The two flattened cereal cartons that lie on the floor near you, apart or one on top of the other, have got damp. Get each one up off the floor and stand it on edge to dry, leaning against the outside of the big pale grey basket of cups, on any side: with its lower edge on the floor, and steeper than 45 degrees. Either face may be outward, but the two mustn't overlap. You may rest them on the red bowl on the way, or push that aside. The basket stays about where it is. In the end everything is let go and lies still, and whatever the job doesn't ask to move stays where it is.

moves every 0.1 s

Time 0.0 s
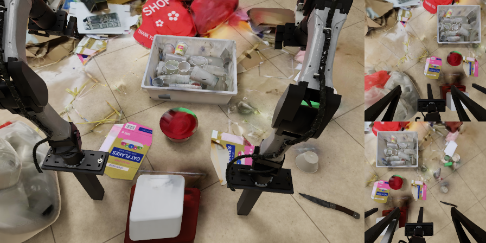C554 R584637414506587549600499491093 L408638430505589545600499491093

R493509501499502501500 L500509500499500500500
R486518502498503501500 L499518501498501500500
R478527502498505502500 L499529501497501501490
R475528503499508501500 L499531501498502501490
R476527505501510501500 L498530501499502502494
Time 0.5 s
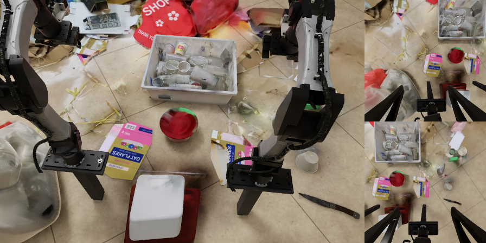C554 R576647414504590542600500491093 L408649430506592538600498490084

R487515506502510500500 L498517502502502502500
R488516507502511501495 L498517503502502502493
R485519507502511501495 L498520504502502502493
R477529506500511501500 L498528502500502502500
R485519504501509501500 L498520502
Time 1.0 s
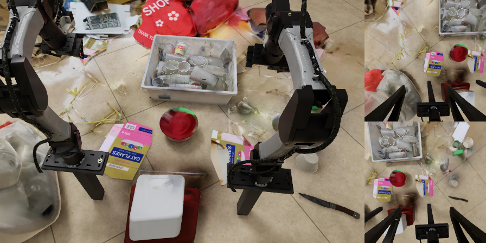C554 R567658414505592538599501484089 L408660430506594535599498488077

R487517506502511501500 L498519503500502502492
R485520507502511501500 L497521504500503502492
R478529506501511501500 L497531502499503502500
R484521505501509501500 L498523501
R485521508501510501495 L497523503499502501493
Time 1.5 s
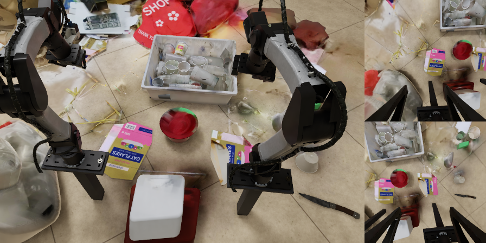C554 R559668414506593536598502478089 L408670430506595532599498486070

R484523509501511501495 L497524505499502501493
R477532507499511501500 L497533504497502501500
R484524505499509501500 L497527502497501501500
R485523507500510501500 L496526503498501502493
R483523508501510501500 L496527503499502502492
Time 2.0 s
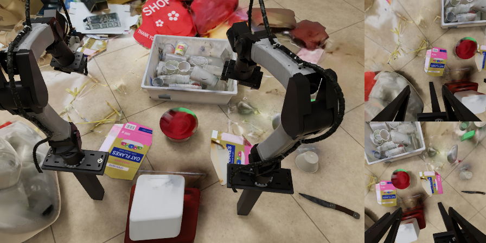C554 R551678416507594533595503469085 L407680431506595530599499484059

R477532506499510500500 L496535502497502502500
R483525504499508500500 L497527501497502501500
R484524505500509500495 L497527503497502501493
R483524506501510501500 L496527504498502502493
R477532506499510501500 L496536502496502502500
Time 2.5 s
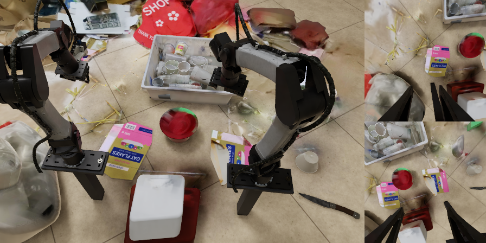C554 R541689417508595529593504463080 L407692432505597525598499482050

R484525504499508500500 L497528500497501501500
R484525505500509500500 L497527501498501501493
R482525505500509501500 L497527503498502502493
R477533504499510500500 L496535502496502502500
R485526502499508500500 L497528500496502501500
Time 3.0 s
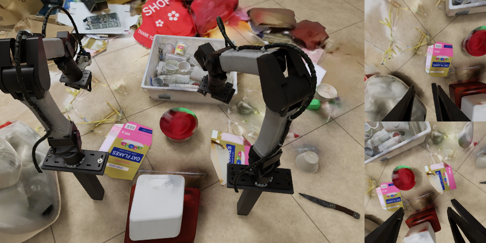C554 R533701418508596525590504456080 L406704432505598521598499481043

R484525503499508500500 L497527499497502501493
R482525504499509501500 L497528501498502501493
R475533504498509501500 L497536500497502501500
R480523504499507500500 L497529498496501501500
R478520507500508502494 L497528498497501502493
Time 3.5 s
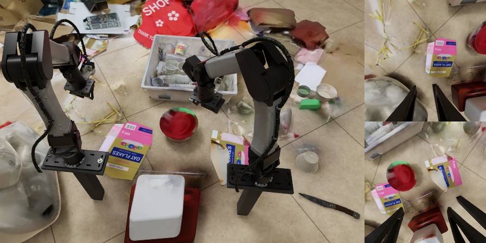C554 R526713418510597520586501449079 L406715433505598517598499479035

R475520509501509503494 L497528501498501502493
R470528509499509503500 L497536499496502502500
R478522504499507502500 L498528497496502501500
R477522504498507502500 L498527498497502501494
R475522505499508503500 L498528499498502501494
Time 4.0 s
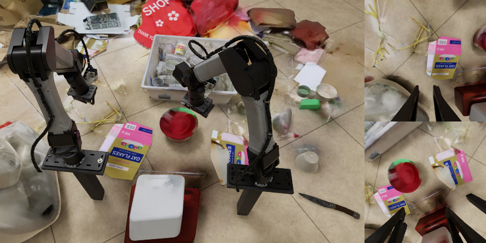C554 R518721420510598519582503444075 L405724434504599514598499478028

R469530505497508503500 L498537498496502501500
R478524501497507502500 L499529495495502501500
R478523500497507502495 L498528496496502501494
R476524502497508502495 L498528499497502501494
R470531503497508502500 L498536498496502501500
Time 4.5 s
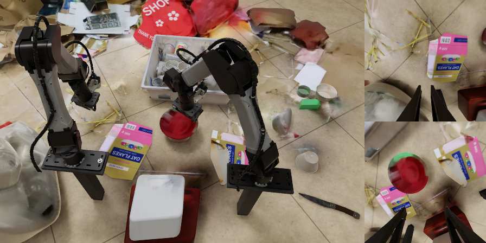C554 R507732422507599515577504437071 L405737434504599510597499476020

R479525499497506501500 L498527497496502501500
R480525497496507501500 L498525501498502501494
R478525499496508501500 L497526505499502502494
R471532502496509501500 L497534505498502502500
R481526497495506500500 L498527500497501501500
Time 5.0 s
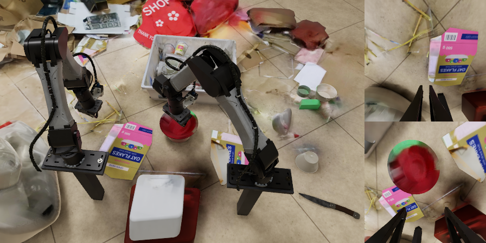C554 R497743424505599513573505431071 L404749434503600507597499475014

R482526494495507500495 L498526500498501501500
R480526495494508500495 L499527502498502501500
R473532498494509500500 L499535502497502501500
R482526493494506499500 L499527498497502501500
R485526489493507498500 L499526497497502501494
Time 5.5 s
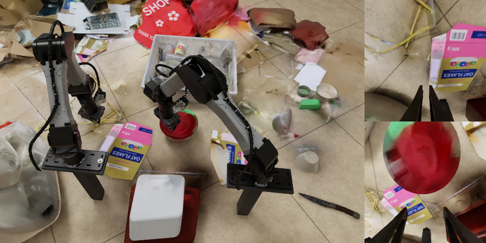C554 R486753426502600510567506426066 L404760434502600505597499474012

R483525489492508498500 L499528498497502501494
R474530494493509499500 L499536499497502501500
R484524490493507498500 L499528496497501501500
R486525486492507497495 L499527494496501501500
R484525487491508497495 L499529496496502501500
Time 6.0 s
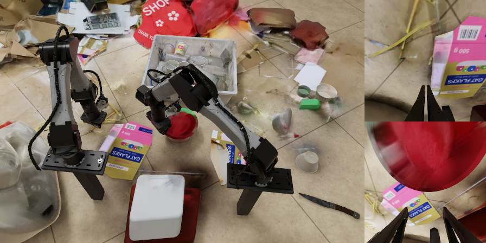C554 R476762427499600506561506421063 L403771435502600503597499474007

R476529491491509498500 L499536497496502501500
R488536489491507497500 L499538492495502501494
R504542486491505495500 L500537490495502500494
R528533492492504493500 L500525491496502500500
R541522502494503493500 L500514493497501500500
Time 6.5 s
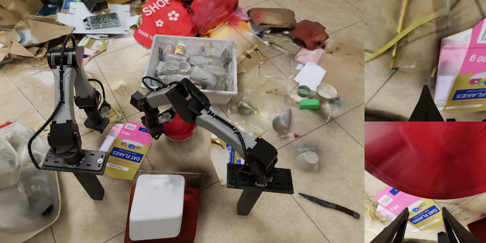C554 R470774427498600502557503418062 L403783436501600502596499473000

R536509505495502495500 L501505493497501500500
R537503515497501497500 L501503493497501500500
R533496521 L501503492497501500500
R525494515 L500503491496501500500
R525490517 L500503491496501500500
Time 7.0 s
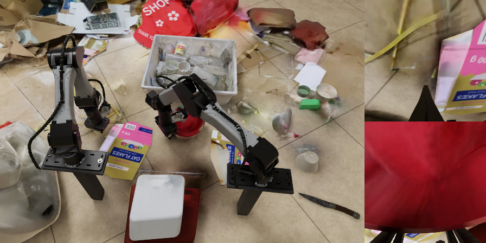C554 R485779432501600497553497415062 L403783436501600502596500472000

R522488519 L500503491496501500500
R522487519 L501503491497500500500
R514488515 L501502493
R513488512 L500501497
R512489510 L500500498
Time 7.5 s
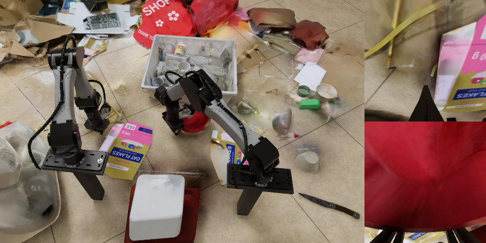C554 R492779437500600498554498416062 L403784434501600499596499472000

R512489510
R510489509
R511489509
R511489508
R510489507
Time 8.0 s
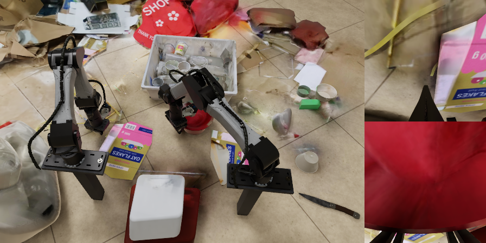C554 R495779440500600498555498416062 L403784434501600499596499472000

R509488507
R507488507
R506488505
R504488504
R503488503
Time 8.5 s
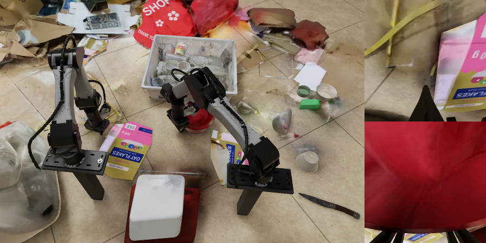C554 R497779441500600498555498416062 L403784434501600499596499472000

R502489503
R502489503
R502490503
R502492501
R503497498
R503501497
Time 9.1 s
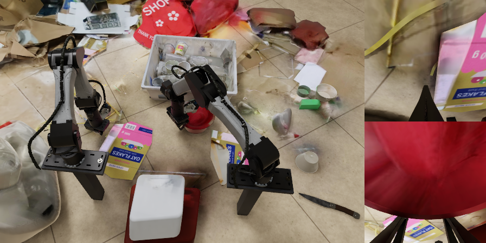C554 R497775442499600499555500417062 L403784434501600499596499472000

R503502497
R502502498
R501502499
R501502499
R500502500
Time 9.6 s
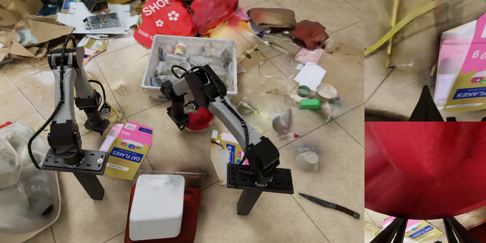C554 R497775442501600498555498417062 L403784434501600499596499472000

R500502500
R500502499
hold
R500502499
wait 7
R492501492500498500495
R483499484500495500495
R475498474500490500485
R467496468501485501487
R466492472502484502493
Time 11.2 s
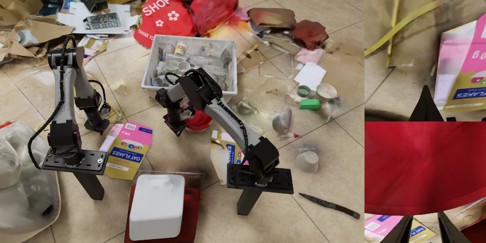C554 R493778431504600495563494423045 L403784434501600499596499472000

R469489477503481503486
R471487482504478504486
R475489480504475504479
R476492477503473504486
R476496477503474504482
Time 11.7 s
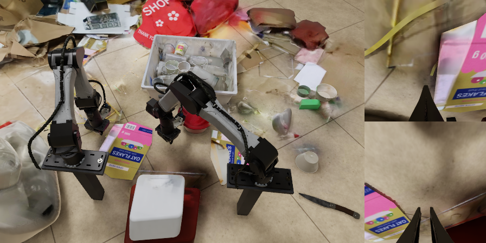C554 R487779418504600495582494443016 L403784434501600499596499472000

R476497481503476504489
R477497486503479504495
R481494495503486504500
R485498499503490504494
R488501501502494503494
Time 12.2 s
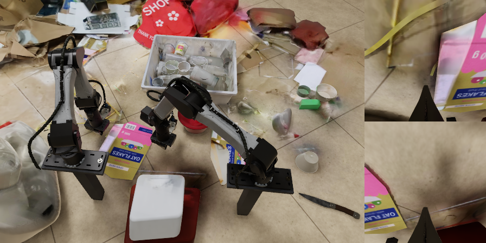C554 R482780412503600497592496461000 L403784434501600499596499472000

R490504501502495503500
R491506499501496502500
R491509498501496502500
R492511496501496501500
R493514495500496501500
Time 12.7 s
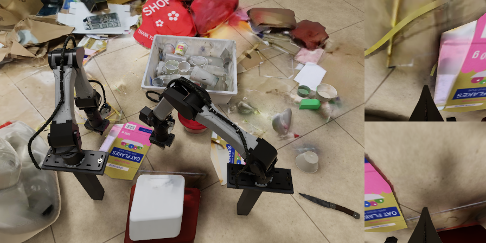C554 R481781412501600499593498463000 L403784434501600499596499472000

R495514495500496500500
R496511497500497500500
R496508498
R496506499
R496506499
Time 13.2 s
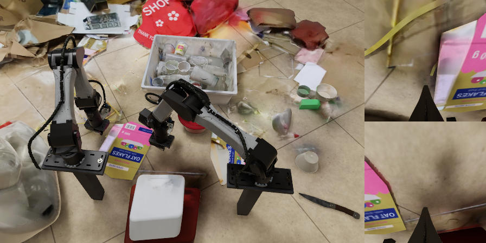C554 R480783412502600498594498465000 L403784434501600499596499472000

R497506498
R497506498
R498506497
R499504498
hold
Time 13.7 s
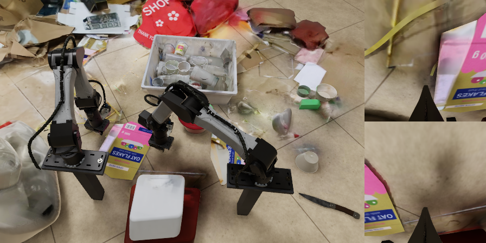C554 R480784411502600498594498466000 L403784434501600499596499472000

hold
R499499502
hold
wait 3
R500506498 L501506497
R500511496 L502512495
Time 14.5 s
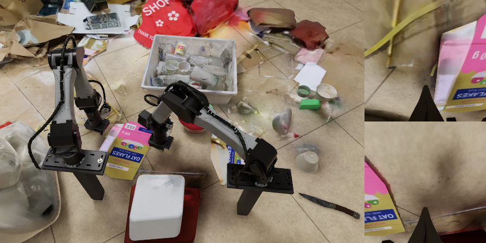C554 R479785411501600499594498466000 L403784434501600500596499472000

R500511496 L502512494
R501512494 L502513492
R499511494 L502512495
R497507497 L502509498
R497507498 L502510499
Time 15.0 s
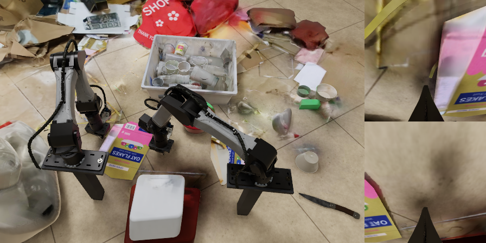C554 R480789409502600498594498467000 L403788431501600499596499472000

R498507499 L501510501
R499507499 L501509503
R500508498 L501510502
R500509498 L501510501
R500508498 L501510501
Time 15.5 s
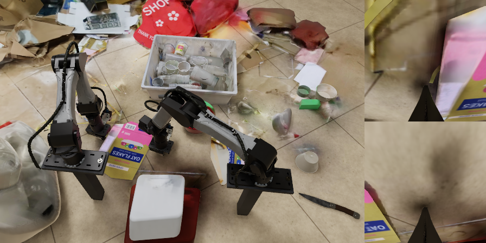C554 R479792410501600499595498467000 L403791432501600499596499472000

R500507498 L501509500
R500504498 L501506501
R500503498 L501504501
R501503498 L501504501
R501503497 L501504501
R501503497 L501504501
R501503497 L501504501
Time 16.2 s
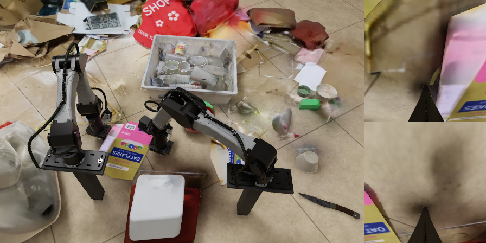C554 R479792410501600499594499467000 L403792431501600499596499472000

R501503497 L501504501
R501503498 L501504501
R501503498 L501504501
R501503498 L501504501
R501503498 L510502497502500505500
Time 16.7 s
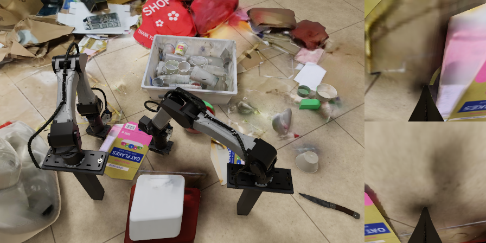C554 R479792410502600499594498466000 L403792431500600499596499472000

R501503498 L520499492503500510500
R501503498 L528498487503500509500
R501503498 L531498487502500504500
R501503498 L526500490502497502500
R501503498 L523501494503496501500
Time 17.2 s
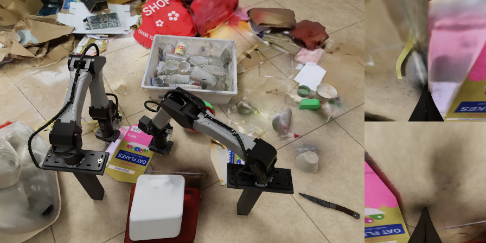C554 R479792410502600499594498466000 L414792425493600499595506468000

R501503498 L516503499503496501500
R501503498 L516505496502497500500
R501503498 L514506492501497500500
R501503498 L514508489
R501503498 L511507489
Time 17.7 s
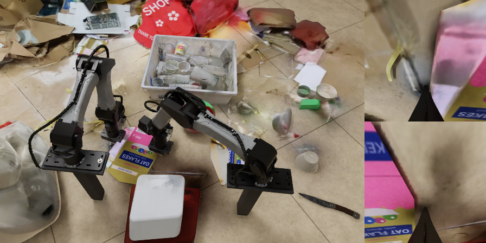C554 R479792410502600499594498466000 L420792426491599504595510471000

R501503498 L512505488498499497500
R501503498 L512504486496499495500
R501503498 L514504486496499493500
R501503498 L516504485495500492500
R501503498 L519502483494500490500
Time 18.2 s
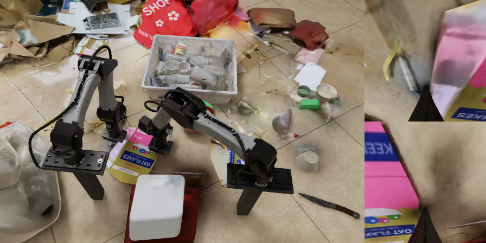C554 R479792410502600499594498466000 L421792426491599505596510473000

R501503498 L520500482494501490500
R501503498 L519500483494501490500
R501503498 L515500486495501492500
R501503498 L515500491496500492500
R501503498 L515502494497500492500
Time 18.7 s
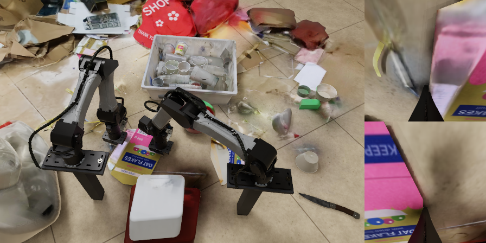C554 R479792410502600499594498466000 L422792423493600502596507472000

R501503498 L515503494497500492500
R501503498 L500500500500500500500
R501503498 L500500500
R501503498
R501503498
R501503498
R501503498
R501503498
R501503498
R501503497
R501503498
R501503498
R501503498
R494500501501499504500 L503501498498500495500
R487497505503498508500 L506501497496500490500
R481495508504498511500 L509502495495501486500
R475492511505497514500 L512502493493501483500
R470489513508497520500 L514501492492502480500
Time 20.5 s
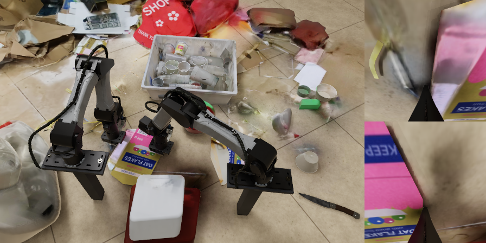C554 R479792410500600501594500466000 L422792423501600499597499474000

R465485516510496526500 L516500490491503477500
R463481518512496531500 L518498488491503475500
R460477519512496533500 L519496486491503474500
R461472519512496533500 L518492485491503474500
R462468519512495532500 L517488485491503474500
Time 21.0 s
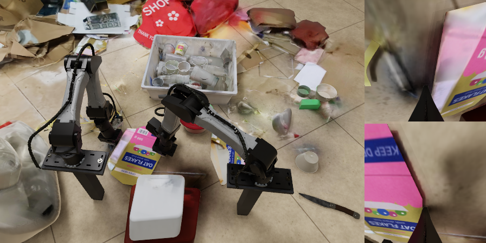C554 R479792410481598508592521467000 L423791423522597493594477476000

R463463518512495531500 L517484485491503475500
R463458517511494530500 L517481486491502475500
R464453517510494527500 L517478488492502477500
R463448520511495526500 L515475491494502480500
R460448525511496523500 L513479494496502485500
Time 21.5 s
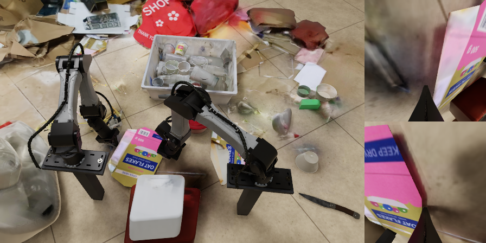C554 R481791407465593511588537469000 L424787419541590484588457479000

R459451528511496520500 L512482498498501488500
R458455529510496518500 L511485502500501491500
R459456526509496517500 L512487503500501491500
R459456526509496517500 L512487504500501491500
R459456526509496517500 L512487504500500491500
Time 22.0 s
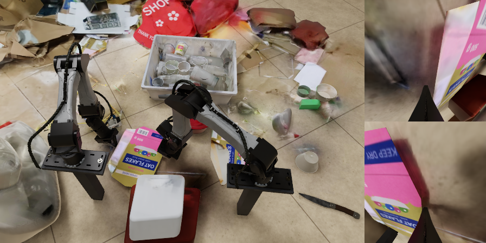C554 R480789408463592512587539469000 L424786419542589483587455478000

R460458525509496516500 L512488503500500492500
R461462523509496515500 L512490501500499492500
R463466519508495515500 L513492497499499492500
R463467518508496514500 L513493494498499492500
R463467518508496514500 L513493495498499492500
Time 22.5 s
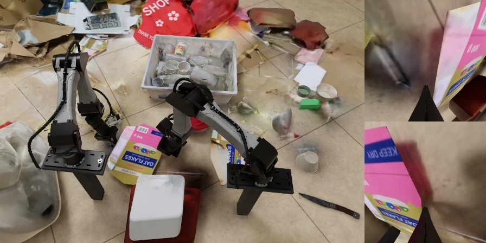C554 R480787409462591513586540469000 L424785421542590485587456477000

R467456516507496513500 L514479492498499492500
R471445514506496511500 L514465491497499492500
R473429515507497510500 L514448493498499492500
R474420516507497510500 L514440498499500492500
R474435516507497510500 L514456498499500492500
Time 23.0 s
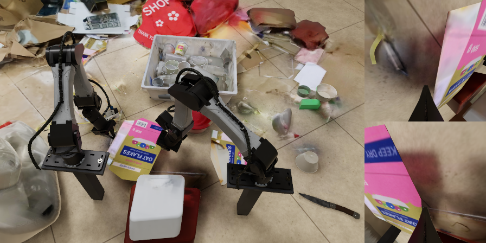C554 R480776409462591513586541470000 L424773421542590486586456476000

R478438521510498509500 L517457499500500491500
R482438525513499507500 L520455496500500491500
R487431531518499506500 L524446501504501490500
R488427539522499506500 L527441513509502491500
R486427548526499508500 L529444528515502490500
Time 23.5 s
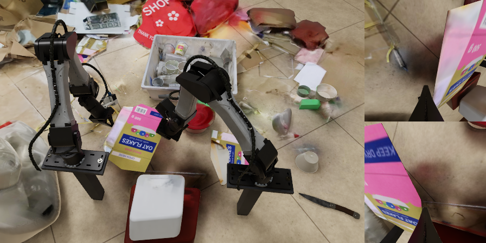C554 R481756415462590523586543474000 L425752427542591496586459469000

R485429551529499509500 L530448534519502489500
R486434550530499509500 L531453532519502488500
R487436550531498508500 L531457532519503488500
R487438550531498508500 L531459534520503489500
R488438551532498508500 L531459535521504489500
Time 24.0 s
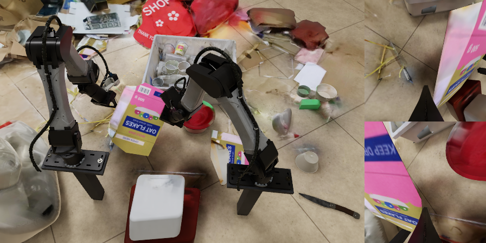C554 R485744427465583543587546483000 L429737440544589516584466458000

R488439550532498508500 L532460535522504489500
R488439549532497508500 L532461535522505489500
R488443547532497507500 L532463535523505489500
R489446546532497507500 L532463536524506489500
R488449545532496506500 L532464536525506489500
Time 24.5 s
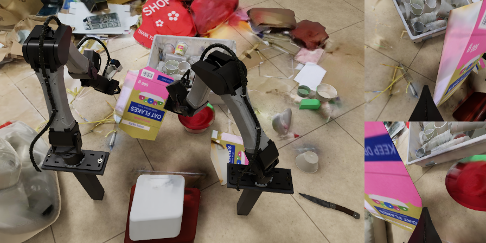C554 R490734443467569565589546495000 L434725454546580538583477449000

R488453544532496506500 L533465536525507489500
R487458543531495505500 L534469535525508489500
R486462542531495505500 L535473534525508490500
R486464542531495505500 L535476535526509491500
R485462542532495505500 L534479536526508491500
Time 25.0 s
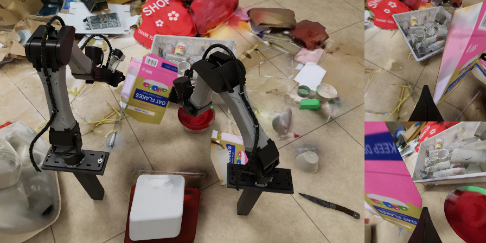C554 R495729457470550581590543507000 L439718466549566557581489442000

R484463540532493505500 L534480537526508491500
R482464539532492505500 L535476539528508492500
R480466537532491505500 L536476540530509492500
R478469533531490505500 L535478537530509493500
R474470520525489504500 L532481527524508493500
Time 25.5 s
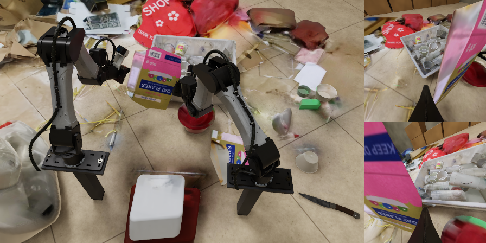C554 R499729473473527592591537516000 L443717479552549570580502440000

R472475512522488504500 L530486520521508494500
R470478507519487504500 L529488516519508495500
R469483506518487504500 L529492514517508495500
R469487502515486503500 L529494510515508495500
R468487499513486503500 L529494507513508496500
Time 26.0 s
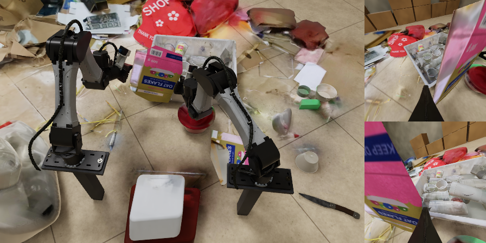C554 R500729479474515595592534520000 L444718484553539575579508440000

R468486498512485503500 L528493505512508496500
R467487497511485503500 L528493504511508496500
R466489496511485503500 L528495503511508496500
R466491495510485503500 L528497502510508496500
R466490492509485503500 L527496500509508497500
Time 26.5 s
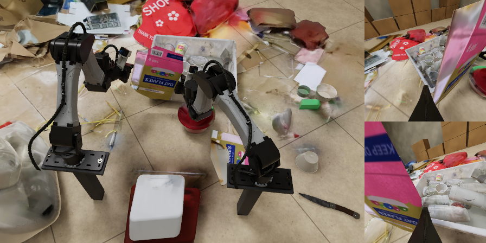C554 R501731482474509596592533522000 L445720487553534578579512440000

R466488490507485502500 L527494498508508497500
R465485489507485502500 L527491498507508497500
R465485490506485503500 L526492498507508497500
R465486490506485503500 L526493497506508497500
R465486489506485503500 L526493496506508497500
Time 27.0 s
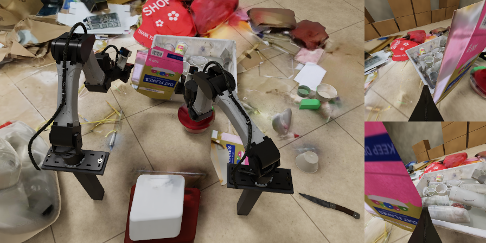C554 R501731482474508596592532522000 L445720488554533578579513440000

R465486489506485503500 L526494496506508497500
R465487489506485503500 L526494496506508497500
R465487489506485502500 L526494496506508497500
R465487489505485502500 L526494496506508497500
R465488489505485502500 L526495496505508497500
R466500490501489500500 L525509498501510495500
R467512490497492497500 L523523500497513494500
R465521490496494496500 L522535503495515492500
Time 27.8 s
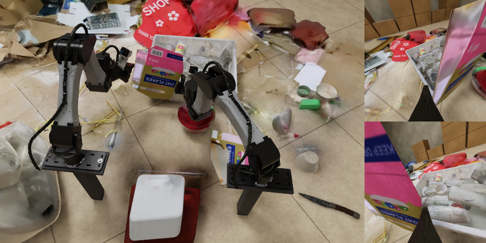C554 R501732483475509597593532521000 L445723490554532577579512440000

R463529488495494495500 L521541500494516491500
R464523487496493496500 L523530494496515492500
R468525488497493497500 L526523491499514493500
R472522490499493498500 L529516491503514494500
R472521492500492499500 L529515494505513494500
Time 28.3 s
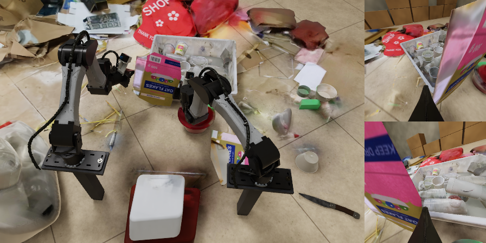C554 R500742482480515597595528515000 L443736493558535573577505436000

R471515490500491500500 L528510492505512494500
R470510491501491501500 L526507490505511495500
R470506492502491501500 L525503492506511495500
R469505492503490502500 L525503493507511495500
R470506491502490502500 L525505492506511495500
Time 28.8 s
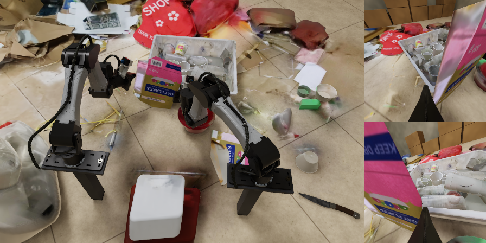C554 R500748482481516597595527514000 L444741493559535572576504435000

R469504490502490502500 L525503490506511495500
R470502491502490502500 L524502490506510495500
R469501492503490502500 L524501491506510495500
R470502492503490502500 L524502491506510495500
R470502491502490502500 L524502491505510496500
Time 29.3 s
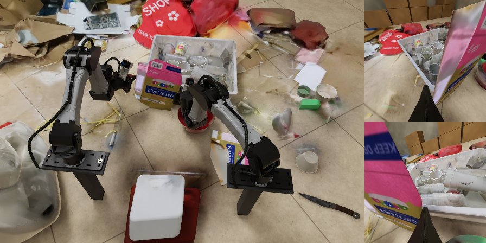C554 R500751482481516597595527514000 L444744493560534573576505435000

R470500490502489502500 L524500490505510496500
R470500489502489501500 L524500489504510496500
R470499489502489501500 L524500489504510496500
R470500489501489501500 L524500488504510496500
R470500489501489501500 L524499488504510496500
R470500489501489501500 L524499488504510496500
R470500489501489501500 L524499488504510496500
R470500489501489501500 L524500488504510496500
R483500494501494501500 L514500493502506498500
R497500499500499500500 L503500498500501499500
R504500498 L496500500
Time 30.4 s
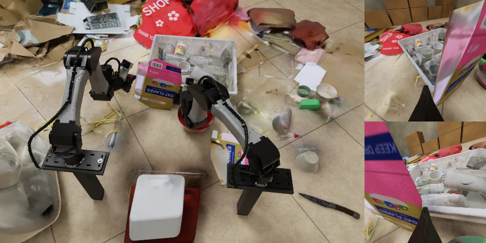C554 R500751483481516597595528514000 L444744494560534573576505435000

R511501496500500500500 L489499502500501500500
R513499488 L485493497
R513496482 L482486493503499500500
R512487474499501499500 L474475488506498500500
R512475471499502499500 L468464487508497501500
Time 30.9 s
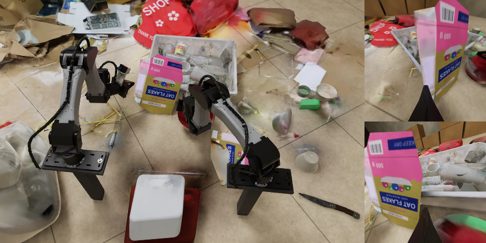C554 R504755474479522595596525515000 L440747485563540567574496433000

R508470477500502500500 L472460495511497501500
R504468480501502501500 L476457499513498502500
R505473482501503501500 L481460500514498502500
R509479481499504500500 L482464498513498502500
R509482485499505500500 L482466500512498502500
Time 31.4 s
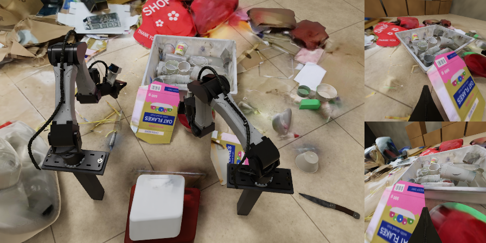C554 R505748464477526594596524517000 L434740478563539567574495433000

R508484491500505500500 L484470506512497502500
R507478492501505501500 L487465504512497502500
R507473489501505501500 L489460501512497503500
R506476492502505502500 L490464503511498503500
R505481498503505502500 L490470511512497503500
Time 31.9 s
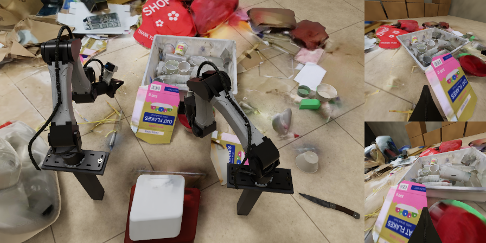C554 R505742459478528593596523516000 L433733473564538567574496432000

R506489502502505502500 L490480514511497503500
R508495501501505501500 L491486511509496502500
R508496501500505501500 L491487511509496502500
R508495501500505501500 L491487511509496502500
R507495501500504501500 L491488511508497502500
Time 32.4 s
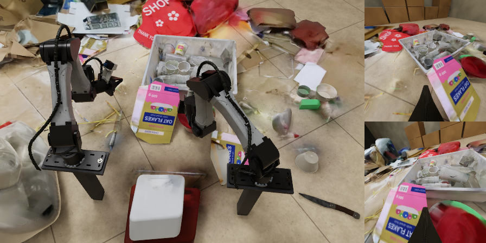C554 R505741459479526594596523515000 L432730475563536568574499432000

R504496501 L493491509506497502500
R502498501 L495494507504497502500
L497495505503498501500
L499497503
L500498502
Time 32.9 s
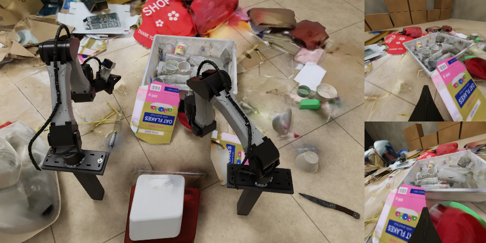C554 R506740460481525595596524512000 L430728477561533572575504434000

hold
hold
hold
L506506492497498501514
L511511484494495502506
L516519474490492503507
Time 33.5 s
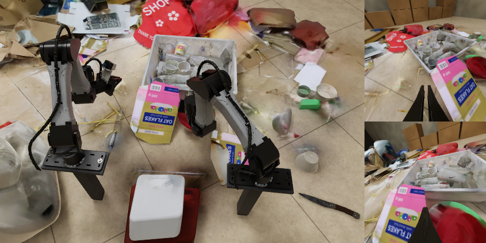C554 R506740460481525595596524512000 L430730475559535573577504436009

L521521469488490503500
L519520471489489504500
L516519472489487504505
L514519474490485505505
L513520474490485504500
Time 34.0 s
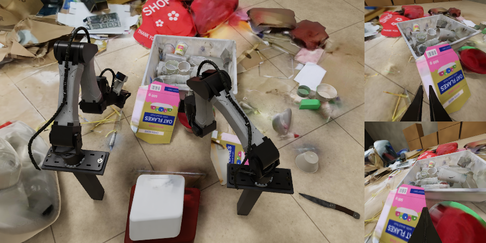C554 R506740460481525595596524512000 L441739460548552571583498444013

L513521472489484504507
L511524470488483504507
L510528468487483505500
L510531466486483505506
L508535464485483505506
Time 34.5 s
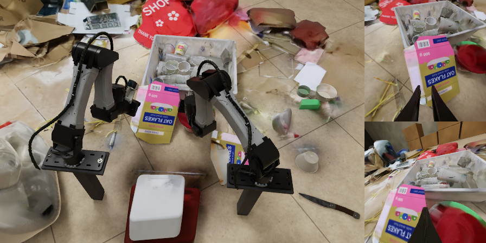C554 R506740460481525595596524512000 L452744450537561570589497455024

L505540460483482506500
L503544457481482507506
L501544457481482508506
L501544458481482508500
L494536468485485507500
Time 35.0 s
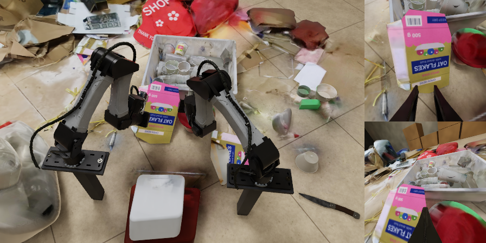C554 R506740460481526595596524513000 L462753438526573563595494468031

L492538467485485508505
L492541464484485509505
L496546460482485510500
L494539464485489509500
L489541465485489510500
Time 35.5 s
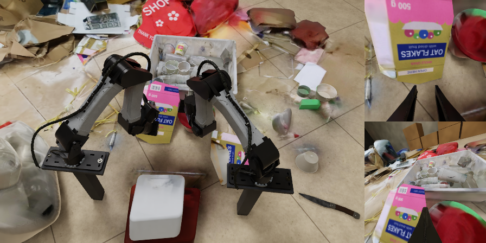C554 R506740460481526595596524513000 L469762430519581555597492479035

L486545465484488511500
L489551463483488511500
L488541467486491510500
L483544471487493510500
L480548476487495510500
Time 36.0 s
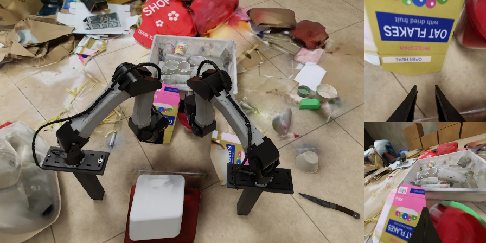C554 R506740460481526595596524513000 L473773423513587547599493487035

L484557479486496510500
L483546478487498509500
L483534489490498508500
L482525500492499507500
L484521509495499507500
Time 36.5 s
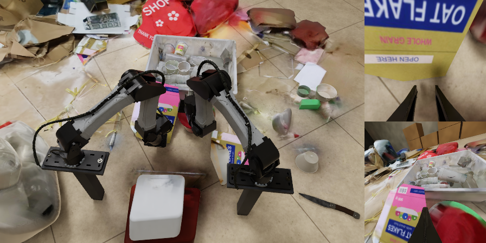C554 R506740460481526595596524513000 L475784426510591541599494491035

L482519512497499507500
L480518510498501508500
L480518510500501508500
L480517514502501508500
L481516517504501508500
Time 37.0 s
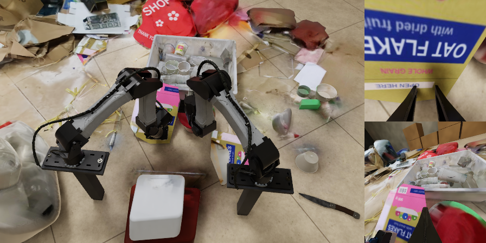C554 R506740460481526595596524513000 L476785436510588546599493491035

L483515522506501507500
L484515526507500507500
L484516529508499506500
L483517530508499505500
L482519530508498505500
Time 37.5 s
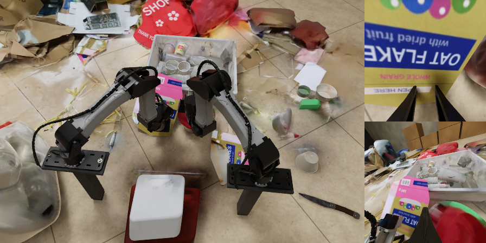C554 R506740460481526595596524513000 L478783449511582556599494489035

L481520529508498505500
L480522527509498505500
L479523525509498505500
L477525522509498505500
L476527522508498505500
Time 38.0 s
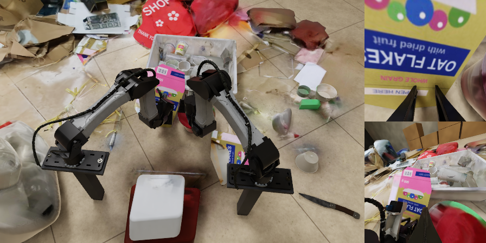C554 R506740460481526595596524513000 L481780463513570570599494488035

L500500500500500500500
L500500500500500500500
L495505488495500502500
L496504494497500501500
L498503495497500501500
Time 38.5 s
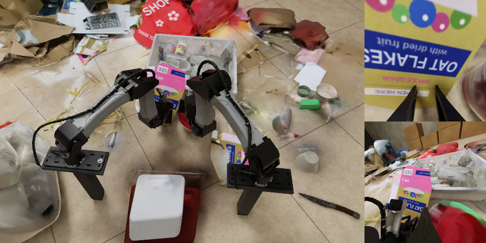C554 R506740460481526595596524513000 L480780465513568572599494488035

L498503495497500501500
L498502498502501501500
L498500501507503500500
L498500501507503500500
L496501502509503501500
L493506500510503502500
L491511499510503503500
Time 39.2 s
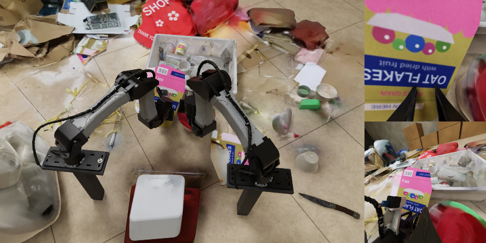C554 R506740460481526595596524513000 L483775468518560578598492484035

L489514499510503504500
L488513501509502504500
L489512504510502503500
L488512503507501503500
L488512504507501503500
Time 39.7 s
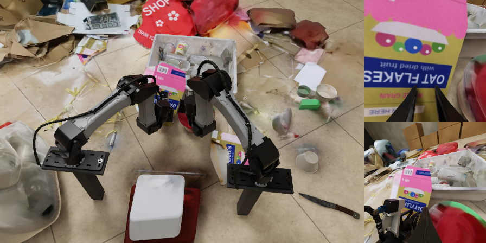C554 R506740460481526595596524513000 L484774470522547585597494479035

L500500500500500500500
L500500500500500500500
L499502498
L499502498
L499502498
L499501497
L498499495
L498498495
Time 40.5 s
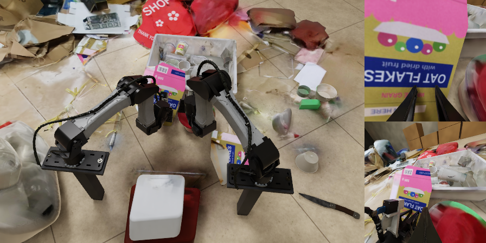C554 R506740460481526595596524513000 L483775470522547586597495478035

L500496498
L501495501
L502495502
L501496501
L501496501
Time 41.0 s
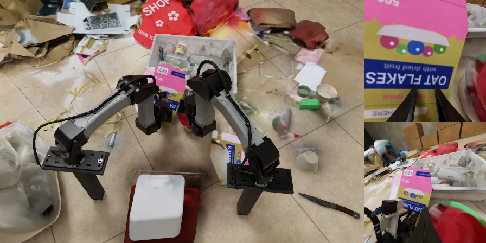C554 R506740460481526595596524513000 L482774469521547585598495478035

L501497501
L501497501
hold
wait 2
R505498503499499500500 L500498498
R510497507497498499500 L500496497
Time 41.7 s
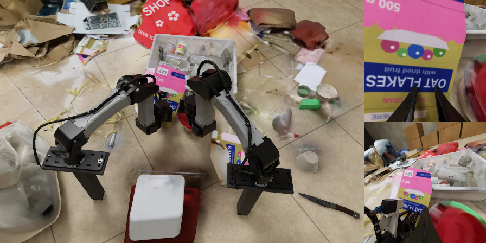C554 R507740460480526594596524513000 L483774469521547585598495479035

R518494512493496499500 L498493495
R525492518490495498500 L498490494
R524493520488493498500 L491484493501499499493
R518498519487491497500 L485479493502499499493
R508507515485489496500 L481475501500502499491
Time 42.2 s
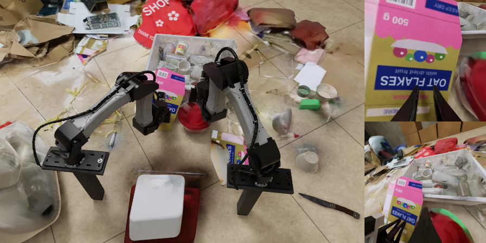C554 R518734469479535591596526512000 L480769465521549584598495478028

R501513514484488495500 L482472510498505499495
R494512514485489496500 L481469520495508498489
R492510514487490497500 L480467523493511499491
R492509512488491497500 L480471519490514501495
R493509512488492497500 L480480516488516502494
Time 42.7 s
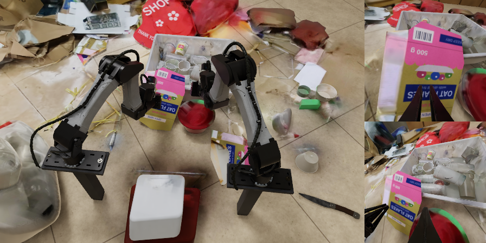C554 R517736474472548583595526518000 L471755473525551582597491476016

R495509513489493497500 L480488514486517503494
R496507514490493497500 L479493513485517504500
R495507515490493497500 L479497513484518504500
R495510514490493497500 L480497518485518503500
R495513513489493497500 L481496521486518502500
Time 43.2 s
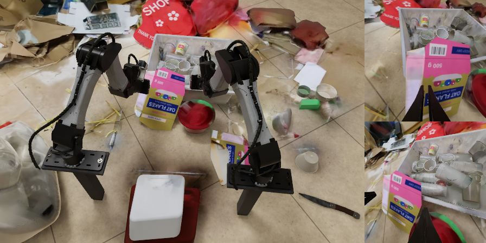C554 R516736482467557575594526521000 L458745485535562571593489464010

R495519510488493497500 L481497520486517502500
R496526506487494497500 L483499516486516502500
R498532502487495496500 L486501511486515501500
R499536497487495496500 L489502507487514501500
R500534494489496497500 L493505500489512500500
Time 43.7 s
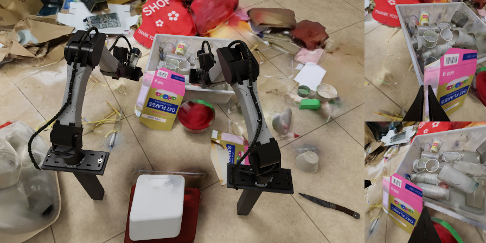C554 R514737488465563569593526524000 L450741496541569560588486455010

R500529496491496497500 L494507498491510500490
R500525497492497498500 L495509496491509499490
R500523499493497498500 L495508499493508499500
R500522499494497498500 L495508501494507499500
R500522498494497498500 L495511499494506499500
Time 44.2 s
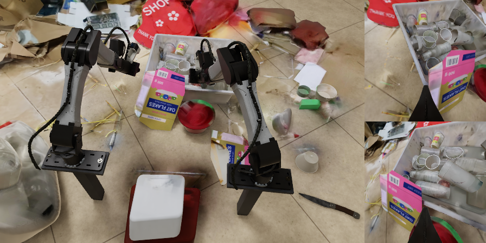C554 R513739489464567565593527524000 L448738499544572554586485451000

R501523498494497498500 L495514497493506499500
R501522497495497498500 L495516497492506499500
R501521498495498498500 L495518496493506499500
R501521497496498499500 L496521493493505499500
R500520497496498499500 L497525489493504499500
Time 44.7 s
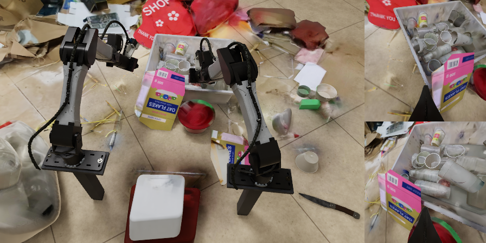C554 R513740489464569563593527525000 L446735502545573552585485449000

R500519496496498499500 L499526488493504498500
R501518496497498499500 L500525490494503498500
R501517497497498499500 L500523491494503498500
R501517497497498499500 L499523491494503498500
R501516497497499499500 L499520491495503499500
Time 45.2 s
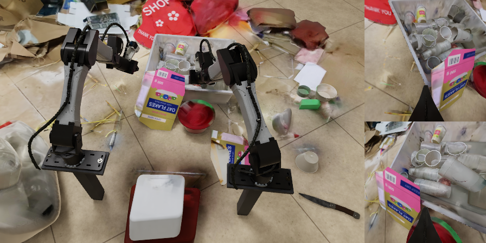C554 R513743489463570561593527525000 L446739500546574549583482448000

R501510497 L499512494497502499500
R500503499 L500502498
R499498501 L502497502
R499497502 L501496503
R499498501 L501497503
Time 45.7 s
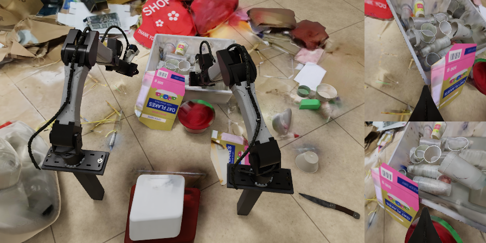C554 R514745488463571560593527525000 L446742499548575546582480447000

L500498502
hold
hold
R494511507499498502500 L500509502498498502500
R489524513497497504500 L499519504496496504500
R489527512496496504500 L499521504496496504500
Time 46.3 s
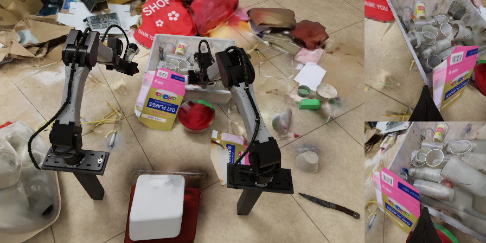C554 R511747493461569560592528527000 L446742501547575547583481447000

R491531507494497502500 L501528503495496504500
R492529505494499500500 L505531504495496503500
R490521507496500500500 L510527505496497502500
R490516504497500500500 L512522501496497502500
R486510498497499501500 L516514495496498501500
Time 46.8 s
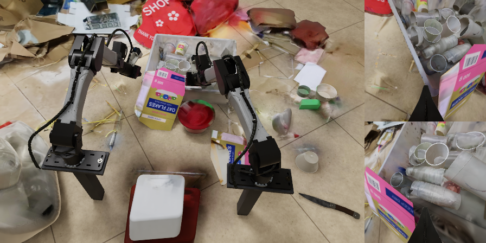C554 R508755497459570558591530528000 L448751504545577546584481449000

R480505496 L519509493497499500500
R474501494499497503500 L520507491497500499500
R473498494500496503500 L519506491498501499500
R477499494500497504500 L516506492498501499500
R482499495499497504500 L513506493
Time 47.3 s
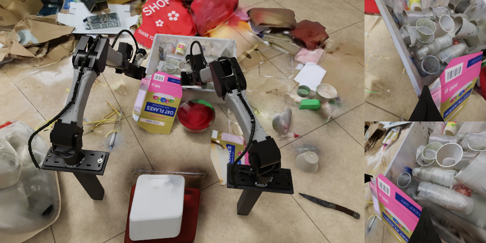C554 R501753497455569557589531532000 L455751502547577544582480447000

R485499496500498504500 L512506493498501498500
R487499497500498503500 L511505493498501498500
R487499497500498503500 L511505493498501497500
R486497497501498503500 L511505493498502497500
R485497497501498504500 L512505492498502497500
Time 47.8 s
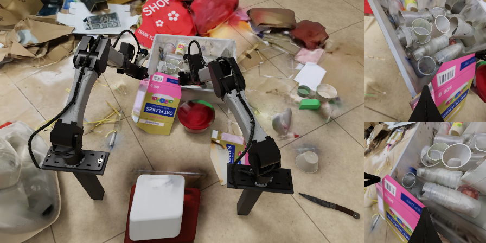C554 R498752496452568556588533535000 L458750501549576543581478445000

R486497497501498504500 L512506492498502498500
R489497498501498503500 L510506493
R491499499 L508506494
R493499500 L506506495
R494499500 L504507495
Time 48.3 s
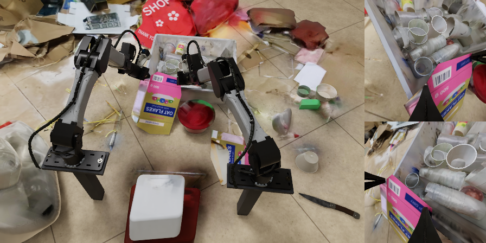C554 R496752496450567555587534536000 L459750501551575542580477444000

R494500499 L504507495
R495501498 L504506495
R495501498 L503506496
R496501499 L503504497
R498502499 L501502498
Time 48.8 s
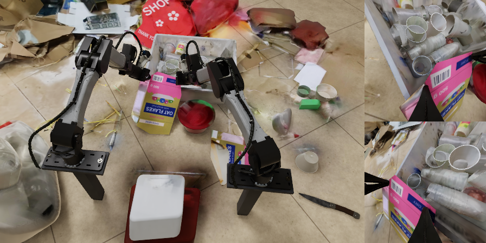C554 R495751495449566555586535537000 L460752500551576541580476444000

hold
hold
hold
hold
R501494497 L499496496
R501490493 L499491492
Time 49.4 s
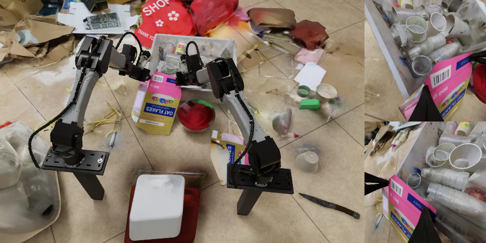C554 R495753495449567555586535537000 L460753499551576540580476445000

R505493484497503501500 L492490487499498500500
R506490480496506503500 L486484487500497500500
R508488479495509505500 L477477491503496501500
R510490479495511506500 L471472497506495501500
R510491483496512506500 L466473502507494502500
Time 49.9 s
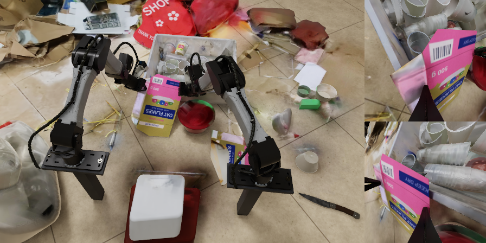C554 R499760481451572549587542525000 L454758486549580534582472449000

R510494486496512506500 L464480504506494502500
R509494492498512506500 L467486504506495503500
R508493495498511506500 L472489504506496503500
R507491498499510505500 L476488505506497504500
R505488502501508503500 L482484510507498504500
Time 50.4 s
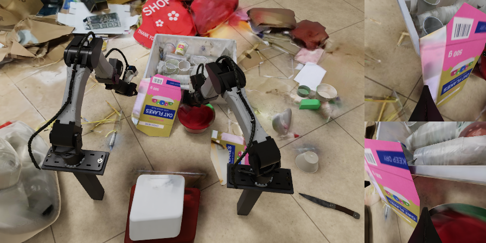C554 R503766473452574547587549511000 L444761480546581536585472455000

R505489503501507502500 L484482512507499504500
R505490503501506502500 L484482512506499503500
R505491502501505501500 L484483511506498503500
R506493501500505501500 L484483511506498503500
R506494500500505500500 L486484511505498503500
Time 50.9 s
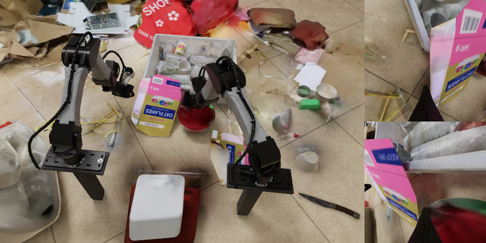C554 R503767471452573548586551506000 L440762479545582537586473457000

R507495500500505500500 L487484511505499504500
R508497499499505500500 L486484511505499504500
R507496500500504499500 L487484511505499504500
R506495502500503499500 L489484511505499503500
R506494502 L491483512505499503500
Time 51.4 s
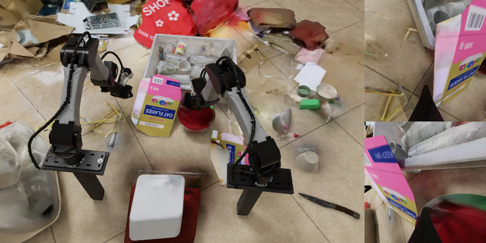C554 R504768470453573549585553503000 L438763479544582537586473458000

R505494502 L493482512505500503500
R506494502 L493483512505500503500
R506494503 L493483512505500503500
R505495502 L493484511504499503500
R503495502 L495488508503499502500
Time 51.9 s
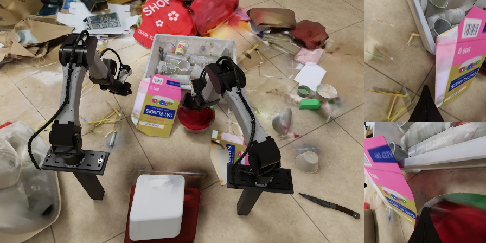C554 R504768470453574549585553502000 L437759482542581541587477457000

R502495502 L497495502
R501495503 L499502497
R500495502 L500504496
R499496501 L500503498
R499498501 L501503499
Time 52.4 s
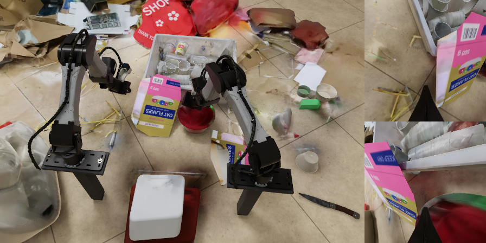C554 R505767471455574550586552502000 L436757482541581542587478457000

L501502499
L501502499
L501502499
L501502499
L501502499
L500502499
L500502499
L501502499
L501502499
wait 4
R496500504499499498500 L502510497498500497500
R493499506497499495500 L503517495496499495500
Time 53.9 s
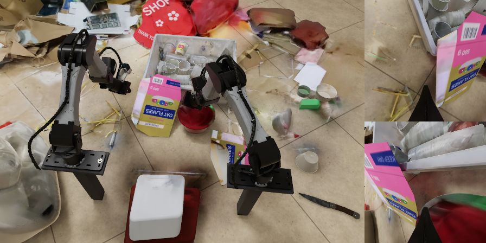C554 R504766472455574549586551501000 L436758482541581541587477457000

R493500506496499495500 L503519494496499494500
R496507502496499495500 L504519497496499495500
R499514496496499496500 L505514502498499496500
R500518495497499496500 L505509508
R501520495497499496500 L505508506
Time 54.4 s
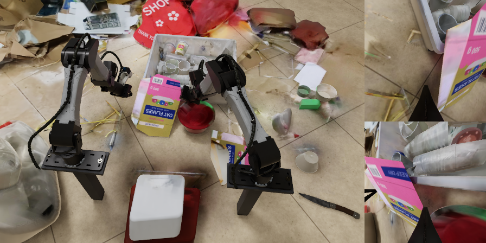C554 R502763477456575549586551501000 L437764482543581539587474459000

R501522493497499496500 L505508503
R502526491496498496500 L506509501
R502528491496498496500 L507509500
R501528492497498497500 L507510501
R502525491497499497500 L507508500
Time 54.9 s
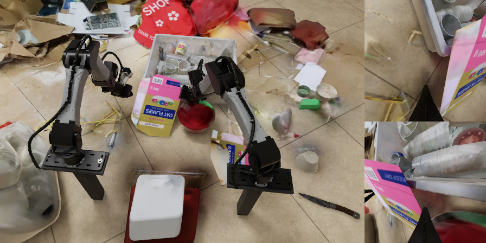C554 R502765478456575549587550501000 L437766484543581540588473460000

R502523489497499497500 L507506499
R502520490497499497500 L506504498
R502519490497499497500 L505503499
R502520490497499497500 L505503499
R502520490497499497500 L505503499
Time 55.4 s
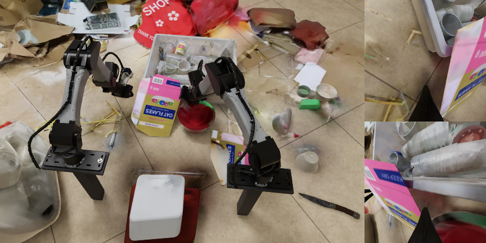C554 R502766478456576548587550501000 L438767484543581539588473460000

R502518490497499497500 L504503498
R501512492498499498500 L503502499
R500503498
R501502498
R501502499 L500499502
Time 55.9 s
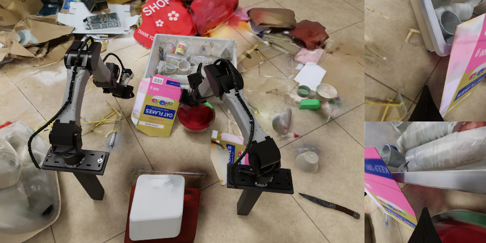C554 R502770476457577547588548501000 L439768483544581539587472460000

R501502499
R501502499
R502502499
R501502499
R501502499
R501502499
R501502499
R501502499
R501502499
R501502499
R501501499
R501502499
R501501499
R501501499
R501501499
R498501500 L505500498
R495500500 L509501497
R493500501 L512501497
R491499501 L514502495
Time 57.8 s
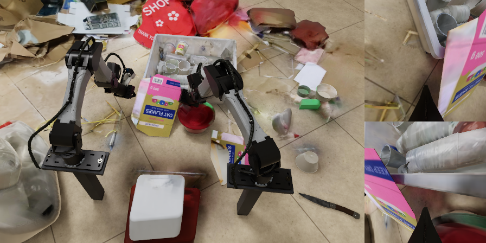C554 R501770476457577547588548501000 L441767484545580539586471459000

R486496501500499501500 L514502494500501500500
R483493500500498502500 L513503494
R479489501501497503500 L511502492499501499500
R477487501502496505500 L513502490498502498500
R474485501502496506500 L515501489498504497500
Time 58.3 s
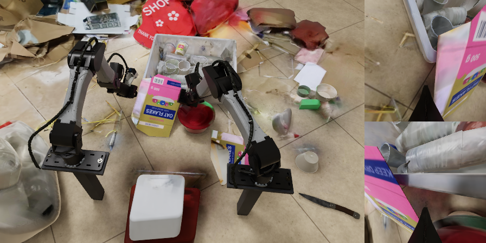C554 R500770477459578547589546501000 L444767484546579540586471458000

R474484501503495507500 L516501489498504497500
R472482501503495507500 L518501488498505496500
R469481501504494508500 L520500487498505496500
R466479501504493508500 L522500487498506495500
R464478501504493509500 L524500486498506495500
R462476501505492510500 L526499485498507494500
R461476501505492510500 L526499485498507494500
R462476501505492510500 L526499485498507494500
R462476501505492510500 L526499485498507494500
R462476501505492510500 L526499485497507494500
R462476501505492510500 L525500485497507494500
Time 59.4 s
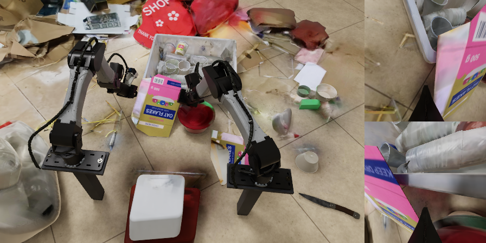C554 R500770477459578547589546501000 L444767484546579541586472458000

R462476501505492510500 L525499485497507494500
R462476501505492510500 L525499485497507494500
R462476501505492510500 L525500485497507494500
R462476501505492510500 L525499485497507494500
R462476501505492510500 L525500485497507494500
R462476501505492510500 L525499485497507494500
R459462501505492510500 L520489481495507494500
R456448500505492510500 L515479478493507494500
R452427502512493512500 L511458483501508494500
R452428503513493512500 L513456491503508494500
R453429512515494513500 L515457503506507493500
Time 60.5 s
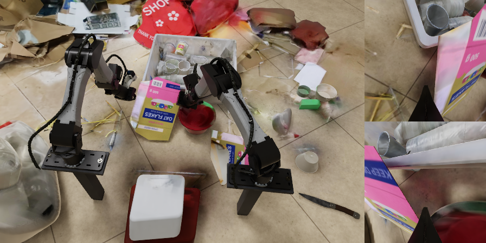C554 R499769471460581543590544500000 L443764478546581537586470459000

R454433524516495514500 L516466510507507493500
R457435525515495515500 L516476503504507493500
R457436524515494515500 L516479501503507493500
R457436524515494515500 L516479501502506493500
R458438523515494514500 L516480500502506493500
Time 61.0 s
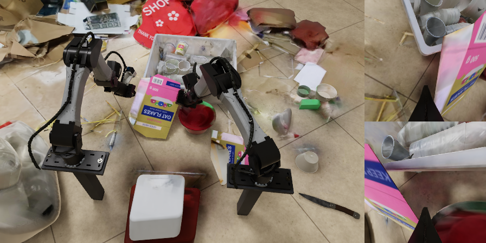C554 R499767471460580545590544500000 L443761480546580539586472457000

R459440522514494514500 L517481499501506493500
R459442521514494514500 L517482498501506493500
R459442521514494514500 L517482498501506493500
R459442521514494514500 L517482498501506493500
R459442521514493514500 L517483498501506493500
R459442521514493514500 L517483498501506493500
R500500500500500500500 L500500500500500500500
hold
R498498501
R497496502
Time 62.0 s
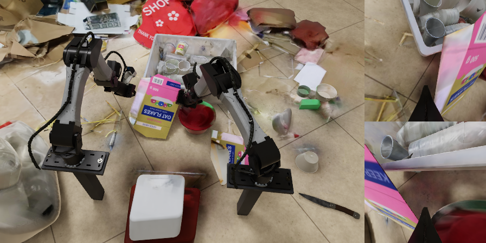C554 R499768471461581544590544499000 L443761480546580539586472457000

R496496502
R496496502
R496495503
R490491504503498503500 L504499498500501499500
R485488504504497505500 L508499497499502498500
R482485505504496506500 L510499495499503497500
R481485505505496506500 L511499495499503497500
R479483506505495507500 L513499494499504496500
R476481506506495507500 L514499493498504496500
R474479506506494508500 L516498492498505495500
R472478507507494509500 L518498491498505495500
R470476507507493509500 L520498490498506494500
R469475507507493510500 L520498490498506494500
R469475507507493510500 L520498490498506494500
R469475507507493510500 L520498490498506494500
R469475507507493510500 L520498490498506494500
R469475507507493510500 L520498490498506494500
R469475507507493510500 L520498490498506494500
R469475507507493510500 L520498490498506494500
R469475507507493510500 L520498490498506494500
R469475507507493510500 L520498490498506494500
R469475507507493510500 L520498490498506494500
R469471507507493509500 L519493490498506494500
R469466507507493509500 L518489490497506494500
R470462505506493508500 L516484487496506495500
R471458502504494508500 L514479485495505495500
R469447504506494508500 L512469488497506494500
R467436510510495508500 L511461494501506493500
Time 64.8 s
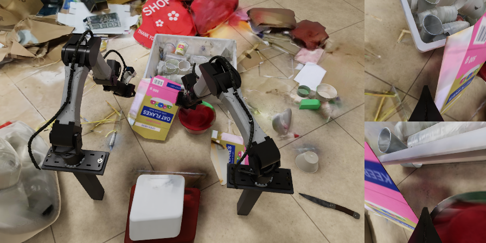C554 R499766468462582542590543499000 L443758477547581536585470457000

R465426517517496508500 L510454504509507491500
R465436517516495508500 L510463504508506491500
R463435520520496508500 L510462510513507490500
R466436522523496507500 L512462512517508491500
R469433522527497506500 L514457512520509491500
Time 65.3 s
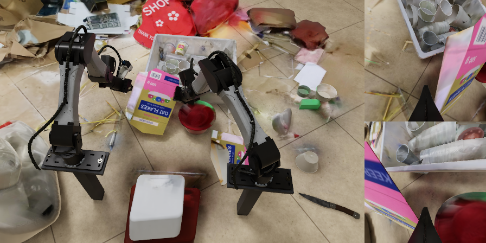C554 R496757470464578551591541502000 L441749479550575544584472453000

R470437521524496506500 L515461511517508492500
R471436524526496506500 L516460514519508492500
R472435525528495506500 L517459513521508492500
R474436523530494506500 L519459511523508492500
R474436523532493505500 L519458511525508492500
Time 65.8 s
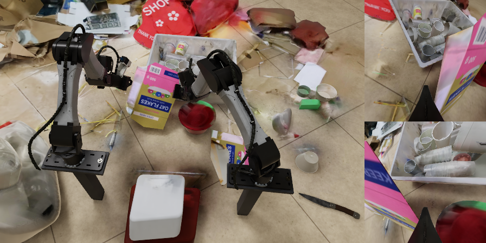C554 R497751473467570563592538507000 L441743482552565555582479447000

R476439523532493505500 L520461512525507492500
R477443522532492504500 L521465511525507493500
R479448523531492504500 L523469511525507493500
R481455521529492504500 L525476509523507494500
R481464516525492504500 L525485504518507495500
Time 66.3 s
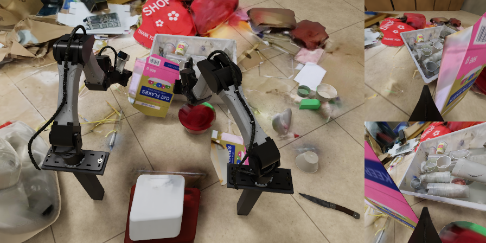C554 R498741481468549581593532518000 L442733489554544571581494442000

R482472512520492503500 L525492499513507495500
R482473511518492503500 L525493499510507496500
R481470512517492503500 L524493500510506496500
R480469513516493504500 L524494501508506496500
R480470512516493504500 L523494502508506496500
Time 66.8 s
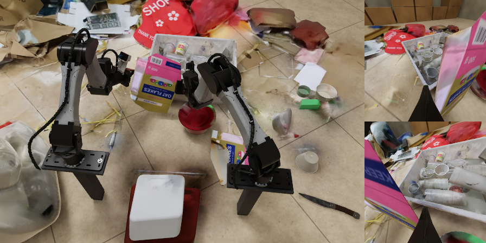C554 R500741483468541585594529521000 L444732491555536575581499441000

R480471511516492504500 L523495502508506497500
R479473508514492504500 L522496499507505497500
R478475505512492503500 L521498497504505497500
R477475503510492503500 L519498495503505497500
R475476503509491503500 L518498495502505498500
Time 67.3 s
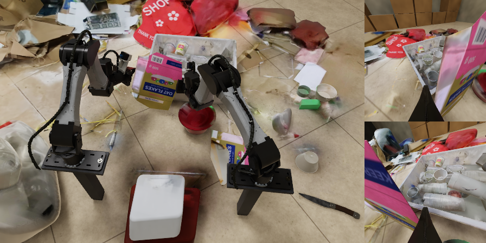C554 R501740486469535588594527522000 L445730492556530577580503440000

R475476502508491504500 L518500495501505498500
R475478502508491504500 L518501494501505498500
R475478501508491504500 L518501494500505498500
R475478501508491504500 L518501494500505498500
R475479502509491503500 L519503495502506497500
R475481502510492502500 L519504495504507496500
R474483503513492500500 L519507497506508494500
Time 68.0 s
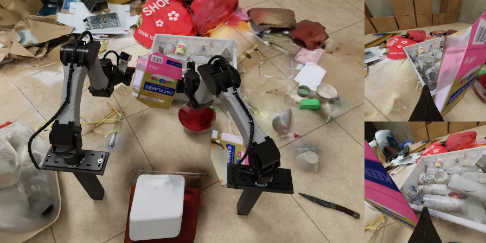C554 R501740486470534589594526522000 L445731493556528578580504441000

R474485503514492499500 L518508497508509493500
R474488505516493498500 L518510499510510492500
R473490505516493498500 L518509499511510493500
R472489504515492499500 L517507499510510493500
R472488501513492500500 L517504496508509495500
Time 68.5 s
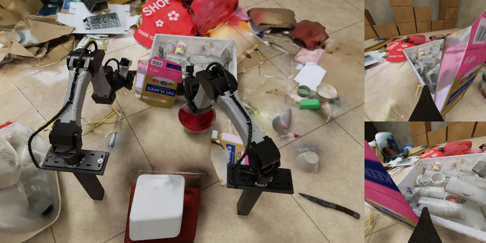C554 R502745489473527592596519523000 L446738496558519579580505440000

R472487500511491501500 L517502494506509496500
R472487500509491502500 L516501494505508496500
R471488499508491502500 L516503493503508497500
R472490498507491502500 L517505492502508497500
R472491497506491502500 L517507491502508497500
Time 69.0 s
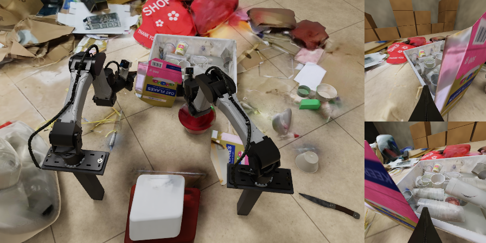C554 R501747490473523593596517523000 L445740497559515580580507440000

R472490496506490502500 L517506491502508497500
R472489496505490502500 L517504490501508497500
R472489495505490501500 L517504488500509498500
R472489495504490501500 L517504488499509498500
R472489495504490501500 L517504488499509498500
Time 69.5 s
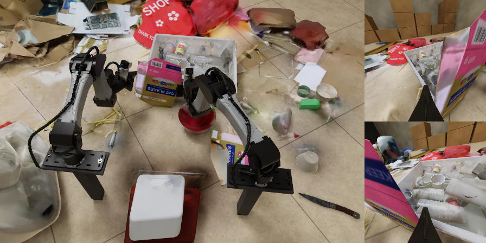C554 R501747491473522594596517523000 L445740497559513580580507440000

R473489495504490501500 L517504488499508498500
R472489494504490501500 L517504489499508498500
R472489494504490501500 L517504489499508498500
R472489494504490501500 L517504488499508498500
R472491495504490501500 L517506489499508498500
R472493495504490501500 L517508489499508498500
R472494495504490501500 L517510489499508498500
R472496494504490501500 L518511488499508498500
R478497494503492501500 L514509490499507499500
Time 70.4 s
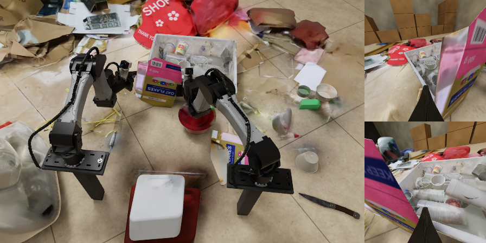C554 R501747491473521594596517523000 L445740498559512580580508440000

R484498495502494501500 L510507492499505499500
R488498496500495501500 L507506494498503499500
R492499497500497501500 L504505496498502500500
R494500497 L503504497499501500500
R496500498499499501500 L501504498
R498500497 L499504498
R500500497 L498504498
R501500497 L496504499
R503500497 L494504499
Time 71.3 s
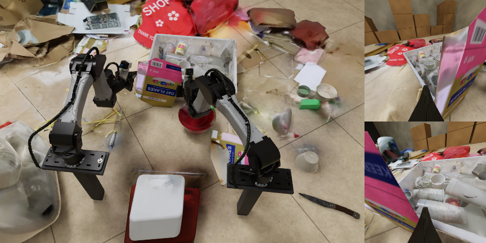C554 R501748491473521594596517523000 L446740497560512579579508439000

R505498498 L491504500
R507496499 L488504501
R509495500 L484505502498497500500
R512492502 L481505504498496500500
R515490504 L480505505498495501500
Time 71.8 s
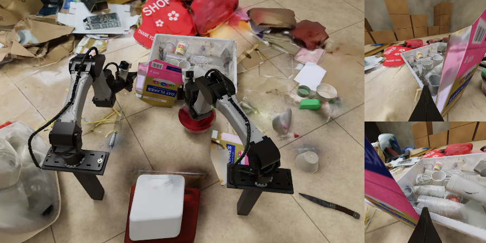C554 R501750488471524593595517526000 L446740496564512576576507435000

R516488505503501502500 L477505506499495501500
R516486507503501502500 L477504507499494501500
R517485508504502502500 L476502507500494501500
R516485507503502501500 L476502508500493501500
R513485507503502501500 L478502508500493501500
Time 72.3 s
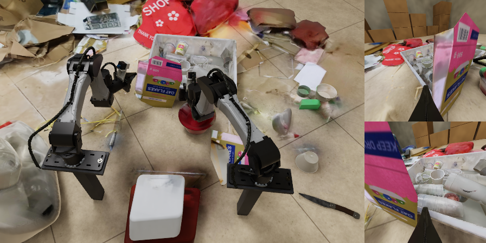C554 R504751487470524592595518526000 L444741496565513575575506434000

R511485507503502501500 L480502508501493501500
R510482509504502501500 L482502508501493501500
R510482509504503501500 L482501508501493501500
R510482509504503501500 L482501508501493501500
R510483509504503501500 L482501508501493501500
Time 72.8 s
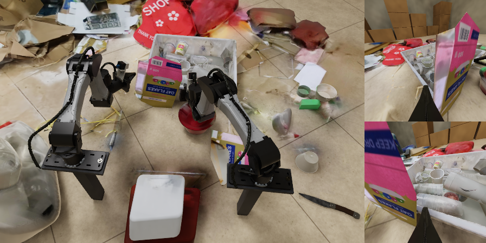C554 R505751487470524592595518527000 L443741496564513575575506435000

R508484509503502501500 L484501508501493501500
R505484508503501501500 L488502506500495501500
R501489505 L494503503500496501500
R499496501 L498503500
R499503498 L500503499
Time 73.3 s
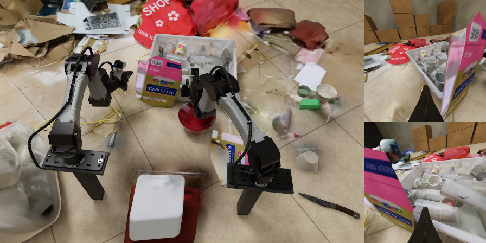C554 R507746490471520594595519525000 L439740498560512579579507439000

R499505498 L501503498
R500505498 L501503498
R500505498 L502503498
R501504499 L502501498
R501504498 L502500499
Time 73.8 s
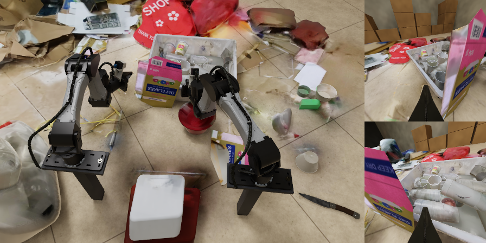C554 R507746490471520594595519525000 L439741498560513579579507439000

R501504499
R500504499
R500503499
R500503500
R500503500
R500503500
R500503500
R500502500
R500502500
R504501492498498497514 L495499494498500501500
R509500485497495495506 L489498489496499501500
R516497473495490491506 L482495482494498502500
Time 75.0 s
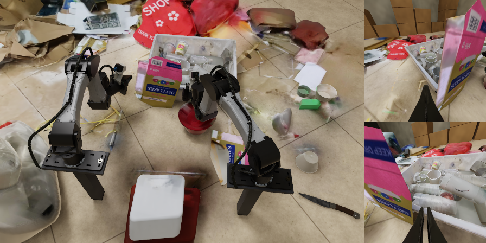C554 R508750486470525592595517526008 L439744494560517579579504439000

R520484471496486489500 L474484482494497503500
R513473484500488493500 L479475493498498503500
R510471489502486492505 L485473494498498504500
R509479487500483490505 L491478490495498504500
R513489479496480487509 L492486481490497505500
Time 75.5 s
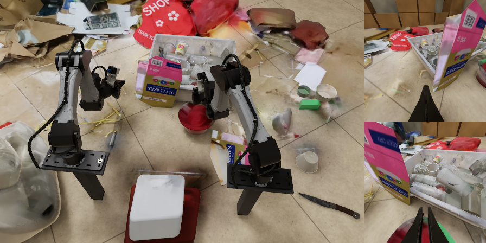C554 R517748477462537585592507538011 L431743485555528579582500443000

R515494479494479485506 L491489481489496506500
R518497482493479484509 L490490483489495506500
R517499481492478484506 L491491483488494506500
R515503479491477484509 L491493482488494506500
R515506477490477484506 L492494481487494506500
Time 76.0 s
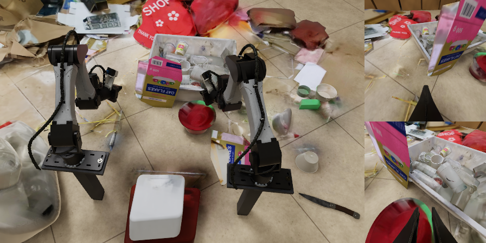C554 R527746471452553570580494559026 L428743473547546575586496449000

R516509475489477483509 L493495481487494506500
R517509474488477483506 L494495480486494507500
R517509475488477483509 L496496479486494507500
R517507478489477484506 L497497478486495506500
R517506480489477484508 L497498477486494506500
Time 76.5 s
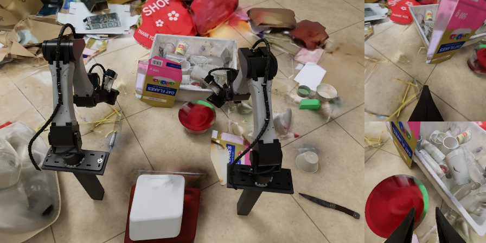C554 R536750465451571551562487578039 L427742464538562568589494456000

R517507479488477484505 L496499476485494506500
R517508477488478484508 L497498475484494506500
R518508476487478485505 L496498475484493505500
R519510475487479484507 L496499474484493505500
R520513477487479483505 L497501472483492505500
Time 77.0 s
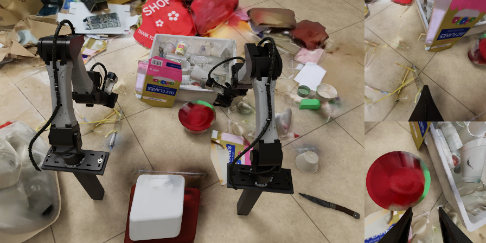C554 R543753462457584531537485592050 L426743454529576558592493462000

R520519475486480482506 L497501471483492505500
R520527472484480482500 L497500471483492505500
R520536468482480482505 L496500471483492505500
R520542465481480481500 L496500470483492505500
R519546466481481481500 L496500468483492505500
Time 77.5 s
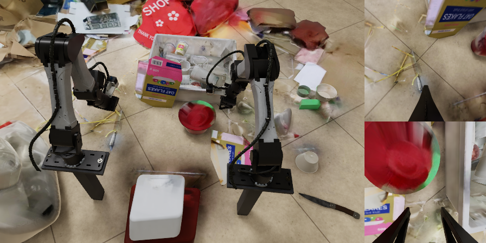C554 R550760461471594515512488599057 L426744445520587544595493470000

R517549468482481481500 L496500467482492505500
R511550471485486486500 L496499467482492506500
R502550472487490491500 L496499467482492506500
R483535473489494497500 L496498469483492506500
R468521478491497500500 L496497472484492505500
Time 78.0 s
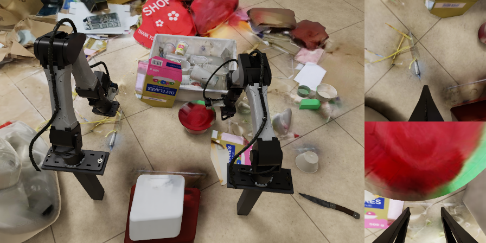C554 R551775457482598503497497600058 L425745433513596526597494477000

R466508482493498502500 L496496479488493504500
R461504486494500503500 L497495481489493504500
R460505486494502505500 L498494481489493505500
R465505486494503505500 L498493484490494504500
R460506486494503506500 L498493484489494505500
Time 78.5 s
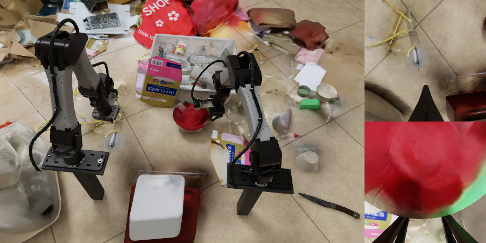C554 R537775456480598502494496600058 L425746425507599513598495483000

R456507485493503507500 L497493482489493505500
R461507486493503507500 L498493483490494504500
R458507485493503507500 L498493482490494504500
R457507484493503507500 L497493484491494504500
R463508485493503506500 L498493488493495504500
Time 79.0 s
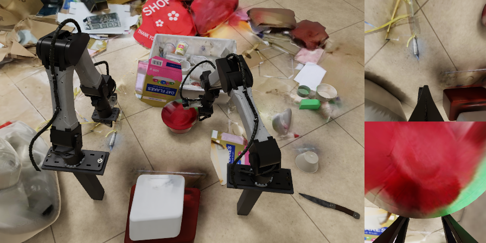C554 R523775456474597502494496600058 L425746420503600503599497488000

R459507484493502506500 L498493493495496503500
R457507484493502507500 L498493496496497502500
R463507485493503506500 L498493498497498502500
R460507484493503506500 L499493499498498502500
R458507484493503506500 L499493498498498502500
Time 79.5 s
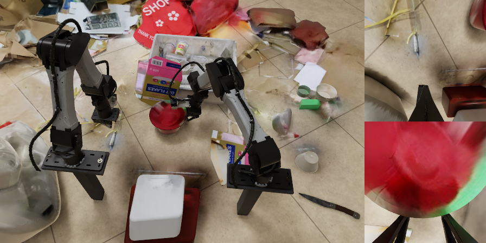C554 R509775456469595502494496600058 L425746419502600500599498490000

R464507485493502506500 L499494499
R462507484492502506500 L499495500
R464507484492502505500 L499497500
R466508484492502505500
R477508482491502503500
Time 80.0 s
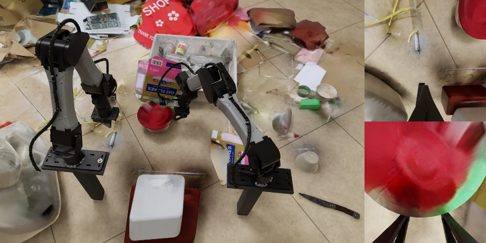C554 R493774457462593503494494600058 L424745418500600499600500491000

R481508481491502503500
R485509482491502502500
R485509483492502502500
R485509482492501502500
R486508482492501502500
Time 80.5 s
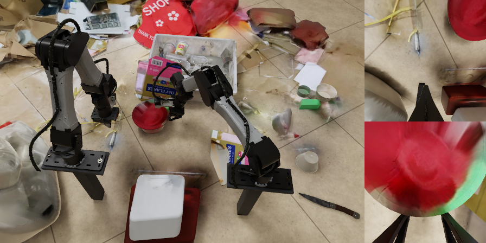C554 R487774456460592503495495600058 L424745418500600499600500491000

R488508483492501502500
R489508483492501501500
R490509483492501501500
R490509483493501501500
R493509483493501501500
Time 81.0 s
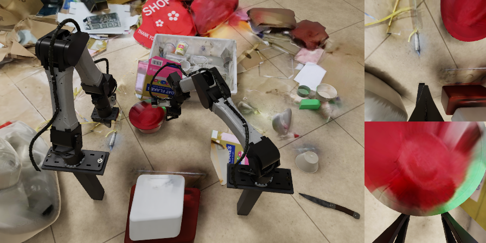C554 R483774455459591502496496600058 L424745418500600499600500491000

R496509483493501501500
R498509485493500500500
R498510485493500500500
R498509485493500500500
R499509484493500500500
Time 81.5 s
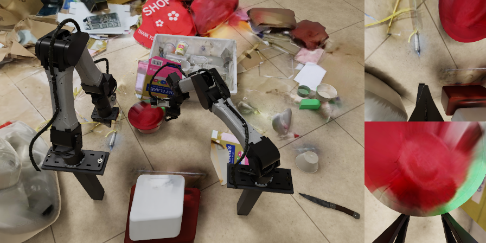C554 R483775455458591501496497600058 L424745418500600499600500491000

R499508485494500500500
R499505490496500500500
R500503494
R501502497
hold
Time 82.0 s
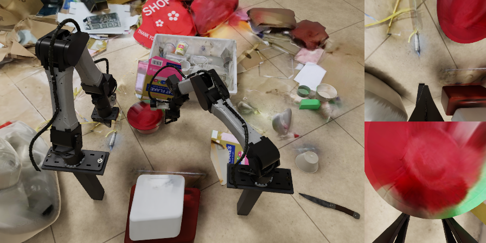C554 R482776452458591497496501600058 L424745418500600499600500491000

hold
hold
R502501499
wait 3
R500499503
R500499503
R499498503
R499498503
R499498503
R499498503
R499498503
R500499502
R511496503 L507502498
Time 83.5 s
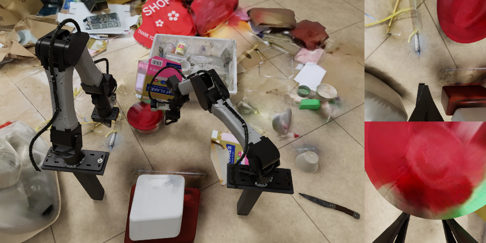C554 R483777451458591496496502600058 L424745418500600499600500491000

R522494503 L513504496
R534493499499503500500 L521506494
R541484503500506500500 L524508492
R538474510503508501500 L524510491
R534472511505511502495 L525513489498497500500
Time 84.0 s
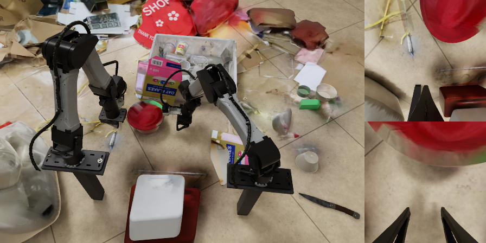C554 R499779445462592492504510599057 L433745417501600501599499487000

R532475507505514501495 L526515487498496500500
R528481505504514500500 L523514489498496500500
R530485502503516498495 L526513491499496500500
R533487502502519497495 L528513492499495500500
R529486503503517497500 L526512494499496500500
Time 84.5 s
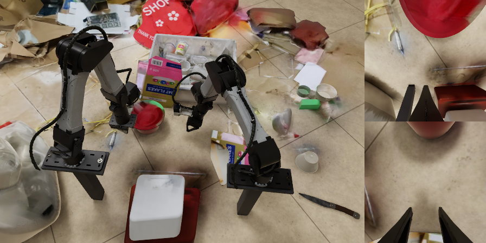C554 R512777439463593496522513597049 L444748413501600500599499487000

R532486505503518496495 L527513494499496500500
R535486505503520496495 L528514493498495500500
R529486504502517496500 L522513493498495501500
R532488503502518496495 L526514492498496501500
R534489501502520495495 L527515491498496501500
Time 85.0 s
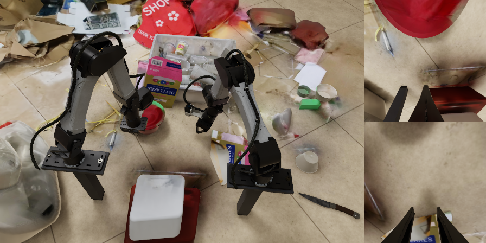C554 R524777436468595501542514590042 L455751411502600501599499488000

R529489500502517496500 L522514492498496501500
R533489499501518495494 L523515491498497501500
R535489501501520495495 L524516492497496502500
R529488501501517495500 L520516494497496502500
R533489499501518495495 L523517493497497502500
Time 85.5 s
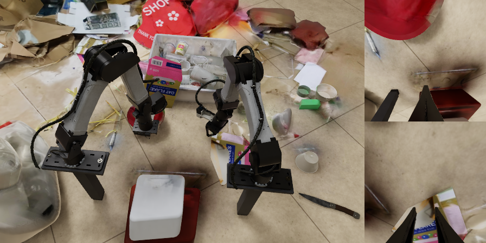C554 R537776431473596502562515577035 L467755410503600502599497488000

R536491497501519494495 L523518491497497503500
R530491498501516495500 L517517492497497503500
R534492497500518495495 L519518493497498503500
R537492497500520494495 L520519494496497504500
R530491497501516495500 L515518495496497504500
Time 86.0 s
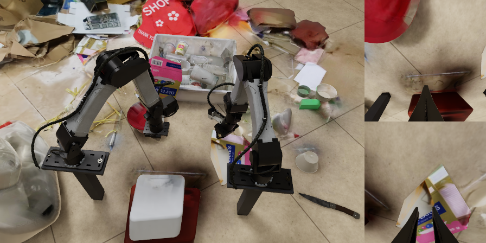C554 R548776426478598504577515562027 L478758411504600503599497489000

R534492496500518494494 L518519495497498504500
R537493494500519493495 L517520494496498504500
R531492496500516494500 L513520495496498504500
R535493494500517494495 L515522497496498504500
R538494493499519493495 L516523498496498505500
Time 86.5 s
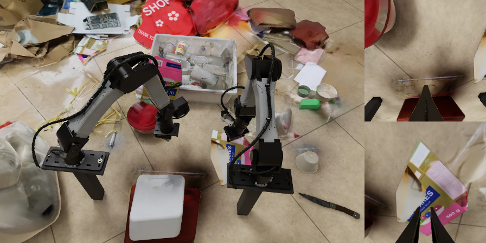C554 R560777421484599504589513544019 L488762413504600503599496490000

R532493494499515494500 L513521497496498505500
R536495492499517493495 L514523496496499504500
R538496490498518493495 L513524496496499505500
R532495491499515494500 L510524496496498505500
R536498490498517493500 L511527496496499505500
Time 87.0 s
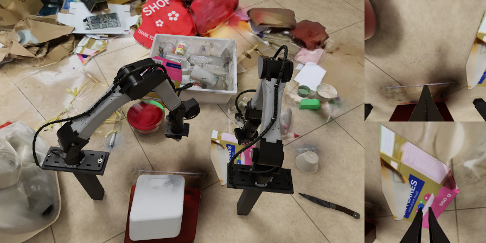C554 R571777417489599503596510525013 L498767416505600503599496490000

R538500487497519493500 L511529495496499505500
R532500488498516494500 L509527495496499505500
R531505485497515494493 L505529493496499505500
R527510484496513494493 L499529490496499505500
R525513482495512495500 L499530491497498505500
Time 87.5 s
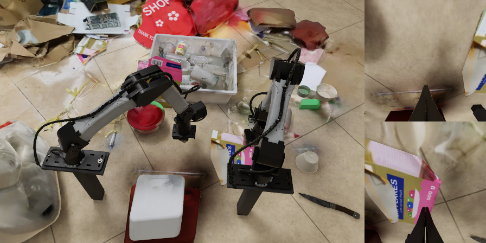C554 R583779415494600503600506504003 L505774417504600502599496490000

R522513483495511495500 L497529490497499505500
R517508488497508495500 L495523491497499504500
R515506491497507496496 L495521492497499504500
R513506492498506496500 L494519493497499504500
R513506491497506496500 L495520493497499504500
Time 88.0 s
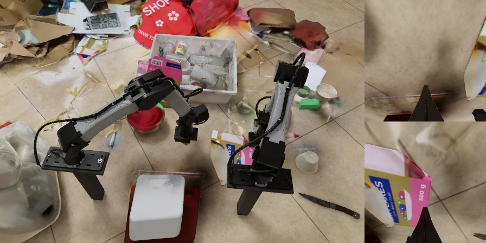C554 R588782412496600501600504494000 L507778417503600502599497490000

R512506489497505496500 L492521491497499504500
R512506489497505496500 L491521490497499504500
R511506489497505497500 L492521490497499504500
R511506490497505497500 L494521491497499504500
R509504491497504497500 L494518492498499503500
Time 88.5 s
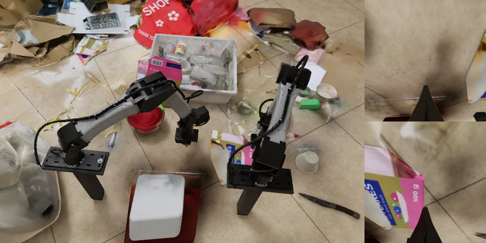C554 R590784411497600500599503490000 L508780417503600502599497490000

R506503492498503497500 L492516492497499503500
R504501492498502497500 L491515491497499504500
R503501492497501497500 L491515491497499504500
R503501491497501498500 L491515491497499504500
R503501491497501498500 L490515491497499504500
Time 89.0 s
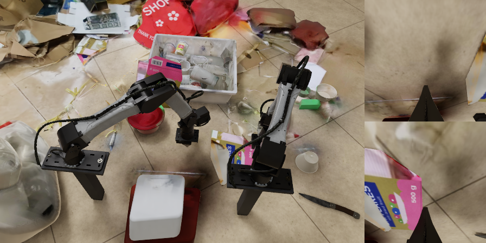C554 R592785411498600500599502488000 L508782417502600501600498491000

R502501491497501498500 L490513492498500503500
R501501492 L493508494
R500501493 L498502497
R500501496
R500500498
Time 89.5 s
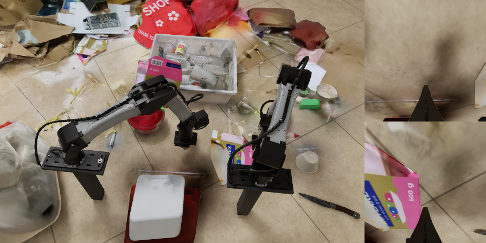C554 R592785409500600498599500487000 L506784415500600500600500491000

hold
hold
hold
L502498502
L502498502
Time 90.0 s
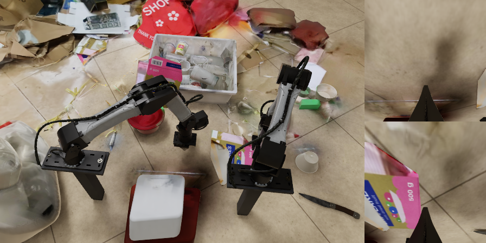C554 R592785409500600498599500487000 L505785414500600499600500491000

L502498502
L502498502
R500506501 L504504502
R501511502 L505509501500499500500
R501512503 L506511501
R502512505 L503514499
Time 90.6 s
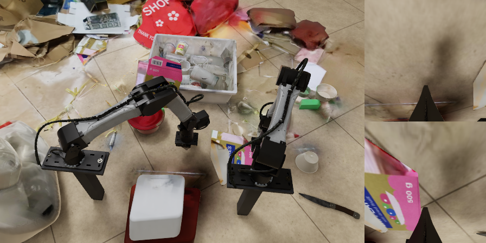C554 R592788408499600496599500487000 L508786416502600500600498491000

R503509507502499500500 L499515497
R504508508503499499500 L498514497
R503508508503499499500 L498513497
R502508508503499499500 L497511497
R503507508503499499500 L497511497
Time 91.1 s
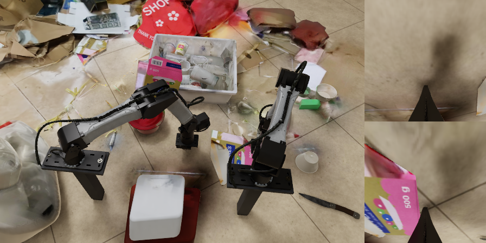C554 R592791408499600495599500487000 L508789416501600500600499491000

R503506508503499499500 L497511497
R503505509503499499500 L497510498
R503505509503499499500 L497509497
R503504509503499499500 L498507498
R503504509503499499500 L498506498
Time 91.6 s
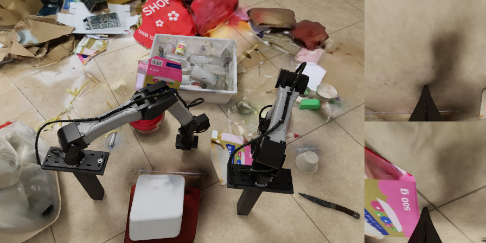C554 R592792408499600495599501487000 L508791415501600500600499491000

R503504509503499499500 L498505498
R503504509503499499500 L497505497
R503504508503499499500 L497505497
R503504508504499499500 L497504498
R503504508504499499500 L498503498
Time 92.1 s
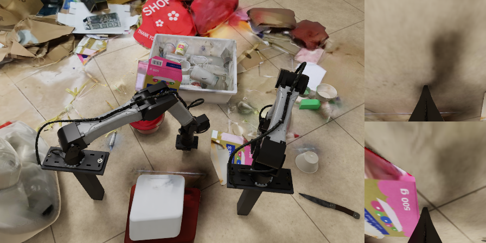C554 R592792408499600495599501487000 L508792415500600500600500492000

R502504508503499499500 L498502499
R502504507503499499500 L498502499
R502504507503499499500 L498502499
R502504508503499499500 L498502499
R502504508503499499500 L498502499
R502504508503499499500 L499502499
R503504508503499499500 L498501499
R503504508504498499500 L498501499
R503504509504498499500 L499501499
R502504508504499499500 L499501499
R502504507503499499500 L498501499
R502504508503499499500 L498501499
R502504507503499499500 L499501499
R492502506502498494500 L499501499
R482500505502498489500 L499501499
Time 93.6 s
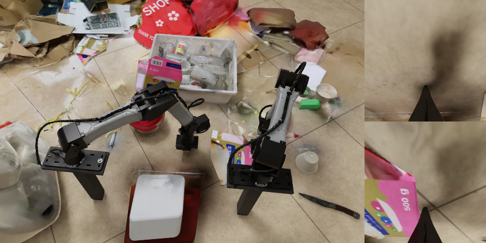C554 R592792408501600495599498487000 L508792415500600500600500492000

R474498503502499490500 L499501499
R468497503502500494500 L499501499
R472499504503502496500 L499501499
R475501508504503497500 L499501499
R474501508505504498500 L499501499
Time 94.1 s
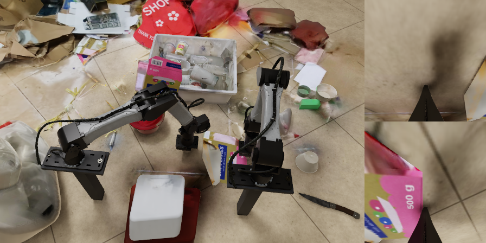C554 R579792406508600494599492490000 L508792415500600500600500492000

R471501505504503499500 L499501499
R470503502503503499500 L499501499
R470505501503503499500 L499501499
R479504501502503500500 L499501499
R480503501502503500500 L499501499
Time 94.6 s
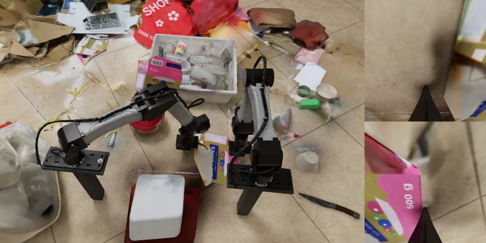C554 R570792406511599496599488490000 L508792415500600500600500492000

R479503500502502502500 L499501499
R476502499502501502500 L499501499
R479502499501501503500 L499501499
R481500499501501505500 L498501499
R484500500502502507500 L499501499
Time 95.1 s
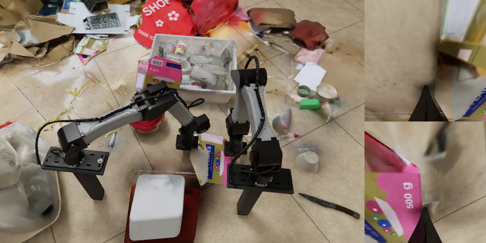C554 R565792406512599496599487489000 L508792415500600500600500492000

R482500500502501508500 L499501499
R479499503502500510500 L499501499
R478499503502499510500 L499501499
R477498503502499511500 L499501499
R478497504502499510500 L499501499
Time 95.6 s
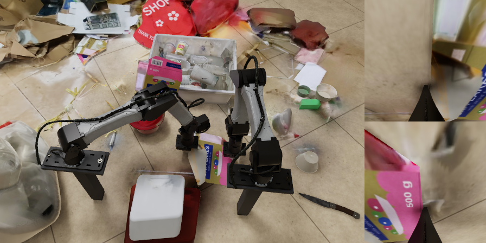C554 R562792405508600497599492487000 L508792415500600500600500492000

R481497505502499509500 L498501499
R486499507503499507500 L499501499
R487499508503499506500 L499501499
R487500509503499506500 L499501499
R500500500500500500500 L499501499
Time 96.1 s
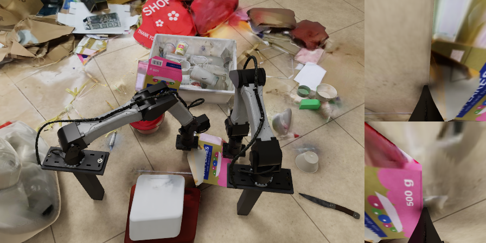C554 R562792403506600495599493487000 L508792415500600500600500492000

L499501499
L499501499
R498500501 L499501499
R498500501 L499501499
R498500500 L499501499
L499501499
L499501499
L499501499
L499501499
L499501499
L499501499
R502500505502500503500 L499501499
R504502510504501506500 L498501499
R502502510504500506500 L498501499
R502504513504500504500 L499501499
R500505512503498502500 L499501499
R501504515503498500500 L499501499
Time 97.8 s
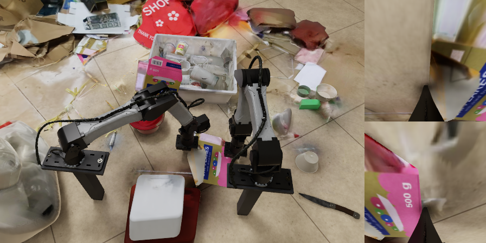C554 R562792404500600495599499484000 L508792415500600500600500492000

R502501517503498500500 L499501499
R501498519504498500500
R499495521505498500500 L499501499
R498493522505498500500 L499501499
R499494522505498500500 L499501499
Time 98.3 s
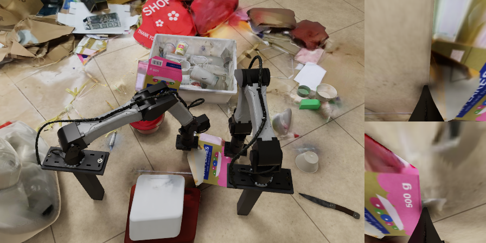C554 R562792404500600493599499485000 L508792415500600500600500492000

R499493523506499500500 L499501499
R500493522506499500500 L499501499
R500494521506499500500 L499501499
R500500500500500500500 L499501499
L499501499
L499501499
L499501499
L499501499
L499501499
L499501499
L499501499
L499501499
L499501499
L499501499
L499501499
R502497502503499500500 L499501499
R504494504506499499500 L499501499
R504493510506499499500 L499501499
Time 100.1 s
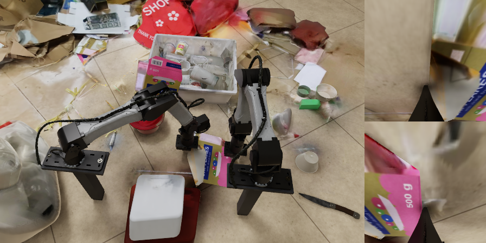C554 R562792404500600494599499485000 L508792415500600500600500492000

R503493516505499500500 L499501499
R503494522505499500500 L499501499
R503494523505499500500 L499501499
R502497517503499500500 L499501499
R502500512 L499501499
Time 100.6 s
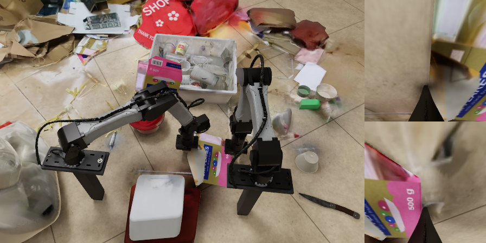C554 R563791408500600498599500486000 L508792415500600500600500492000

R502503508 L499501499
R502506505 L499501499
R501506499 L499501499
R501506495 L499501499
R501505492 L499501499
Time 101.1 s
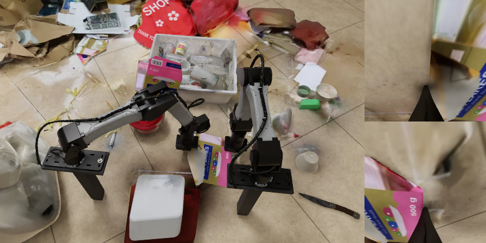C554 R563791412500600501599500486000 L508792415500600500600500492000

R501505491497499499500 L499501499
R501505492 L499501499
R501504493 L499501499
R502503495 L499501499
R501501498 L499501499
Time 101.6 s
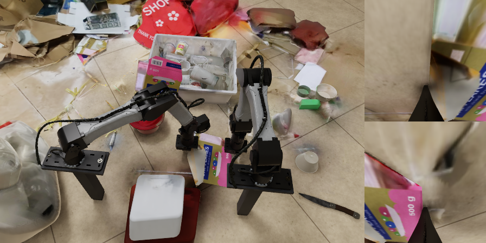C554 R563792410500600499599500486000 L508792415500600500600500492000

R501501498 L499501499
R495501500500500505500 L512497502501502493500
R490500502501500510500 L524493504501504486500
R490500502501500510500 L524493504501504486500
R488500501502499514500 L528490506501504480500
R486499501502498518500 L533487507500504475500
R486497500503498522500 L535483508500504470500
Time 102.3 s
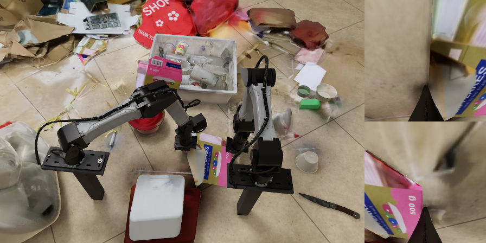C554 R563792410490599499598510485000 L508792415510600500599490491000

R483494499503498524500 L538479508500505469500
R483490498504498524500 L537475508501505469500
R484487498504498524500 L536471508501506469500
R485483498504498523500 L534466508501506470500
R485480500504498523500 L534461509501506471500
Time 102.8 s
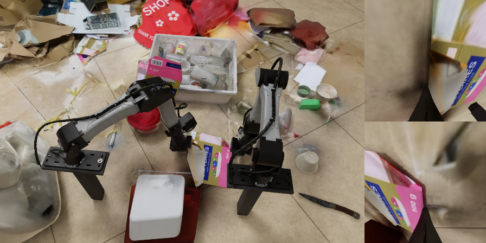C554 R562790409467594502593532483000 L507792413532595496594468491000

R485477500504497521500 L533456511502505474500
R486474501503498518500 L534451516503504475500
R489478504503498513500 L536453522505503479500
R493482509504498508500 L536456527507502482500
R495486509504499505500 L534462527508502486500
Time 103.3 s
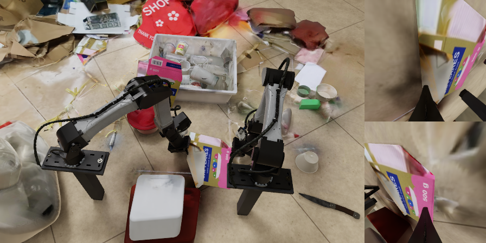C554 R559786406453588501587546485000 L509788411545589492589455490000

R496488509503499504500 L530465523507502488500
R497489510503500503500 L527467521506502490500
R498489510504500503500 L526467521506501490500
R499491509503500502500 L524470520506501491500
R499494506 L518478516505501493500
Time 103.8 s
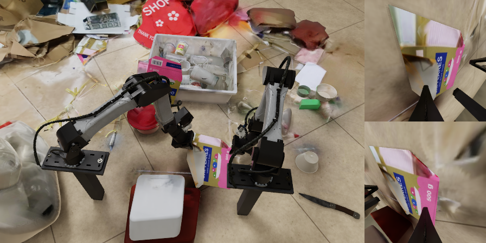C554 R558784409451587503586549487000 L515781415551586495585449487000

R499498502 L509489508503501496500
hold
L498503498
L498503498
L498503498
L498503498
L498503498
L498503498
L498503498
L498503498
L498503498
L498503499
L498503498
L498503499
L498503499
L498503499
L498503499
R502501500500500497500 L495504498499499505500
R504501500500500493500 L492505497499498508500
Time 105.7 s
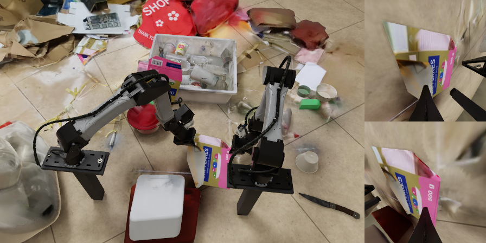C554 R558783408451587503586549486000 L516779416553585496584447486000

R507501501499500487500 L487507497500497515500
R510501504500499481500 L484507499501496521500
R512501507500499478500 L482506499502496524500
R515503507500499476500 L480506498502496526500
R518504507500501475500 L475507497501495528500
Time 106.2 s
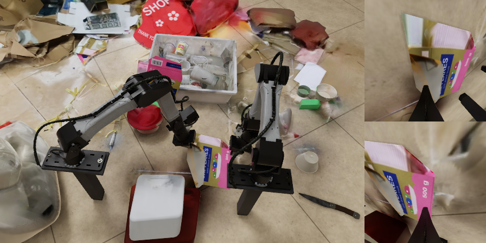C554 R560783407469595499595530488000 L512782415534594497593466487000

R518504507500501474500 L472508497501495529500
R518505506500501474500 L468512495501495531500
R518506506500501473500 L462518491500495532500
R516510507501502480500 L464523490499495527500
R513513508502502486500 L469522491499496520500
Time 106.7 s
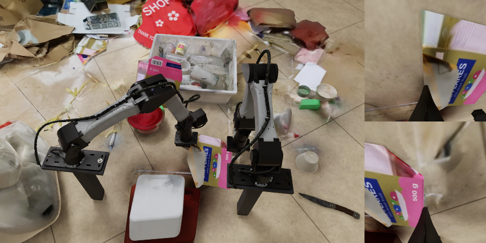C554 R563785408494600498599506490000 L508786415509600499599491490000

R510513505501502492500 L476516494500497513500
R507516498500502495500 L483512497500498509500
R506516494499502496500 L489509499501498506500
R505515495499501497500 L493508500501499505500
R505514498500501497500 L492508500501499505500
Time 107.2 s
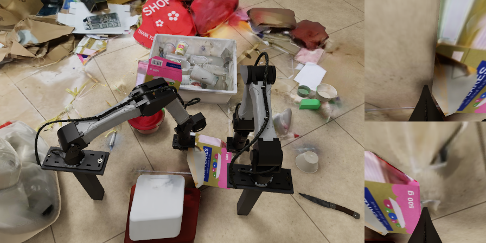C554 R564788409497600498599503489000 L505789414503600497600496491000

R505513499500501497500 L492509500502499505500
R504513498500501497500 L492508500501499505500
R504512497500501497500 L492508500501499505500
R504511496500501497500 L493507500501499504500
R505511497 L492506499501499505500
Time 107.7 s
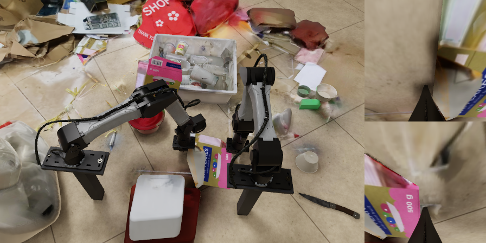C554 R564790409497600498599502489000 L505792414503600498600497491000

R504510498 L492505499501499505500
R504508498 L492504499501499505500
R504507497 L491505499501499504500
R504507496 L491505499501499505500
R504507496 L491505498501499505500
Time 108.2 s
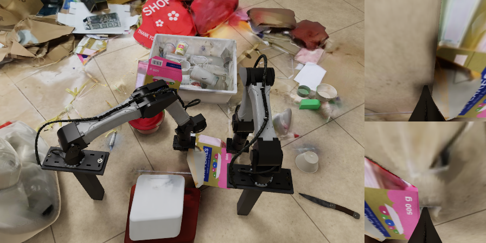C554 R564791409498600499599502488000 L505792414503600498600497492000

R504506496 L491504499501499504500
R502504499 L491504499501499504500
R502502500 L491504498501499503500
R502502500 L492504499500499503500
R502502500 L491504498
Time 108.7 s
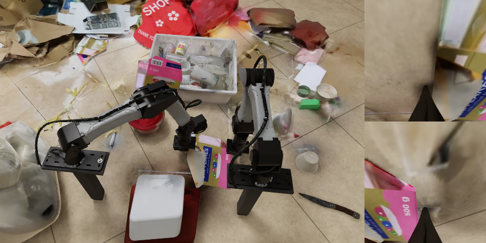C554 R565792408499600498599501488000 L505792414501600499600499492000

R502502500 L492504498
R502502500 L493504497
R502502500 L493504497
R494501500499500495500 L493504497
R488498501499501492500 L493504497
R484496501499501491500 L493504497
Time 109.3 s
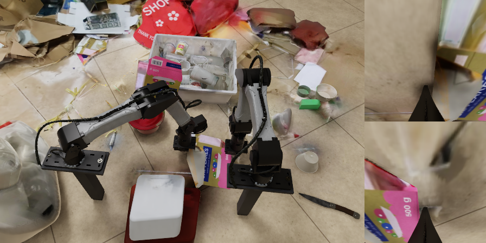C554 R563792409504600498599496489000 L505792414501600500600499492000

R486495501499502494500 L493504497
R491495499499503498500 L493504497
R493497500499503501500 L494504497
R490498501500502504500 L494504496
R489499502500502506500 L494504497
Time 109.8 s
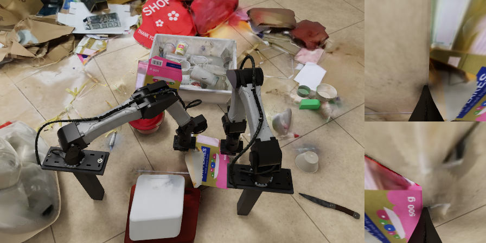C554 R560792408508600498599492487000 L505792414501600500600499492000

R486499502500501507500 L494504497
R484499502501500508500 L494504496
R484499502501500508500 L494504496
R484499502500499508500 L494504496
R485499501500499507500 L495504496
R485499501500499507500 L495504496
R485499502500499507500 L495504496
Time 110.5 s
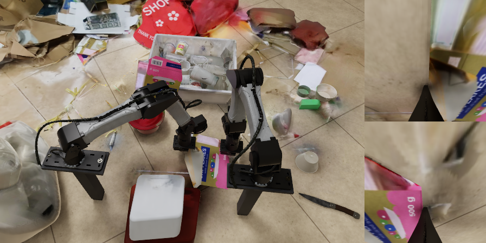C554 R560792408507600498599493486000 L505792414500600500600500492000

R500500500500500500500 L495504496
R500500500 L496504496
L496504496
L497504496
L496504496
L496504496
L497504496
L497504496
L497504496
L497504496
L497504496
L497504496
R497500502501499505500 L503502498499501496500
R494500503502499509500 L510500499499501493500
R492501503502498513500 L517498501499502489500
R488501504502497517500 L523496503500503486500
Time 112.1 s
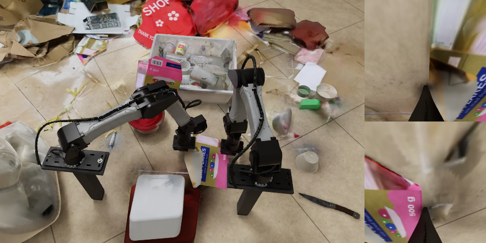C554 R559792408502600498599497485000 L504792415500600501600500492000

R486499504503496520500 L527493503499503480500
R484498504504496523500 L532490504499504474500
R483496503505496526500 L534486506499504470500
R482494501504496527500 L537483506499505468500
R482490499504495527500 L536479506500505468500
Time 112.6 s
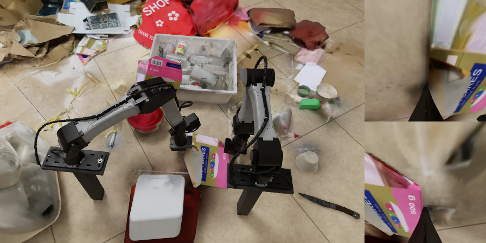C554 R559792409483599501597517484000 L504792415517599499598483493000

R482487497504495527500 L535475506500506469500
R482483495503495526500 L533470506500506469500
R483480495503496526500 L532465506500506471500
R483477496503496523500 L533460506501506473500
R487474496502496520500 L536454508501506474500
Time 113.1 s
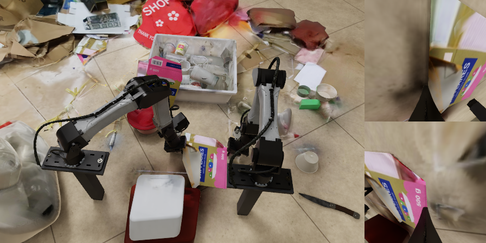C554 R556788408459591504590541486000 L502792412535593496593465495000

R491478499502497514500 L539455511502506477500
R496484500502497508500 L542456515504506480500
R499489500501498505500 L544457521506505481500
R500492499501498503500 L542458521506504483500
R501492500 L539460519505504484500
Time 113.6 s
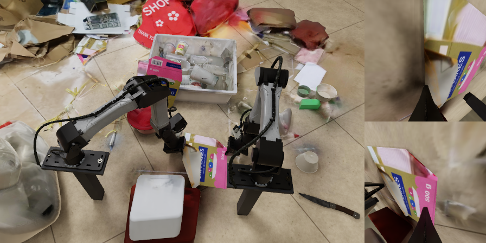C554 R553785408451587504586549489000 L503790411541591494591458493000

R502493500 L537461518505504485500
R503494502 L533464517505503487500
R502496501 L525473513504502490500
R500498499 L513485507502502495500
L503497501
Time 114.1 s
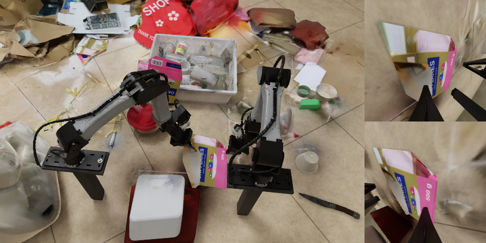C554 R554783408450587504586550490000 L513780416553585497584447488000

L497503498
L497504498
L497504498
L497503499
L498503499
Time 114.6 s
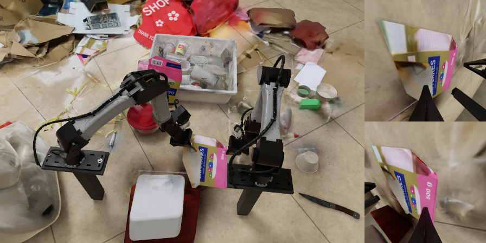C554 R554783408450586504586550490000 L512780416552585496584448488000

L499502500
hold
hold
hold
hold
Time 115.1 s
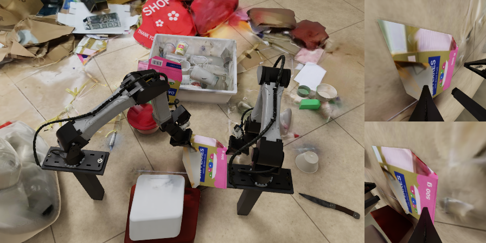C554 R554783408450586504586550490000 L512780416552585496585448488000

L499502500
L499502500
L499502500
L499502500
L498502499
R502500500499500496500 L495503499500499504500
R503501501499500493500 L492504498500498507500
R506502501498500486500 L487506495500498514500
R508503501498500481500 L483506494500497519500
R510504501498500477500 L481505494501496523500
R514505502498501475500 L479504492501496524500
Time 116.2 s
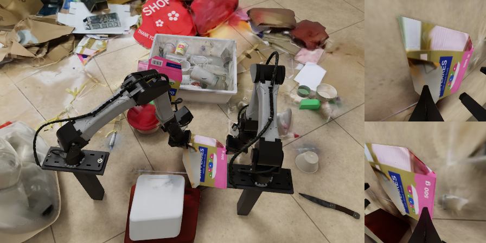C554 R554783407464593501593536491000 L508783415536593497593464490000

R516506503498501474500 L477503492501496525500
R518506504499501473500 L475503493500495526500
R518506503499502473500 L473505493500494527500
R518507503498502472500 L471509491500494528500
R516512503499502479500 L470517488499495523500
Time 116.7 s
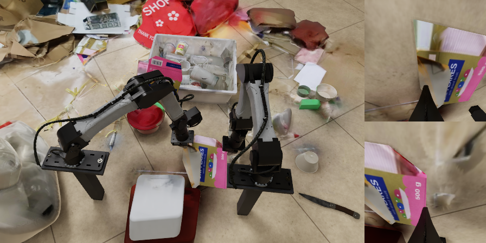C554 R556784408490599499599510493000 L506783416514599501599486493000

R514515503499502485500 L469524486498496518500
R513515497499503491500 L470522486497497514500
R512518489497503493500 L477519490498498510500
R510518487496502495500 L486514494499498506500
R508516491497501495500 L491511496500498504500
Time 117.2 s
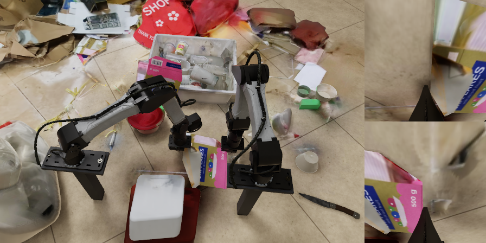C554 R558787410496600499600503492000 L500789413504600499600496494000

R508515494498501496500 L491511496500498504500
R508514493498501496500 L491512495500498504500
R508514491498501496500 L491512495500498504500
R507514490498501496500 L491511495500498504500
R507513492499501496500 L492510496500498504500
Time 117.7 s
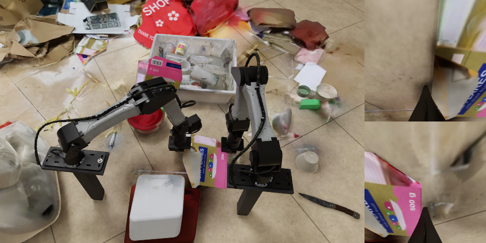C554 R558790409497600499600503492000 L500791413503600499600497494000

R507512494499501496500 L493509496500499503500
R507511494499501496500 L492508495500499503500
R507510494499501496500 L491507495500499504500
R507509493499501496500 L491507495500499504500
R507509493499501496500 L491507494500499504500
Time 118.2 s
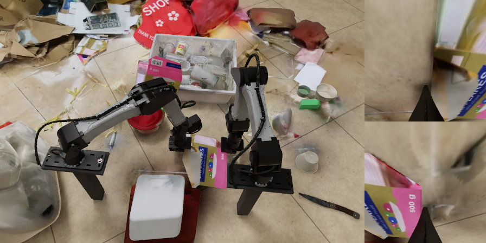C554 R558790410497600499600503492000 L500792413503600500600497494000

R507509492498501496500 L491507494500499504500
R506508493498501496500 L492505494499499503500
R504504497 L493505495499499503500
R503501500 L493505495
R503501500 L493504495
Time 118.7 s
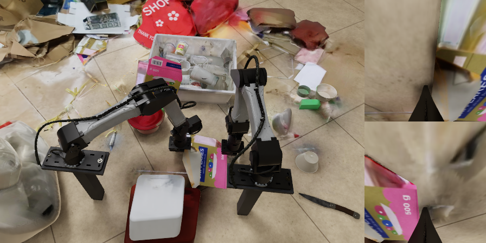C554 R559792408499600498600501491000 L500792413502600501600498495000

R502501500 L493504495
R502501500 L493504495
R502501500 L493504495
R495501500500500495500 L493504495
R490499501499500492500 L493504495
R487498501499500490500 L493504495
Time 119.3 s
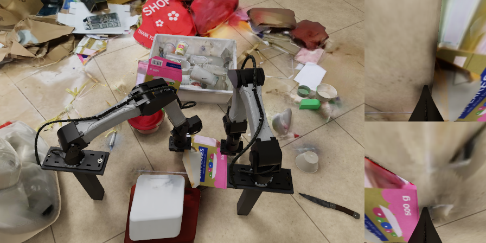C554 R558792408504600498600495491000 L500792413502600501600498496000

R487497501499500493500 L493504495
R489499499499501498500 L493504495
R493499496498502501500 L493504495
R490499498499502504500 L493504495
R488501499499501506500 L493504495
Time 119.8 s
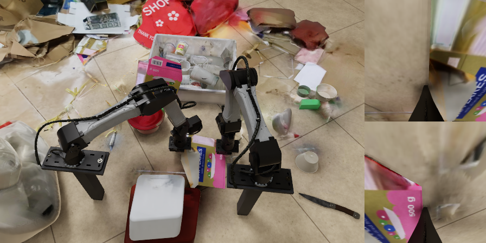C554 R555792409508600499599492490000 L500792413502600501600498496000

R486501499499500507500 L493504495
R484503499499499508500 L493504495
R484503499499499508500 L494504495
R484502499499499508500 L493504495
R484502499500499508500 L493504495
R484501499500499508500 L493504495
R500500500500500500500 L493504495
L493504495
L494504495
R498500501 L493504495
R498500501 L493504495
R498500501 L493504495
R498500501 L493504495
R498500501 L493504495
R498500501 L494504495
R498500501 L493504495
R498500501 L493504495
L493504495
R494500503501499506500 L503502499499501499500
R491500504501498511500 L511500502500501497500
R490500504501498512500 L512500502500501496500
R486500504501497512500 L518498504501501494500
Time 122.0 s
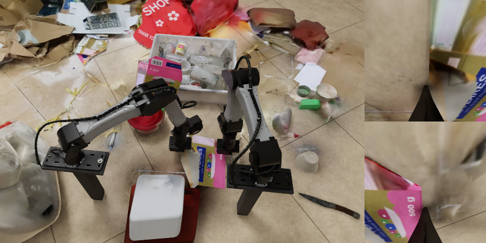C554 R555792409504600498599496489000 L500792413501600500600499496000

R484499505502497510500 L522496505501501492500
R483499506503496509500 L526495506501501490500
R481499506503496509500 L528494506502502489500
R480499507503496510500 L530494506502502488500
R479499508503496510500 L532493508503502488500
R478498508503496511500 L535492508503502487500
R477498508504496512500 L538491509503502486500
R476498509504496512500 L539490509503502485500
R476498509504496512500 L539490509503502485500
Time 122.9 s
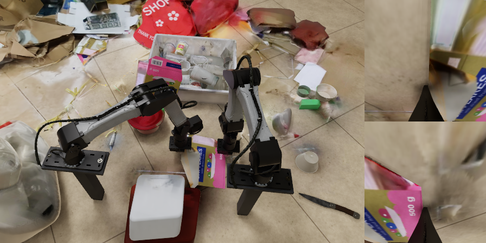C554 R555792409503600498599497489000 L500792413500600500600500496000

R476498509504496512500 L539490509503502485500
R476498509504496512500 L539490509503502485500
R476498509503496512500 L538490509503502485500
R476498509503496512500 L538490509503502485500
R476498509503496512500 L538490509503502485500
R476498508503496512500 L538490509503502485500
R476498509503496512500 L539490509503502485500
R476498509504496512500 L539489509503502485500
R475497509504496512500 L540488509503502484500
R475496509504496512500 L540487509503502484500
R475495509504496512500 L540486509503502485500
R476495509504496514500 L540485509503502483500
R476494508503496515500 L540483509503502482500
R476492507503496518500 L540482509503503478500
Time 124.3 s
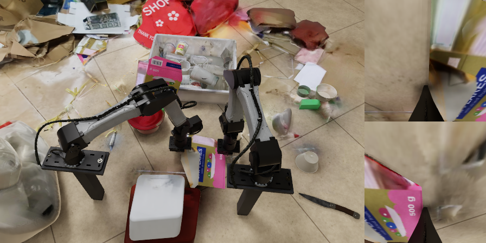C554 R555792409502600498599498490000 L500792413501600500600499496000

R476491507503497521500 L539480509502503475500
R476489507504497524500 L539478509501503472500
R477487508505496526500 L539476509500503470500
R478484509505496528500 L538472511500504468500
R478482510506495529500 L537469512500505467500
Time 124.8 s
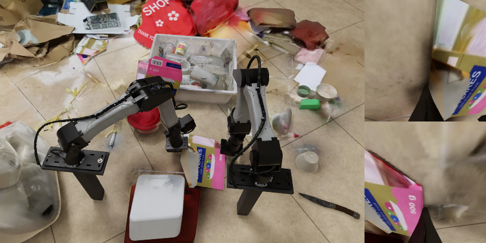C554 R555791407485599498598514488000 L500792413516599501599484497000

R479479511506495530500 L537465513501506467500
R481477510506495529500 L537461516502506466500
R483475510505495526500 L539457519503506468500
R485474510505495523500 L540452522504505469500
R487477509504495516500 L543453525505505474500
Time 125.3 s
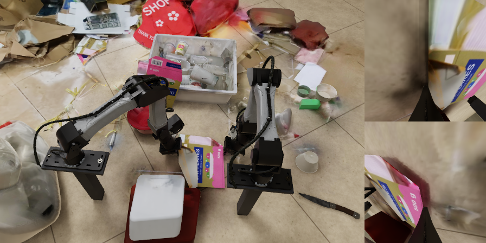C554 R552787409457590501590543488000 L497791410537593495593463498000

R489481508504496511500 L545454527507504477500
R491485507503496507500 L545457527508504481500
R494488505502497505500 L538461525507503484500
R495489505502497504500 L533465522506503486500
R496490506502498503500 L531466521506503487500
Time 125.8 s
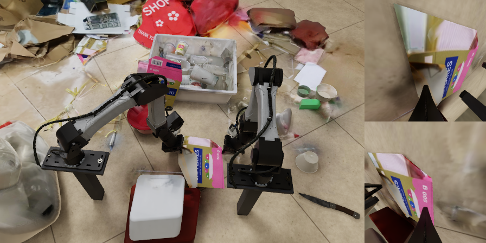C554 R550785410451587502587549491000 L502787412546589496589454496000

R498491506502498502500 L528469521506502489500
R499495503 L520476516505501492500
R499498499 L511487509503501496500
R499500497 L502498502
R500501498 L497503499
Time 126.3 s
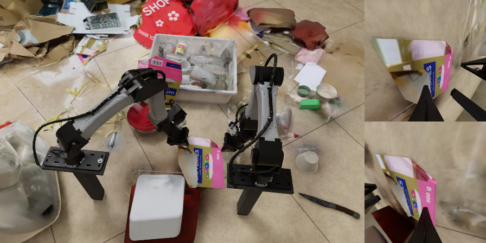C554 R549783411449586502586551493000 L509779417554584500584446491000

L497504499
L497504499
L497504498
L497504498
L496504498
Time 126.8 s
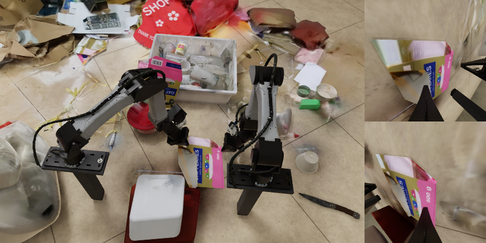C554 R549783411449586502586551493000 L509779418554584499584446491000

L497503498
L497503498
L498503499
L498503499
L498502499
L498502499
L498502499
L498502499
L498502499
R501501497500500496500 L495503496500499504500
R503501494500499493500 L492505494500498507500
R505502491500499486500 L485507488499497514500
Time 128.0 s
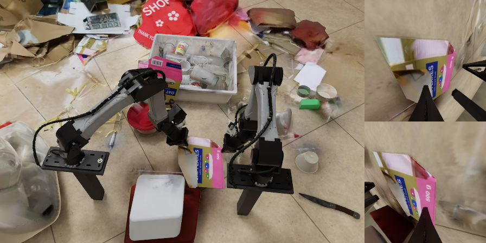C554 R549783409452588501587548493000 L507780417551586499586449492000

R508501493500498481500 L480507485499495520500
R510500496502498477500 L477506481499494524500
R513500500503499475500 L478503481499494525500
R515501501504500474500 L479499486500493525500
R516501500504500474500 L481496490501492525500
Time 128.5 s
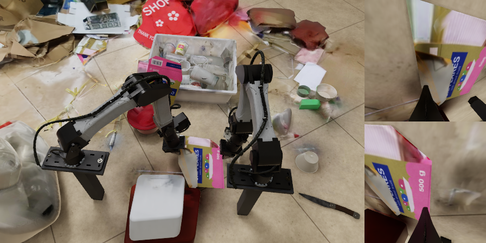C554 R550784402475597496597525499000 L499786409525597497597475496000

R517503499504501474500 L480498490501492525500
R517503499503501475500 L479500489501492525500
R515502503504502480500 L480500490501493520500
R512507505503503486500 L480508492501495515500
R510511505503503491500 L479514492500496511500
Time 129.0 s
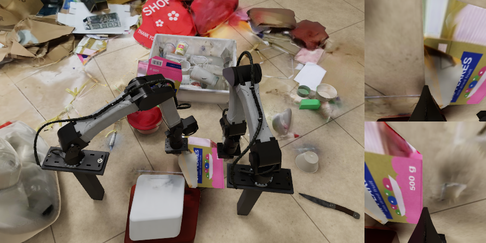C554 R552785400495600497600505502000 L498785407508600500600492501000

R509512503502503494500 L482515494500497509500
R507513501501502496500 L486514495500498507500
R506512500501502496500 L491511497500498505500
R505511501501502497500 L493509498500498504500
R505510501501502497500 L493509497500498504500
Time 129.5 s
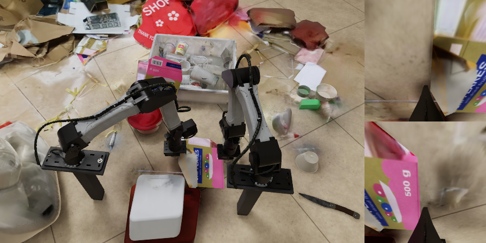C554 R553789400498600497600502500000 L495789406503600499600497502000

R505509500501501497500 L492510496500498504500
R505509500501501497500 L492510496500499504500
R505509500501501497500 L492509496500499504500
R505508500501501497500 L493508497500499503500
R505507500501501497500 L494506497501499503500
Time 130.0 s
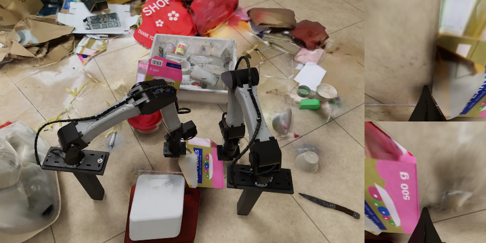C554 R553791400498600497600502500000 L494792406503600499600497503000

R505506500501501497500 L494505498501499503500
R505505499501501497500 L494505498501499503500
R505504499501501497500 L494505498501499503500
R505504499501501497500 L494505498501499503500
R505504499501501497500 L494505498501499503500
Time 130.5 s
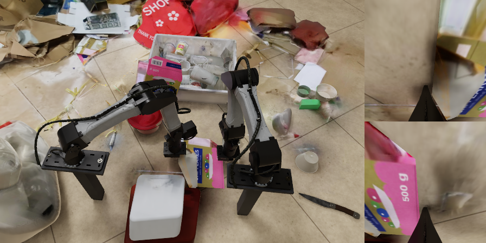C554 R553792400498600498600502500000 L495792406502600499600498503000

R505503499501501497500 L494504498501499503500
R503502500 L494504498
R502501501 L494504498
R502501500 L494504498
R502501500 L494504498
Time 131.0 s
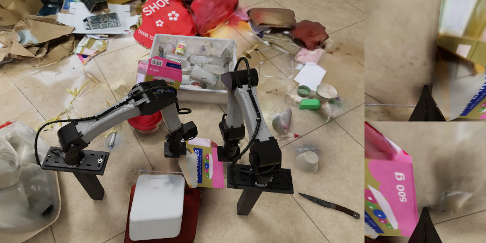C554 R554792400499600498600500499000 L495792406502600500600498503000

R502501500 L494504498
R495500500500500495500 L494504498
R489499501500500492500 L494504498
R485498502500500491500 L494504498
R486496503500501494500 L494504498
R486498503499503501500 L494504498
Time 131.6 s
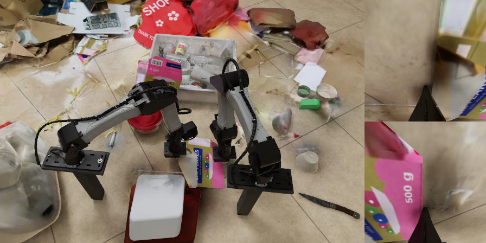C554 R551792400511599499599489502000 L495792406502600500600498504000

R488499503499503505500 L494504498
R486499503499502507500 L494504498
R484497503500501508500 L494504498
R481496504500501510500 L494504498
R479495504500501511500 L494504498
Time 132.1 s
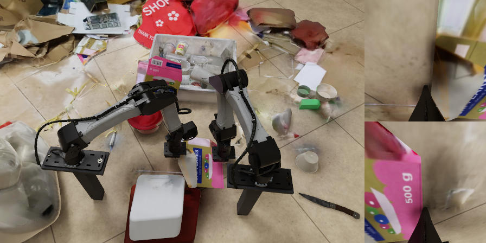C554 R551792400510599499599490499000 L495792406502600500600498504000

R479495504500500511500 L494504498
R481495504500500510500 L494504498
R484492505500499508500 L494504498
R485492505500499507500 L494504498
R500500500500500500500 L494504498
R500500500 L494504498
L494504498
R499499498 L494504498
L494504498
L494504498
R498500500 L494504498
R498500501 L494504498
R498500501 L494504498
L494504498
L494504498
L494504498
L494504498
R493499503501499507500 L506501500500500498500
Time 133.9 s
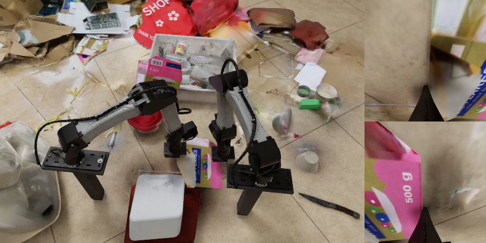C554 R550792400508600498600492498000 L495792406501600500600499504000

R488499506502498512500 L516499503501500495500
R488499507502498513500 L518498503501500494500
R483498510502497515500 L524496504501501492500
R482497509502496515500 L530495506502501489500
R482497509503496513500 L531494506502501489500
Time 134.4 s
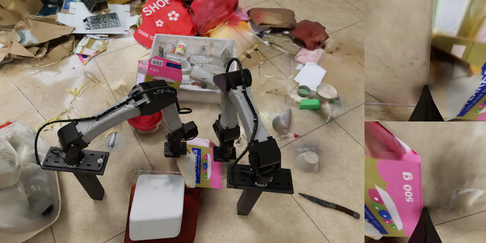C554 R549792400500600498600500498000 L495792406500600499600500504000

R481496509503496517500 L535493507502501487500
R480495510503496520500 L539492507502502485500
R479495510503496521500 L540491508502502485500
R480495508503496523500 L540491508503502485500
R481494505503495525500 L539491508503502485500
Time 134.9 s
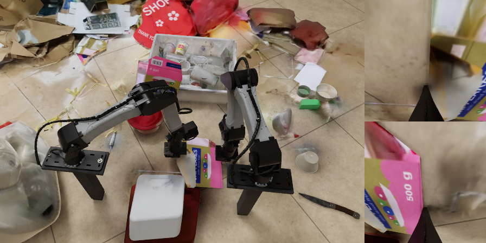C554 R549792400488599499599512497000 L495792406500600500600500504000

R481493503502496529500 L539491508503501485500
R482491501502495531500 L540491509503501485500
R482490500502495531500 L540491509503502485500
R482490498502495530500 L540491508503502485500
R481491500502494524500 L539491508503502485500
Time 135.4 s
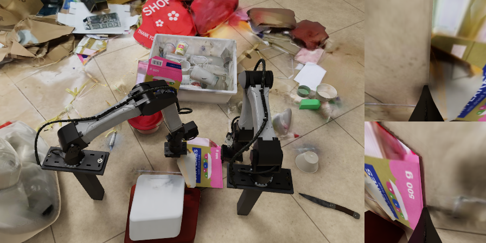C554 R550791400463593500593537495000 L495792406500600500600500504000

R481491500502494518500 L539491508503502485500
R481491498501494513500 L538491508503502485500
R481491498501496512500 L539491508503502485500
R481491498501497512500 L539491508503502485500
R481491499501497512500 L539491508503502485500
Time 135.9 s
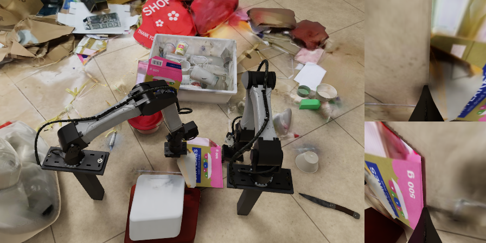C554 R550791400460592500592540498000 L495792406500600500600500504000

R481492500501497512500 L538491508503502485500
R482492501501497512500 L539491508503502485500
R482491500501498512500 L539491508503502485500
R482491498500498512500 L539491508503502485500
R481491499500498512500 L538489508503502485500
R481491501500498512500 L538488508503502485500
R481491500500498512500 L538487507503502486500
R481491499500498512500 L538485507503502486500
R481491498500498512500 L538485508503502486500
R481491498500498512500 L538485507502502485500
R481491499500498512500 L538485507502501485500
R481491500500498512500 L538485507502502485500
R481491500500498512500 L538486507502502485500
R481491499500498512500 L538486507502502485500
R481491498500498512500 L538485507502502485500
R481491498500498512500 L538485507502502485500
R481491499500498512500 L538484507502502485500
R481491500500498512500 L538482507502502484500
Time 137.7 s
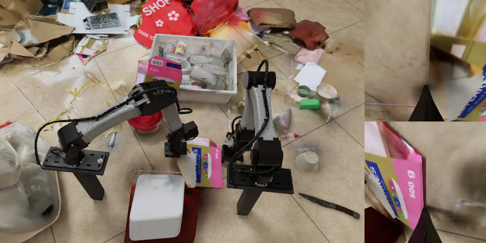C554 R549791400460592500592540499000 L495792406500600500600500504000

R481491500500498512500 L538480507502502484500
R481491499500498512500 L538478507502502483500
R481491499500498512500 L538476507502502483500
R482491499500498512500 L538474507502502483500
R483492499500498511500 L539474508501502483500
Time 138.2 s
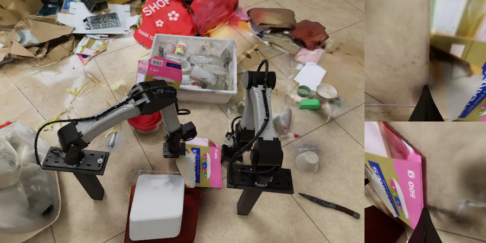C554 R548790400457590500590543499000 L493792405502600501600498504000

R485493499500498510500 L541474509501502484500
R488494500500499508500 L544474510501502483500
R490495501501499506500 L546474510502502483500
R491496501501499505500 L547474510502502483500
R492496501501499505500 L547474511502502483500
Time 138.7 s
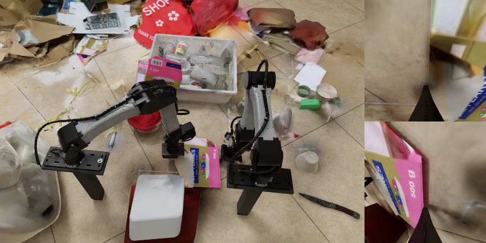C554 R547790400454589499589546499000 L492792405501600500600499504000

R492496501501499505500 L548474511502502482500
R493496501501500505500 L548474511502502482500
R493496501501500505500 L549474511502502482500
R493496501501500505500 L549472511502502481500
R493496502501500505500 L549470511502502480500
R494496502501500505500 L549468510502503479500
R495497502501500504500 L551466511502503479500
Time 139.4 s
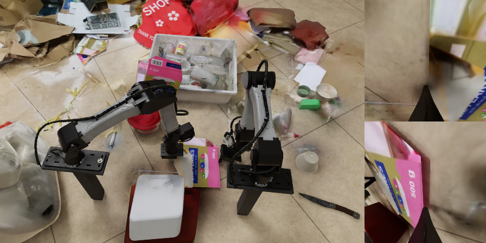C554 R545789400451587499587549499000 L491792404501600501600499504000

R497498502 L553465512502503478500
R500499502 L556463513502502477500
L557463514502502477500
R502501501 L558463515502502477500
R503501501 L559464516502503478500
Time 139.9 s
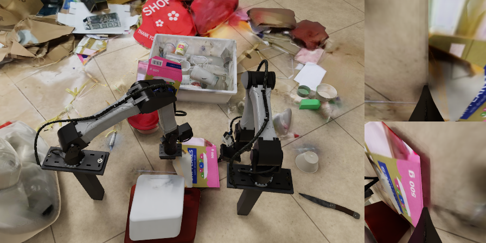C554 R544788400449586499586551500000 L490791404502600501600498504000

R503501501 L559465515502503478500
R503501500 L558465515502503478500
R503501500 L559465515502503478500
R502501500 L558466514502503479500
L557468513501503479500
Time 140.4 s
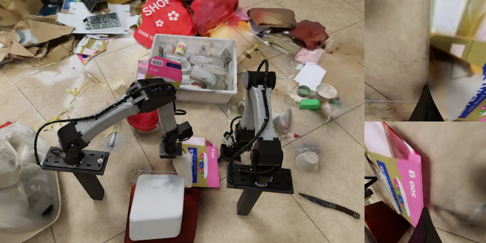C554 R545788400449586499586551500000 L490791404502600501600497505000

L557468512501503479500
L557468512501503479500
R502499501 L556467513501503478500
R502498502499500498500 L555466513500504476500
R503497503499500497500 L554464514500504473500
R504495505499500496500 L553463515501505471500
R505494506499500495500 L552462517502505469500
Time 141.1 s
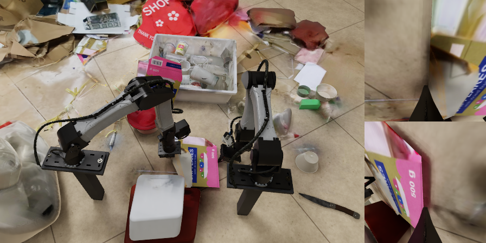C554 R545788400449586499586551499000 L490789404509600499599491505000

R505492509499500493500 L550461518503505468500
R505492511500500493500 L548461519503505467500
R505492510499501493500 L546461519503506468500
R506492509499502493500 L545461519504507468500
R507492508498502493500 L544461518504507468500
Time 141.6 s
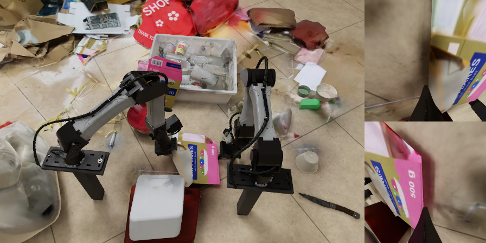C554 R545786402452588499588548501000 L490786406525597498597475506000

R506492508498502493500 L542461517504507469500
R506492508499502493500 L541461517504507470500
R506494506499502494500 L541463515505507474500
R506495505499502495500 L541465514505506478500
R506497504499502495500 L540467512505506481500
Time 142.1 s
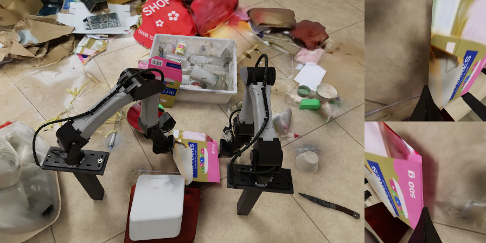C554 R545784404455589498589545500000 L491784408539592499592461505000

R505497504499502496500 L539468512504506482500
R504496505500501496500 L538468511504506483500
R504496504500501497500 L538468511504506483500
R502496505 L536470511504506484500
R500497503 L532475510504505485500
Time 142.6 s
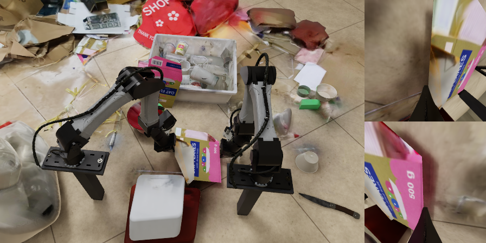C554 R547784403459591498591541499000 L493781409543590499590457503000

R497497502 L530480507503504487500
R496497502 L529480507503504487500
R496497502 L528481506502504487500
R496497502 L528481506502504487500
R497495503 L527480508503504488500
R499493505 L526479509504504489500
R501489507501500502500 L526476511505503490500
R503486509502500501500 L524474513506503491500
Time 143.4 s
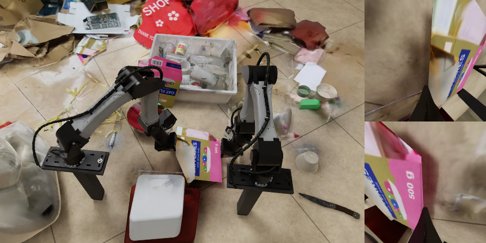C554 R548783404460592497592540497000 L494779410544590500590456502000

R505481511504499501500 L522471515507503493500
R506477513505499501500 L520469517508503495500
R508472517507500500500 L521464521510504495500
R510469520509500500500 L521461523512505495500
R512467527514500499500 L524460528516506494500
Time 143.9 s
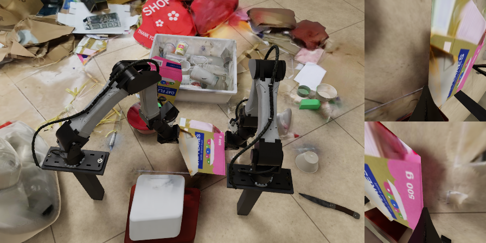C554 R552773409461592505592539498000 L498769416546588507589454496000

R514466534519501498500 L525459531519506494500
R514468534521501497500 L527461533522507493500
R513471535522501497500 L529461535523507492500
R513474535522502497500 L529464535524507492500
R513475535522502497500 L530464536524507492500
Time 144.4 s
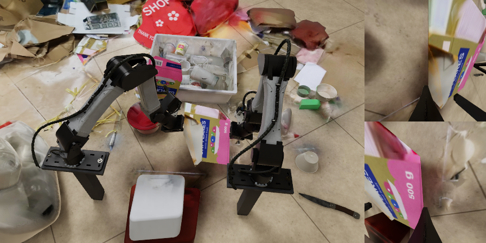C554 R557763418464590525593536502000 L503759426549584523587454480000

R513476536523503496500 L530464537525507492500
R514475538524503496500 L531463537525507492500
R514476539525503496500 L530465537525507492500
R514477540525503496500 L529467535524507492500
R513480538524503496500 L528471534524507493500
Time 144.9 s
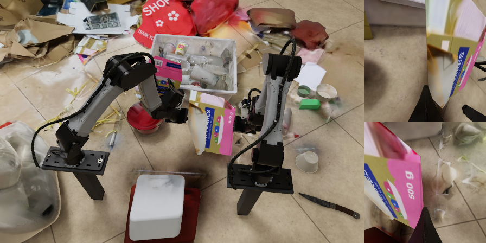C554 R562756428469583546595532506000 L508752438553575539584459464000

R512482537523503496500 L526477531523507494500
R512484538524502497500 L525481530523507495500
R511486538524501498500 L524486527523507496500
R509486539524499498500 L523493524522507496500
R507483544526497498500 L521498522521506498500
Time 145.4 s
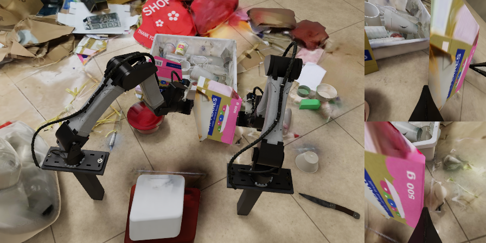C554 R568753439475572565596526508000 L514744451558560555580468450000

R506482545527496499500 L520501522521505498500
R505483543527495499500 L519501523521504498500
R504484542527494498500 L519503522521505498500
R502484541526494498500 L518506521520505499500
R500486542526493497500 L517509521520505499500
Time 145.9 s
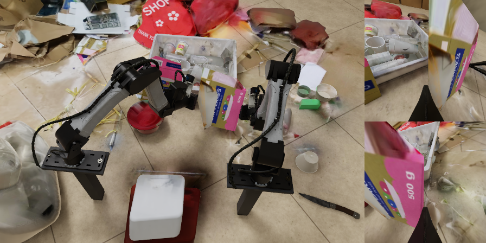C554 R573752452477556579597522512000 L519742462560544566579479442000

R499487539524493497500 L515512518518505500500
R496488530520493497500 L513513510514505501500
R493489524517494498500 L511515505510505501500
R491491520514494498500 L510517502508505501500
R490494518513494498500 L510519500506506501500
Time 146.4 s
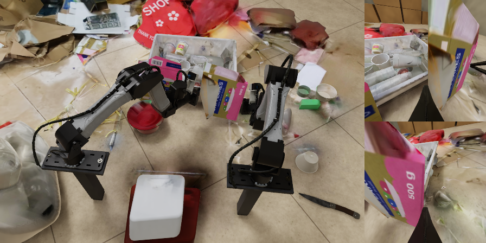C554 R576752464478542588597516517000 L522741472561529574579490439000

R489495515511494499500 L509522497504506502500
R488495510510494499500 L508523492502506502500
R488495509509494499500 L509523490501507502500
R487495509509494499500 L509524490501507502500
R487496511509494499500 L509525490501507502500
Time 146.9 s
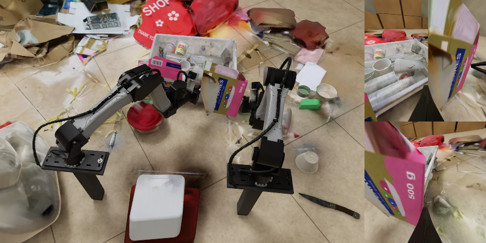C554 R576752469478537590597514518000 L523742477561523576579494439000

R487496511510494499500 L509526490501507502500
R486496508509495499500 L509526488499508503500
R485496505507495499500 L509525486498508503500
R485495502507495499500 L508524484497508503500
R486494502506495499500 L508525482497508503500
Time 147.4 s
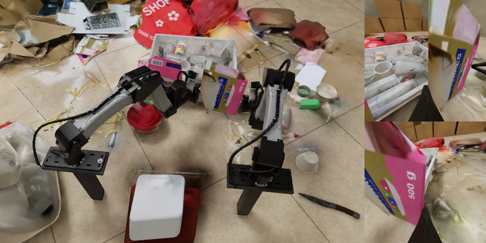C554 R576753471477535591597513519000 L523742479561520577579496439000

R487494502506495499500 L509526481496508503500
R487494502506495499500 L509526481496508503500
R487494502506495499500 L509523482496507502500
R487493503506495499500 L510518483497507502500
R487493503506495499500 L510516484497507502500
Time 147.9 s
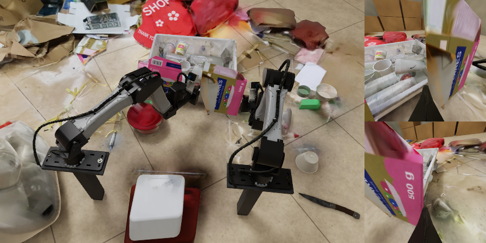C554 R576753471477534591597513519000 L522744478561522576579497438000

R487494502506495500500 L510515484497507501500
R487494502506495500500 L510515484497507501500
R487494502505495500500 L510515484497507501500
R487494502505495500500 L510516484497507501500
R488494501504495500500 L511515484497507501500
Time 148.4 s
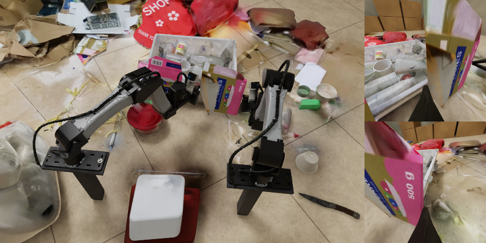C554 R576753471477533592597512520000 L522744478561522576579497438000

R488494501504496500500 L511515484497507501500
R488495501504496500500 L511515484497507501500
R488495501504496500500 L511515484497507501500
R488496501503496500500 L511515484497507501500
R488496500503496500500 L511515484497507501500
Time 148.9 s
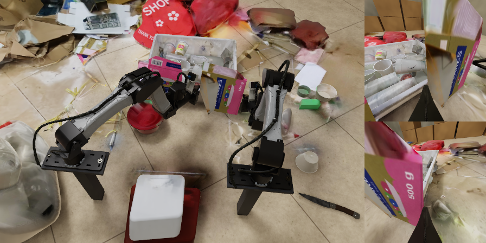C554 R576752471477532592597512520000 L522744478561522576579497439000

R488497500503496500500 L511515483497507501500
R489498502503496500500 L512516484498508501500
R489499503503497500500 L513517485498509502500
R490501506505498500500 L513519489500510502500
R490502508506500500500 L513520491502510502500
R490505510507501500500 L514522493503511502500
R490506512507501501500 L514525492503512503500
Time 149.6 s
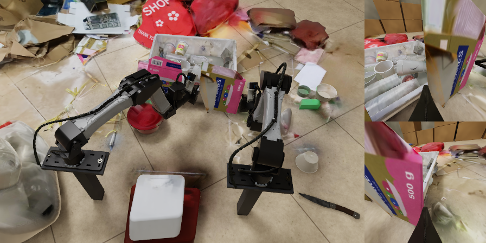C554 R575754474478529593597510520000 L521747482561519577579500438000

R492508512506501501500 L516525491503512503500
R493508511504500500500 L517525489502511502500
R494505507 L518523485501511502500
R494506505501500500500 L517523482499511503500
R493508502 L516522480498511503500
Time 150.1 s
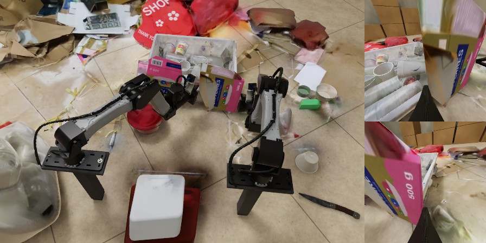C554 R575757477479526594598510519000 L521750486562515577578504437000

R492511501498499500500 L516522480497510503500
R492512500497499500500 L516522480497510503500
R492512500497499500500 L515524480496510503500
R492511500 L515526479496510503500
R491510499 L515526479495509503500
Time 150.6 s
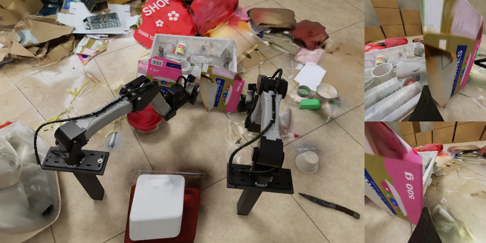C554 R576759478479527594598510519000 L522751486562514577577504437000

R491509498 L514526478495509504500
R490508498497498500500 L513526477495509504500
R490508498497498500500 L513526477494509504500
R490508498497498500500 L513526477494509504500
R490507498 L513526477494509505500
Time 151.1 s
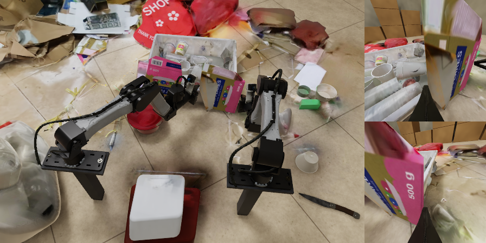C554 R576760478480527594598510518000 L522751486562513577577504437000

R490507498 L513526477494509505500
R490506498 L513526477494509505500
R490508498 L512528477494509505500
R490509498 L513529477494509505500
R490510498 L513529477494509504500
R490510498 L512530477494509505500
R492508498499499500500 L509524482495507504500
R494507498 L505519487497505503500
R495506498 L503515490498503502500
R497505499 L501510494498502501500
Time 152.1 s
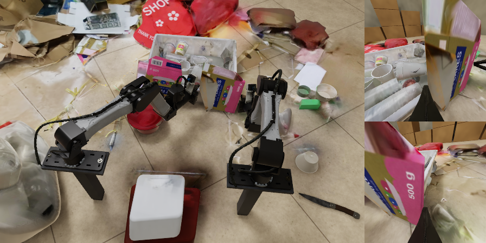C554 R576760478480528594598510518000 L522751487562512577577504437000

R497504499500500501500 L500508496499501501500
R498502499 L499506497499500501500
R501502500 L497507497
R504501500 L496507496
R506502499 L495508496
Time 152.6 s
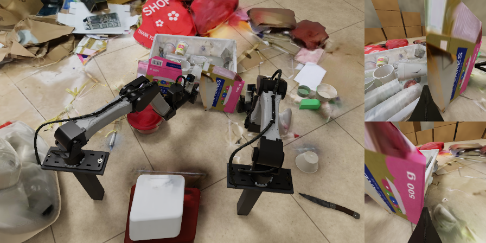C554 R575761478478528593597511520000 L521750487562511578578504437000

R509502499 L494509496
R513502499 L493509496
R516502499 L492507496
R520503499500504499500 L490507497
R523504499499505499500 L489506499
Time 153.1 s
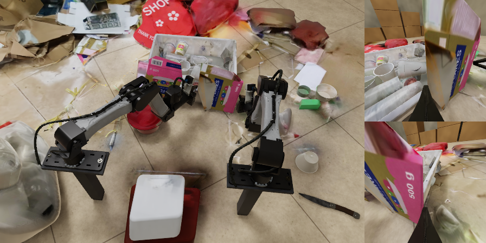C554 R574760477473526593596512525000 L520752486563512576577504436000

R526504499499506499500 L487504502
R529505498499507498500 L485501504
R530506499499509498500 L486498507499497501500
R529506500498510497500 L488494510501496500500
R530507500498511497500 L489490513501495499500
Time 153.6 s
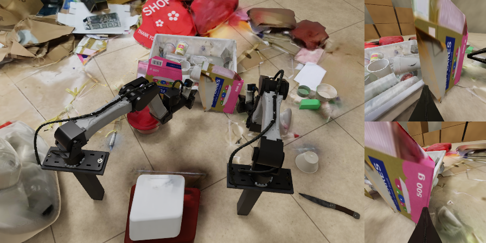C554 R573759477468525591595513529000 L519755482567514573573504432000

R530507500498511497500 L488489514501494499500
R530507500498512498500 L488490514501493500500
R530507500498512498500 L487491515501493500500
R528507501498511498500 L488492513501494500500
R520506500498509498500 L490495510501495500500
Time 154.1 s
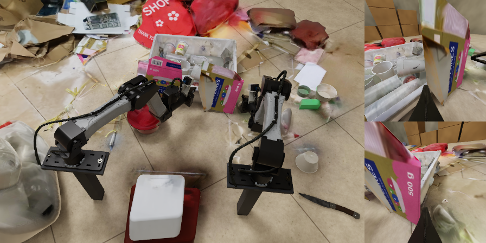C554 R577760477472526592596512526000 L518753484566513574574504433000

R512506500498507498500 L494500505500496500500
R505505499499504499500 L498503501
R503504499 L500503498
R501502499 L501503497
L501503497
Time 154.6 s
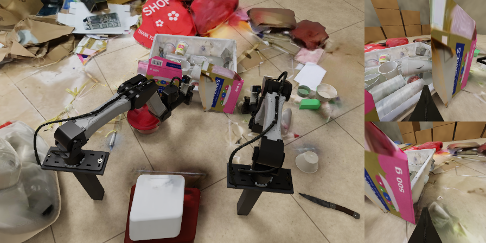C554 R580762477478528593597511519000 L516752486563513577577504436000

R499497502 L501502498
R499497501 L501502499
R499497501 L500502499
R500497501 L500502499
R499497501 L500502499
R499497501
R499497501
R500497501
R500498501
R500498501
R500498501
R501498501
R501498501
R502496490498500500500 L496500491
R504494480496500500500 L491498482
R506488468492500501514 L487491471498500501514
R510476467491499500510 L489476468497500499509
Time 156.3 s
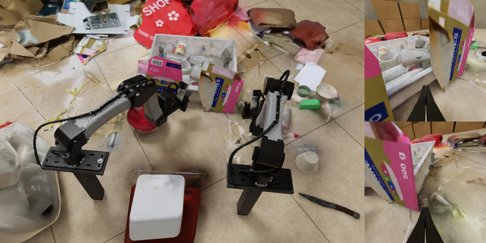C554 R581763468479536591597515517007 L510758478562521575576504436007

R512468471491499500507 L494460472499500496506
R511464470487498500515 L495447472496499494513
R509467465482497502516 L491445467491498495516
R508470459477496503533 L487448462485498497533
R508473458474496504524 L488450463483498497525
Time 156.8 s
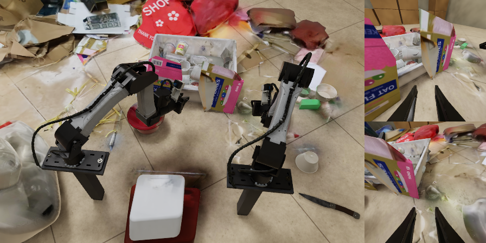C554 R588746456481550585598517512043 L505742462563531571576495435041

R505478455471496505540 L487457464480498499540
R501484451469496506528 L484467464477498501529
R496492451470496507531 L485478466478498502533
R493499452471496508517 L487487469479499503519
R489507460477497508509 L491500478484499503509
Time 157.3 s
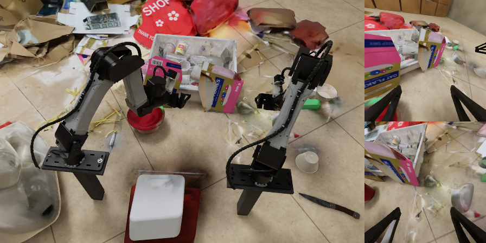C554 R594734446479569570597521509092 L501724451562543566577481439093

R488511469483497506500 L494509484488500504500
R490509480489498504500 L496513490492500503500
R493505487493498503500 L497512491494501503500
R495501491496499502500 L499508493496501502500
R496500493497499502500 L499506494496501501500
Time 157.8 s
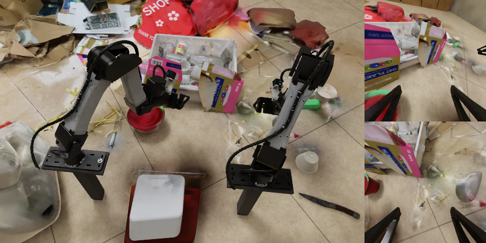C554 R591737441475575562596526507092 L500726449561548563578479441093

R497499495 L500505495497501501500
R498498497 L500502496
R498499497
R499499498
L501497501
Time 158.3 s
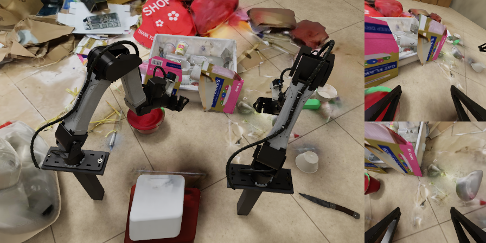C554 R591737440475576560596526507092 L499728447561551561578478441093

R498500499 L501497502
R498500499 L501497502
L501497502
L501497502
L501498501
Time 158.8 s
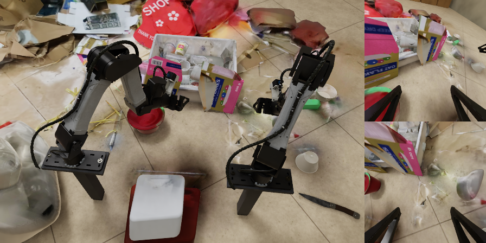C554 R591737440474576560596527507092 L499728447561551561578478441093

L500498501
hold
hold
hold
hold
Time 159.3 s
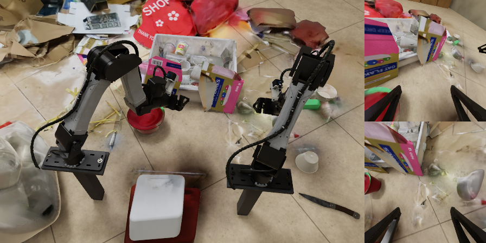C554 R591737440474575560596527508092 L500727448561551561578478441093

hold
hold
hold
hold
hold
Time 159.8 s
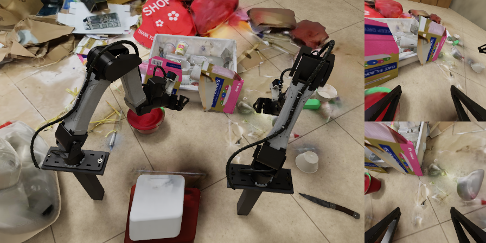C554 R591737440474575560596527508092 L500727448561550561578478441093

hold
hold
hold
hold
hold
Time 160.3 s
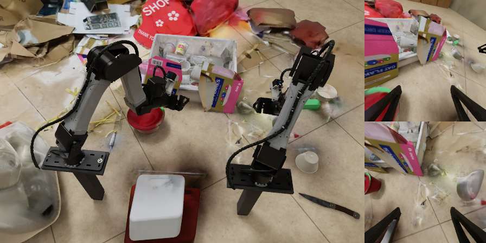C554 R591737440474575560596527508092 L500727448561550561578478441093

done
